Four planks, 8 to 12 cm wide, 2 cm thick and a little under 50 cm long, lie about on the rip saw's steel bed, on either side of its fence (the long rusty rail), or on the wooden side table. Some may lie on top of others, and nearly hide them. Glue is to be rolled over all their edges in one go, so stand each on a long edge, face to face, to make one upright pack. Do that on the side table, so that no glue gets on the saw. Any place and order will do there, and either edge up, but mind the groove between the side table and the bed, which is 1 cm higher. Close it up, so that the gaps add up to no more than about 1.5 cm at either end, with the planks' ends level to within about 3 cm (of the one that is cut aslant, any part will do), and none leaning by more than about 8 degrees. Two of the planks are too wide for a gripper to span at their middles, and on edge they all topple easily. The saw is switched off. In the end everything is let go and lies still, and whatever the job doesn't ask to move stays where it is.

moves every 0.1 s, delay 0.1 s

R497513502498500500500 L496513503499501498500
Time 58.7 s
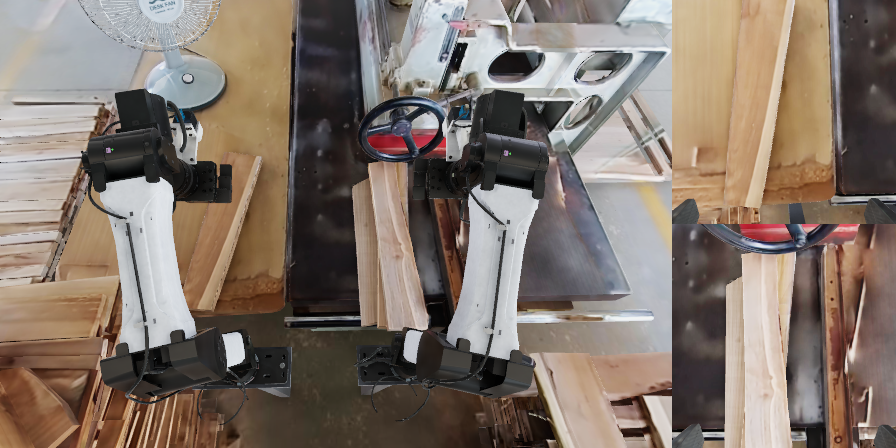C561 R550638347498586550600502501095 L438641346500590544600499501095

R494526503495499500500 L491526506497501497500
R492537505493499500500 L488538509496503495500
R491537507494499499500 L487540512497504494500
R492532509496500499500 L489538515498505494500
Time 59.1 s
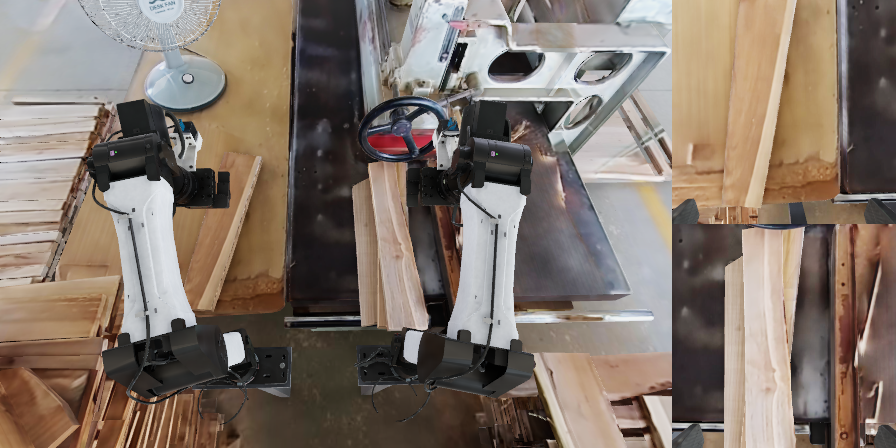C561 R548647347496590543600503503095 L435650347502592539600497502095

R493532510497501499500 L490537516499505494500
R493534511497501499500 L490537516500505494500
R493535511496501499500 L490536515500505494500
R493537511495501499500 L489538515499505493500
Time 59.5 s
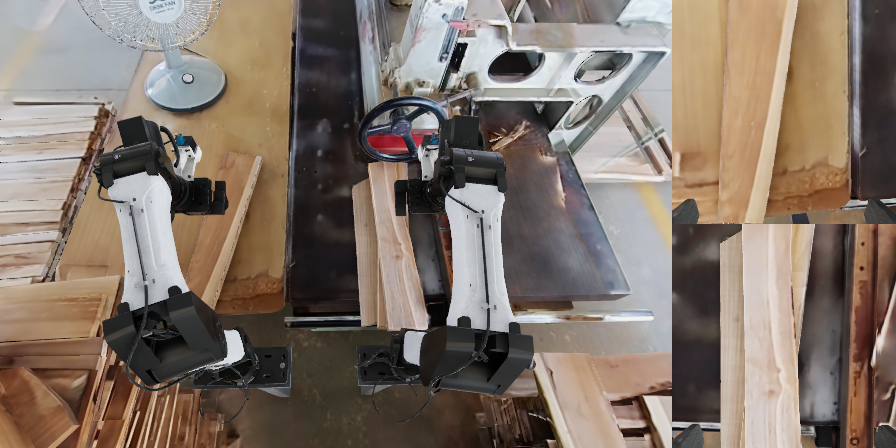C561 R545659348496593536600502505095 L431663350508594534600491500095

R492538512495501499500 L489538515499505493500
R492537511495501499500 L490538514499505493500
R492537510495501499500 L490539513499505493500
R492537511495501498500 L490539513499505493500
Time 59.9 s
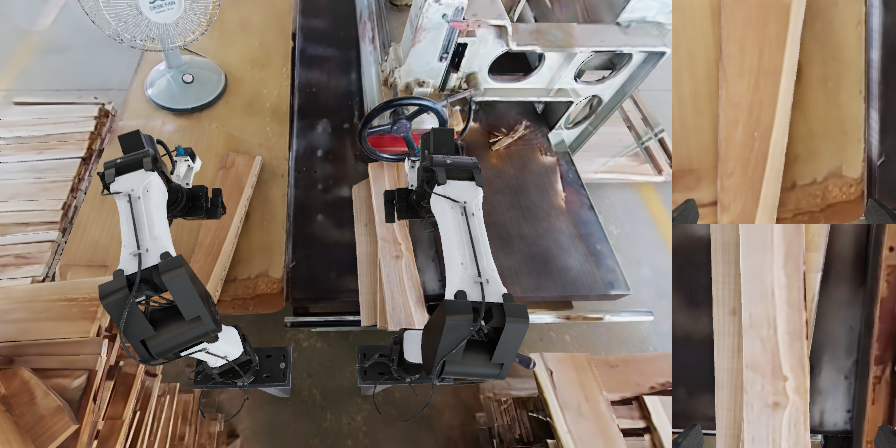C561 R543672350496596528600502506095 L426676353514594530599486498095

R493536510495501498500 L490538512499505493500
R493533509495501499500 L491539511498504493500
R495527507496501499500 L492536510498504493500
R496521506 L493532509499504493500
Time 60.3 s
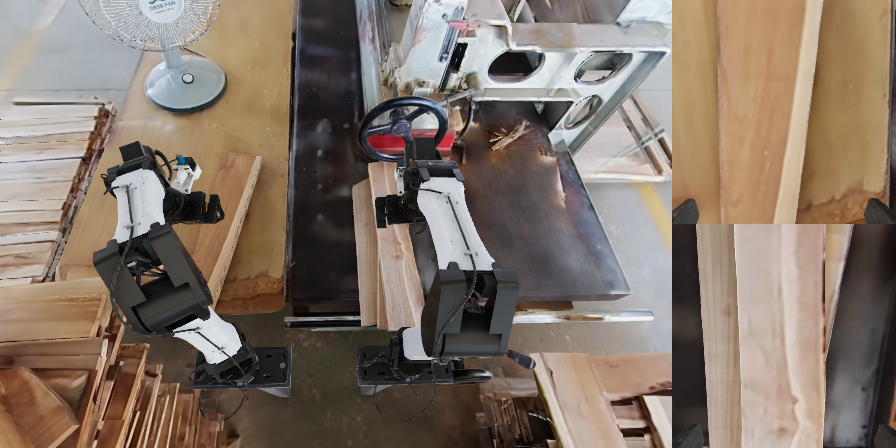C561 R540683352497598521600501506095 L422688357519595526598481496095

R496518504498501499500 L495527507499503493500
R497512503 L498516504500503495500
R498507501 L500512503500503495500
R499504500 L500510503500502495500
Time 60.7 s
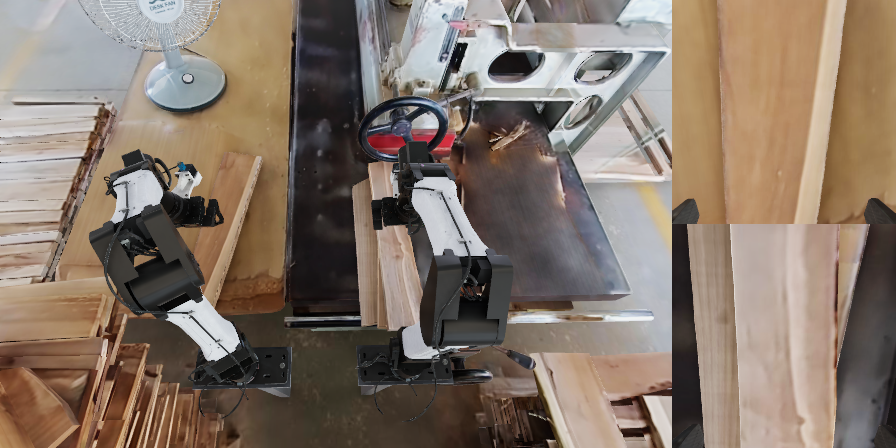C561 R539688353498598520600501507095 L419697359523595523597478494095

R500503499 L499511503500502495500
R500503498 L499511503500501495500
R500503498 L499508503500501495500
R499503497 L499507504500501495500
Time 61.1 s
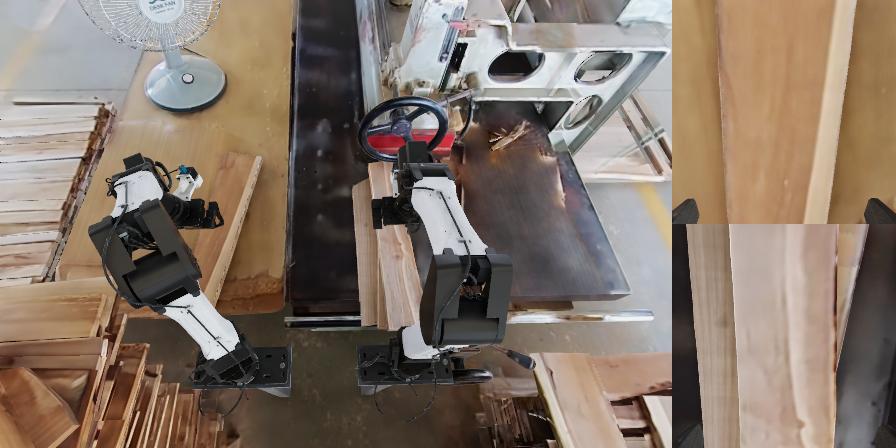C561 R539688354498598520600501506095 L419701359525594522597476493095

R499503498 L499507503500501495500
R500502498 L499506504500501496500
L501503503501501496500
L501501502501501496500
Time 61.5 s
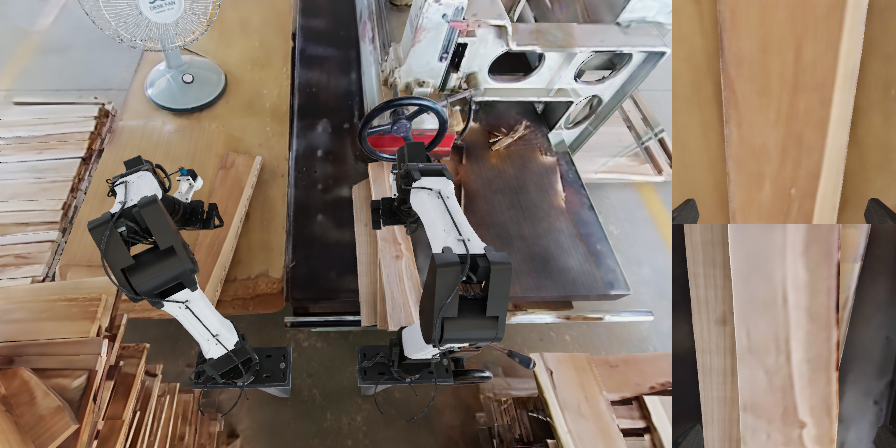C561 R539689353498598520600501506095 L418703360526594521597475493095

L502499502501501496500
L502499501501501496500
L502499501500500496500
L502499501500500496500
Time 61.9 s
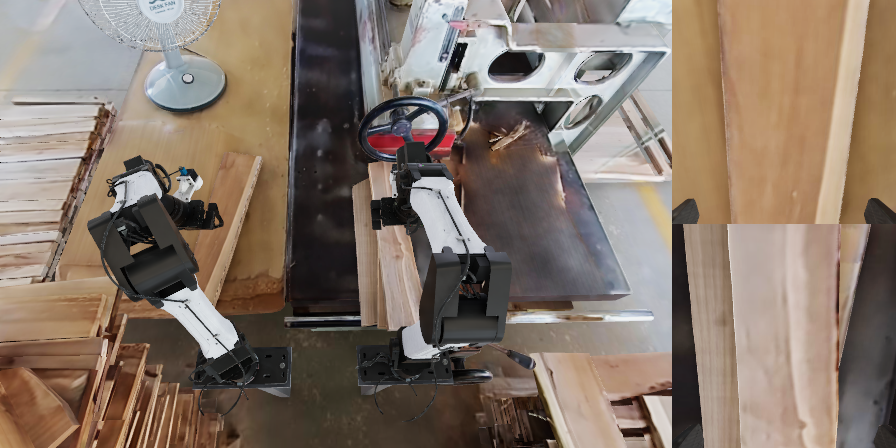C561 R539689353498598520600501506095 L418703360526594522597475493095

L502499500
L502500499
L503500498
L502500498
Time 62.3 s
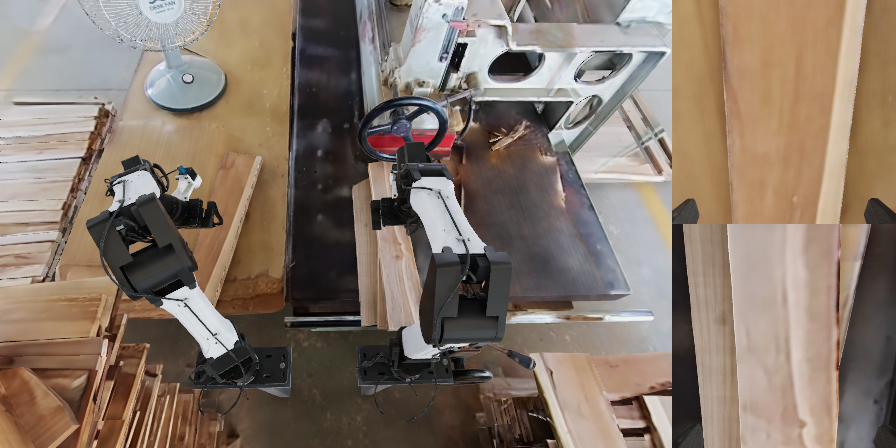C561 R539689353498598519600501506095 L417703361528593523596473492095

L501500498
hold
hold
hold
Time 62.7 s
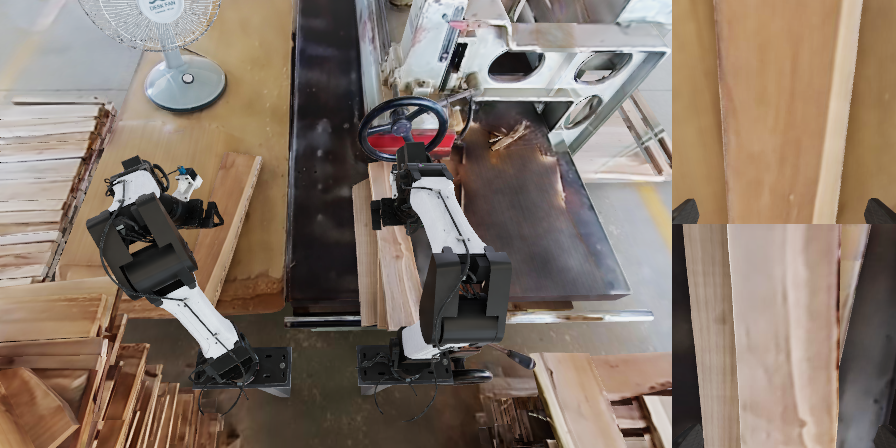C561 R539689353498598519600501506095 L418703361529593522596472492095

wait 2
R500512503 L500511500
R500525506 L500521501
R500534509 L500527501
R500535513 L502529499
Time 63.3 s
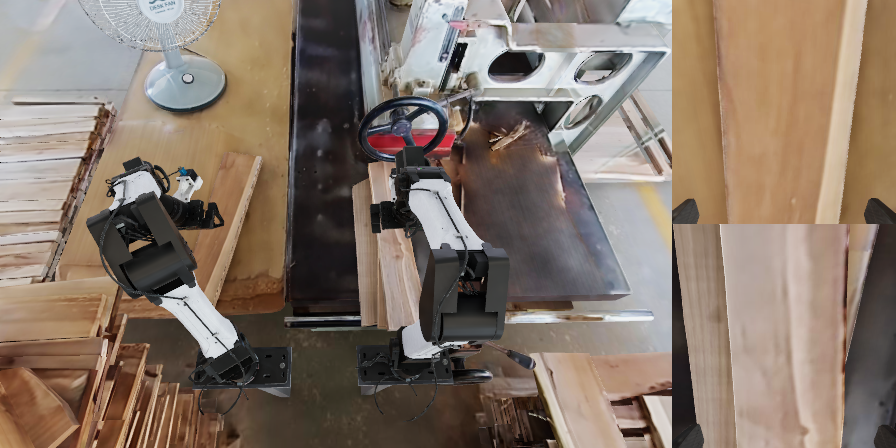C561 R539694352498599516600501506095 L418706361529593522596472492095

R499526516505500500500 L505523499
R499519518506500500500 L507517500
R500509516506500500500 L516510504
R500503513505500500500 L524507508
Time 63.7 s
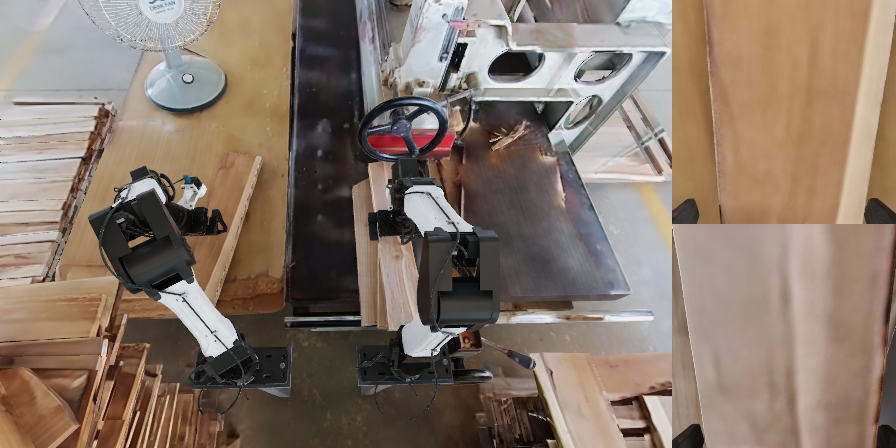C561 R539703353498599515600501506095 L418712360530593521596471493095

R500500510504500500500 L533504513
R500499507 L535501516
R500500505502500500460 L538499518
R500500505502500500460 L540497518
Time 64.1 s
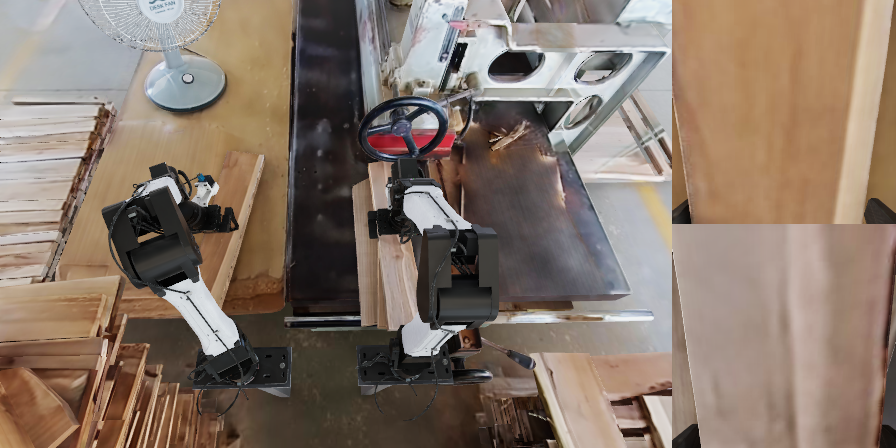C561 R539704355498598518600501506088 L426714364528594520596473492095

R500500504501500500460 L541497519
R500500504501500500460 L540497520502498499500
R500499504502500500460 L539497521503498499500
R500499504 L539497522503498499500
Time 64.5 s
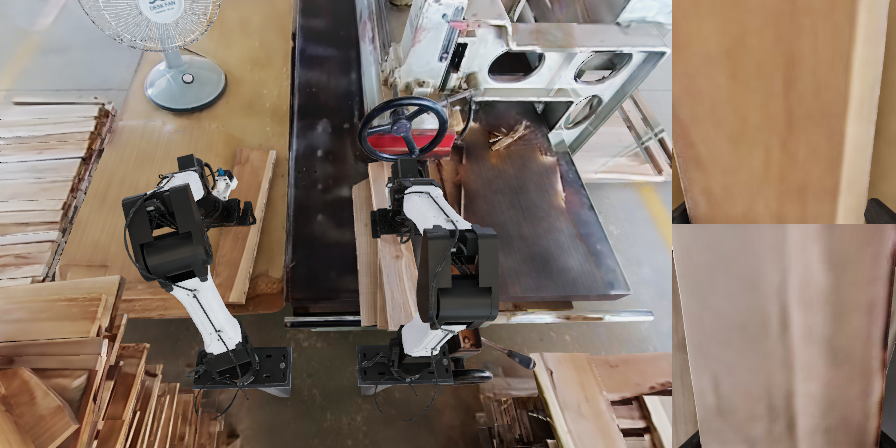C561 R539704355498598518600501506082 L437714368528594519596473493095

R500495503 L536497523503498499500
R500491503 L534497523503498499500
R489489503 L515494519503498499493
R479488503 L497490514504498499493
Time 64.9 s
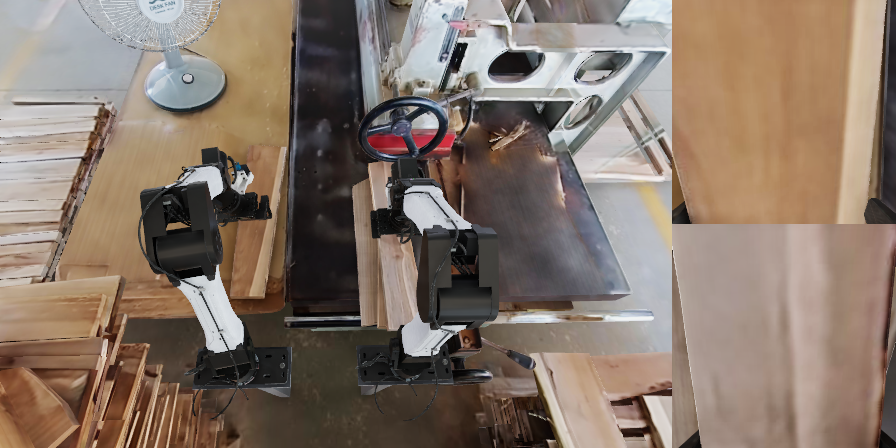C561 R539704355499598518600501506082 L447714373528594518596473493093

R465487503 L485483508503499499490
R454487503 L480476503503500499493
R457486503502501502490 L479476499
R459484504502503502490 L481473495501501500493
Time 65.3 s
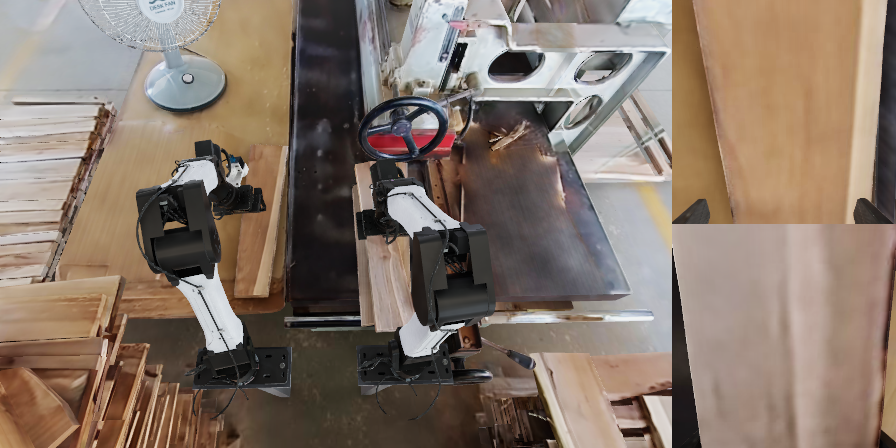C561 R529704354499598518600499509082 L442710376528593522596472494082

R459482505502504502490 L483469493501502500493
R458480506503504502490 L484465494
R457476511503505505490 L486460492503501498493
R459473516504505508490 L489456489504500496493
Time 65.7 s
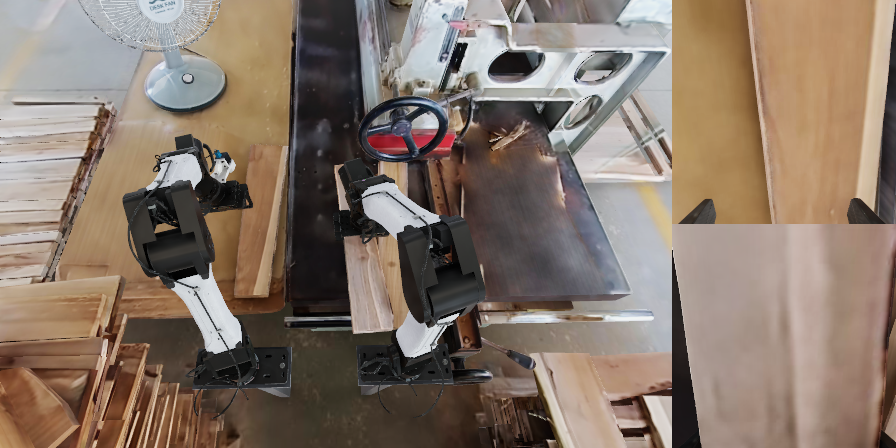C561 R515703353498599516600500510082 L436704375529593521596471495074

R461472518503505510490 L492456487504499494500
R458471519503504513490 L497458486504498491493
R455470518502503516490 L502461486504498489494
R454470518501502517490 L505465486504498489500
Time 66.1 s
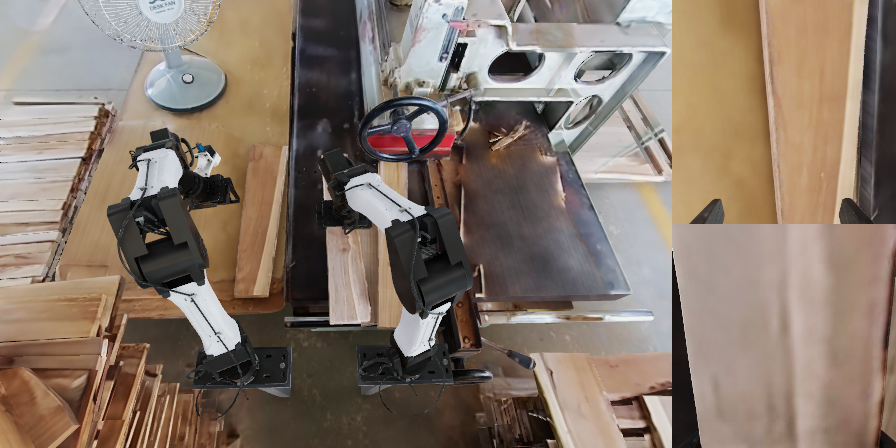C561 R504700358493598518600506506082 L431694372535591524594465497065

R453469519501502518490 L507464486505498488493
R451468519501502519490 L507463487506497488493
R451467518501501520490 L507462488507497488500
R449466518502501521490 L507461488507497488500
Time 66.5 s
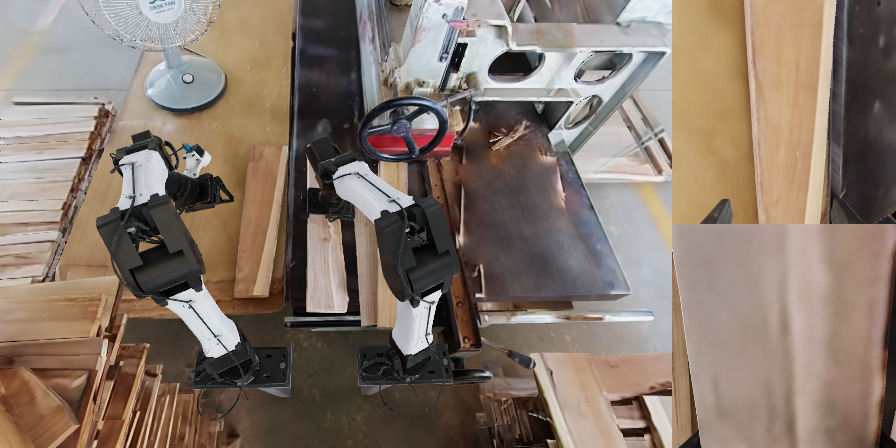C561 R492696364481597517598519504082 L432687368544586527589454500057

R447465518502501523490 L507461487506497487500
R448466518502501523490 L507463488506497488500
R445466521503500525490 L513467489506497487500
R442465523504500527490 L520470490506496486500
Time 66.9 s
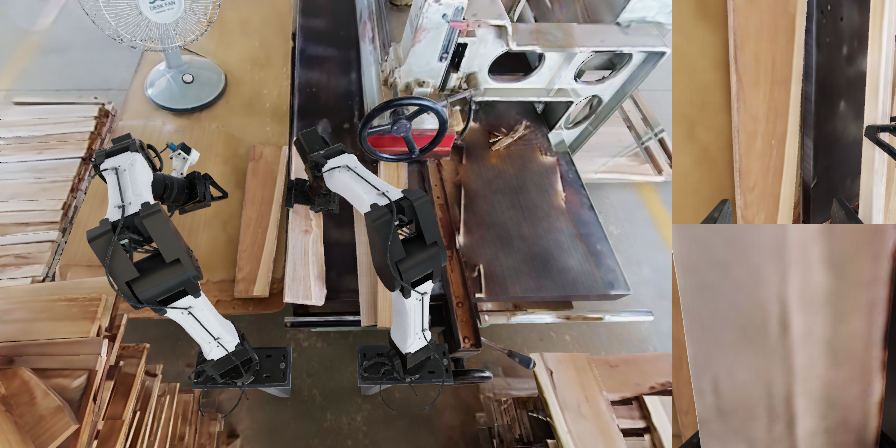C561 R481694368468593516595532501082 L432679364553579532582443503057

R449465520505500525490 L521475492506497488500
R450463519505500526490 L522483493504497489500
R452461518505499525490 L521489495503497490500
R453460519506499525490 L520493497503497491500
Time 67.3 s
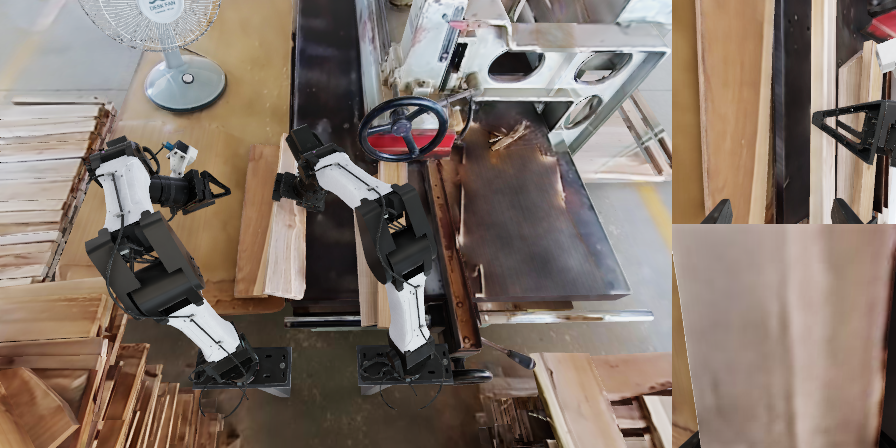C561 R471694371455588515589545498082 L436674363560571537576435502057

R455459519506498523490 L517493499503497493500
R463459515507498520490 L513492501504498496500
R466458514507497519490 L510491501504499498500
R468458513507497518490 L508492501504500499500
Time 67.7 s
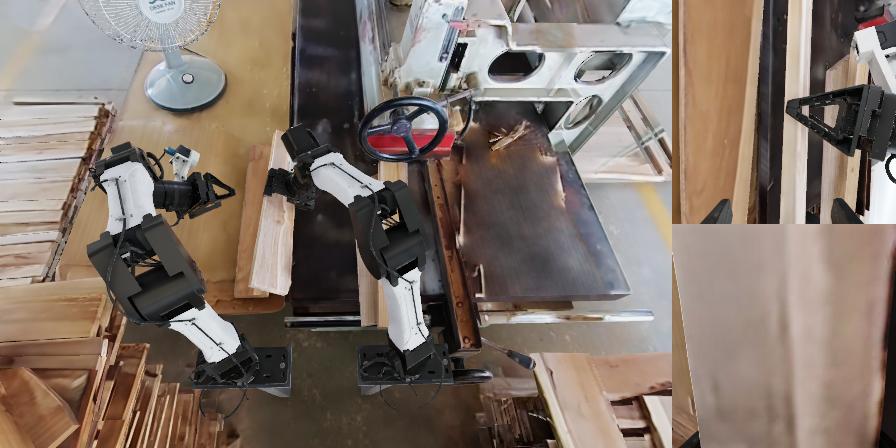C561 R464694374447583515584554496082 L439674362563567539571430505057

R468459513507497518490 L507493500503500499500
R468460513507497517490 L507494499
R469459512507497517490 L507494499
R469458512508496517490 L506495499
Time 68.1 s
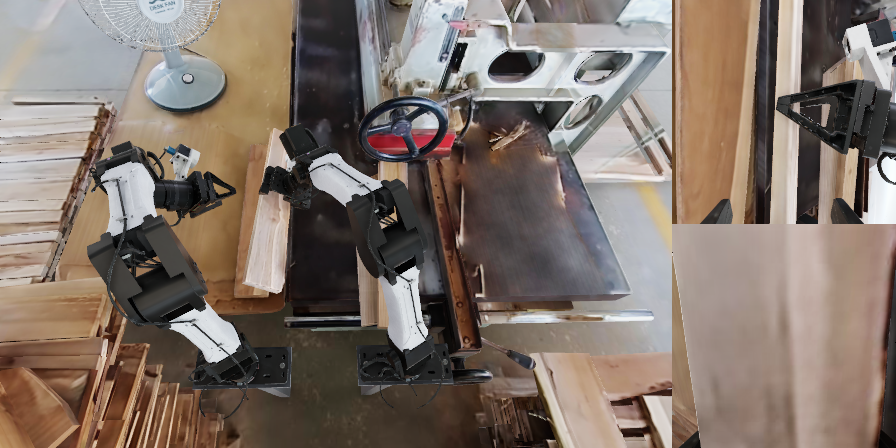C561 R462694375443581516581558494082 L439673362563566540571430504057

R469456512508496517490 L504496500
R471456512508496516490 L502499500
R474457511508496515490
R476457510508496514490
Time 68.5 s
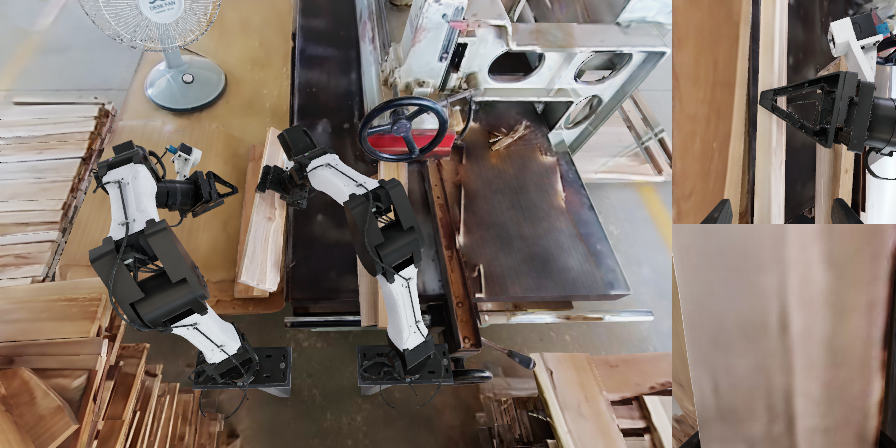C561 R459694376440579516579561494082 L441672362564565540570429503057

R478458509508496513490
R478458508508496513490
R478458508508496513490
R480461507507496512490
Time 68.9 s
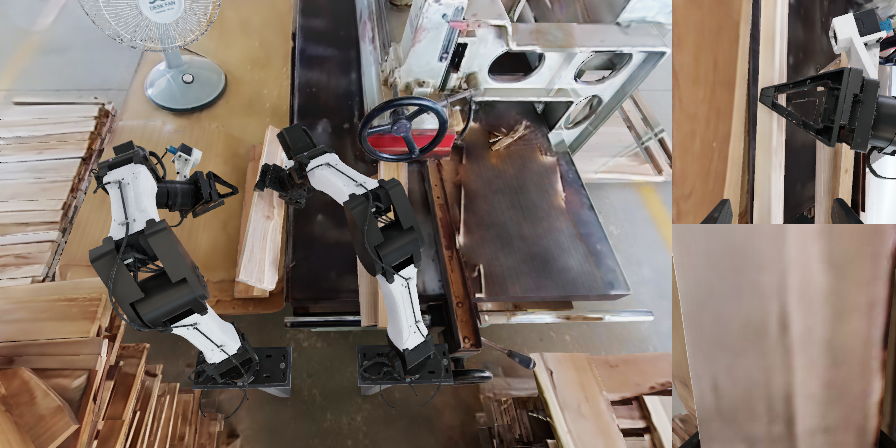C561 R458693377438577517577563495082 L441672362564565540570429503057

R486469505506497510490
R493479501504498506490
R498487499502499503490
R501491498
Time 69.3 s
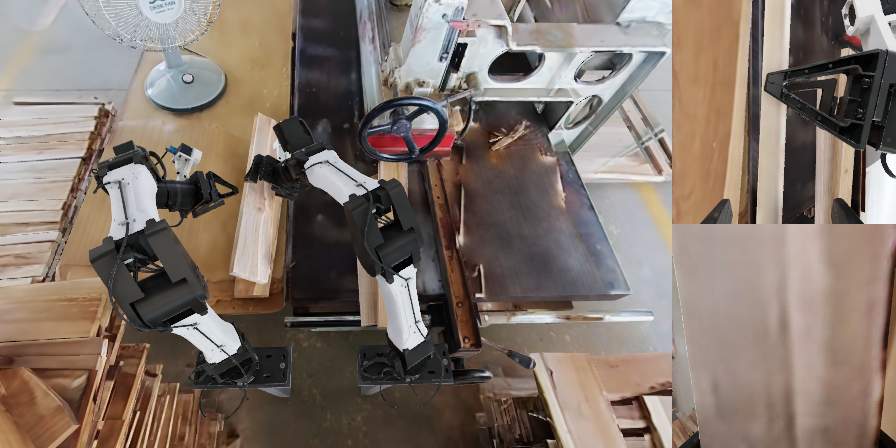C561 R453686378431570518572570500082 L441672362564565540570429503057

R502491499
R502492499
R502496499
R502500499
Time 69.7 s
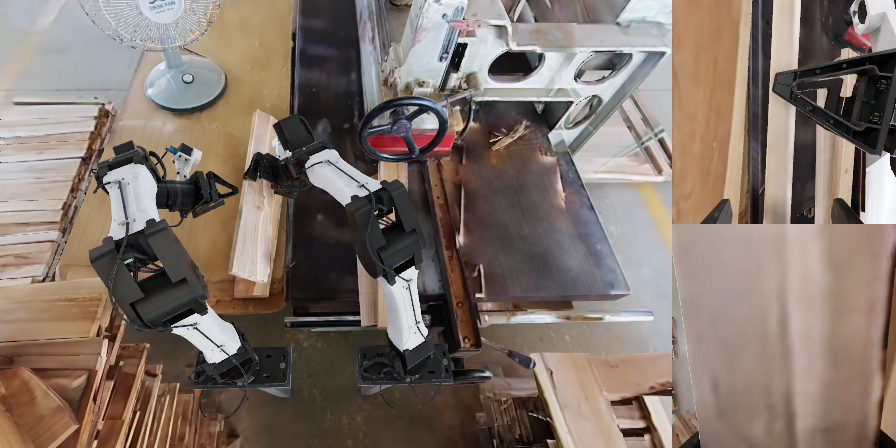C561 R453683378430569519571571501082 L441672362564565540570429503057

R502505499
R502506499
R502506499
R502506499
R502506499
R502506499
R502506499
R502506499
R502505500
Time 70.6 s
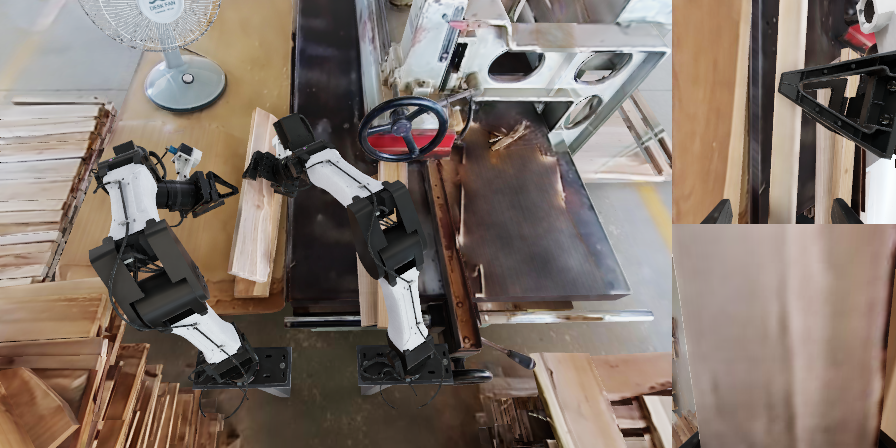C561 R453683378430569519570571501082 L441672362564565540570429503057

R501504500
R500503500
R500503500
R501503501 L506506505501501500500
R501503501 L512511511502502500500
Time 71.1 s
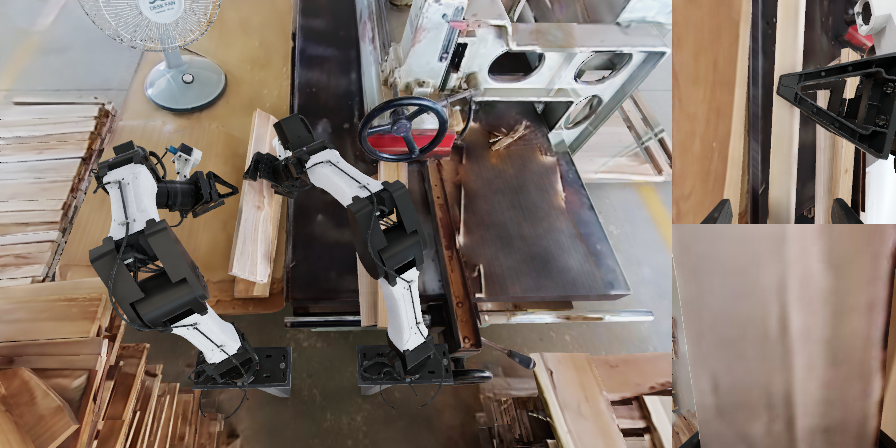C561 R453683378430569519571571501082 L441672362564565540570429503057

R500503500 L517515516502502500500
R500502500 L516515519503502500500
R500502500 L512514519503501500500
R500502501 L508514518
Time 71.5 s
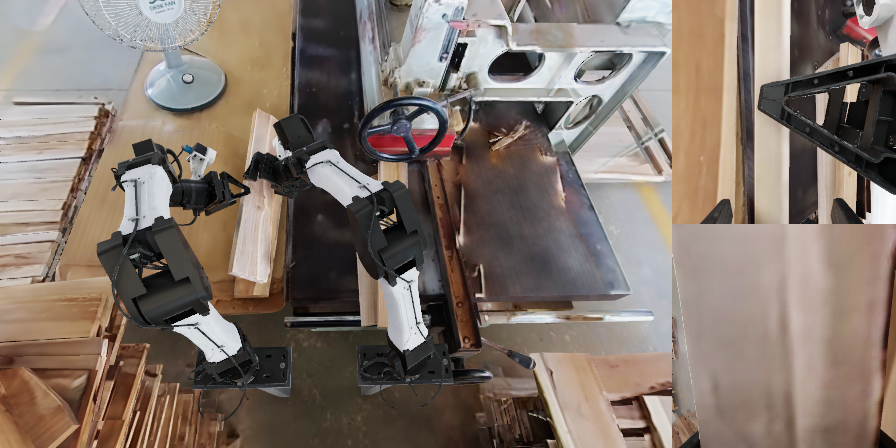C561 R453683378430569519571571501082 L447675365565565539571430498057

R500502500 L504511514
R500502501 L500510509
R500502501 L498508506499498499460
R500502501 L498507504499499499460
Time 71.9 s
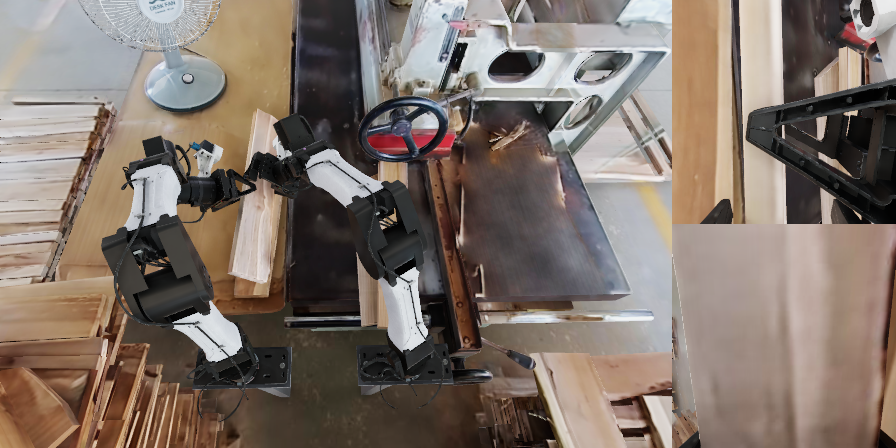C561 R453683378430569519571571501082 L449677368565564540571430496048

R500502501 L498507503499499499461
R499502500 L502502502499500497480
R499502500 L502502502499500497480
R499502500 L502501502499500497480
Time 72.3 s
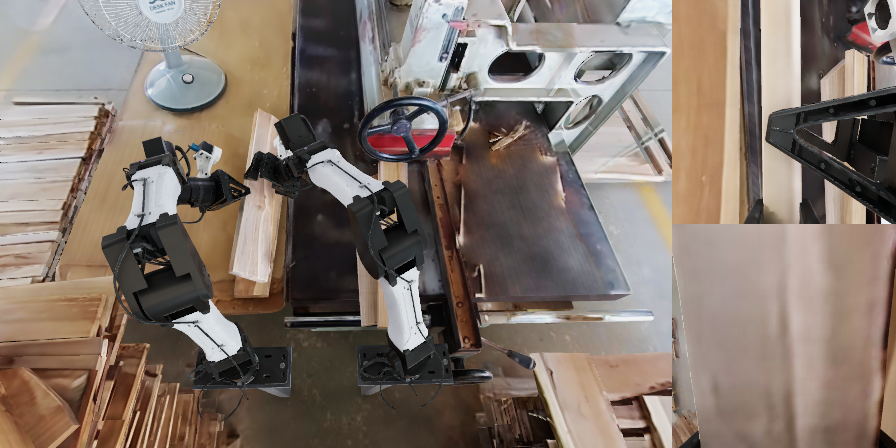C561 R454683378430569519571571500082 L448678369564565541572431498020

R498501500
R497500500
R497500500
R497499500
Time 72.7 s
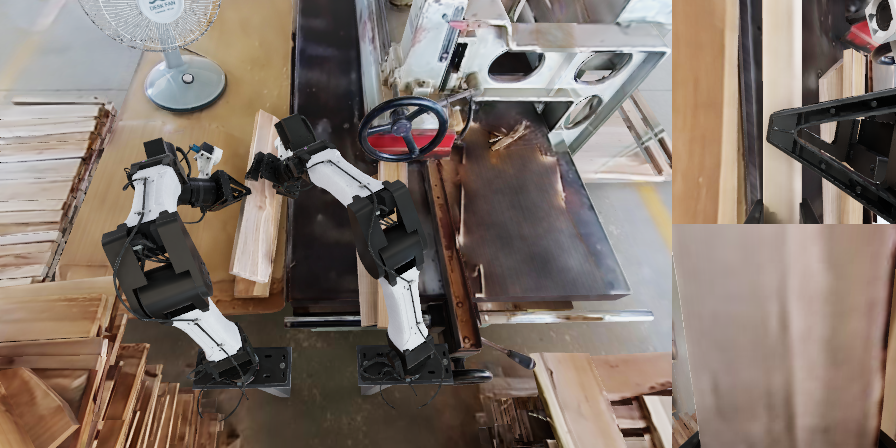C561 R454684378431570519572570500082 L449679369565565540571430498020

R497499500500499501514 L501498501
R497499500500499501514 L501498500
R508488497501499501513 L501498500
R521480493 L501496500
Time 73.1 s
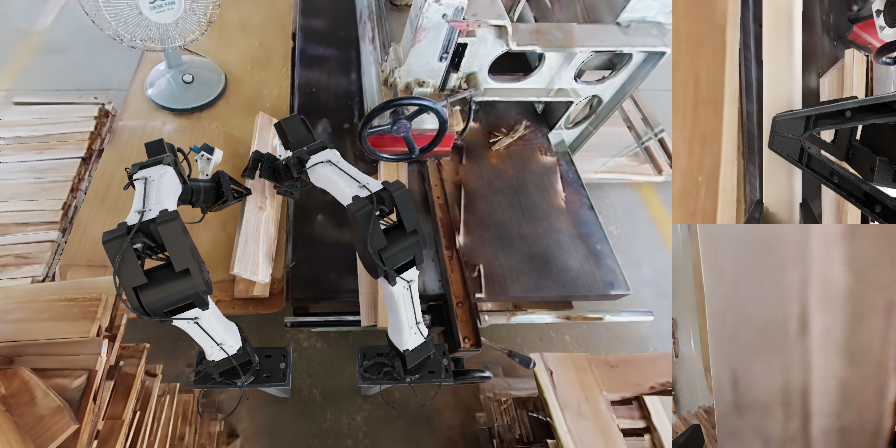C561 R453683378430569519571571501094 L449680369565565539570429500020

R521481493 L502496500
R533478488499500497500 L502496500
R543479485500501494500 L501497500
R549482482499501492500 L500498500
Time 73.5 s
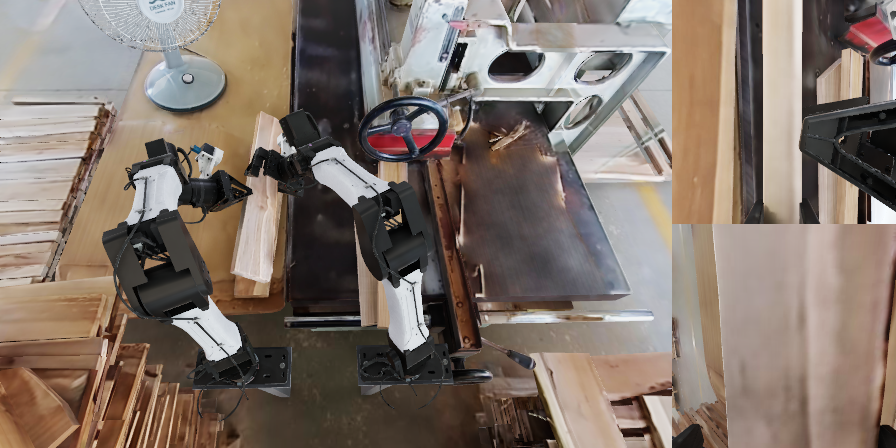C561 R457679378430569519570571501095 L449680369566564539570428500020

R555496480498501487500 L491494500
R559518477494502482500 L483491500
R563536474491503478500 L476487500
R551538477490503480500 L478487503503499501490
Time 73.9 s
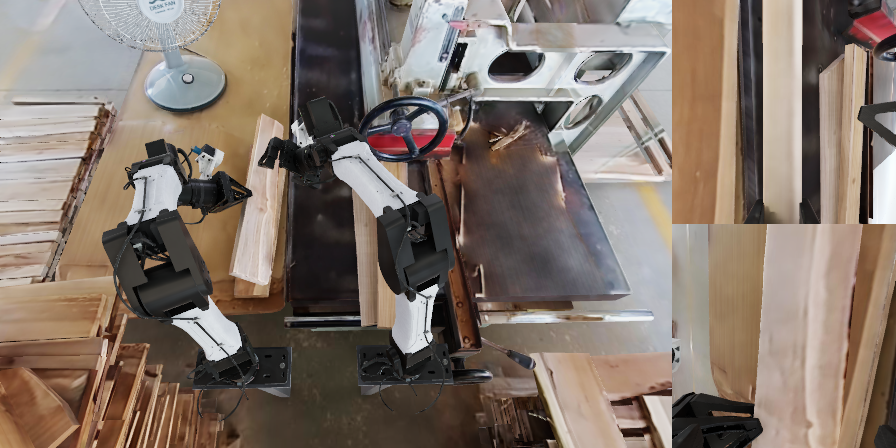C561 R468670377431569524572570505095 L448679368566565538570429500020

R552533478492503480500 L473493504503500505490
R555529479493503480500 L470499501501501509490
R563529476493503478500 L463503501501501513490
R553525479493503481500 L469503501501500511490
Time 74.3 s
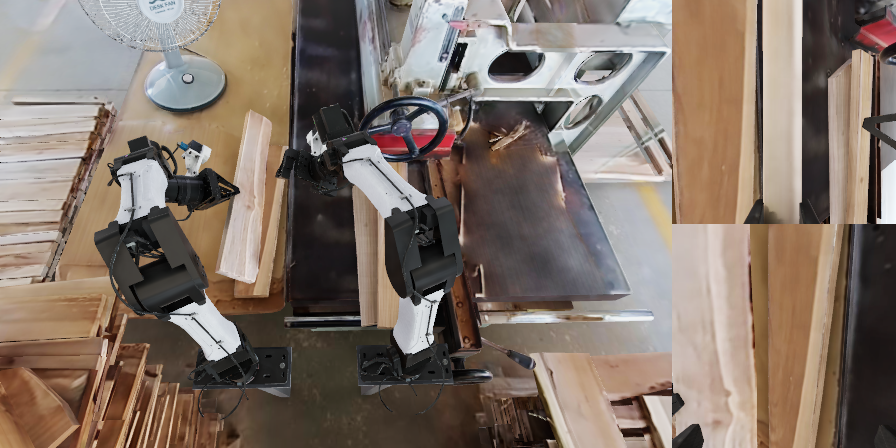C561 R478676374440577523579561503095 L441678368562568539574433500020

R553526477493503480500 L468505500500500512490
R555528474493503479500 L468506500500500514490
R562530471492503478500 L462507501500500516490
R553525475492503481500 L468505501500500513490
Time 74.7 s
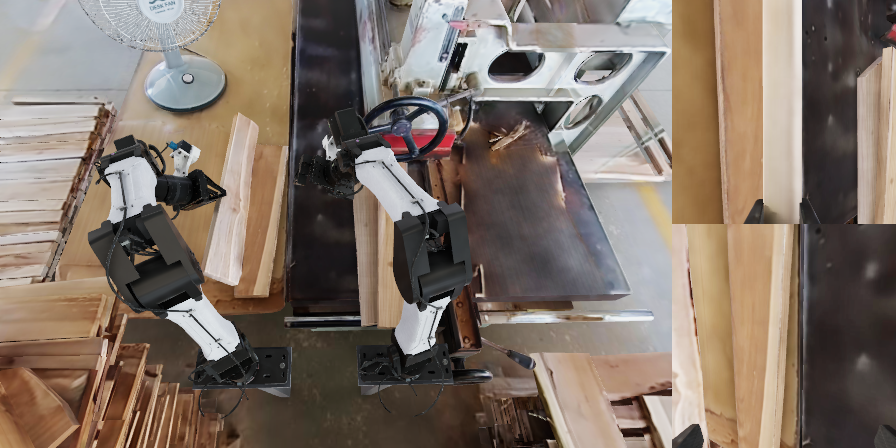C561 R489679372449582524585552502095 L432680368553575539581442500020

R554524476492503480500 L465505502500500514490
R555526473492502479500 L463506502500500515490
R562529469491502478500 L458508501500500518490
R553525471491502481500 L465506501500500514490
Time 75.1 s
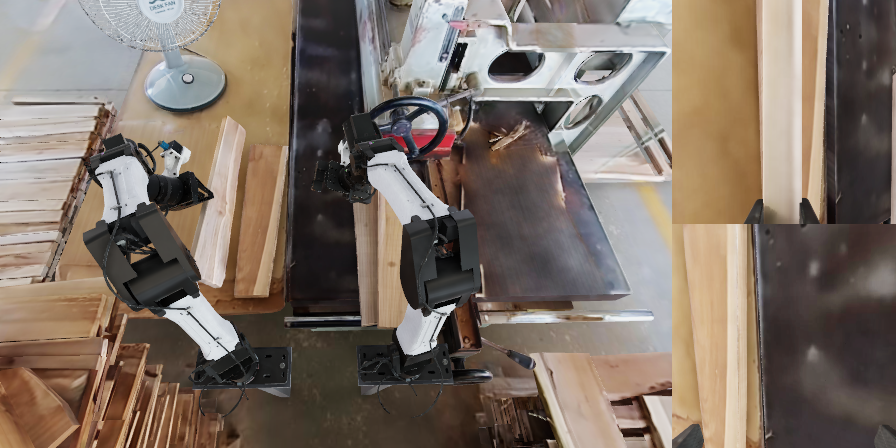C561 R500682371459587526590543500095 L424682367544582538588453501020

R553523471491502481500 L463506502500500516490
R554523469491502480500 L460506504501500517490
R560525466490502479500 L454506505501499520490
R566526465490503477500 L448507505501499522490
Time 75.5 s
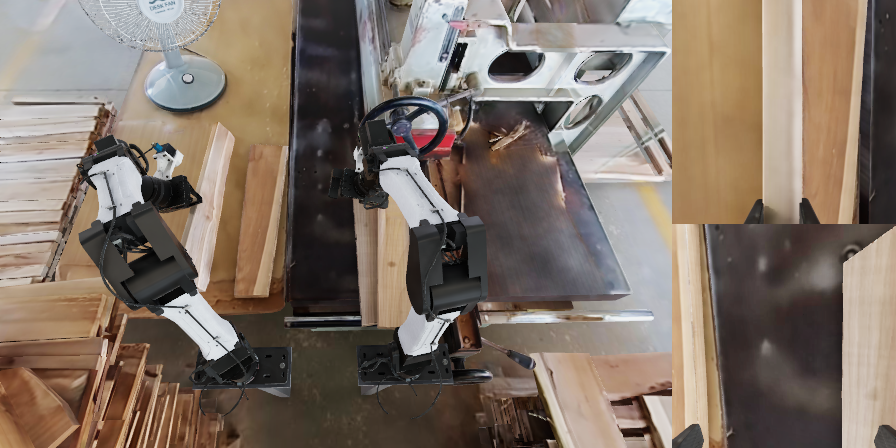C561 R511685369469591527594533498095 L416685366534587536593463501020

R566525465490502477500 L445507505501499523490
R564525464489502477500 L445507506501499523490
R558522465489501479500 L444508506501499523490
R552520466489501481500 L445508506502499522490
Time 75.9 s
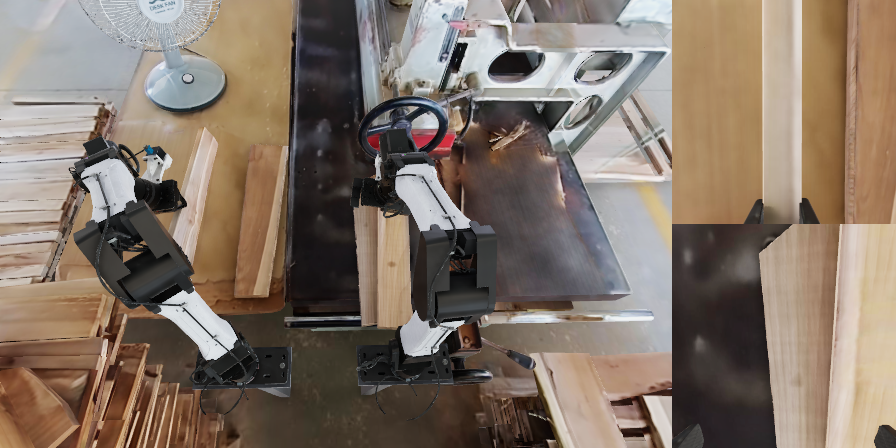C561 R526689366483595528598519495095 L405688365520592534598478502020

R544518467490501483500 L447507506502499520490
R538517468490501485500 L451505507502499518490
R530514471490500487500 L462502507502499514490
R523512474490500490500 L466502507502499512490
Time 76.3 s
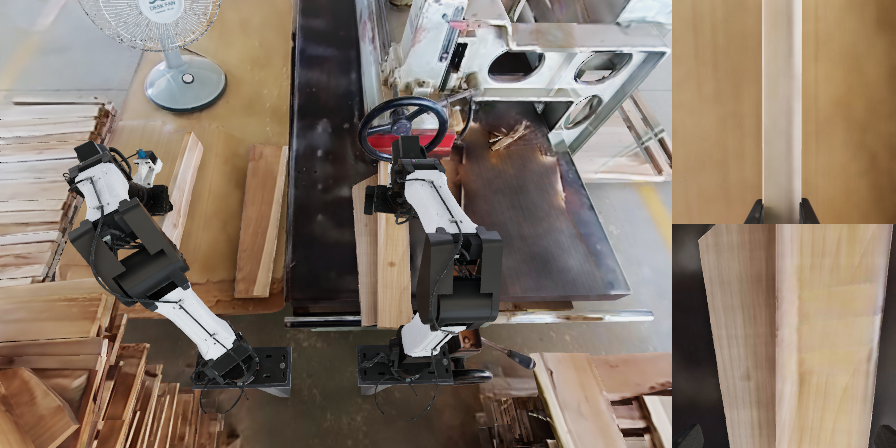C561 R535692364492596527599510494095 L396692365509594533599490501020

R518511475490501491500 L469500507503499510490
R517511475490501492500 L468501507503498509490
R517511474490502493500 L468501507503498509490
R516511474490502493500 L469500507503498508490
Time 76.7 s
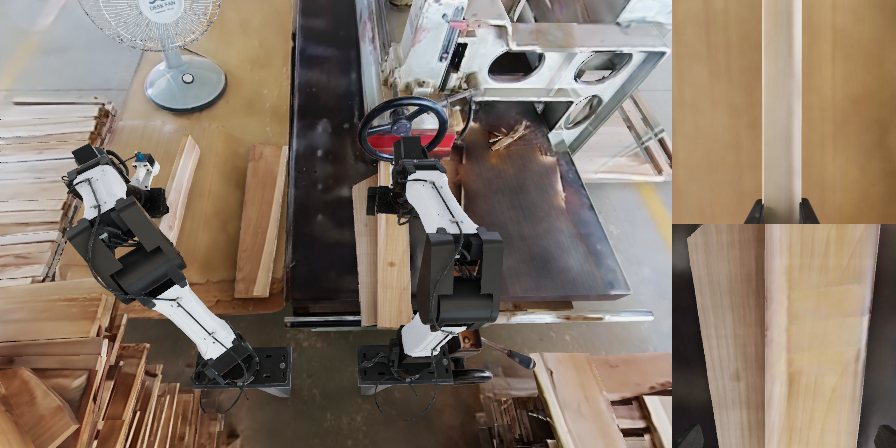C561 R536692364495596527600507495095 L392694365507594533600492501020

R514510476491502494500 L471499507503498508490
R509506481492501496500 L471498507503498508490
R505503487495500498500 L472497507503498508490
R502501492497500499500 L474496507503499508490
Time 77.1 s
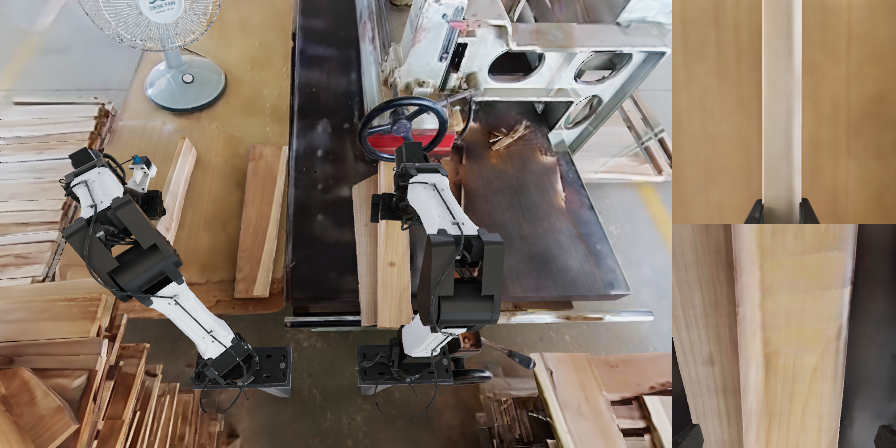C561 R540694359500598521600502493095 L390696365507594533600493501020

R500501496 L477495507503499508490
L479494507503498508490
L479493507503498508490
L479494507503498507490
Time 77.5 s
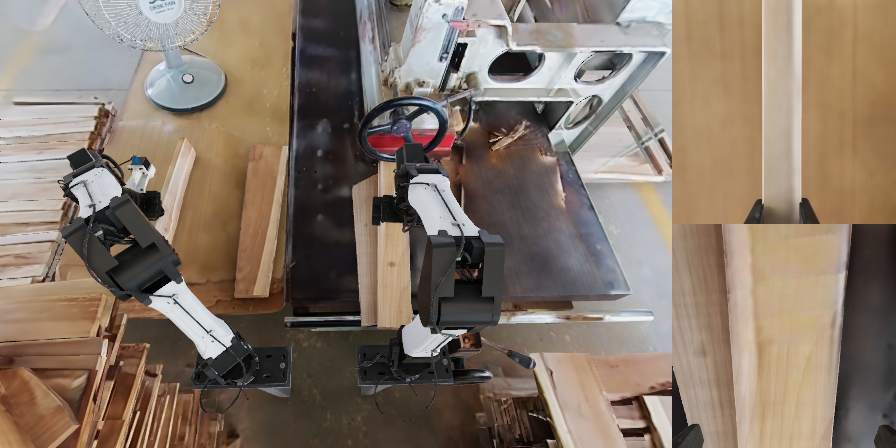C561 R541694357501598519600500493095 L389697365506594533600493501020

L480494506502498507490
L481494505502498507490
L486496503501498505490
L492498502501499503490
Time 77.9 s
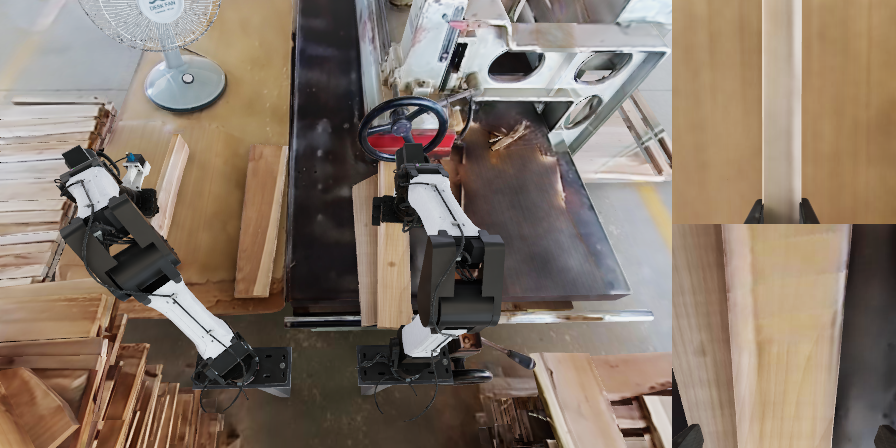C561 R541694357501598519600500493095 L385695366501594535600498502020

L497500501
hold
hold
hold
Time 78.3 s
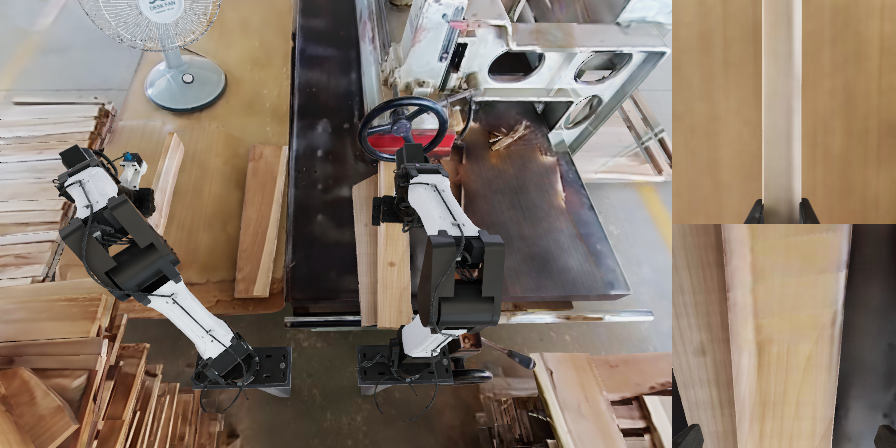C561 R541694357501598519600500493095 L383695367499594535600500503020

R500512505 L499505497
R500524508 L497510494
R500534510 L497516494
R500539511 L500523494
R500533512 L504521495
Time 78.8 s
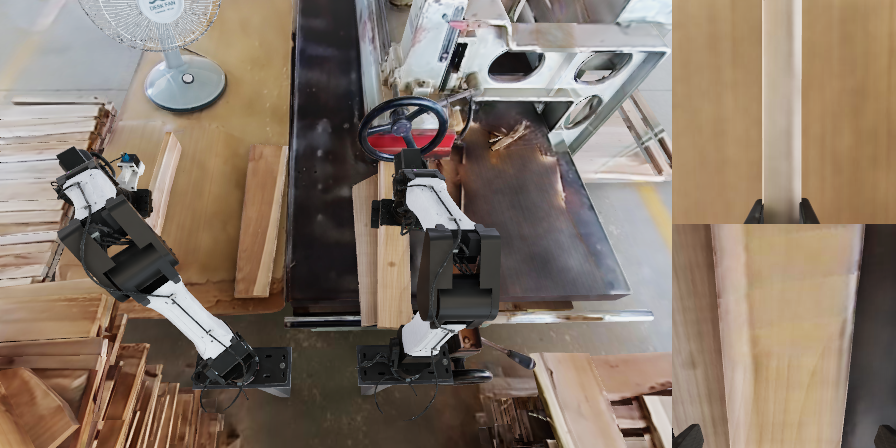C561 R541701358501598519600500493095 L381696366498593536600501503020

R500525512 L506516496
R500515511 L505508497500501499514
R500509507 L505506497500501499508
R500506504 L506506496500500498507
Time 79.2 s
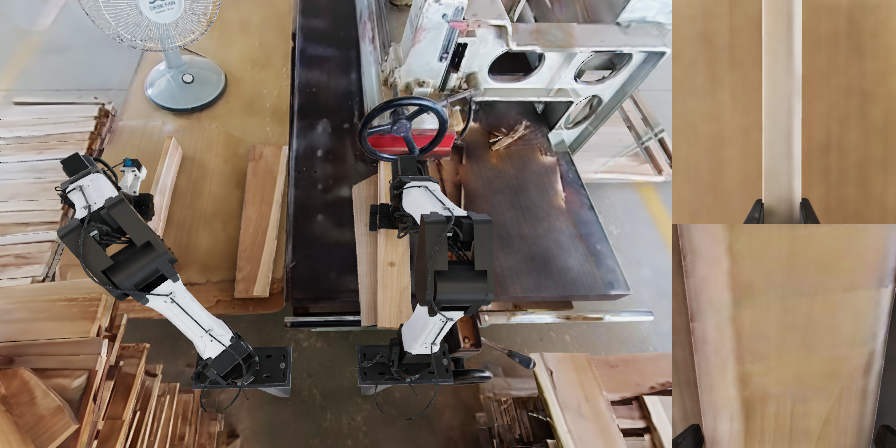C561 R540707360501598520600500493095 L380699367497593537600502503025

R500506502 L510508491497500496500
R500506500 L512509489496500496500
R500506499 L510508489496500496500
R500505499 L508504492497500497500
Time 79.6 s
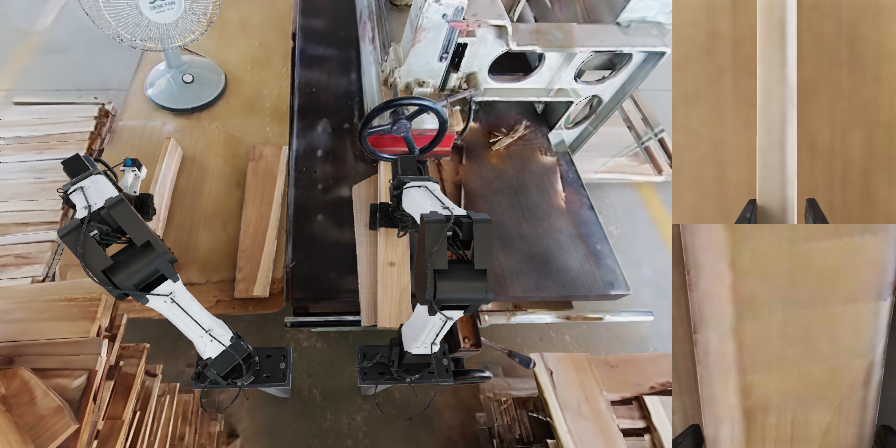C561 R540708361501598521600500493095 L381700367497592538600502502028

R500503499 L506501494498500498500
R500502500 L505501495498500498500
R500501500500500501460 L505497496
R500500500500500501460 L504493497
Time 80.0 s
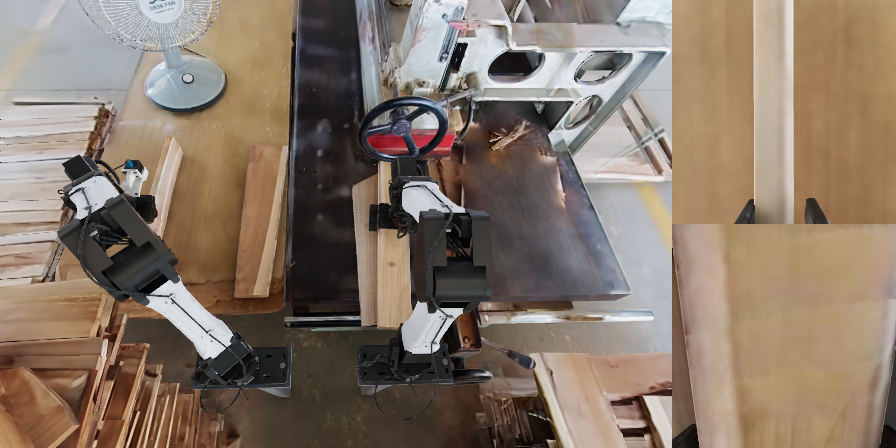C561 R540709361501598519600500493088 L382700366498593538600501502028

R500500500500500501460 L503489499
R501500500500500500460 L501486500
R501493500500500500460 L500477503
R500486500 L498468505
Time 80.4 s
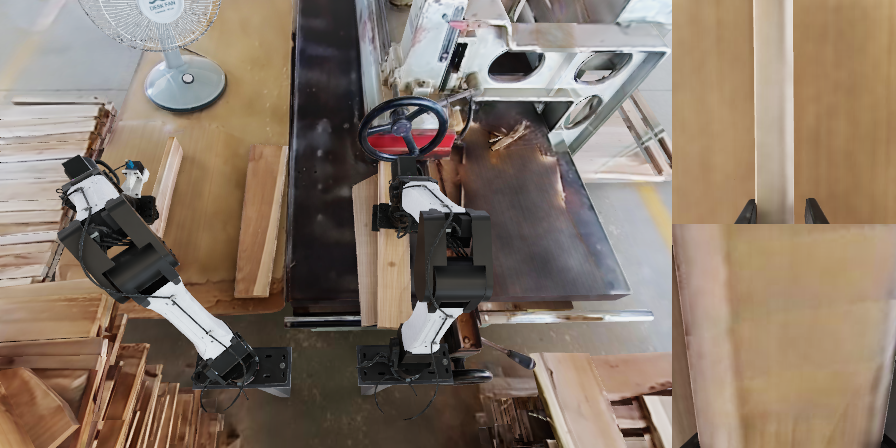C561 R540709361501598519600501493081 L384699364500594535600499502028

R491485500 L504458505501500499506
R481483501 L510452505502500497506
R479483501 L513459503501500496500
R468482502 L524473501501499491508
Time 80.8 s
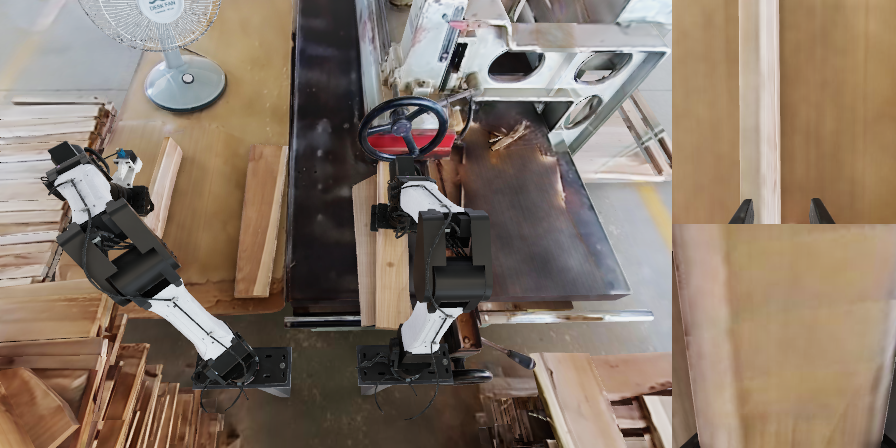C561 R538709360501598519600501493081 L384688364501593536600498502033

R461482504 L535486501500499486507
R457481506503501500490 L541493501501499484500
R455481508504502500490 L543493502501499483508
R457481510505504500490 L543493501502499483508
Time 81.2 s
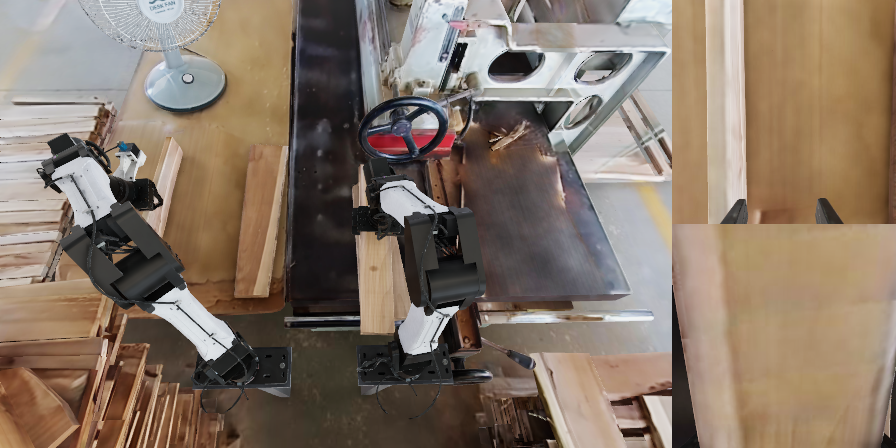C561 R526708358499599515600501497081 L394683363512593536599486503042

R457480511505505499490 L543492501502499483500
R471481512506505499490 L531495502502499488500
R471479514506505500490 L531494503501499487507
R468477515506505501490 L533494503501499486507
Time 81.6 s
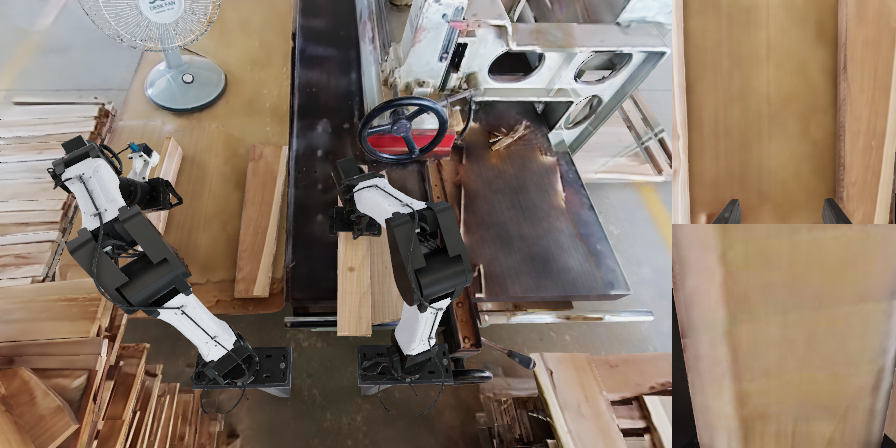C561 R513708357499599514600501498081 L405681363525589537596472503049

R460475517506504502490 L539493502502499484500
R453470520507502507490 L544492501502499483500
R454466522507502512490 L545489501502499482500
R458465523506502515490 L542489503502499482500
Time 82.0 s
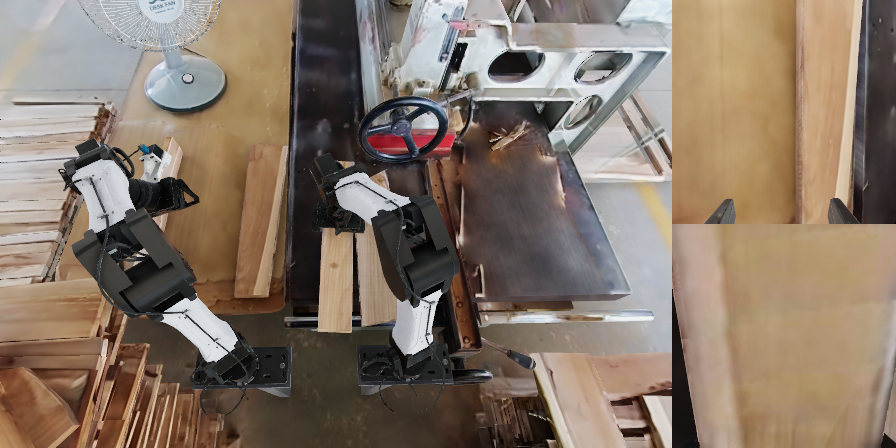C561 R502705359497599515600504497081 L416679362538584538591458503054

R458463524505501517490 L543490502502499481500
R455462524505500519490 L545491502502499481500
R456463522504500520490 L542491502502499482500
R451462522505499522490 L538489504502499484500
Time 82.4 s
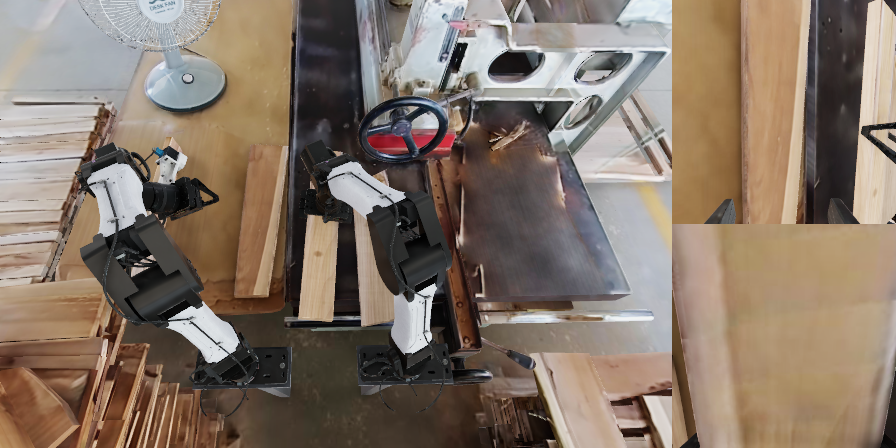C561 R492700365485597517599516495081 L430677361552576539582443503054

R448461522505498524490 L533489505503499485500
R450463521505498522490 L528492506503499487500
R446462523506498525490 L518494506503499491500
R442462524507498527490 L509496508503499495500
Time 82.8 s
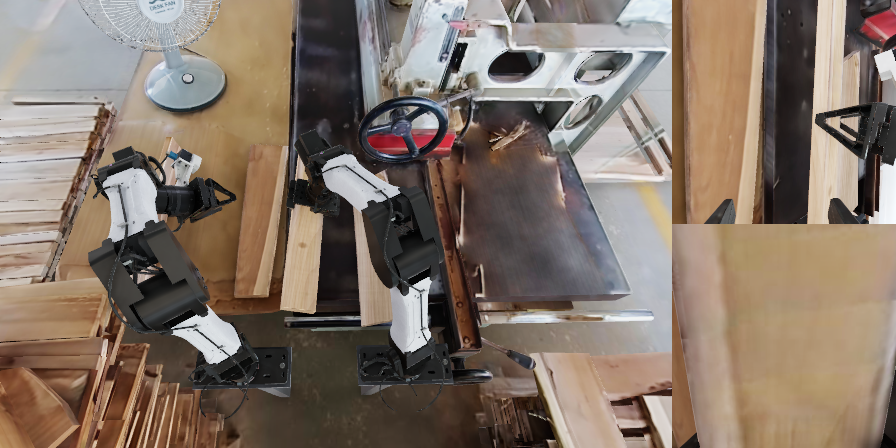C561 R482697368470594515595531495081 L440675360562568539573432504054

R446462523508498525490 L503497508503499497500
R445461523509498526490 L501499507
R446459522509497525490 L501499506
R448458522509497525490 L501499506
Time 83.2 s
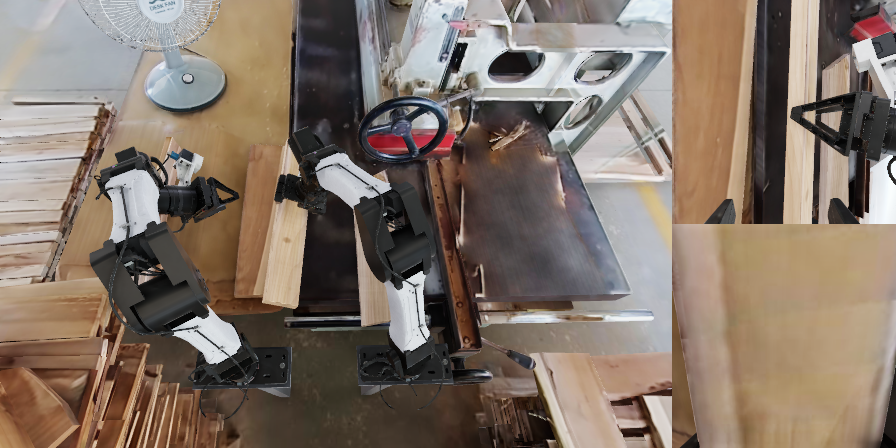C561 R472697371457589514590544494081 L441674360563566541571429504054

R451457522510497524490 L501500505
R460457519510498520490 L501501504
R463456518510498519490 L501501502
R464456518510497518490
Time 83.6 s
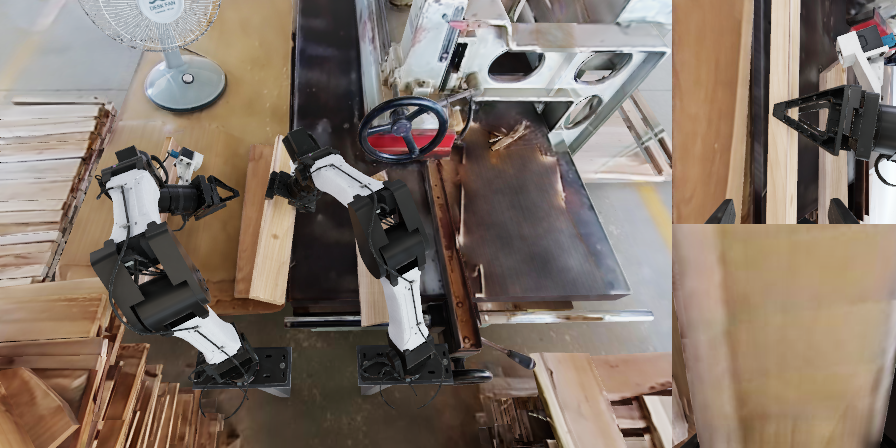C561 R465696373448584514584553494081 L441674362564565542570429503054

R464457518510497518490
R464457517510497518490
R465456516510497518490
R465455516510497518490
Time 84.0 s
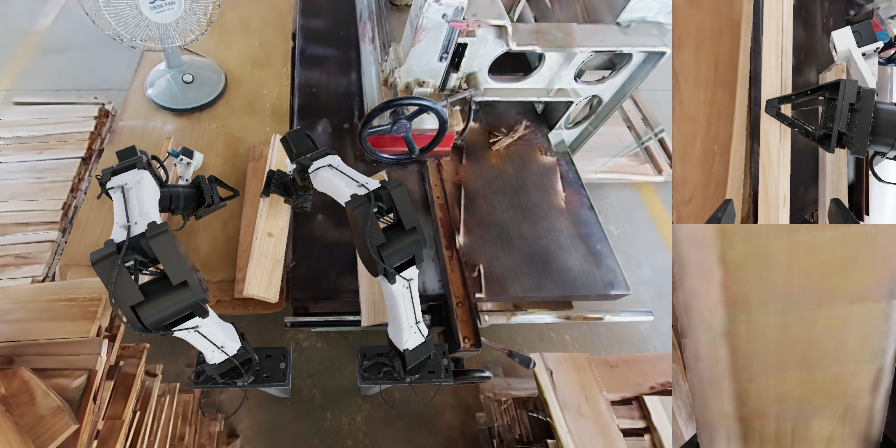C561 R462697374444582514582557493081 L441674362564565542570429502054

R465455516510496518490
R468455516510496517490
R471455515510496515490
R473454514511497515490
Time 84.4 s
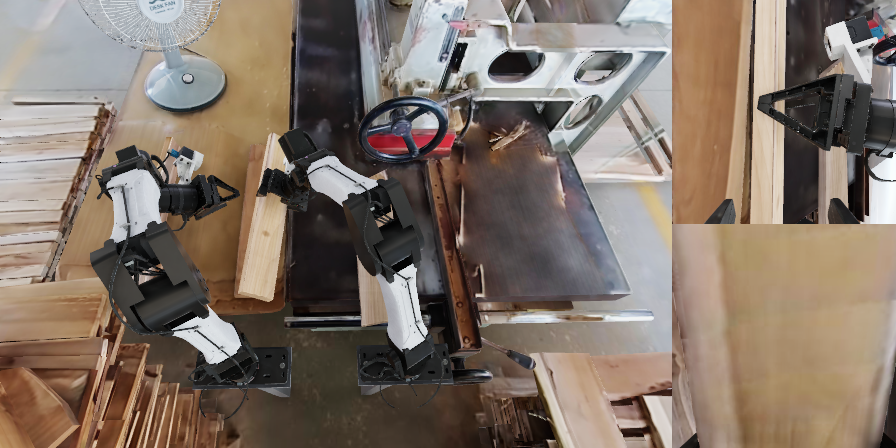C561 R460697374441579514579561493081 L442674362564565542570429502054

R474454514511497514490
R474454513511497514490
R475455512510496513490
R477457511510496512490
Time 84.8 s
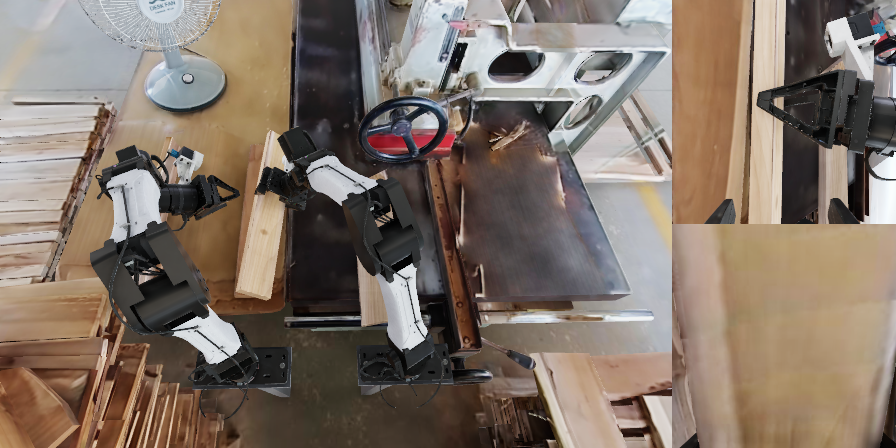C561 R458695375439578515578563493081 L442674362564565542570429502054

R483464510509497510490
R491476507506499506490
R499486503503500503490
R502490501
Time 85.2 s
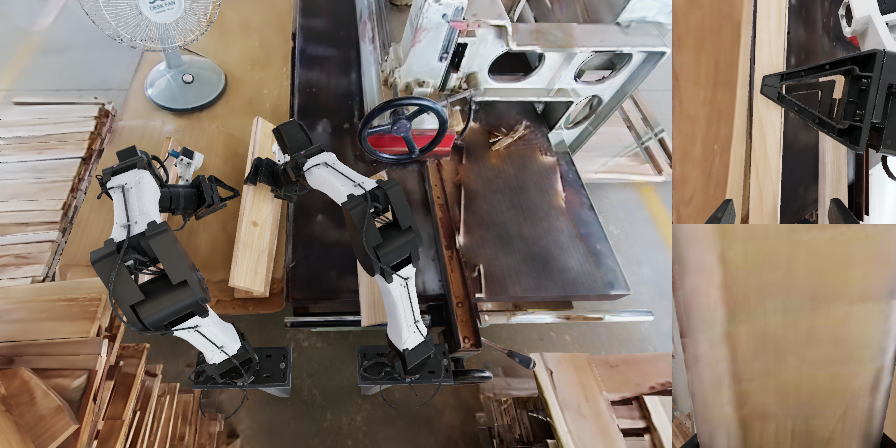C561 R452688378431571517572570500081 L441674362564565542570429503054

R502490501
R502491501
R502494501
R502498501
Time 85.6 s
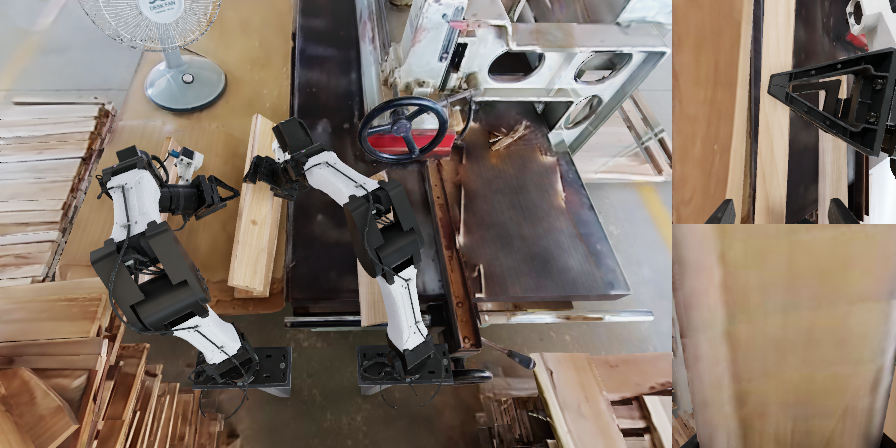C561 R452686378431570518571571501081 L442674362564565542570429503054

R501502501
R501504500
R500504500
R501503500
R501503500
R501503500
R500503500
R500503500
R501503500
R501503500 L505506504500501501500
R500503500 L511512509501502500500
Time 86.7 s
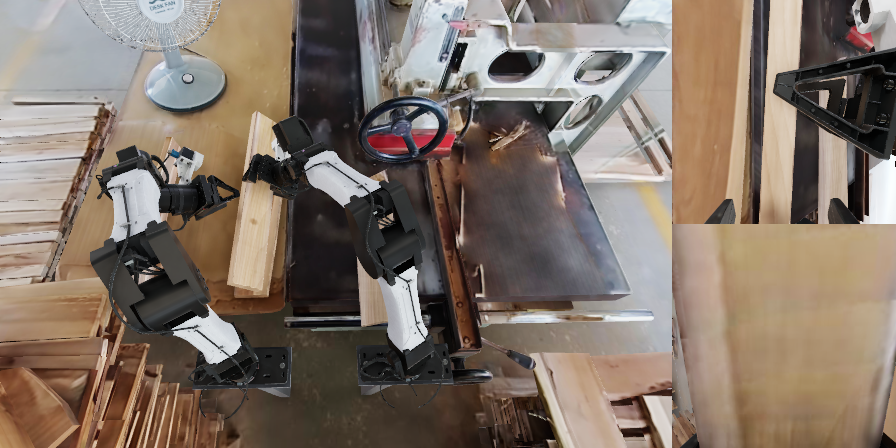C561 R452685378430569518571571501081 L442674362564565542570429503054

R500503500 L514517512502503500500
R500503500 L513518515503502500500
R501503500 L510514515504501501500
R501503500 L508510515505500501500
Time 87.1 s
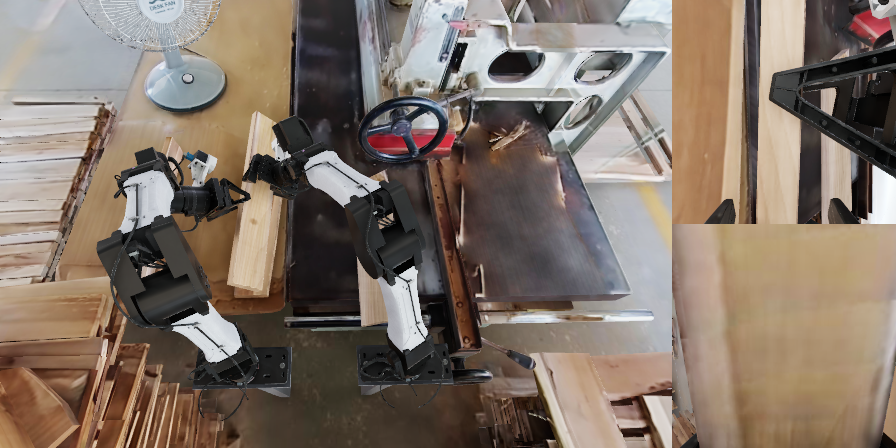C561 R452685378430569518571571501081 L447680364566565538570428500054

R501503500 L504504512504500501500
R500503500 L499501509503499500500
R500503500 L497498506503499500460
R500503500 L498497505502499500460
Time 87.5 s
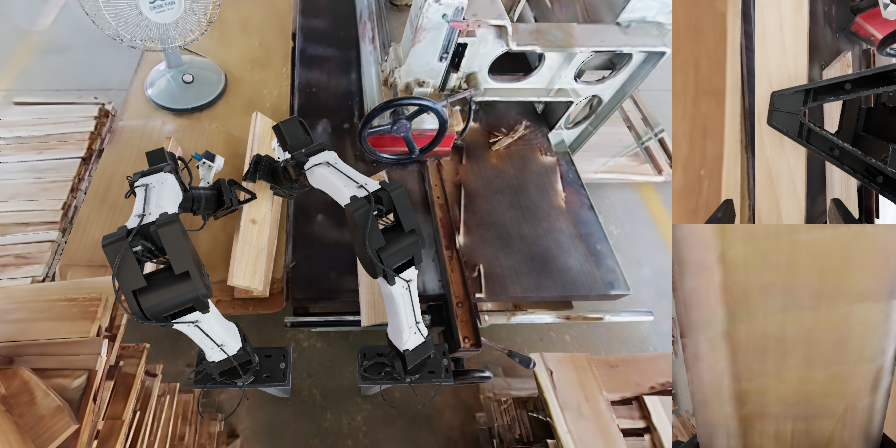C561 R452685378430569518571571501081 L449683366566564539570429498045

R501503500 L498497504502499500464
R501503500 L498497503502499500478
R500503500 L498497503502499500478
R500503500 L498497503502499500478
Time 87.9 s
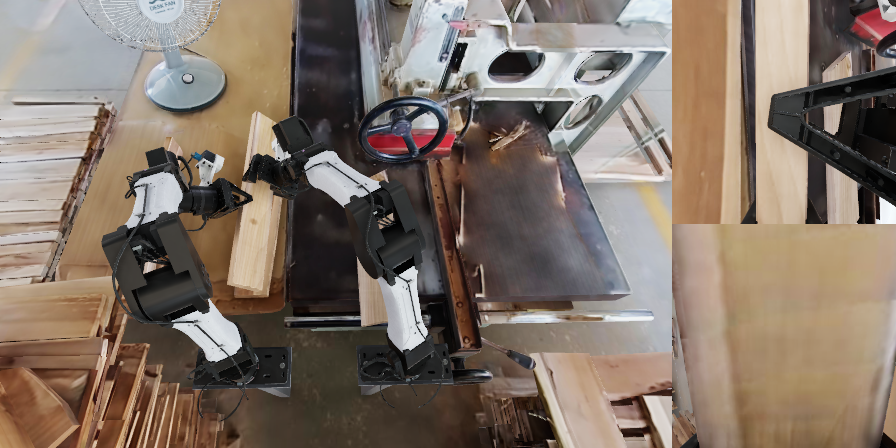C561 R452685378430569519571571501081 L449683366566564539570429498022

R500502500 L499497503
R501502500 L499497503
R500502500 L499497503
R500502500 L499497503
R500502499500500500515 L500497503
R501503499499500500515 L500497502
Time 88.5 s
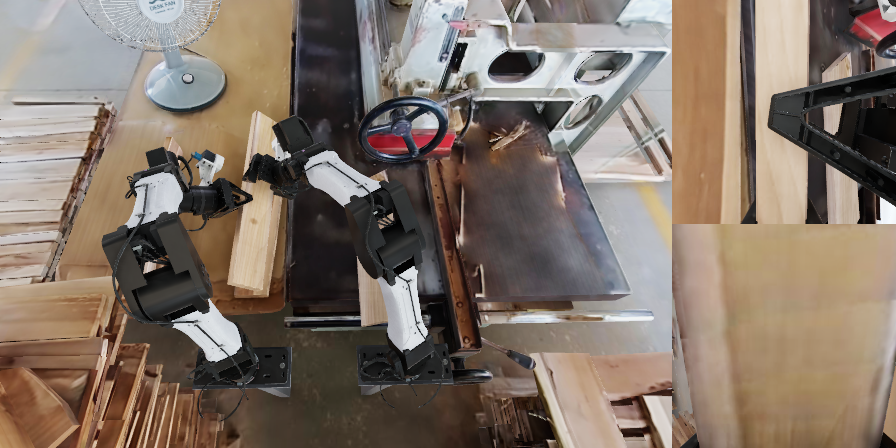C561 R452685378430569519571571502081 L449683367566564540570429497022

R511493496499500499514 L500497502
R524487491498501497500 L502494502
R533485480497500494500 L503493501503501499490
R540487469496500490500 L504493501503502499490
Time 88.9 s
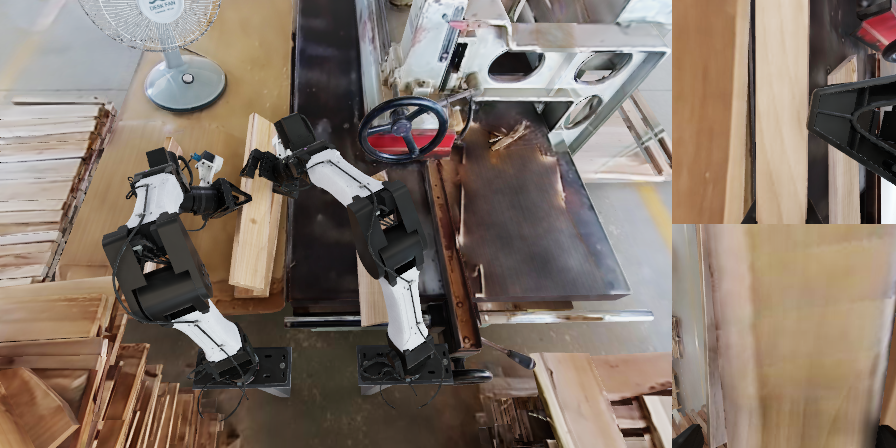C561 R454681379429567520569573502095 L448684367564565540571430500022

R538498463494499488500 L503493501503501499490
R536523454490498483500 L495490501503501499490
R534543451487499478500 L486487501503501500490
R534553447486499475500 L480484501503501500490
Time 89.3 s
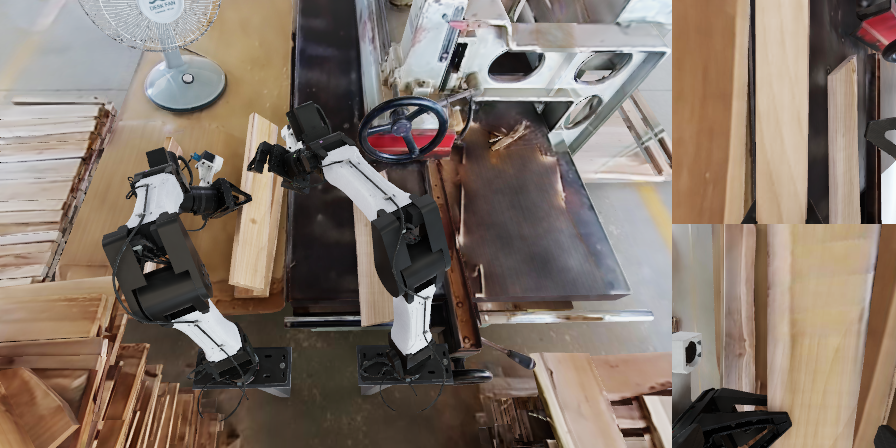C561 R461671372430568521570571504095 L448683367564565540571430500022

R530552446486499473500 L472487503503501505490
R525547444488499473500 L469493503502501509490
R522542449489499474500 L473500500500501512490
R517544450489500474500 L474505499498501515490
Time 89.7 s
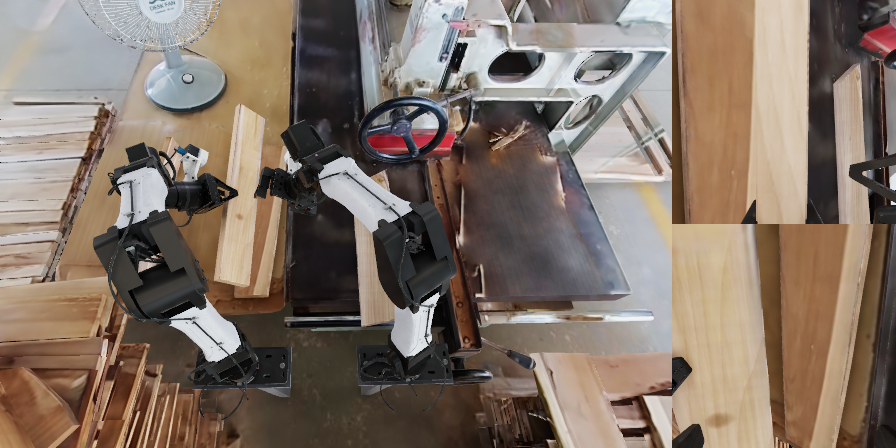C561 R465679360442581513581558500095 L440680368560567543575434498022

R512546452489501473500 L472508498497500517490
R510547453489502473500 L471508500498500517490
R508550453488502472500 L468508501498499518490
R509554455487503471500 L467509501498499519490
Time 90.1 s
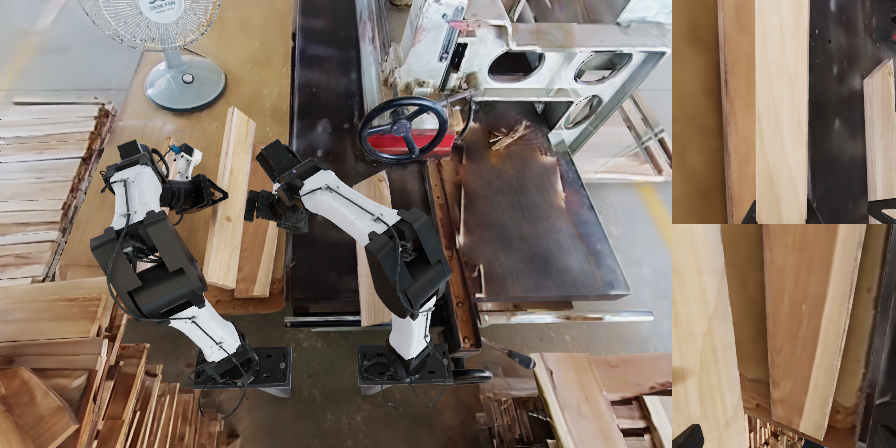C561 R460684348453588508588547501095 L433681367551575542583445499022

R509556458487503470500 L466508503499499520490
R505551460489503470500 L464508504500499521490
R503545462490503471500 L461507506500499523490
R504542464491503471500 L460506506501499523490
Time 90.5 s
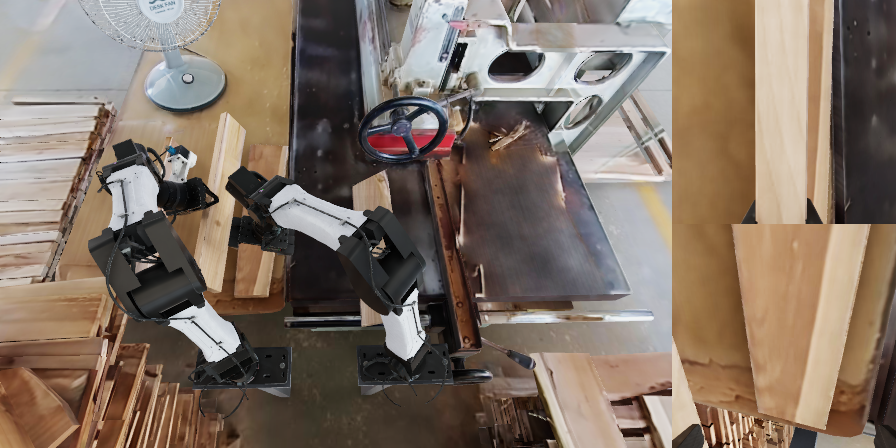C561 R454694336469595499595531499095 L426684366539583540591458500022

R503543468491502470500 L455506507501499526490
R503543473491502469500 L451507507501498528490
R512536480493502473500 L446508507501498531490
R525528485495502477500 L444509507501497532490
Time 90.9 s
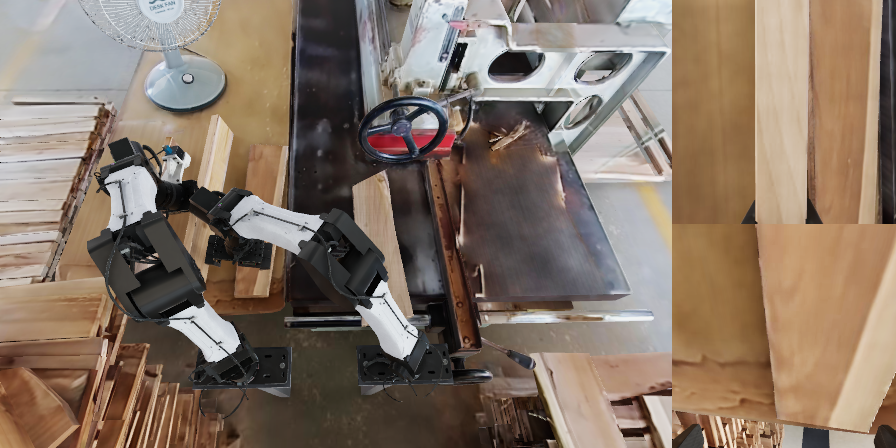C561 R443702329482598494598518499095 L417687367523589540597476499022

R536520488496502480500 L444511505500497531490
R534517492498502482500 L448513504500497528490
R531517493498501484500 L452511504500497525490
R530516494498500485500 L460508505500497521490
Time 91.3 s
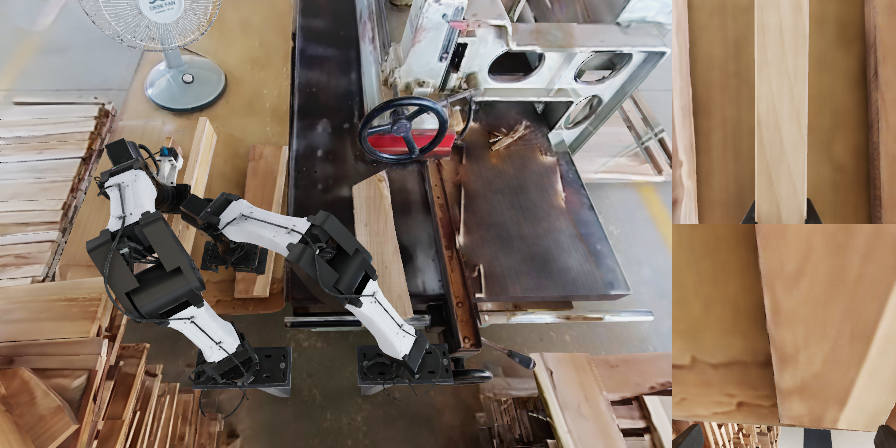C561 R443704327487599492599512497095 L407690367503592540600497499022

R528516494498500486500 L465508505501496516490
R523515493498500488500 L469507505501496513490
R518513494498500491500 L470507504501496511490
R511508496498500495500 L471507504501496510490
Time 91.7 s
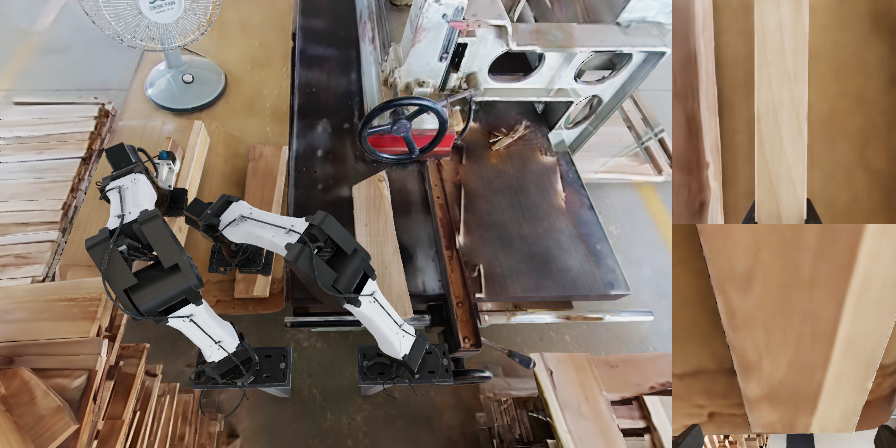C561 R448707326497600492600503497095 L402693367496592540600505499022

R504502498 L473507504501496510490
L474506504501496510490
L475506504501497509490
R498499500 L475505504501497509490
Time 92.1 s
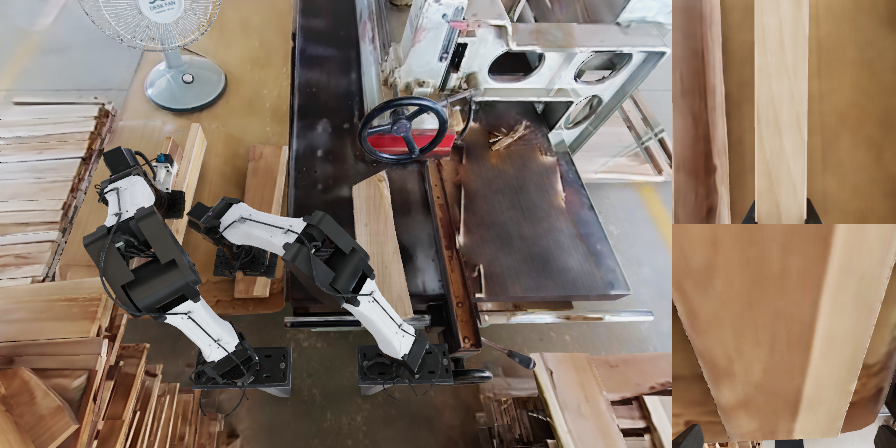C561 R451708326501600491600499497095 L400695367495592540600506499022

L477503503501496509490
L479501504501496508490
L481499504501496508490
L482499504501496508490
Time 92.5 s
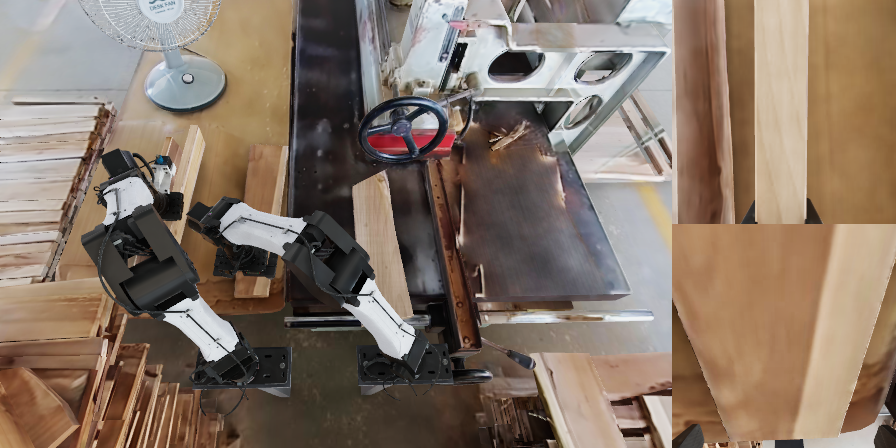C561 R451708326501600491600499497095 L398697367495592540600506499022

L481498504501496508490
L482498504501496508490
L483498503501497508490
L486498502500497506490
L491498501500498504490
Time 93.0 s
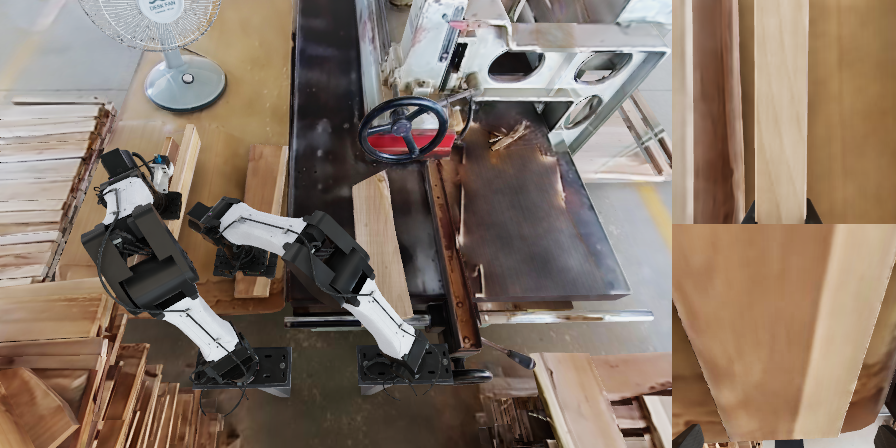C561 R451708326501600491600499497095 L395696368490591540599511500022

L495499501
L498498501
L500498502
L500498502
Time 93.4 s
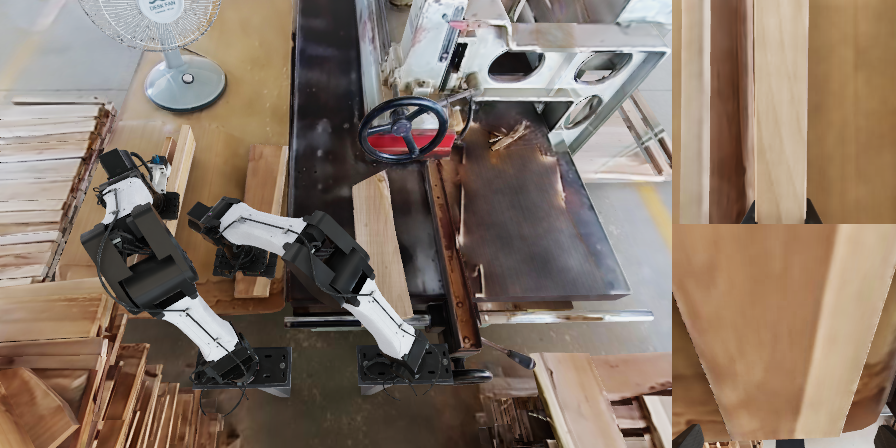C561 R450708325500600491600500497095 L394697368487591539599513502022

L500498502
L500498502
L500498502
L500498502
L500498502
L500498502
L500498502
L500498501
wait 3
R500504497 L496504497
R499510495 L490508494499499500490
R499514494 L485513491
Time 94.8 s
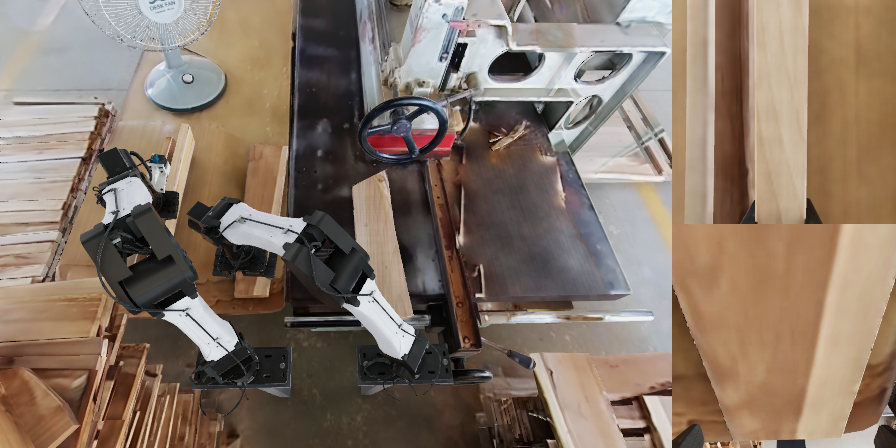C561 R450709325500600491600500497095 L393696368487591540599514502022

R499516494 L482516490499498500490
R498516495 L488520492
R498516495 L495523495
R498517495 L501520497
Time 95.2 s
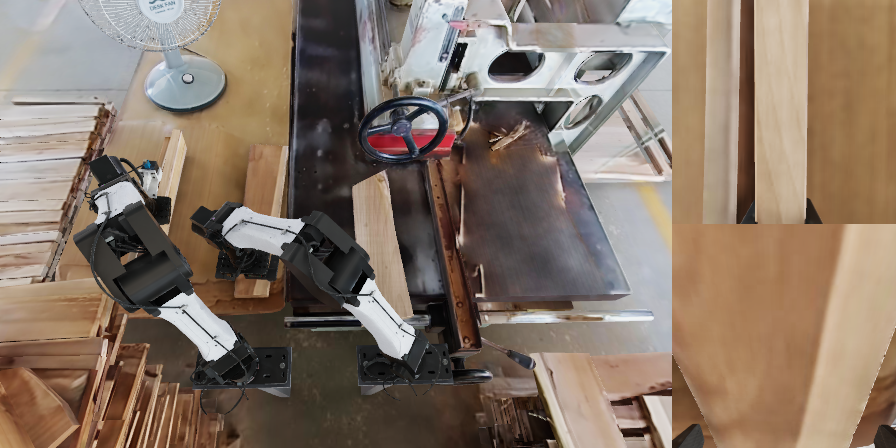C561 R451712325499600491600500496095 L388700366485591539599514504022

R498518495 L503516496
R498516494 L503511495499500500514
R499514494 L503508495499500500508
R500511494 L503507495499500500507
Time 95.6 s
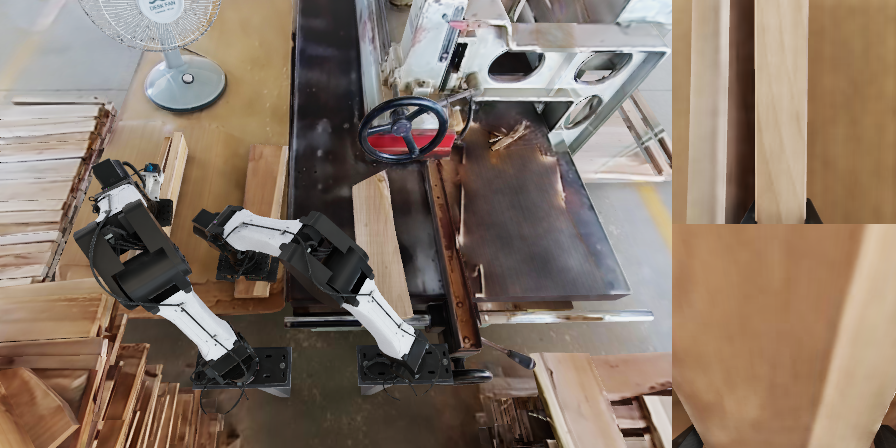C561 R450714325498600492600502496095 L387702367484590541599515504027

R501509494 L508512488495500497500
R501509494 L511515483493500496500
R502508495 L511515483493500496500
R501505497 L511515483493500496500
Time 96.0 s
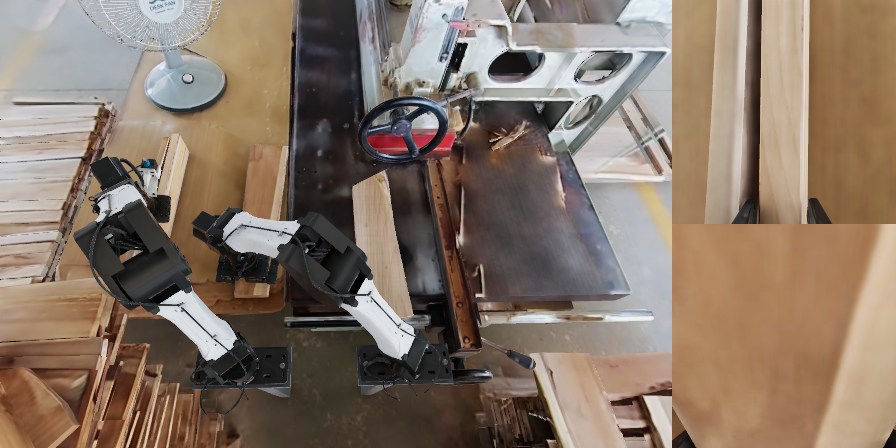C561 R450716324499600491600501496095 L386701369482588544598517504030

R501502498 L509511486494500497500
L507508489495500497500
R500499500500501500460 L507503491495500497500
R500499500500501500460 L505497493496500498500
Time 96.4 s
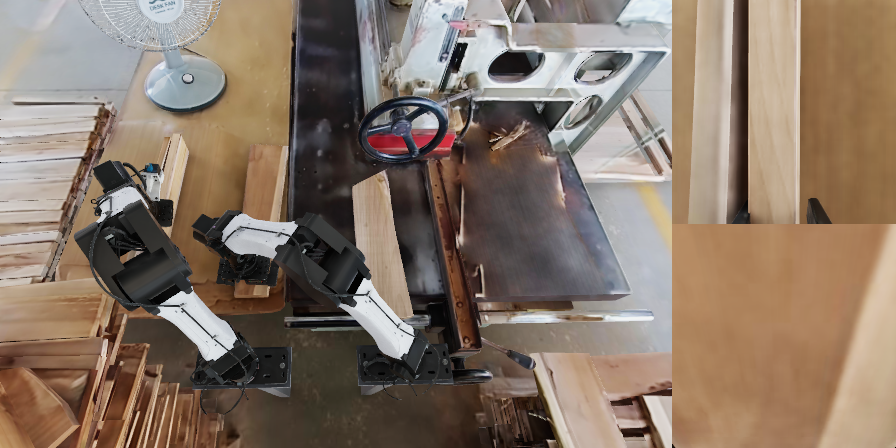C561 R450717324500600491600500496090 L387703367484590541599516504030

R501499500500501499460 L504491496497500498500
R501499500500501499460 L501485500
R501496501500501504460 L499473503
R500493501501501510490 L498463505
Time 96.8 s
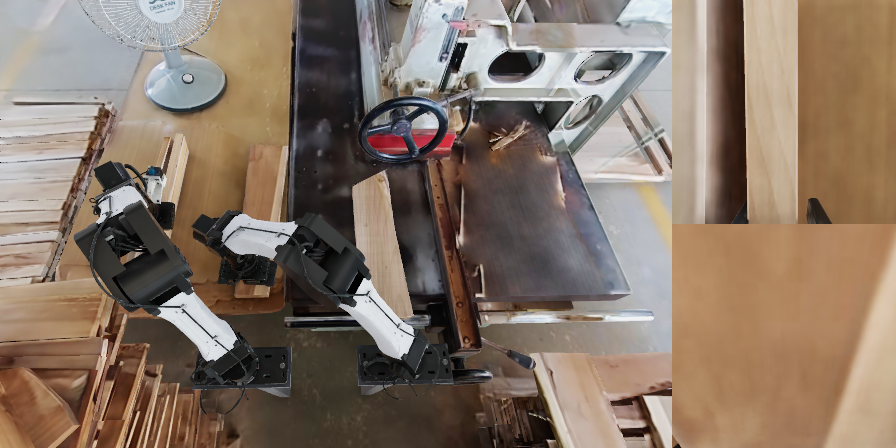C561 R450717324499600491600500496086 L390703363487592536599512503030

R500491501501500514490 L500452507503500501500
R499490501500500516490 L502446508503500500500
R497489502500500515490 L503450507502500498500
R496488503500500517490 L518464508502500490505
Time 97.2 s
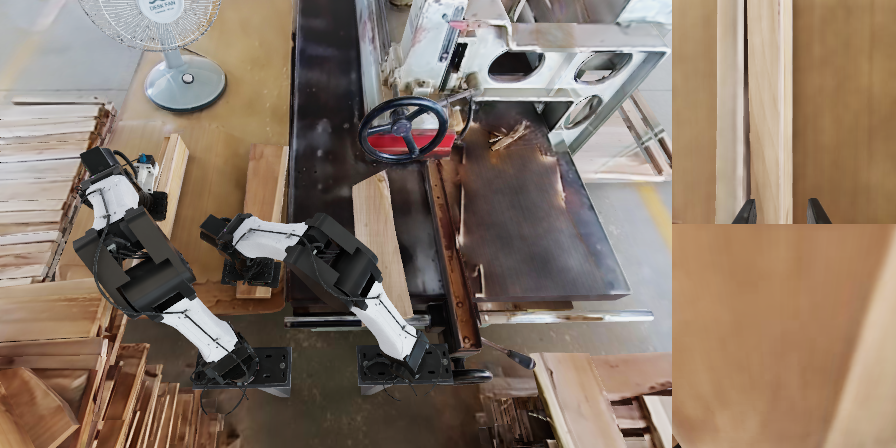C561 R451716323490599493599510497086 L389690364487592537599513503030

R495487504500500520490 L534478510501501483505
R494488504500500517490 L535489508501501483500
R494487504500500518490 L540491512502501480507
R493486505500500520490 L542492514503500478507
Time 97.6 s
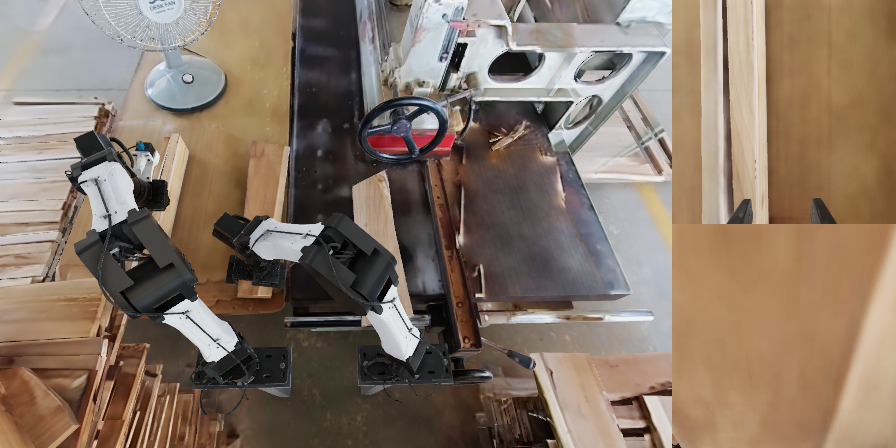C561 R452715323477597493597522497086 L396684365498593536600501502036

R494487504500500517490 L532493514504499483500
R493487505500500519490 L535499516504500481507
R493486505501500521490 L538505517504500478507
R494487505500500518490 L531506515503500481500
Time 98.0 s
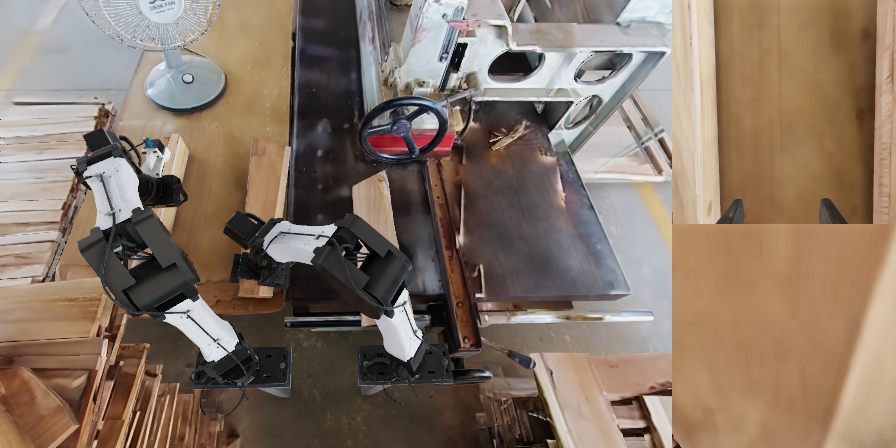C561 R452713323465594493594535497086 L407682367513591539599485502046

R494487505500500519490 L536513514502500479507
R494487505501500520490 L540519513501500476507
R494488504501500518490 L533518512501500480500
R495488504501500519490 L534517516502500479500
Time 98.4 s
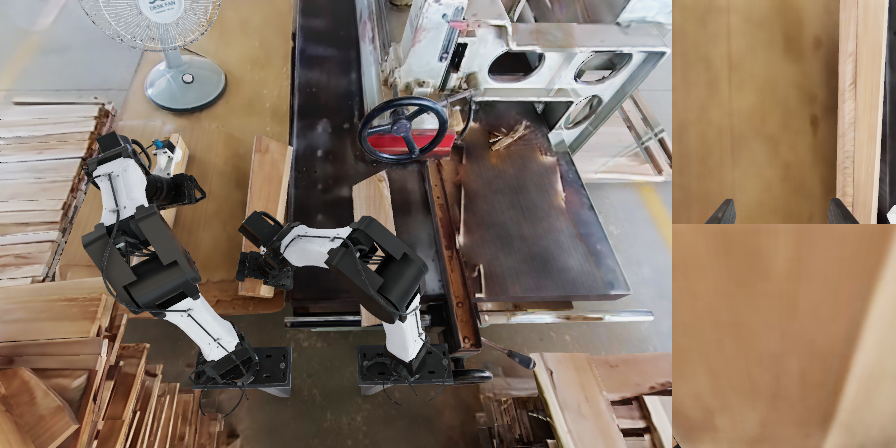C561 R453712323452587493588548496086 L417685369530587540594467501054

R496488504501499519490 L535515518504500478500
R496489504502499517490 L530513517504500481500
R495489504502499516490 L530514516503501481500
R495490504502499515490 L527511517504500483500
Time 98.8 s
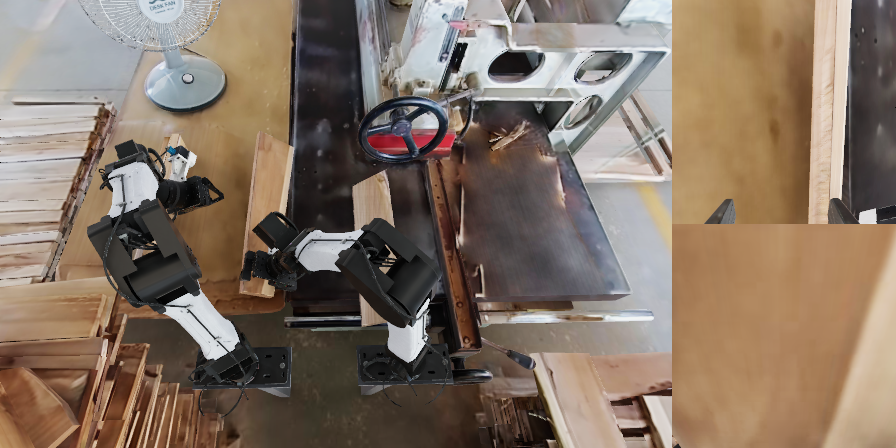C561 R453711323441580494581559496086 L426689371544580540587451501054

R495490504501499514490 L526511516504500483500
R495490504501499513490 L524511514503500485500
R495491504501500510490 L516508513503500489500
R495491503501500508490 L514507512503500490500
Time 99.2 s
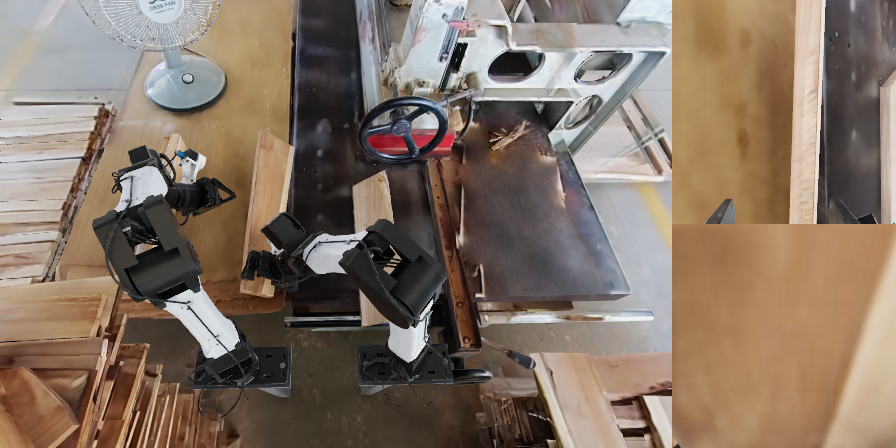C561 R454710323434575493575566496086 L433691373554573541580440500054

R496492503502500506490 L513506511502500491500
R496492503501500506490 L513507511502501491500
R496492503501500505490 L514508510501501491500
R496493503501500504490 L513509509501501491500
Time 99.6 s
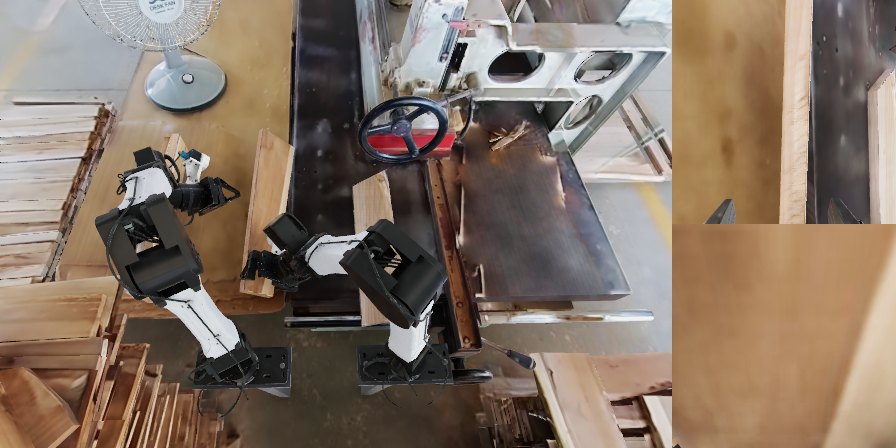C561 R453710323432573494573568496086 L436692374558570543577436500054

R496493503501500504490 L513509508501501491500
R497493503501500503490 L512508508501501491500
R497494503501500503490 L509507508501500493500
R497494503 L507506507501500494500
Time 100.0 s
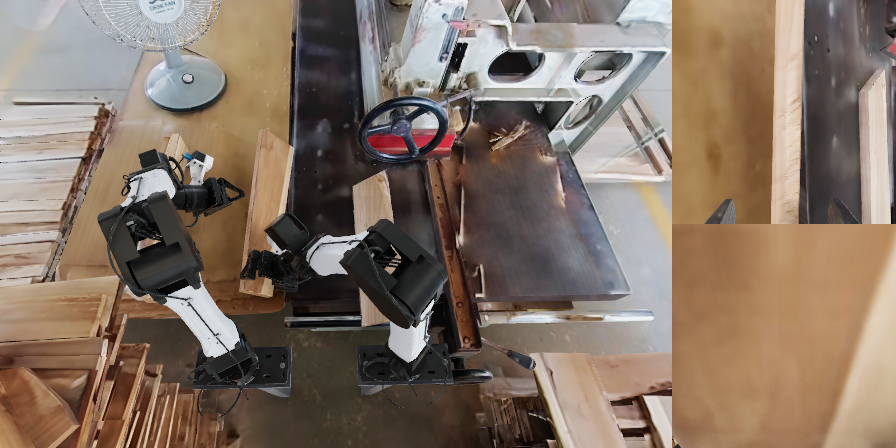C561 R453709323431572493572569496086 L439693375561566543574432499054

R497494503 L506505507501500495500
R497495503 L505505506501501496500
R497495503 L505505506501501496500
R497495503 L505505506501501497500
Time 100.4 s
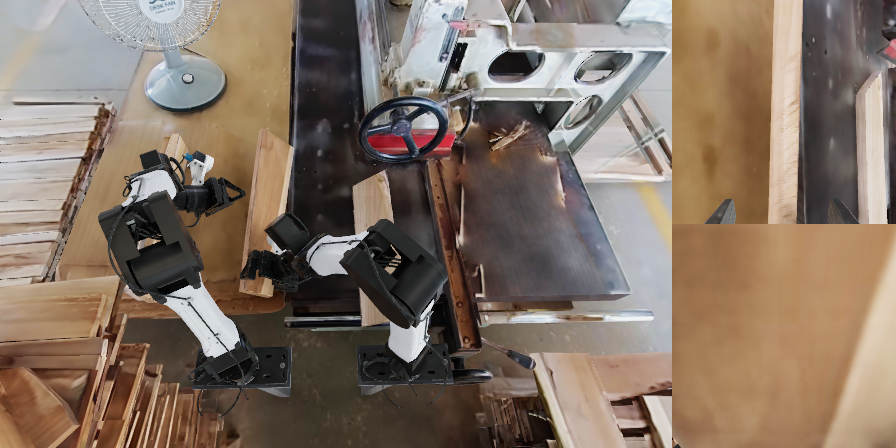C561 R453709323431572493572569496086 L439693375562565543573431499054

R497495503 L504504505501501497500
R497495503 L502502504
R498495502 L500500502
R498496502
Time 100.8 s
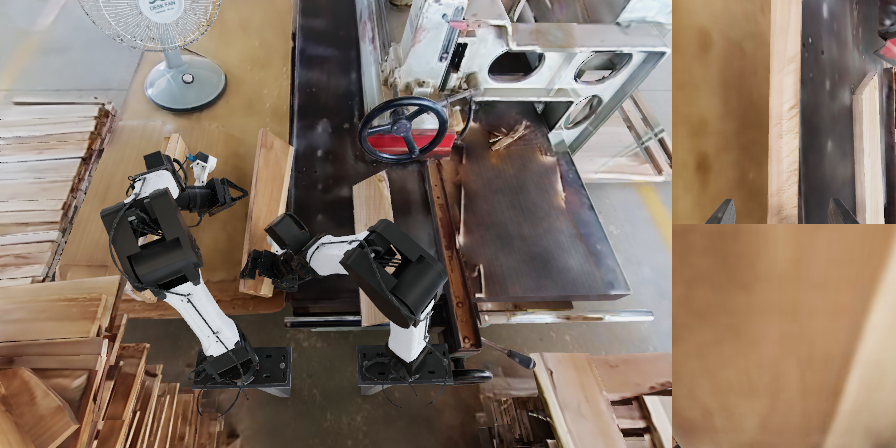C561 R453709323430571493572570496086 L440695376565563543571429498054

R498496502
R498496502
R498496502
R498497502
R498497502
R498497502
R499497502
R499497502
R499497502
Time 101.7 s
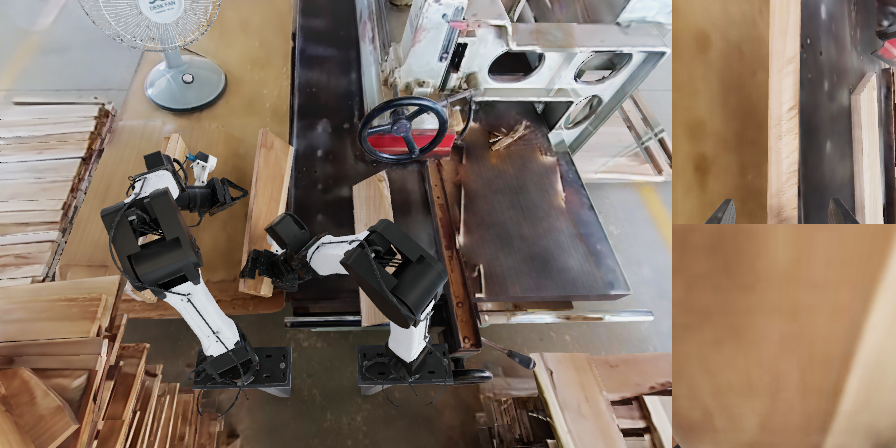C561 R453709323430571493571570495086 L441695376565563543570429498054

R499498502
R499498502
R499499501
R499499501
R499499501
R499499501
R499499501
R499499501
R499499501
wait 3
L507506504
L514512509
L519518512499501500500
L522524512
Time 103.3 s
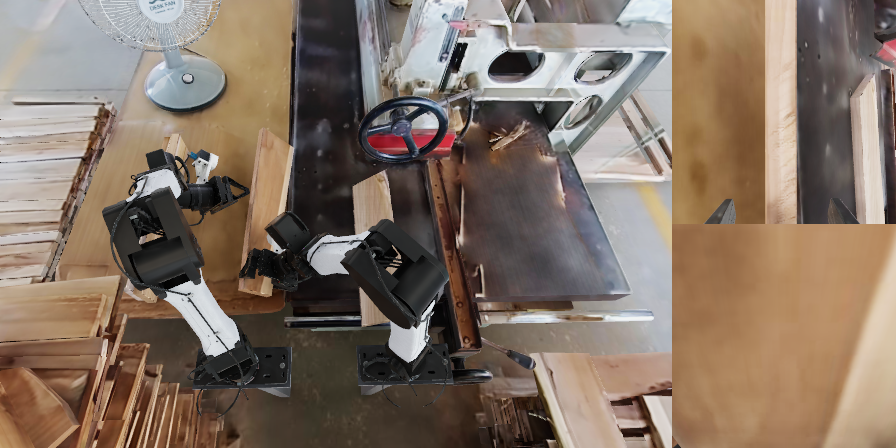C561 R453708324430571493571570495086 L442695378565562543570429496054

L518524509
L513521507498499499500
L506514505
L502510503
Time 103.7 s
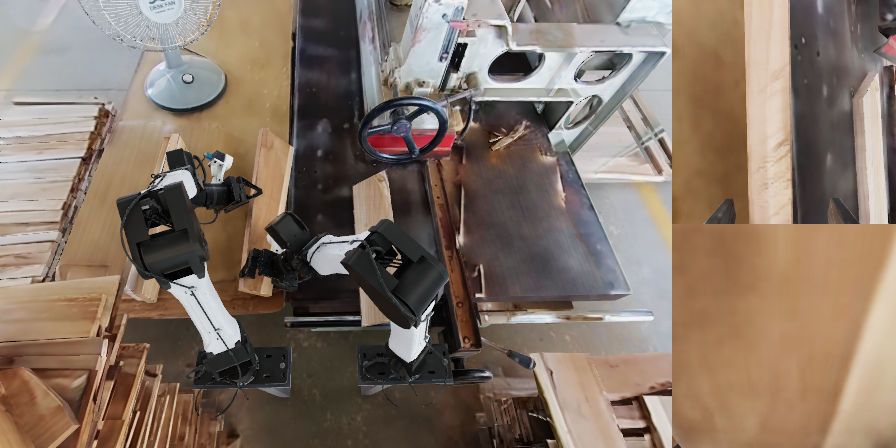C561 R453708324430571493571570495086 L449700381567562541569428495054

L501507500499498501460
L501506499499498501460
L502506498499499501464
L503503498499500500478
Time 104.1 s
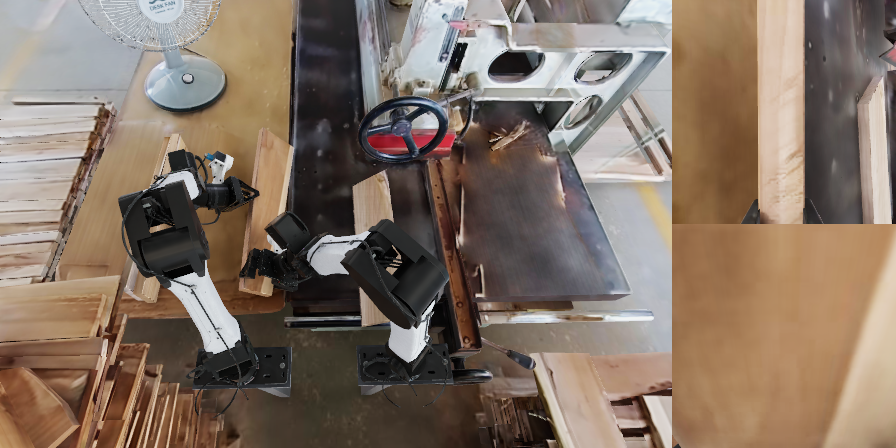C561 R453709324430571494571570495086 L448701382566562542570428497022

R498498501 L502503497499500500478
R498498500 L502503497499501501478
R498498500 L502502497
R498498500 L502502497
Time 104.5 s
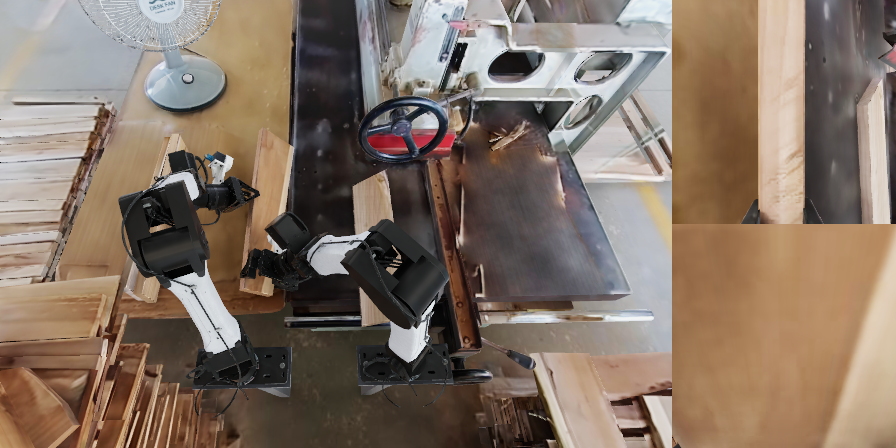C561 R453709324431572494572569496086 L448702382566562543569428497022

R498498500 L502502497
R498498500 L502502497
R498498500500499501514 L502502497
R498498500500499501510 L503501498
R508488500500499501509 L503501498
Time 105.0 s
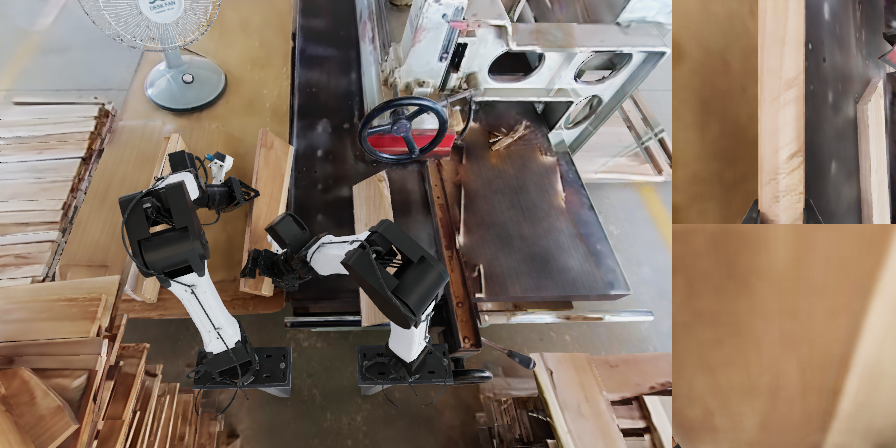C561 R453709324430571494572570496090 L448702383566562543569428497022

R520480500 L503500499
R539471504503494499500 L504499499
R552468506507488497500 L504500499500500500490
R563478506511478494500 L495489499
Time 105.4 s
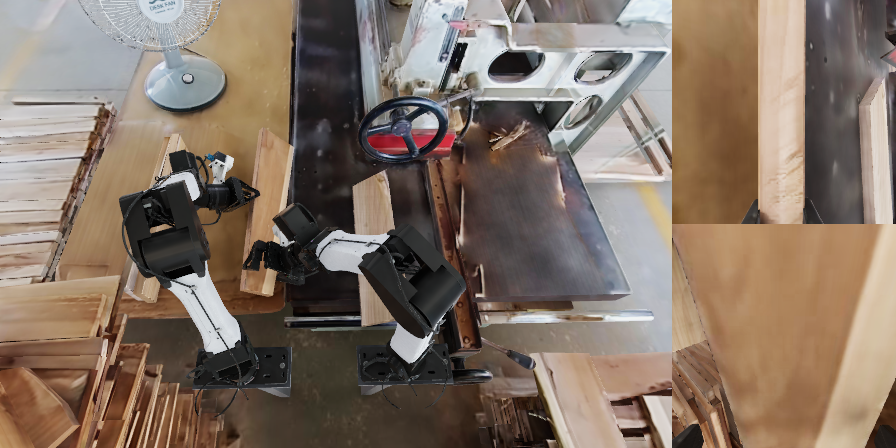C561 R458698329427568499568573500095 L448702383565562543570429497022

R575507494507472484500 L487478499
R583532482502467476500 L473469499500500505490
R584536474500465475500 L460462499501499510490
R582532472500463476500 L454462500502496515490
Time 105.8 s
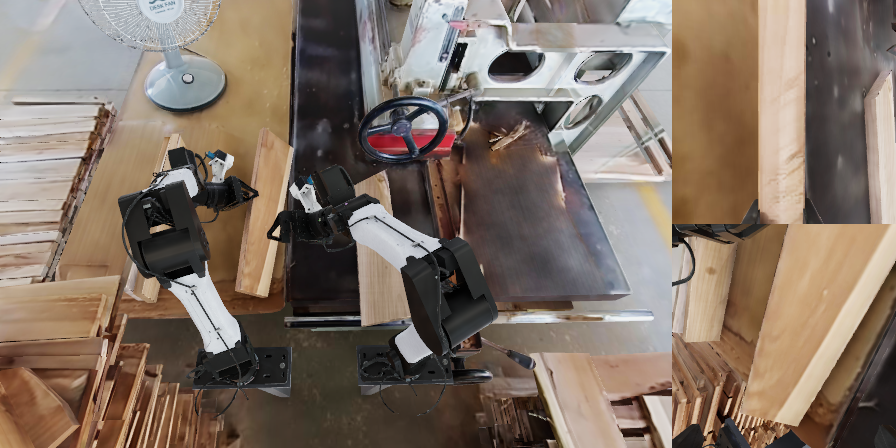C561 R475685343427568507566567534095 L447701382563567540574433495022

R580530470499462478500 L450464501503494518490
R579531468498461478500 L451465502504493521490
R578532467497461479500 L451464503504493523490
R577534465496461480500 L449465503505491524490
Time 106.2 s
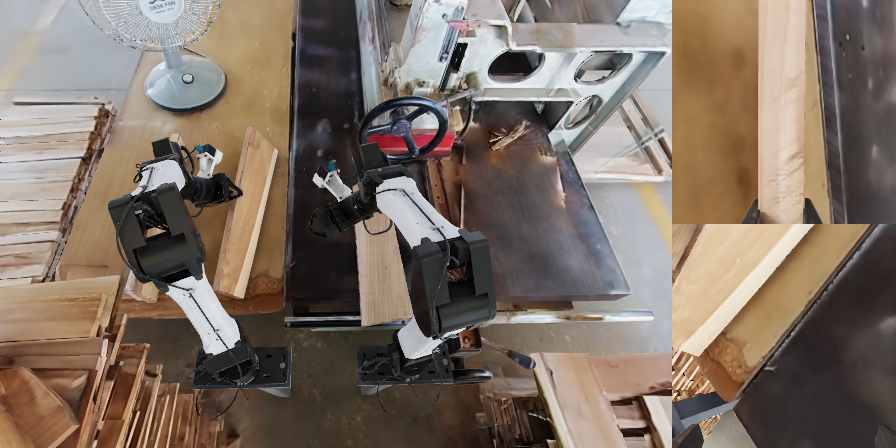C561 R497684350438578506561544566095 L436698381549578539586449493022

R575534464496461481500 L446464504505491525490
R573533464496461482500 L443464504506490526490
R571531464495461484500 L442463505507490527490
R568530465495461485500 L440462506508490528490
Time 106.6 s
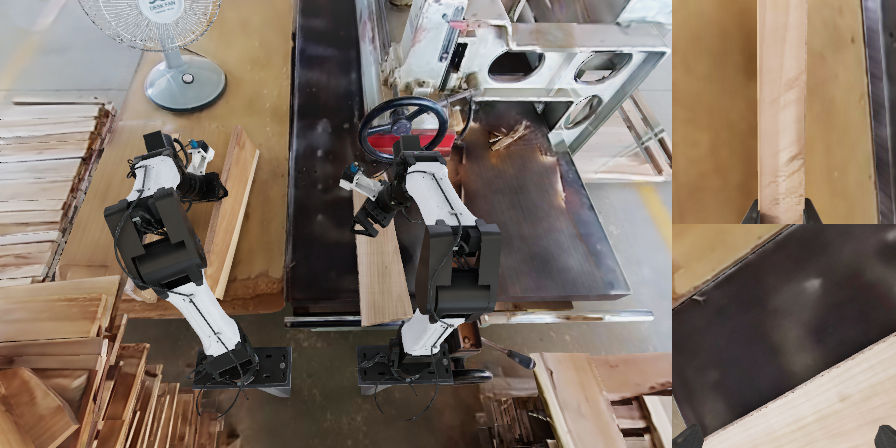C561 R520687356452587508544516588095 L426696379529588538596471494022

R566529466494462487500 L440460507509490529490
R563530466493462488500 L438460508511491529490
R560531466493462490500 L436460511513492530490
R543543462488468494500 L438471513514493524490
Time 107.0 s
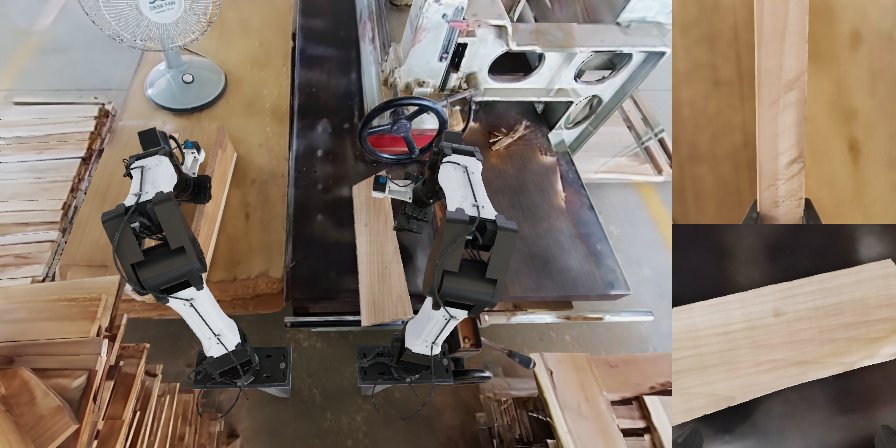C561 R544689362466593514516491598095 L415696377506594535600495496022

R526555459484475497500 L441481514514493517490
R507559458480484501500 L453479516514494511490
R496559455478490504500 L459478516513495510490
R491548452476494505500 L465479516513495510490
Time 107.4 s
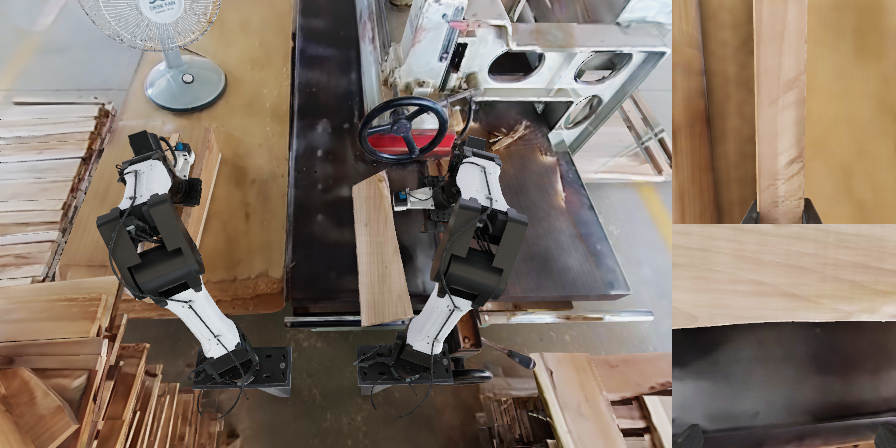C561 R557696364473595516494482598095 L407696376497593536600504497022

R489538452476497505500 L469478517512495508490
R488531451475499506500 L471479517512495508490
R487530448474500506500 L471479517512495508490
R486530446473500507500 L473479517512495507490
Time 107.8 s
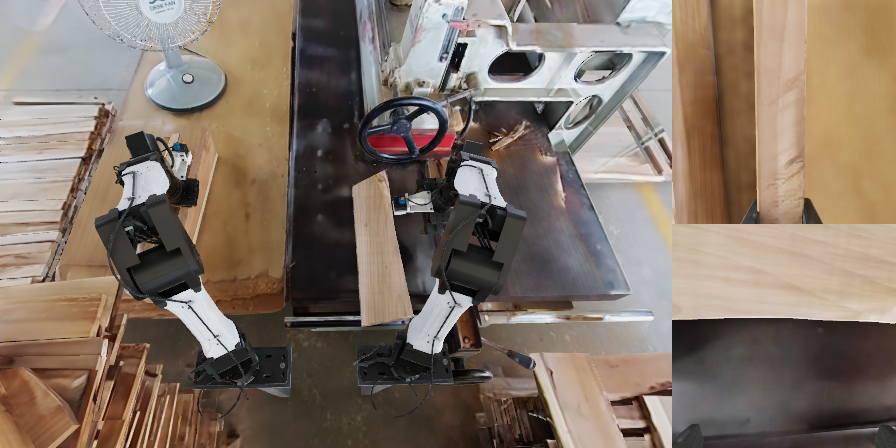C561 R557699366474595517490479597095 L405696376495593537600507498022

R486530446473500507500 L480479517511497505490
R486526449474500507500 L491480519510499503490
R489516458479500506500 L500482519509502501490
R491504468485500504500 L503484516508502501490
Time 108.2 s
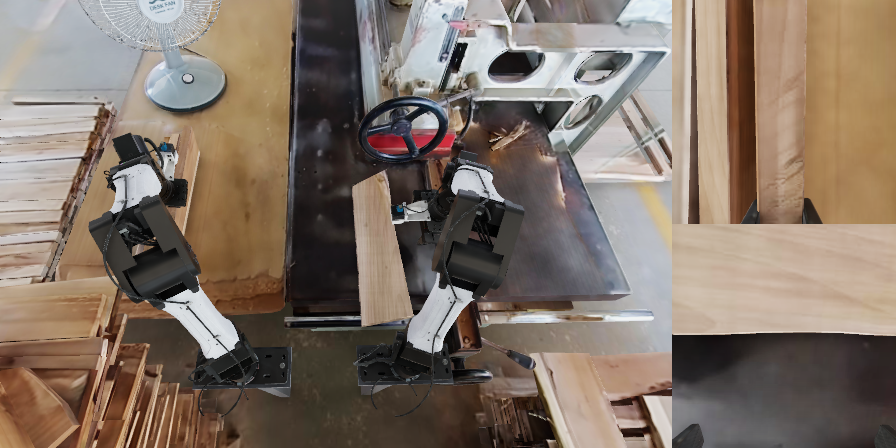C561 R556706359472596506491491599095 L397695375487591539599513503022

R492498475489500504500 L503485514507502500490
R493497480491500503500 L503486513506502500490
R494497484493500503500 L502487511506501500490
R495498488495500502500 L501491507504501500490
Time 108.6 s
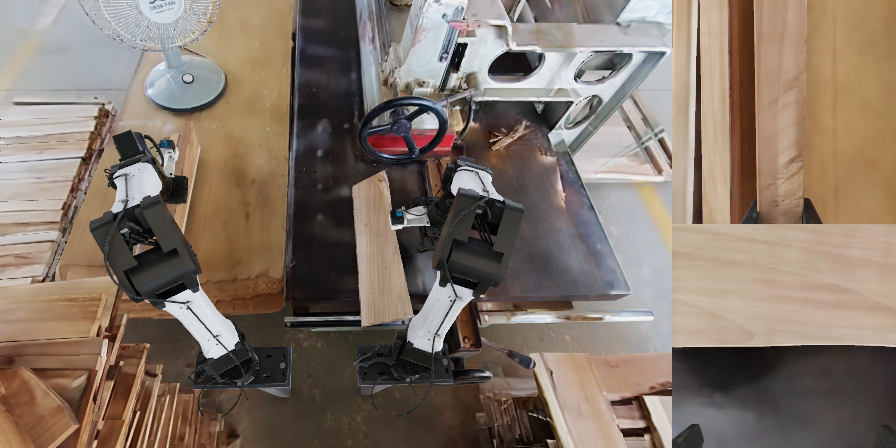C561 R555707355470595498491499600095 L398693378487589543599513502022

R497498493497500501500 L501496502
R498498497 L501498499
L501498499
R500498501 L501498499
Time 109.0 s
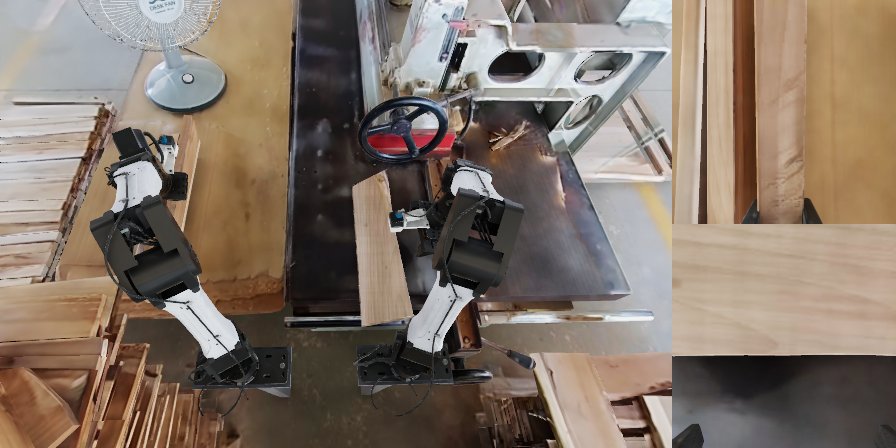C561 R554707352469595494491503600095 L398691379487588545599513502022

R500499502 L501498499
R500499502 L501498499
R500499502 L501498499
R501499502 L500498499
R501499502 L500498499
R501499502 L500498499
R500499502 L500498498
R501499502 L499499498
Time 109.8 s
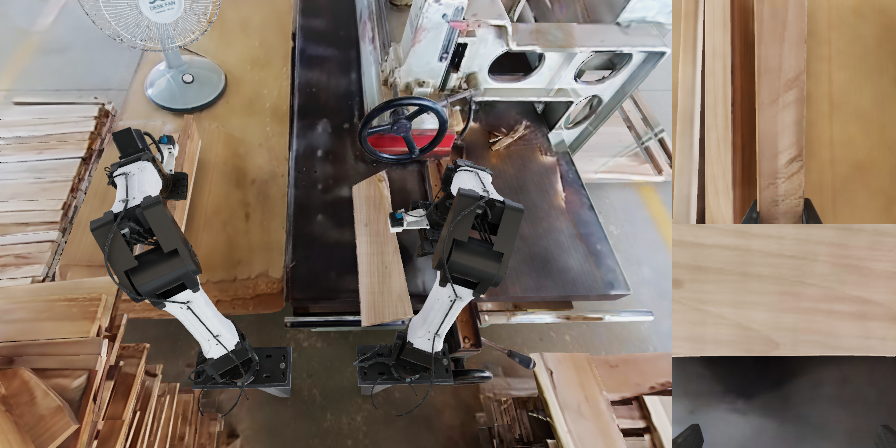C561 R554707352469595494491503600095 L398691380488588545599513502022

R501499502 L499499498
L499500498
L499501498
L498501498
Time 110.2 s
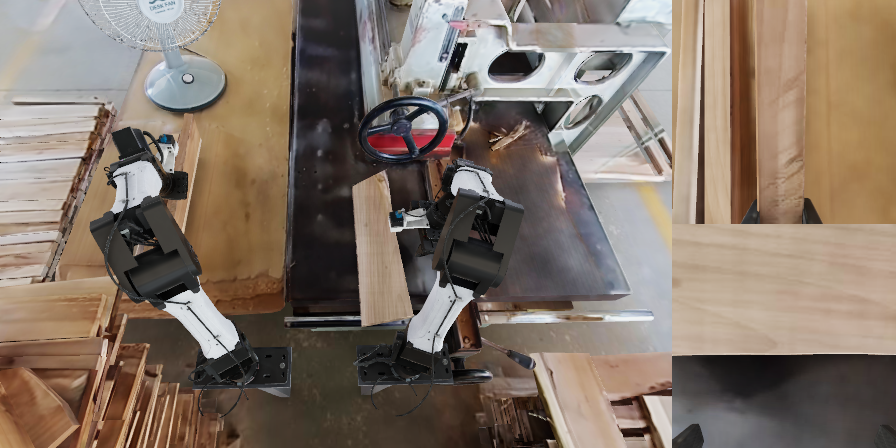C561 R554707352469595495491502600095 L399691380488588546599512502022

L498501498
L499501498
R496507500 L493503498497499501490
R492515499 L487505497495498501490
R488520499 L483509498493498501490
R484521501501501500500 L479516498492498500490
R477516504 L483529496491498500490
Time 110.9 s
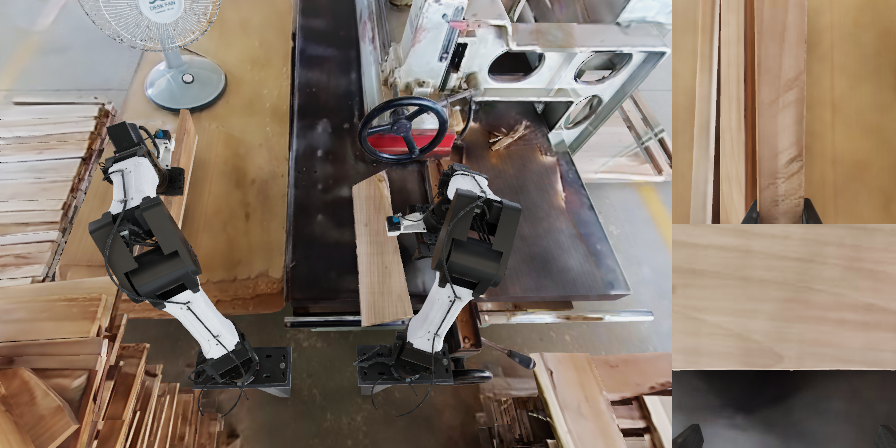C561 R552710351469595495490503599095 L396687381486588546599514503022

R471511505 L490542492490499498490
R465505506 L499542491490500498490
R460501507502502501500 L501536492492500499490
R455500504501502502500 L502531492493500499514
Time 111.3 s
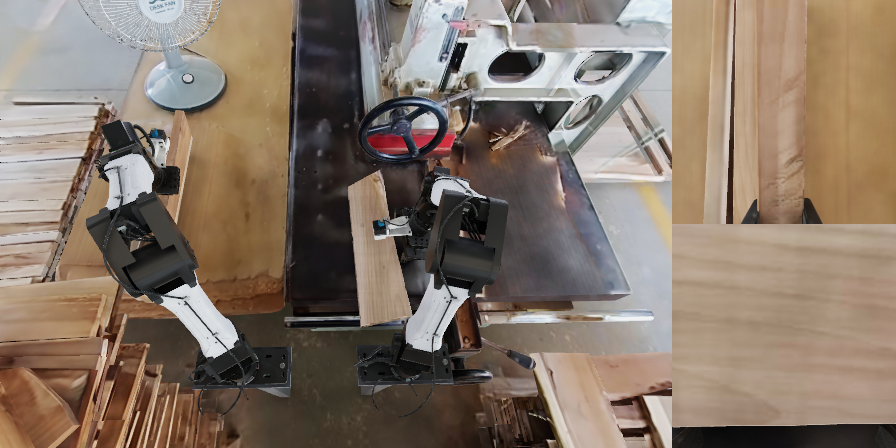C561 R545714351472596495490502599095 L394689381486589544599514504022

R453500503500503504500 L501530493493500499507
R452500502499503504500 L500528493494500499506
R452500502499504505500 L504532487491500497500
R451500502499504505500 L507533482488500495500
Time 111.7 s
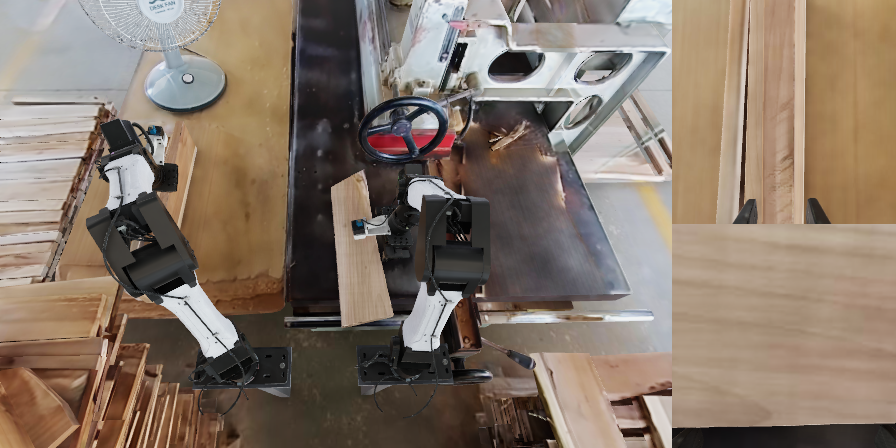C561 R533714352474597496488501599095 L392687384483586548598517505029

R451500501499504505500 L508530481487500495500
R451500502499504506500 L508525482487500495500
R450500502499503506500 L508520483488500495500
R450500503499503506500 L507509485489500495500
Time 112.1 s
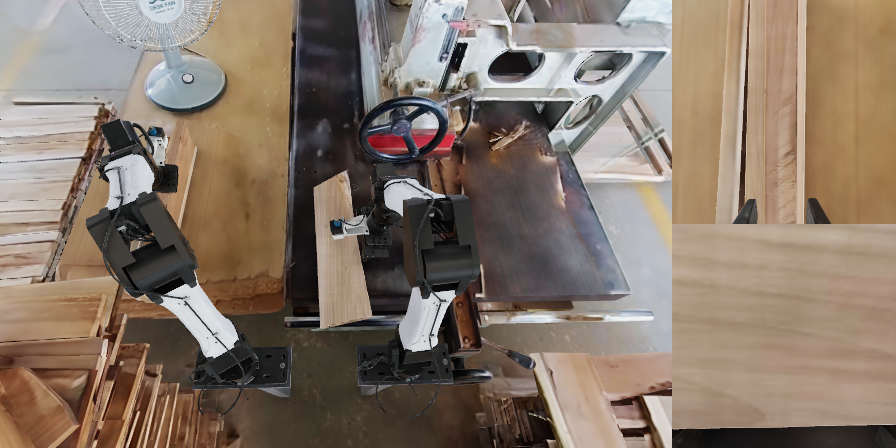C561 R520714352475597496489501599095 L392688383483587546598517505029

R449500504500503506500 L506500487490500495500
R449500506500503506500 L508484486490501494500
R448500508500503505500 L511474484490501493500
R453501509499503505500 L527482476488502485516
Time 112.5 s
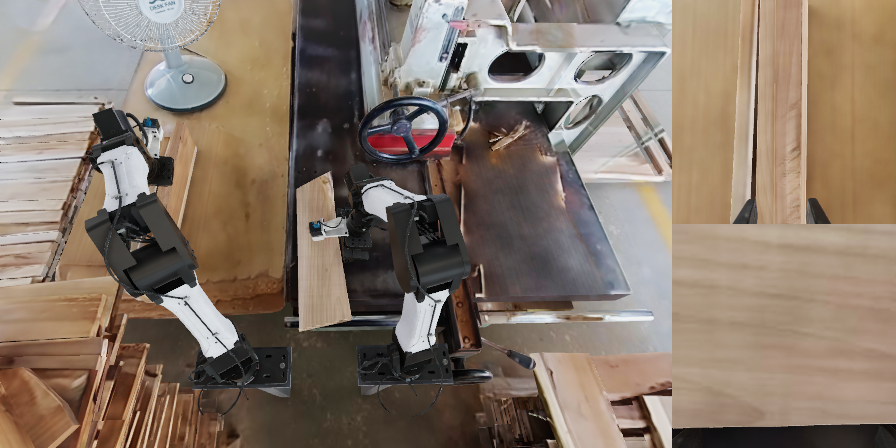C561 R508714350474597496489501599095 L391679383483587546598517505029

R458502509499503505500 L543496469487502477516
R465503508499503505500 L556512462486503471526
R469503507499503505500 L561517462486503467517
R475503506499502505500 L561523464488503466525
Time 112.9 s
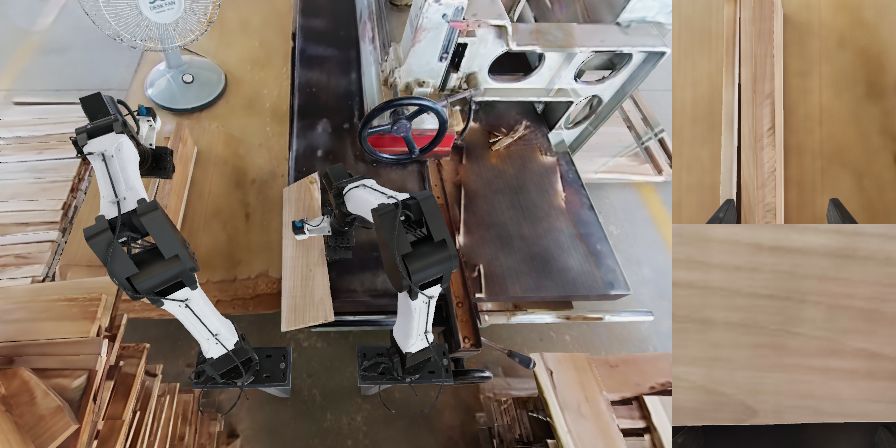C561 R499713351475597496490501599095 L399671380495590544600505502057

R479503506500501505500 L562530465488503465517
R497496506500501506500 L561538466487502465526
R513490506500501507500 L559539468488502465517
R518477510501504516500 L558537470490502465509
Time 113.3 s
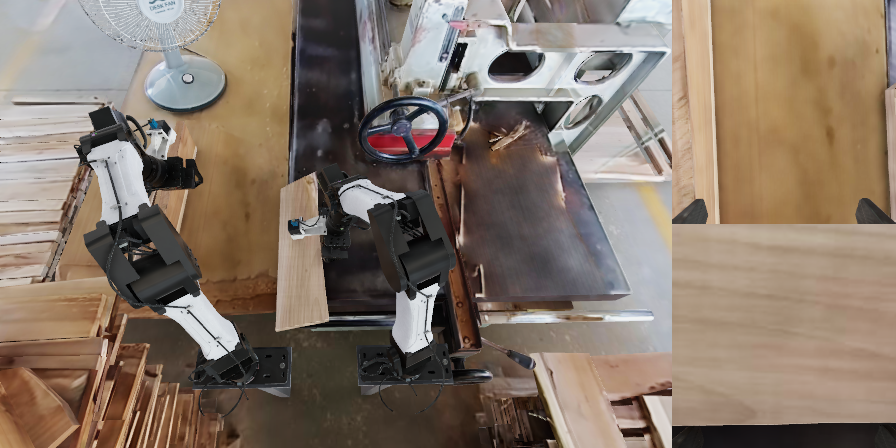C561 R497713351474596496491502600095 L413676373519590540598480499089

R520465512502506523500 L558534471491502466500
R513458510502506530500 L556530473492502466500
R504456508502504533500 L555527476493502467500
R500457506501504535500 L555526476493502466500
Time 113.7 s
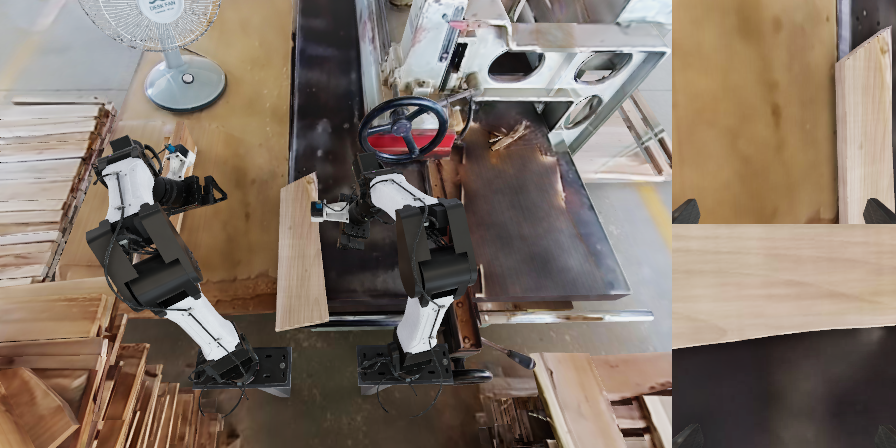C561 R506704356456590504503497600095 L427686366543583535589454499093

R499457505501504536500 L556526475493502466500
R499454507502504537500 L556526475493502466500
R500451509503505537500 L555527475493502466500
R499453509503504535500 L554527475492502465500
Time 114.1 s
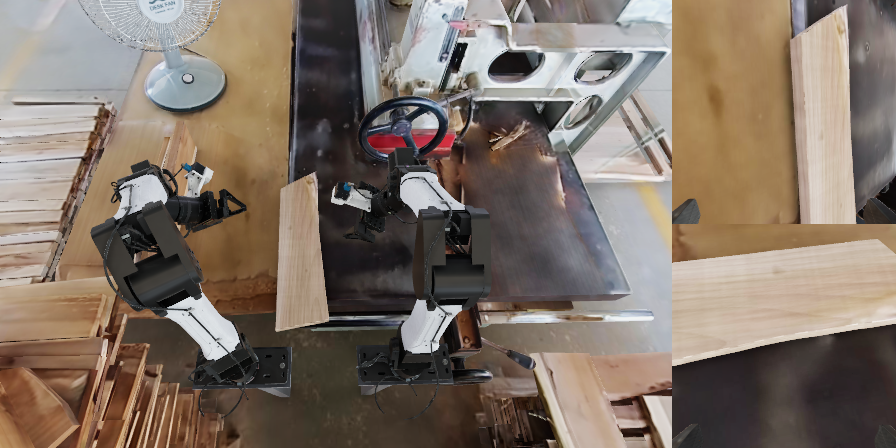C561 R510693359432573509513499599095 L440693361563570533575434497093

R498454509504504532500 L553528475491502465500
R495464507504501523500 L549526476491501467500
R493473505504499516500 L544522477492501470500
R493481504504499510500 L532513482493500477500
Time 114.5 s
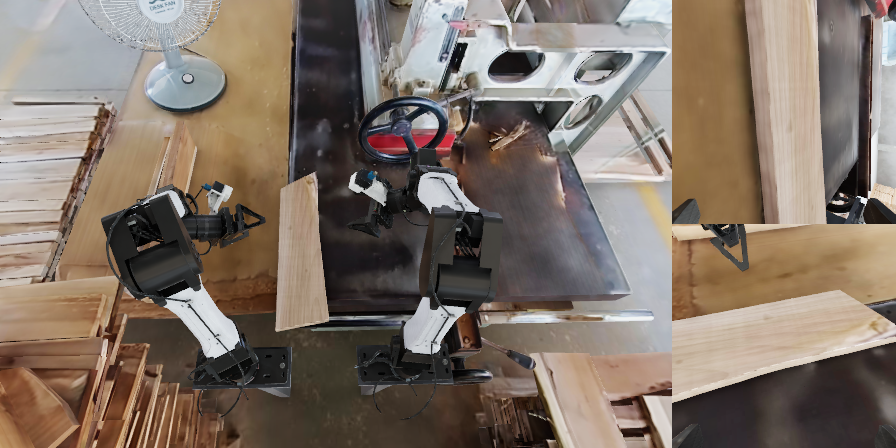C561 R512685361417554515519502598095 L453700357579553530557418497093

R495485505504499507500 L521507486493499482500
R496487505504499506500 L514504488493499487500
R496488505503499505500 L512505487492499488500
R497490505503499504500 L512506485490500489500
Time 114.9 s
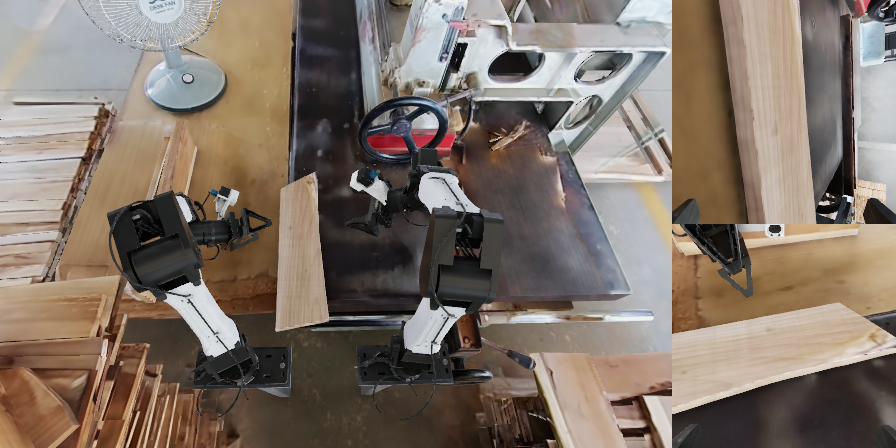C561 R511683361415550515518503598095 L457701357583546531550413494093

R498493505503499503500 L512507484490500489500
R499497503 L511506485490500491500
L508503488492500493500
L505499494495500496500
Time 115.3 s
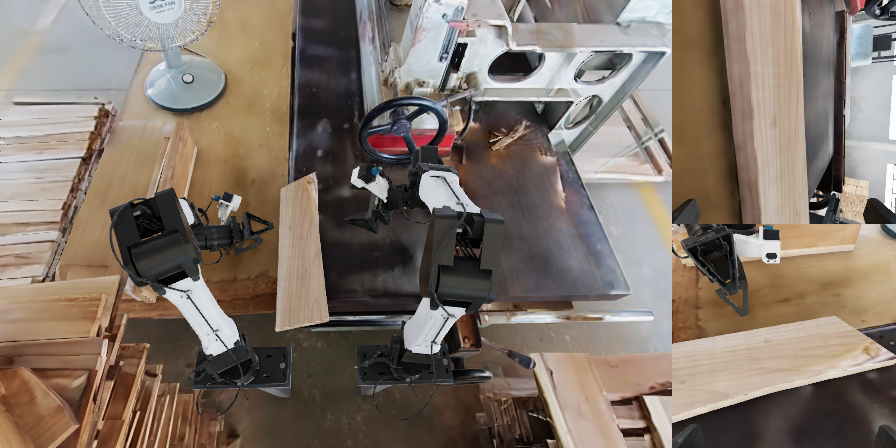C561 R510680362413547515518501598095 L459703354586541529543410499093

R501502501 L503499497497500498500
R501502501 L501499498
R501502500
R500503500
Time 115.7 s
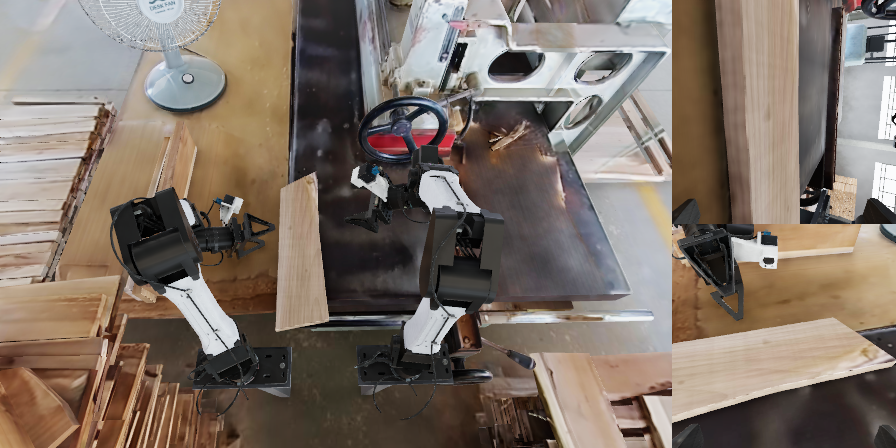C561 R510680362413547516517500598095 L460703353588539527541409501093

R500503499
R500503499
R501503500
R501503499
R500503499 L506506497
R500502499 L513511493
R500502499 L520514490501499501500
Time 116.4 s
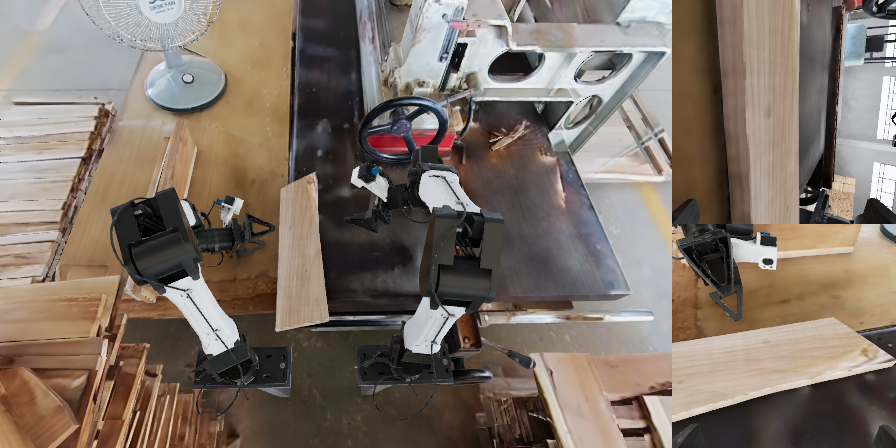C561 R510680362413547515517500599095 L461704351588539527540408503093

R500502499 L522512493503498501500
L520504502506497502500
L518498511507497502500
L515499513506498503500
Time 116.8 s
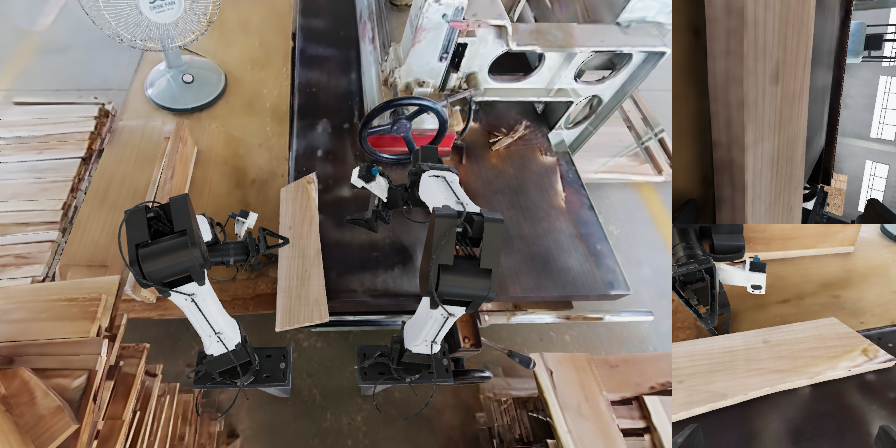C561 R510680362413547515517500599095 L470708345589539525539408506093

L513499513505497503500
L506499512505497503500
L502499510505498503500
L502499509504500502500
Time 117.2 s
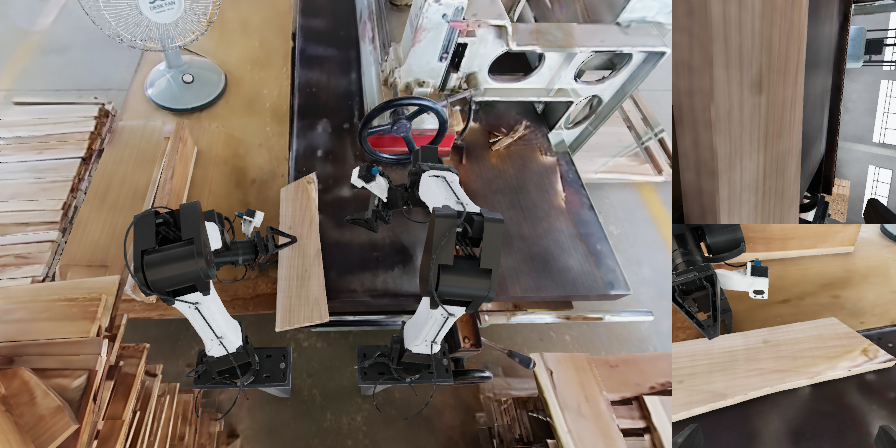C561 R510680362413547515517500599095 L473708347588539528539408506093

L502499506504500502500
L502497505504501502460
L501495505504501502460
L500491505504501501460
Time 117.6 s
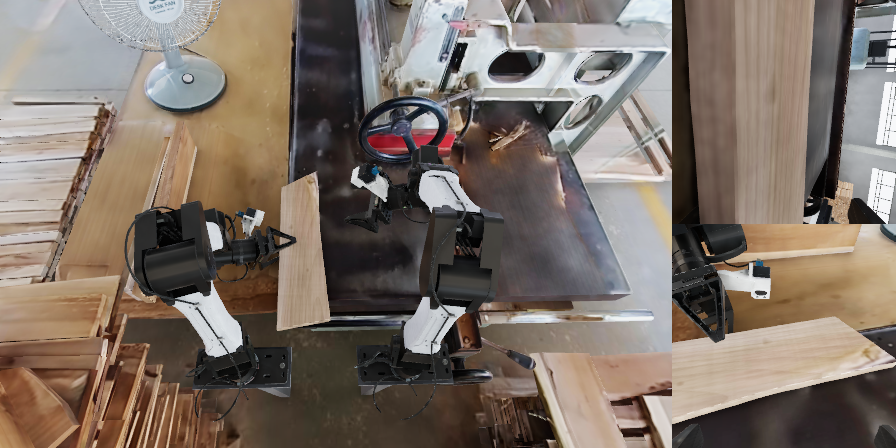C561 R510680362413547515517500599095 L474709348587541528541409506066

L497487506504500500460
L497484506504500499460
L496482507505500498473
L495484507504499500476
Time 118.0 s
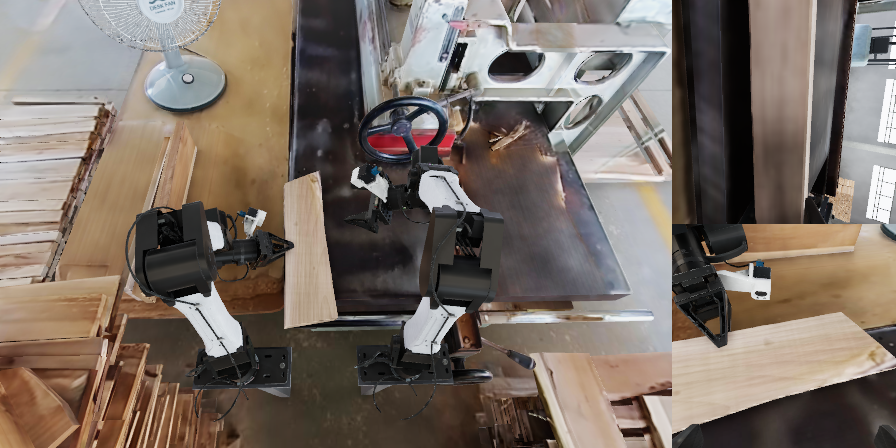C561 R510680362413547515517500599095 L474709347587541527541409505024

L495484507504499500476
L495485507505499500477
L495487507505499500490
L493485508504499505490
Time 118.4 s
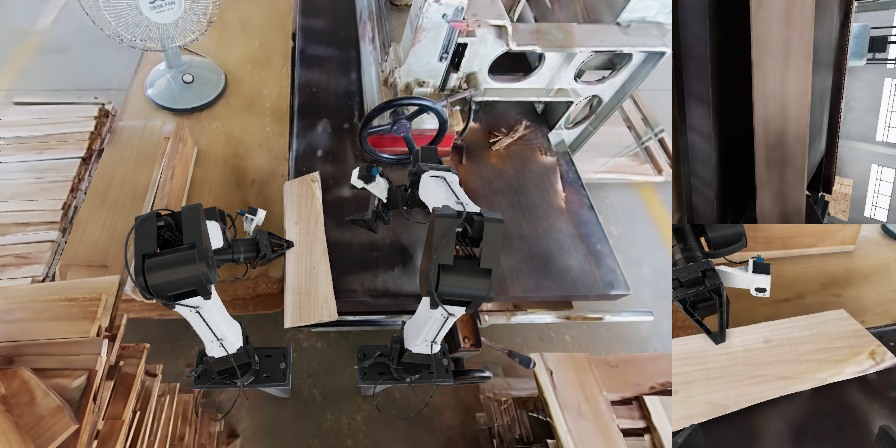C561 R510680362413547515517500599095 L474707347588541526541409506023

L491481508504499510490
L488475508503499517490
L485472509503499522490
L483470510502499525490
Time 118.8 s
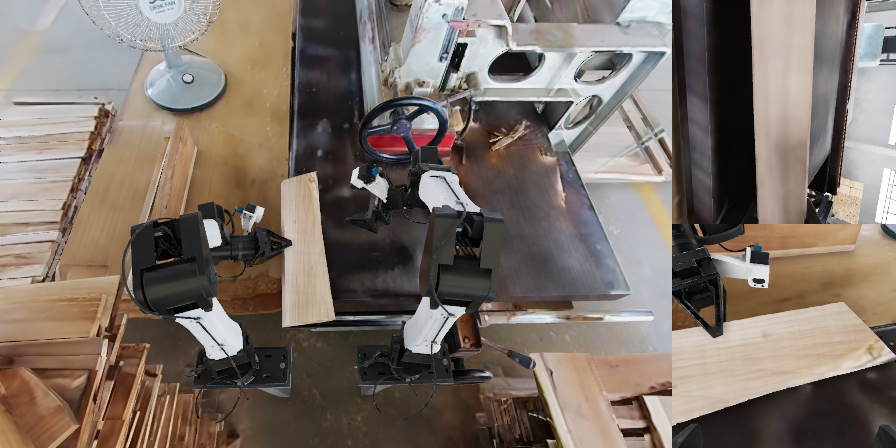C561 R510680362413547515517500599095 L473704347583549526549413507022

L481470510501499525490
L474471512501499525490
L469471515501499525490
L462473518502500524490
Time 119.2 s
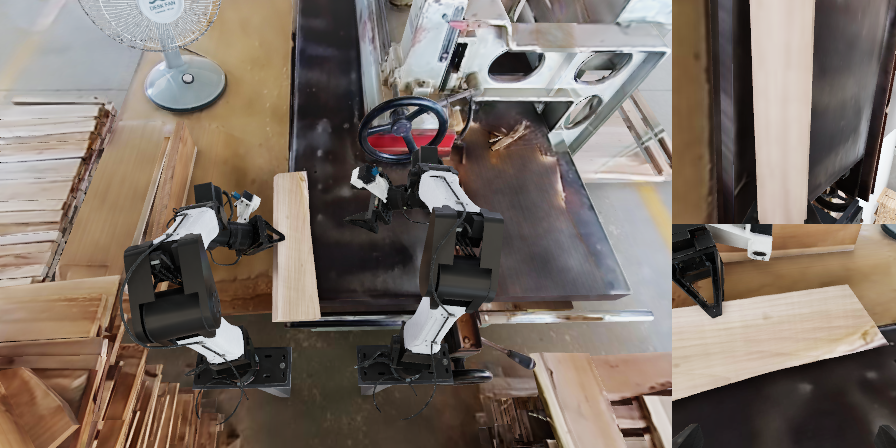C561 R510680362413547515517500599095 L467698348568570523570429508021

L457474519502500523490
L466477516503501517490
L463480518503501515490
L461481520503502515490
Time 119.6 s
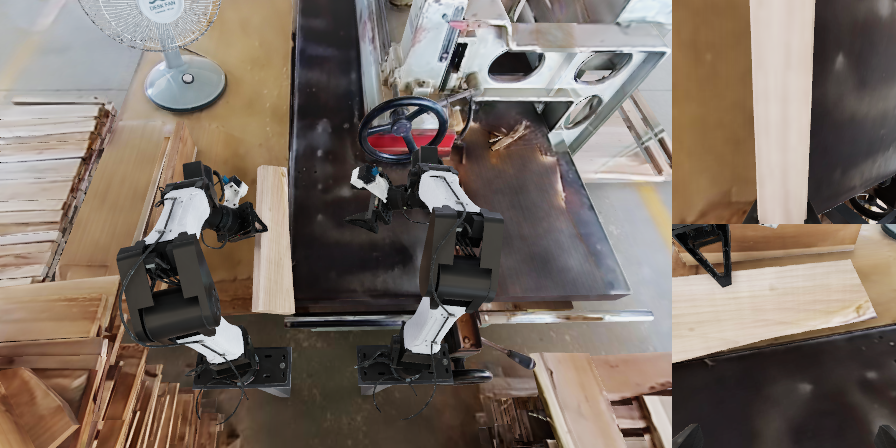C561 R510680362413547515517500599095 L456694352550584521585448510021

L461480522504502514490
L458479524505502516490
L455478525506503518490
L458478524506503517490
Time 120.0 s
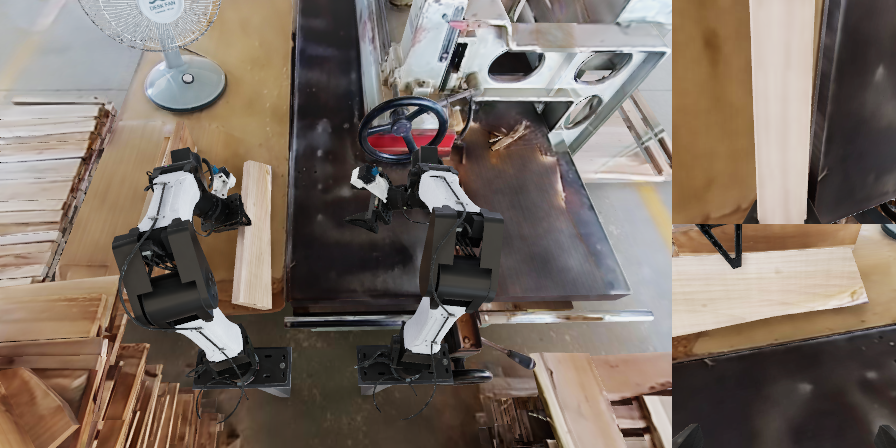C561 R510680362413547515517500599095 L445693356537591517592461509021

L455479524505503518490
L453479523505502519490
L455479522504502518490
L452478522504502519490
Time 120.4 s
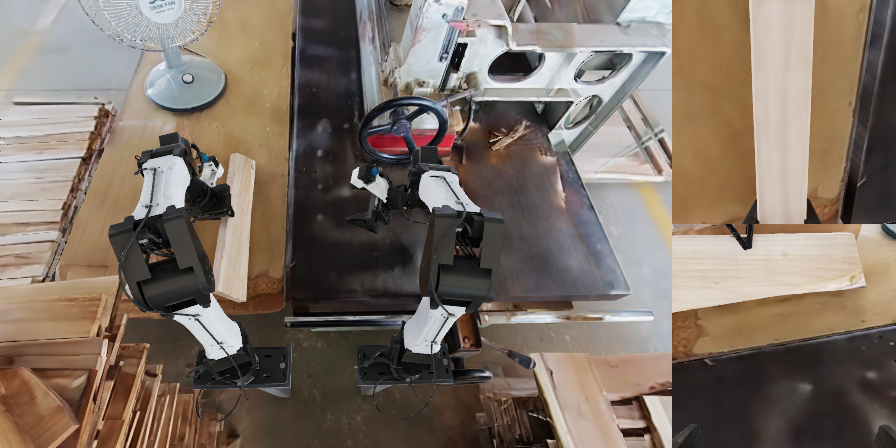C561 R510680362413547515517500599095 L434691360523596514597476506021

L449477524505502521490
L451477523505502520490
L450479522505501520490
L452480520505501519490
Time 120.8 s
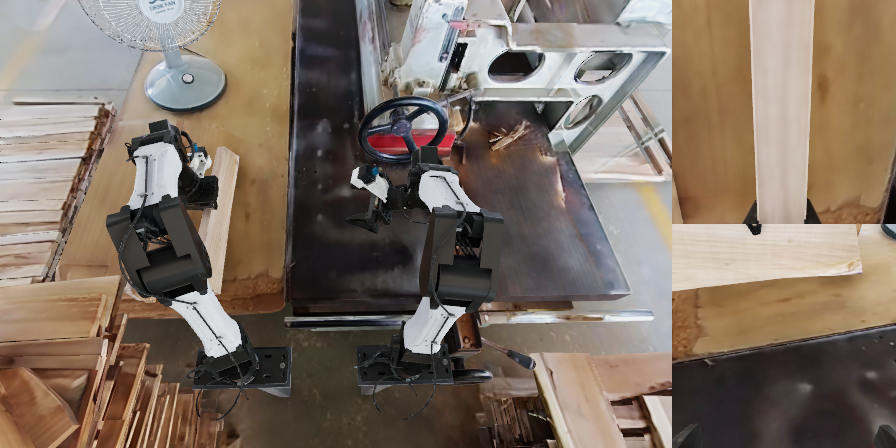C561 R510680362413547515517500599095 L423689365509599512599491504021

L454481518505501518490
L457480517505500517490
L466479515506500514490
L470482513507499511490
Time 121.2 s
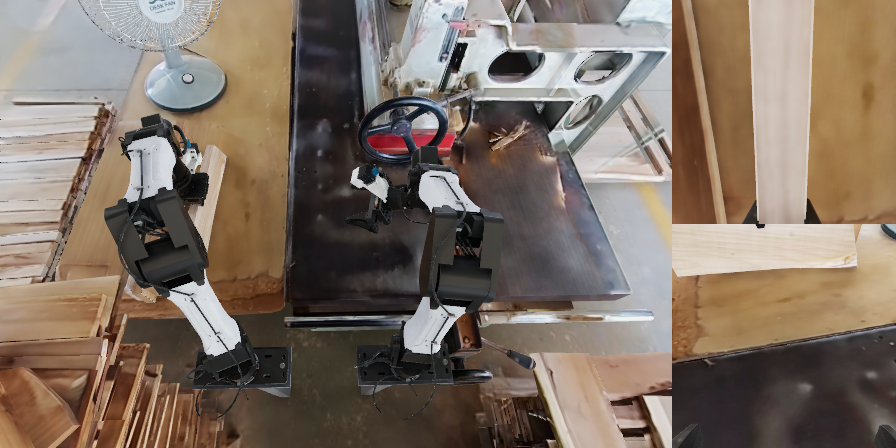C561 R510680362413547515517500599095 L414690368499600510600501501021

L473485511507499509490
L473487512508499508490
L473489513508499508490
L474490513508499508490
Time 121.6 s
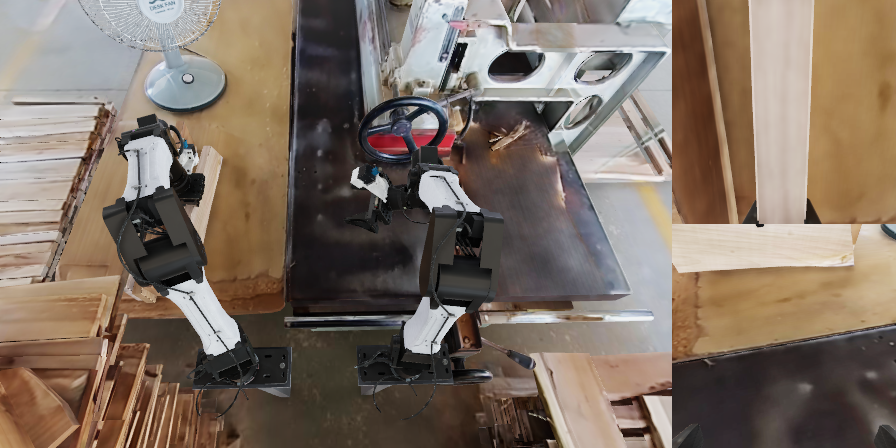C561 R510680362413547515517500599095 L412691367497600509600503501021

L475490513508499508490
L475491512507498508490
L477491511507498508490
L479490510507498508490
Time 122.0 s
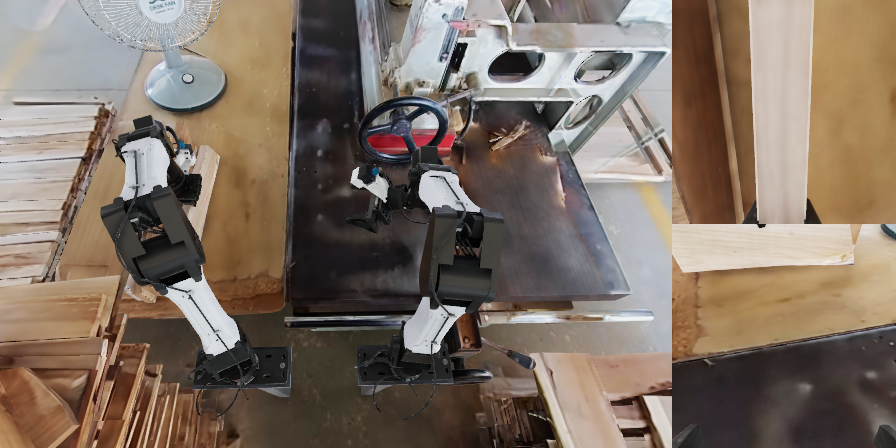C561 R510680362413547515517500599095 L409692368496599511600504500021

L480489509506498507490
L481488508506498507490
L482487508505498507490
L482487508505498507490
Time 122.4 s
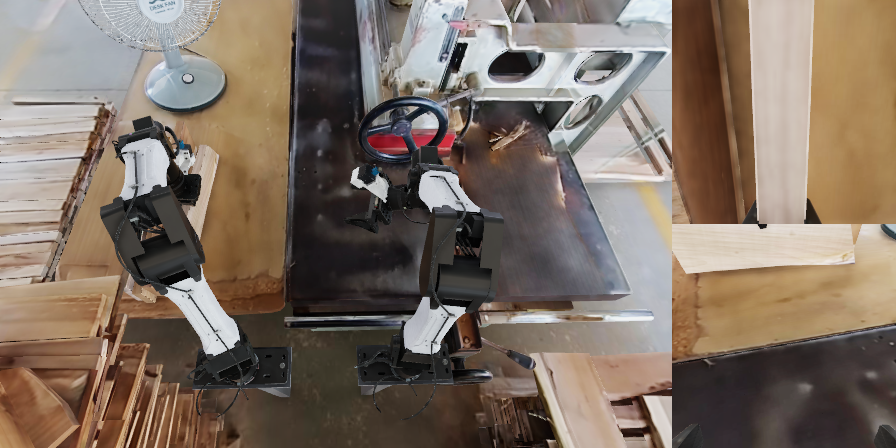C561 R510680362413547515517500599095 L409692369496599511600504500021

L482487508506498507490
L483487508506498506490
L486488508505498506490
L492488508505499504490
L497489508504500503490
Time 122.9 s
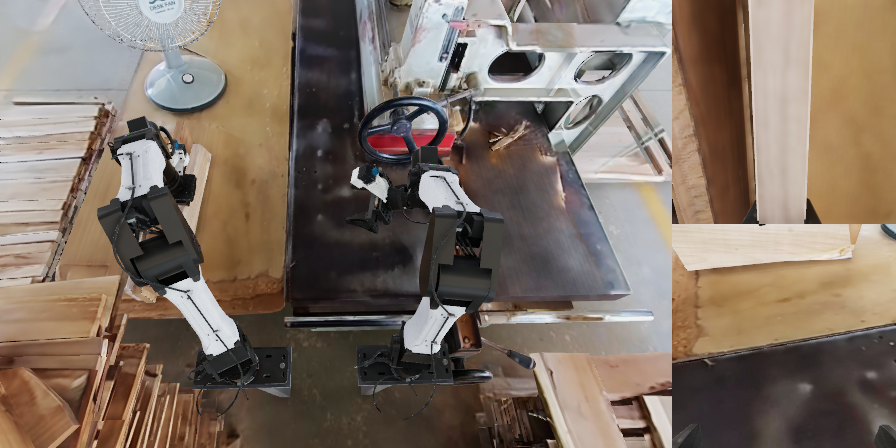C561 R510680362413547515517500599095 L405692369491599512600508502021

L499490507504501501490
L501492505503501501490
L502494503
L502496501
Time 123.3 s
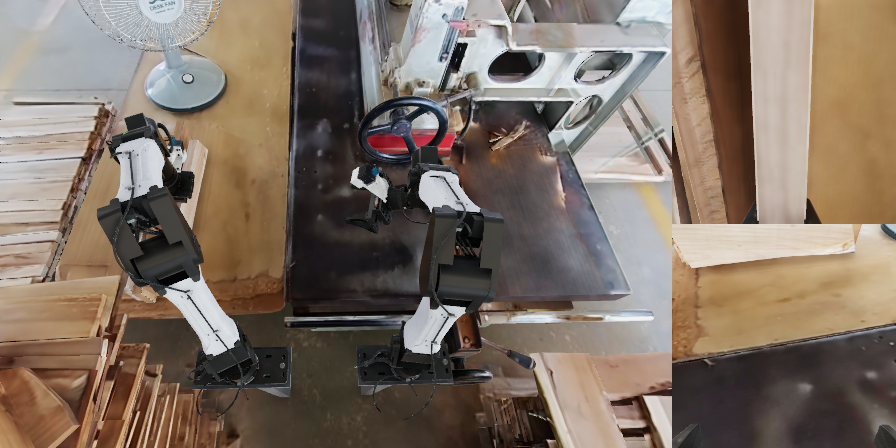C561 R510680362413547515517500599095 L404690370490598515599510503021

L501496500
L501496500
L501496500
L501496500
L500497500
L500497500
L500499499
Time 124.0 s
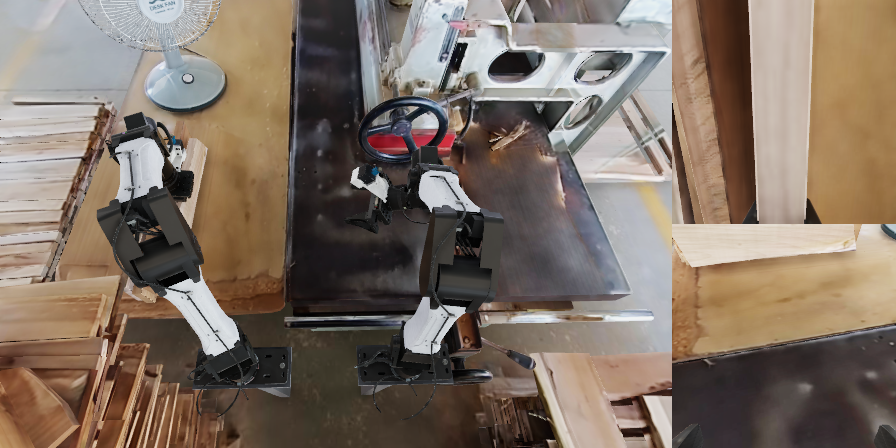C561 R510680362413547515517500599095 L404690371489598515599511503021

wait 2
L494503498
L488505498
L485508497499499500490
L480512497
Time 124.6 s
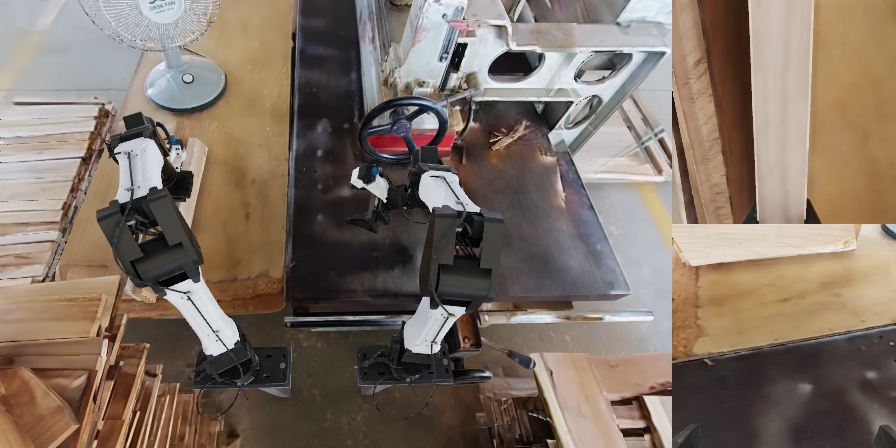C561 R510680362413547515517500599095 L403689370489598516599511502021

L484518499
L490524501
L498524503
L502524502
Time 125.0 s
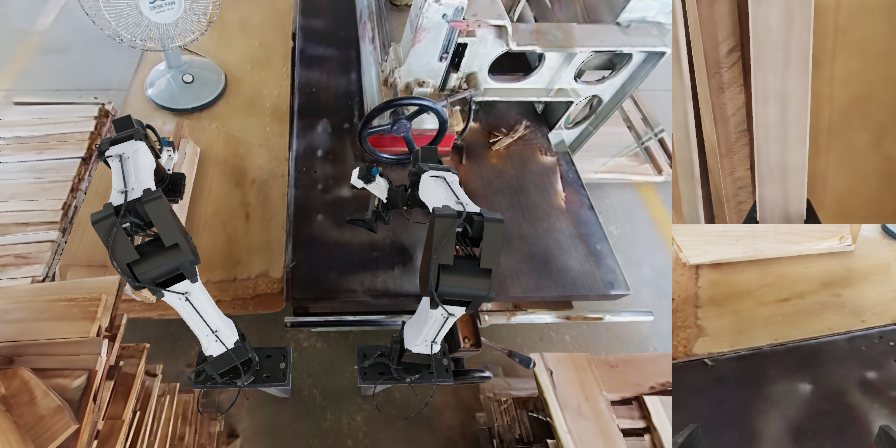C561 R510680362413547515517500599095 L399689369488598517599512503021

L502522501498500499514
L501521500497500498508
L501519499497500498506
L503522494494500497500
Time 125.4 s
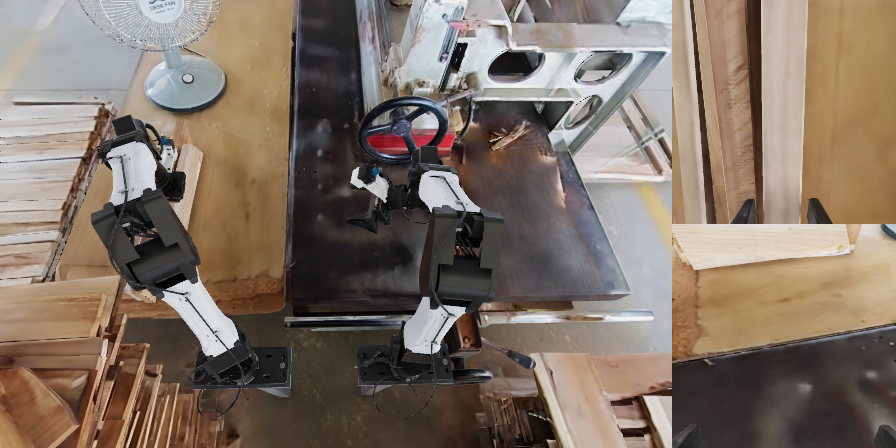C561 R510680362413547515517500599095 L398689372486597521599513504030

L505524490493500496500
L506525489492500496500
L506525489492500496500
L506524489492500496500
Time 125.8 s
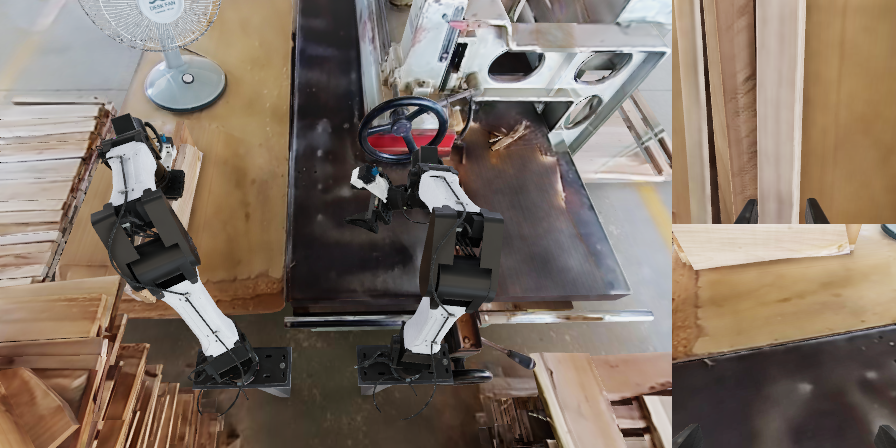C561 R510680362413547515517500599095 L398689372486597522599514504029

L505522490493500496500
L505516491493500496500
L505511492493500496500
L504506492493500497500
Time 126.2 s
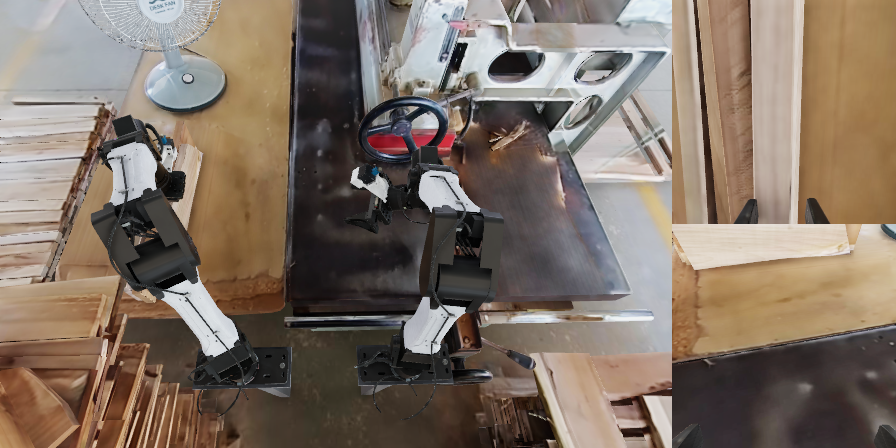C561 R510680362413547515517500599095 L398690372486597521599514504029

L504502493494500497500
L504491493495500497500
L505480493495500497500
L505460493497500498500
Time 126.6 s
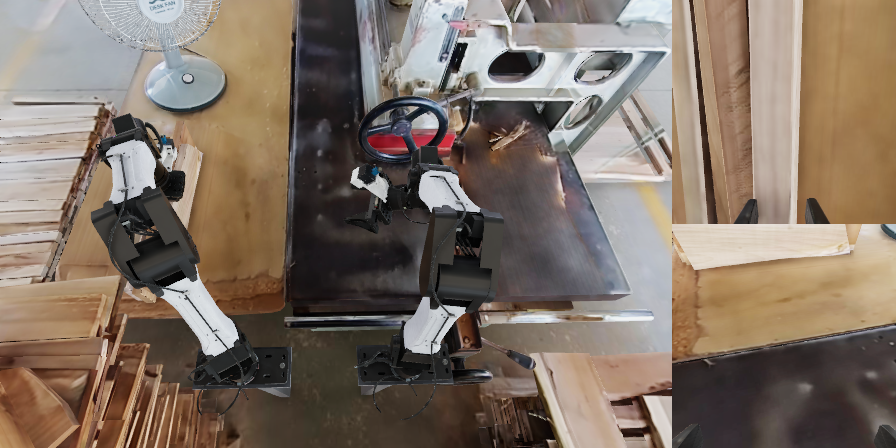C561 R510680362413547515517500599095 L398690371488598517599512503029

L504442495
L509431490506500500533
L514429482509500499533
L519435475510501498540
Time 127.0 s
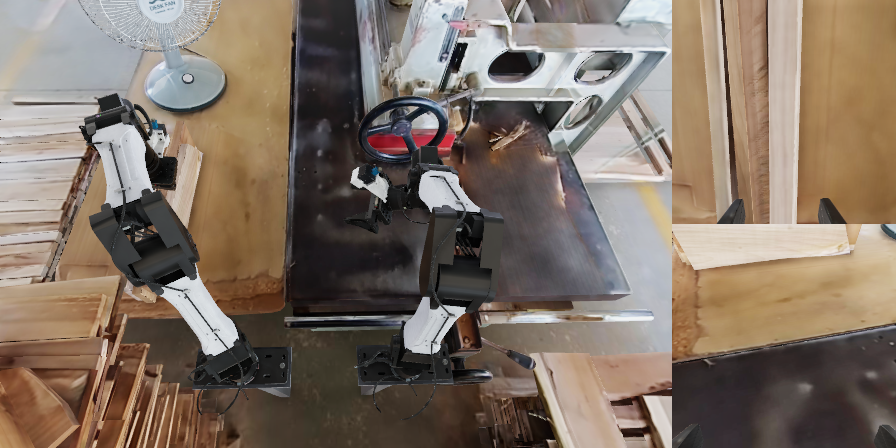C561 R510680362413547515517500599095 L399676371488598518599512503052

L520432477513501499534
L513446486512501500523
L507463492509500500507
L503478497506500499500
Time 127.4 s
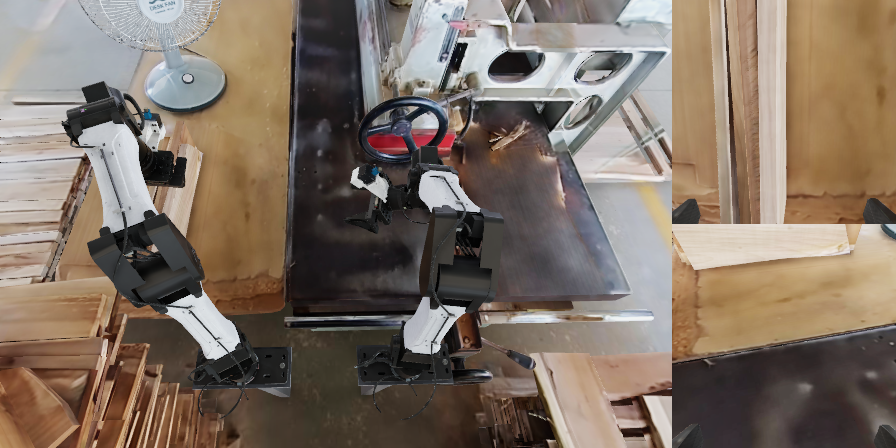C561 R510680362413547515517500599095 L404662364489596524599511503093

L502485499505500499500
L501484499505500500500
L500484500505500500500
L500484500505500501500
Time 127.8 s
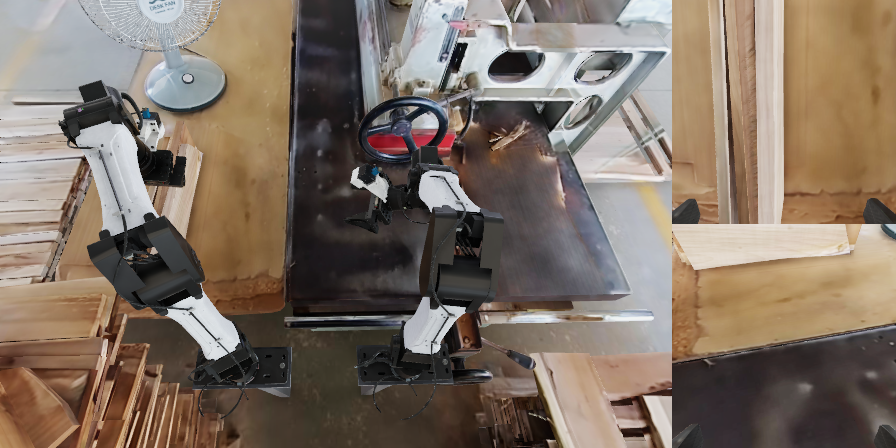C561 R510680362413547515517500599095 L405662364490596525600509503094

L500486500505500501500
L501490500503500501500
L501494500
hold
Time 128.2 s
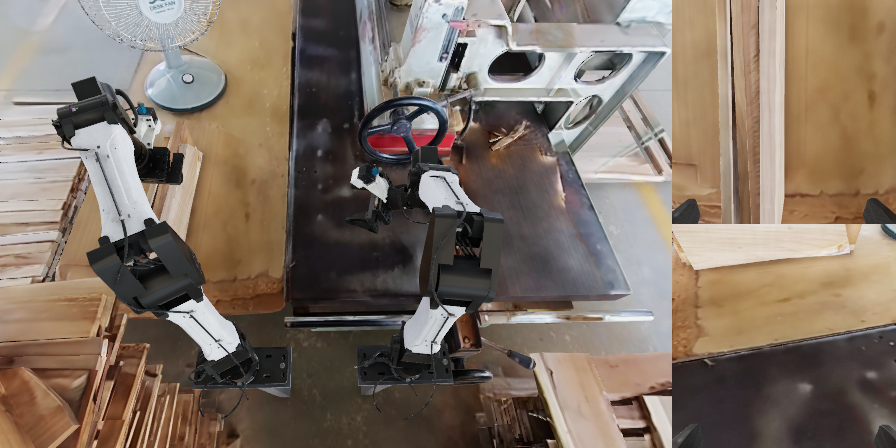C561 R510680362413547515517500599095 L405658364490595529599510503094

hold
L500502500
L500502500
L500502500
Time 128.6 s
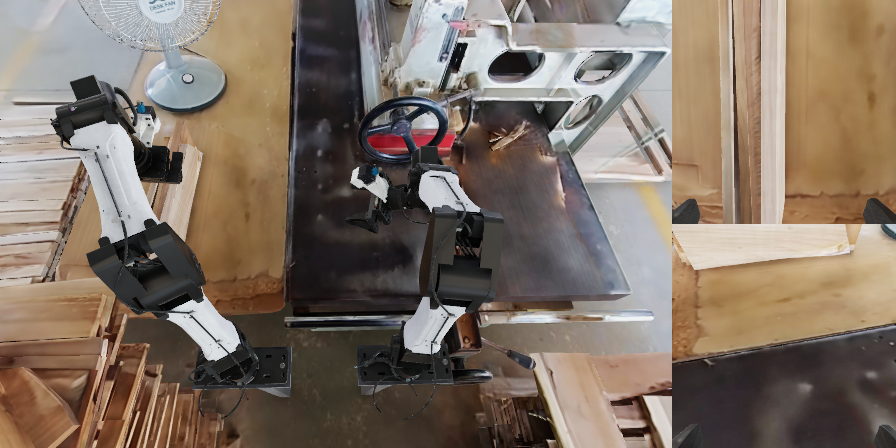C561 R510680362413547515517500598095 L405657364489595529599510503094

hold
L500502500
L500502500
hold
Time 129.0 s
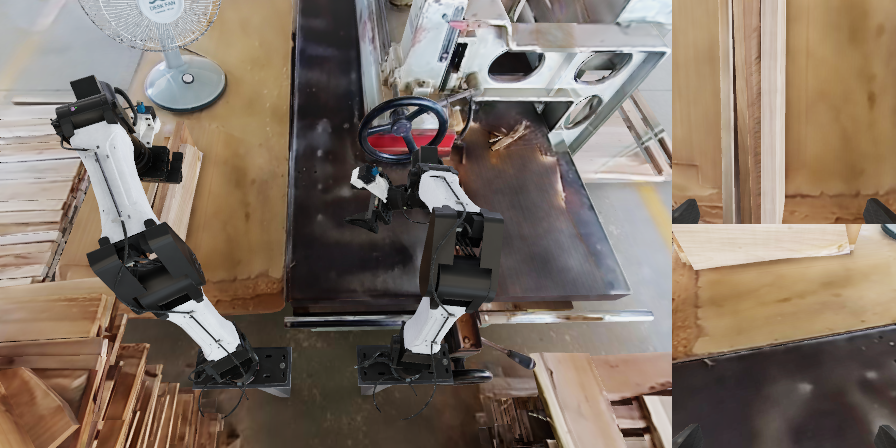C561 R510680362413547515517500598095 L405657364489595529599510503094

hold
hold
hold
hold
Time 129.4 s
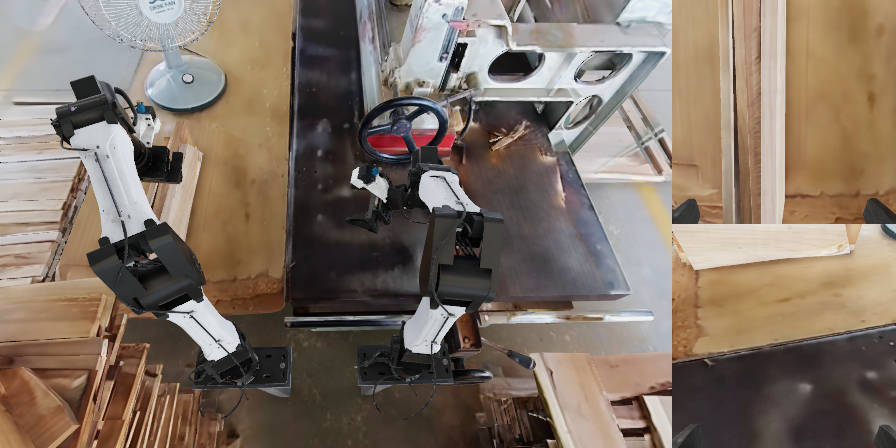C561 R510680362413547515517500598095 L405657364489595529599510503094

done
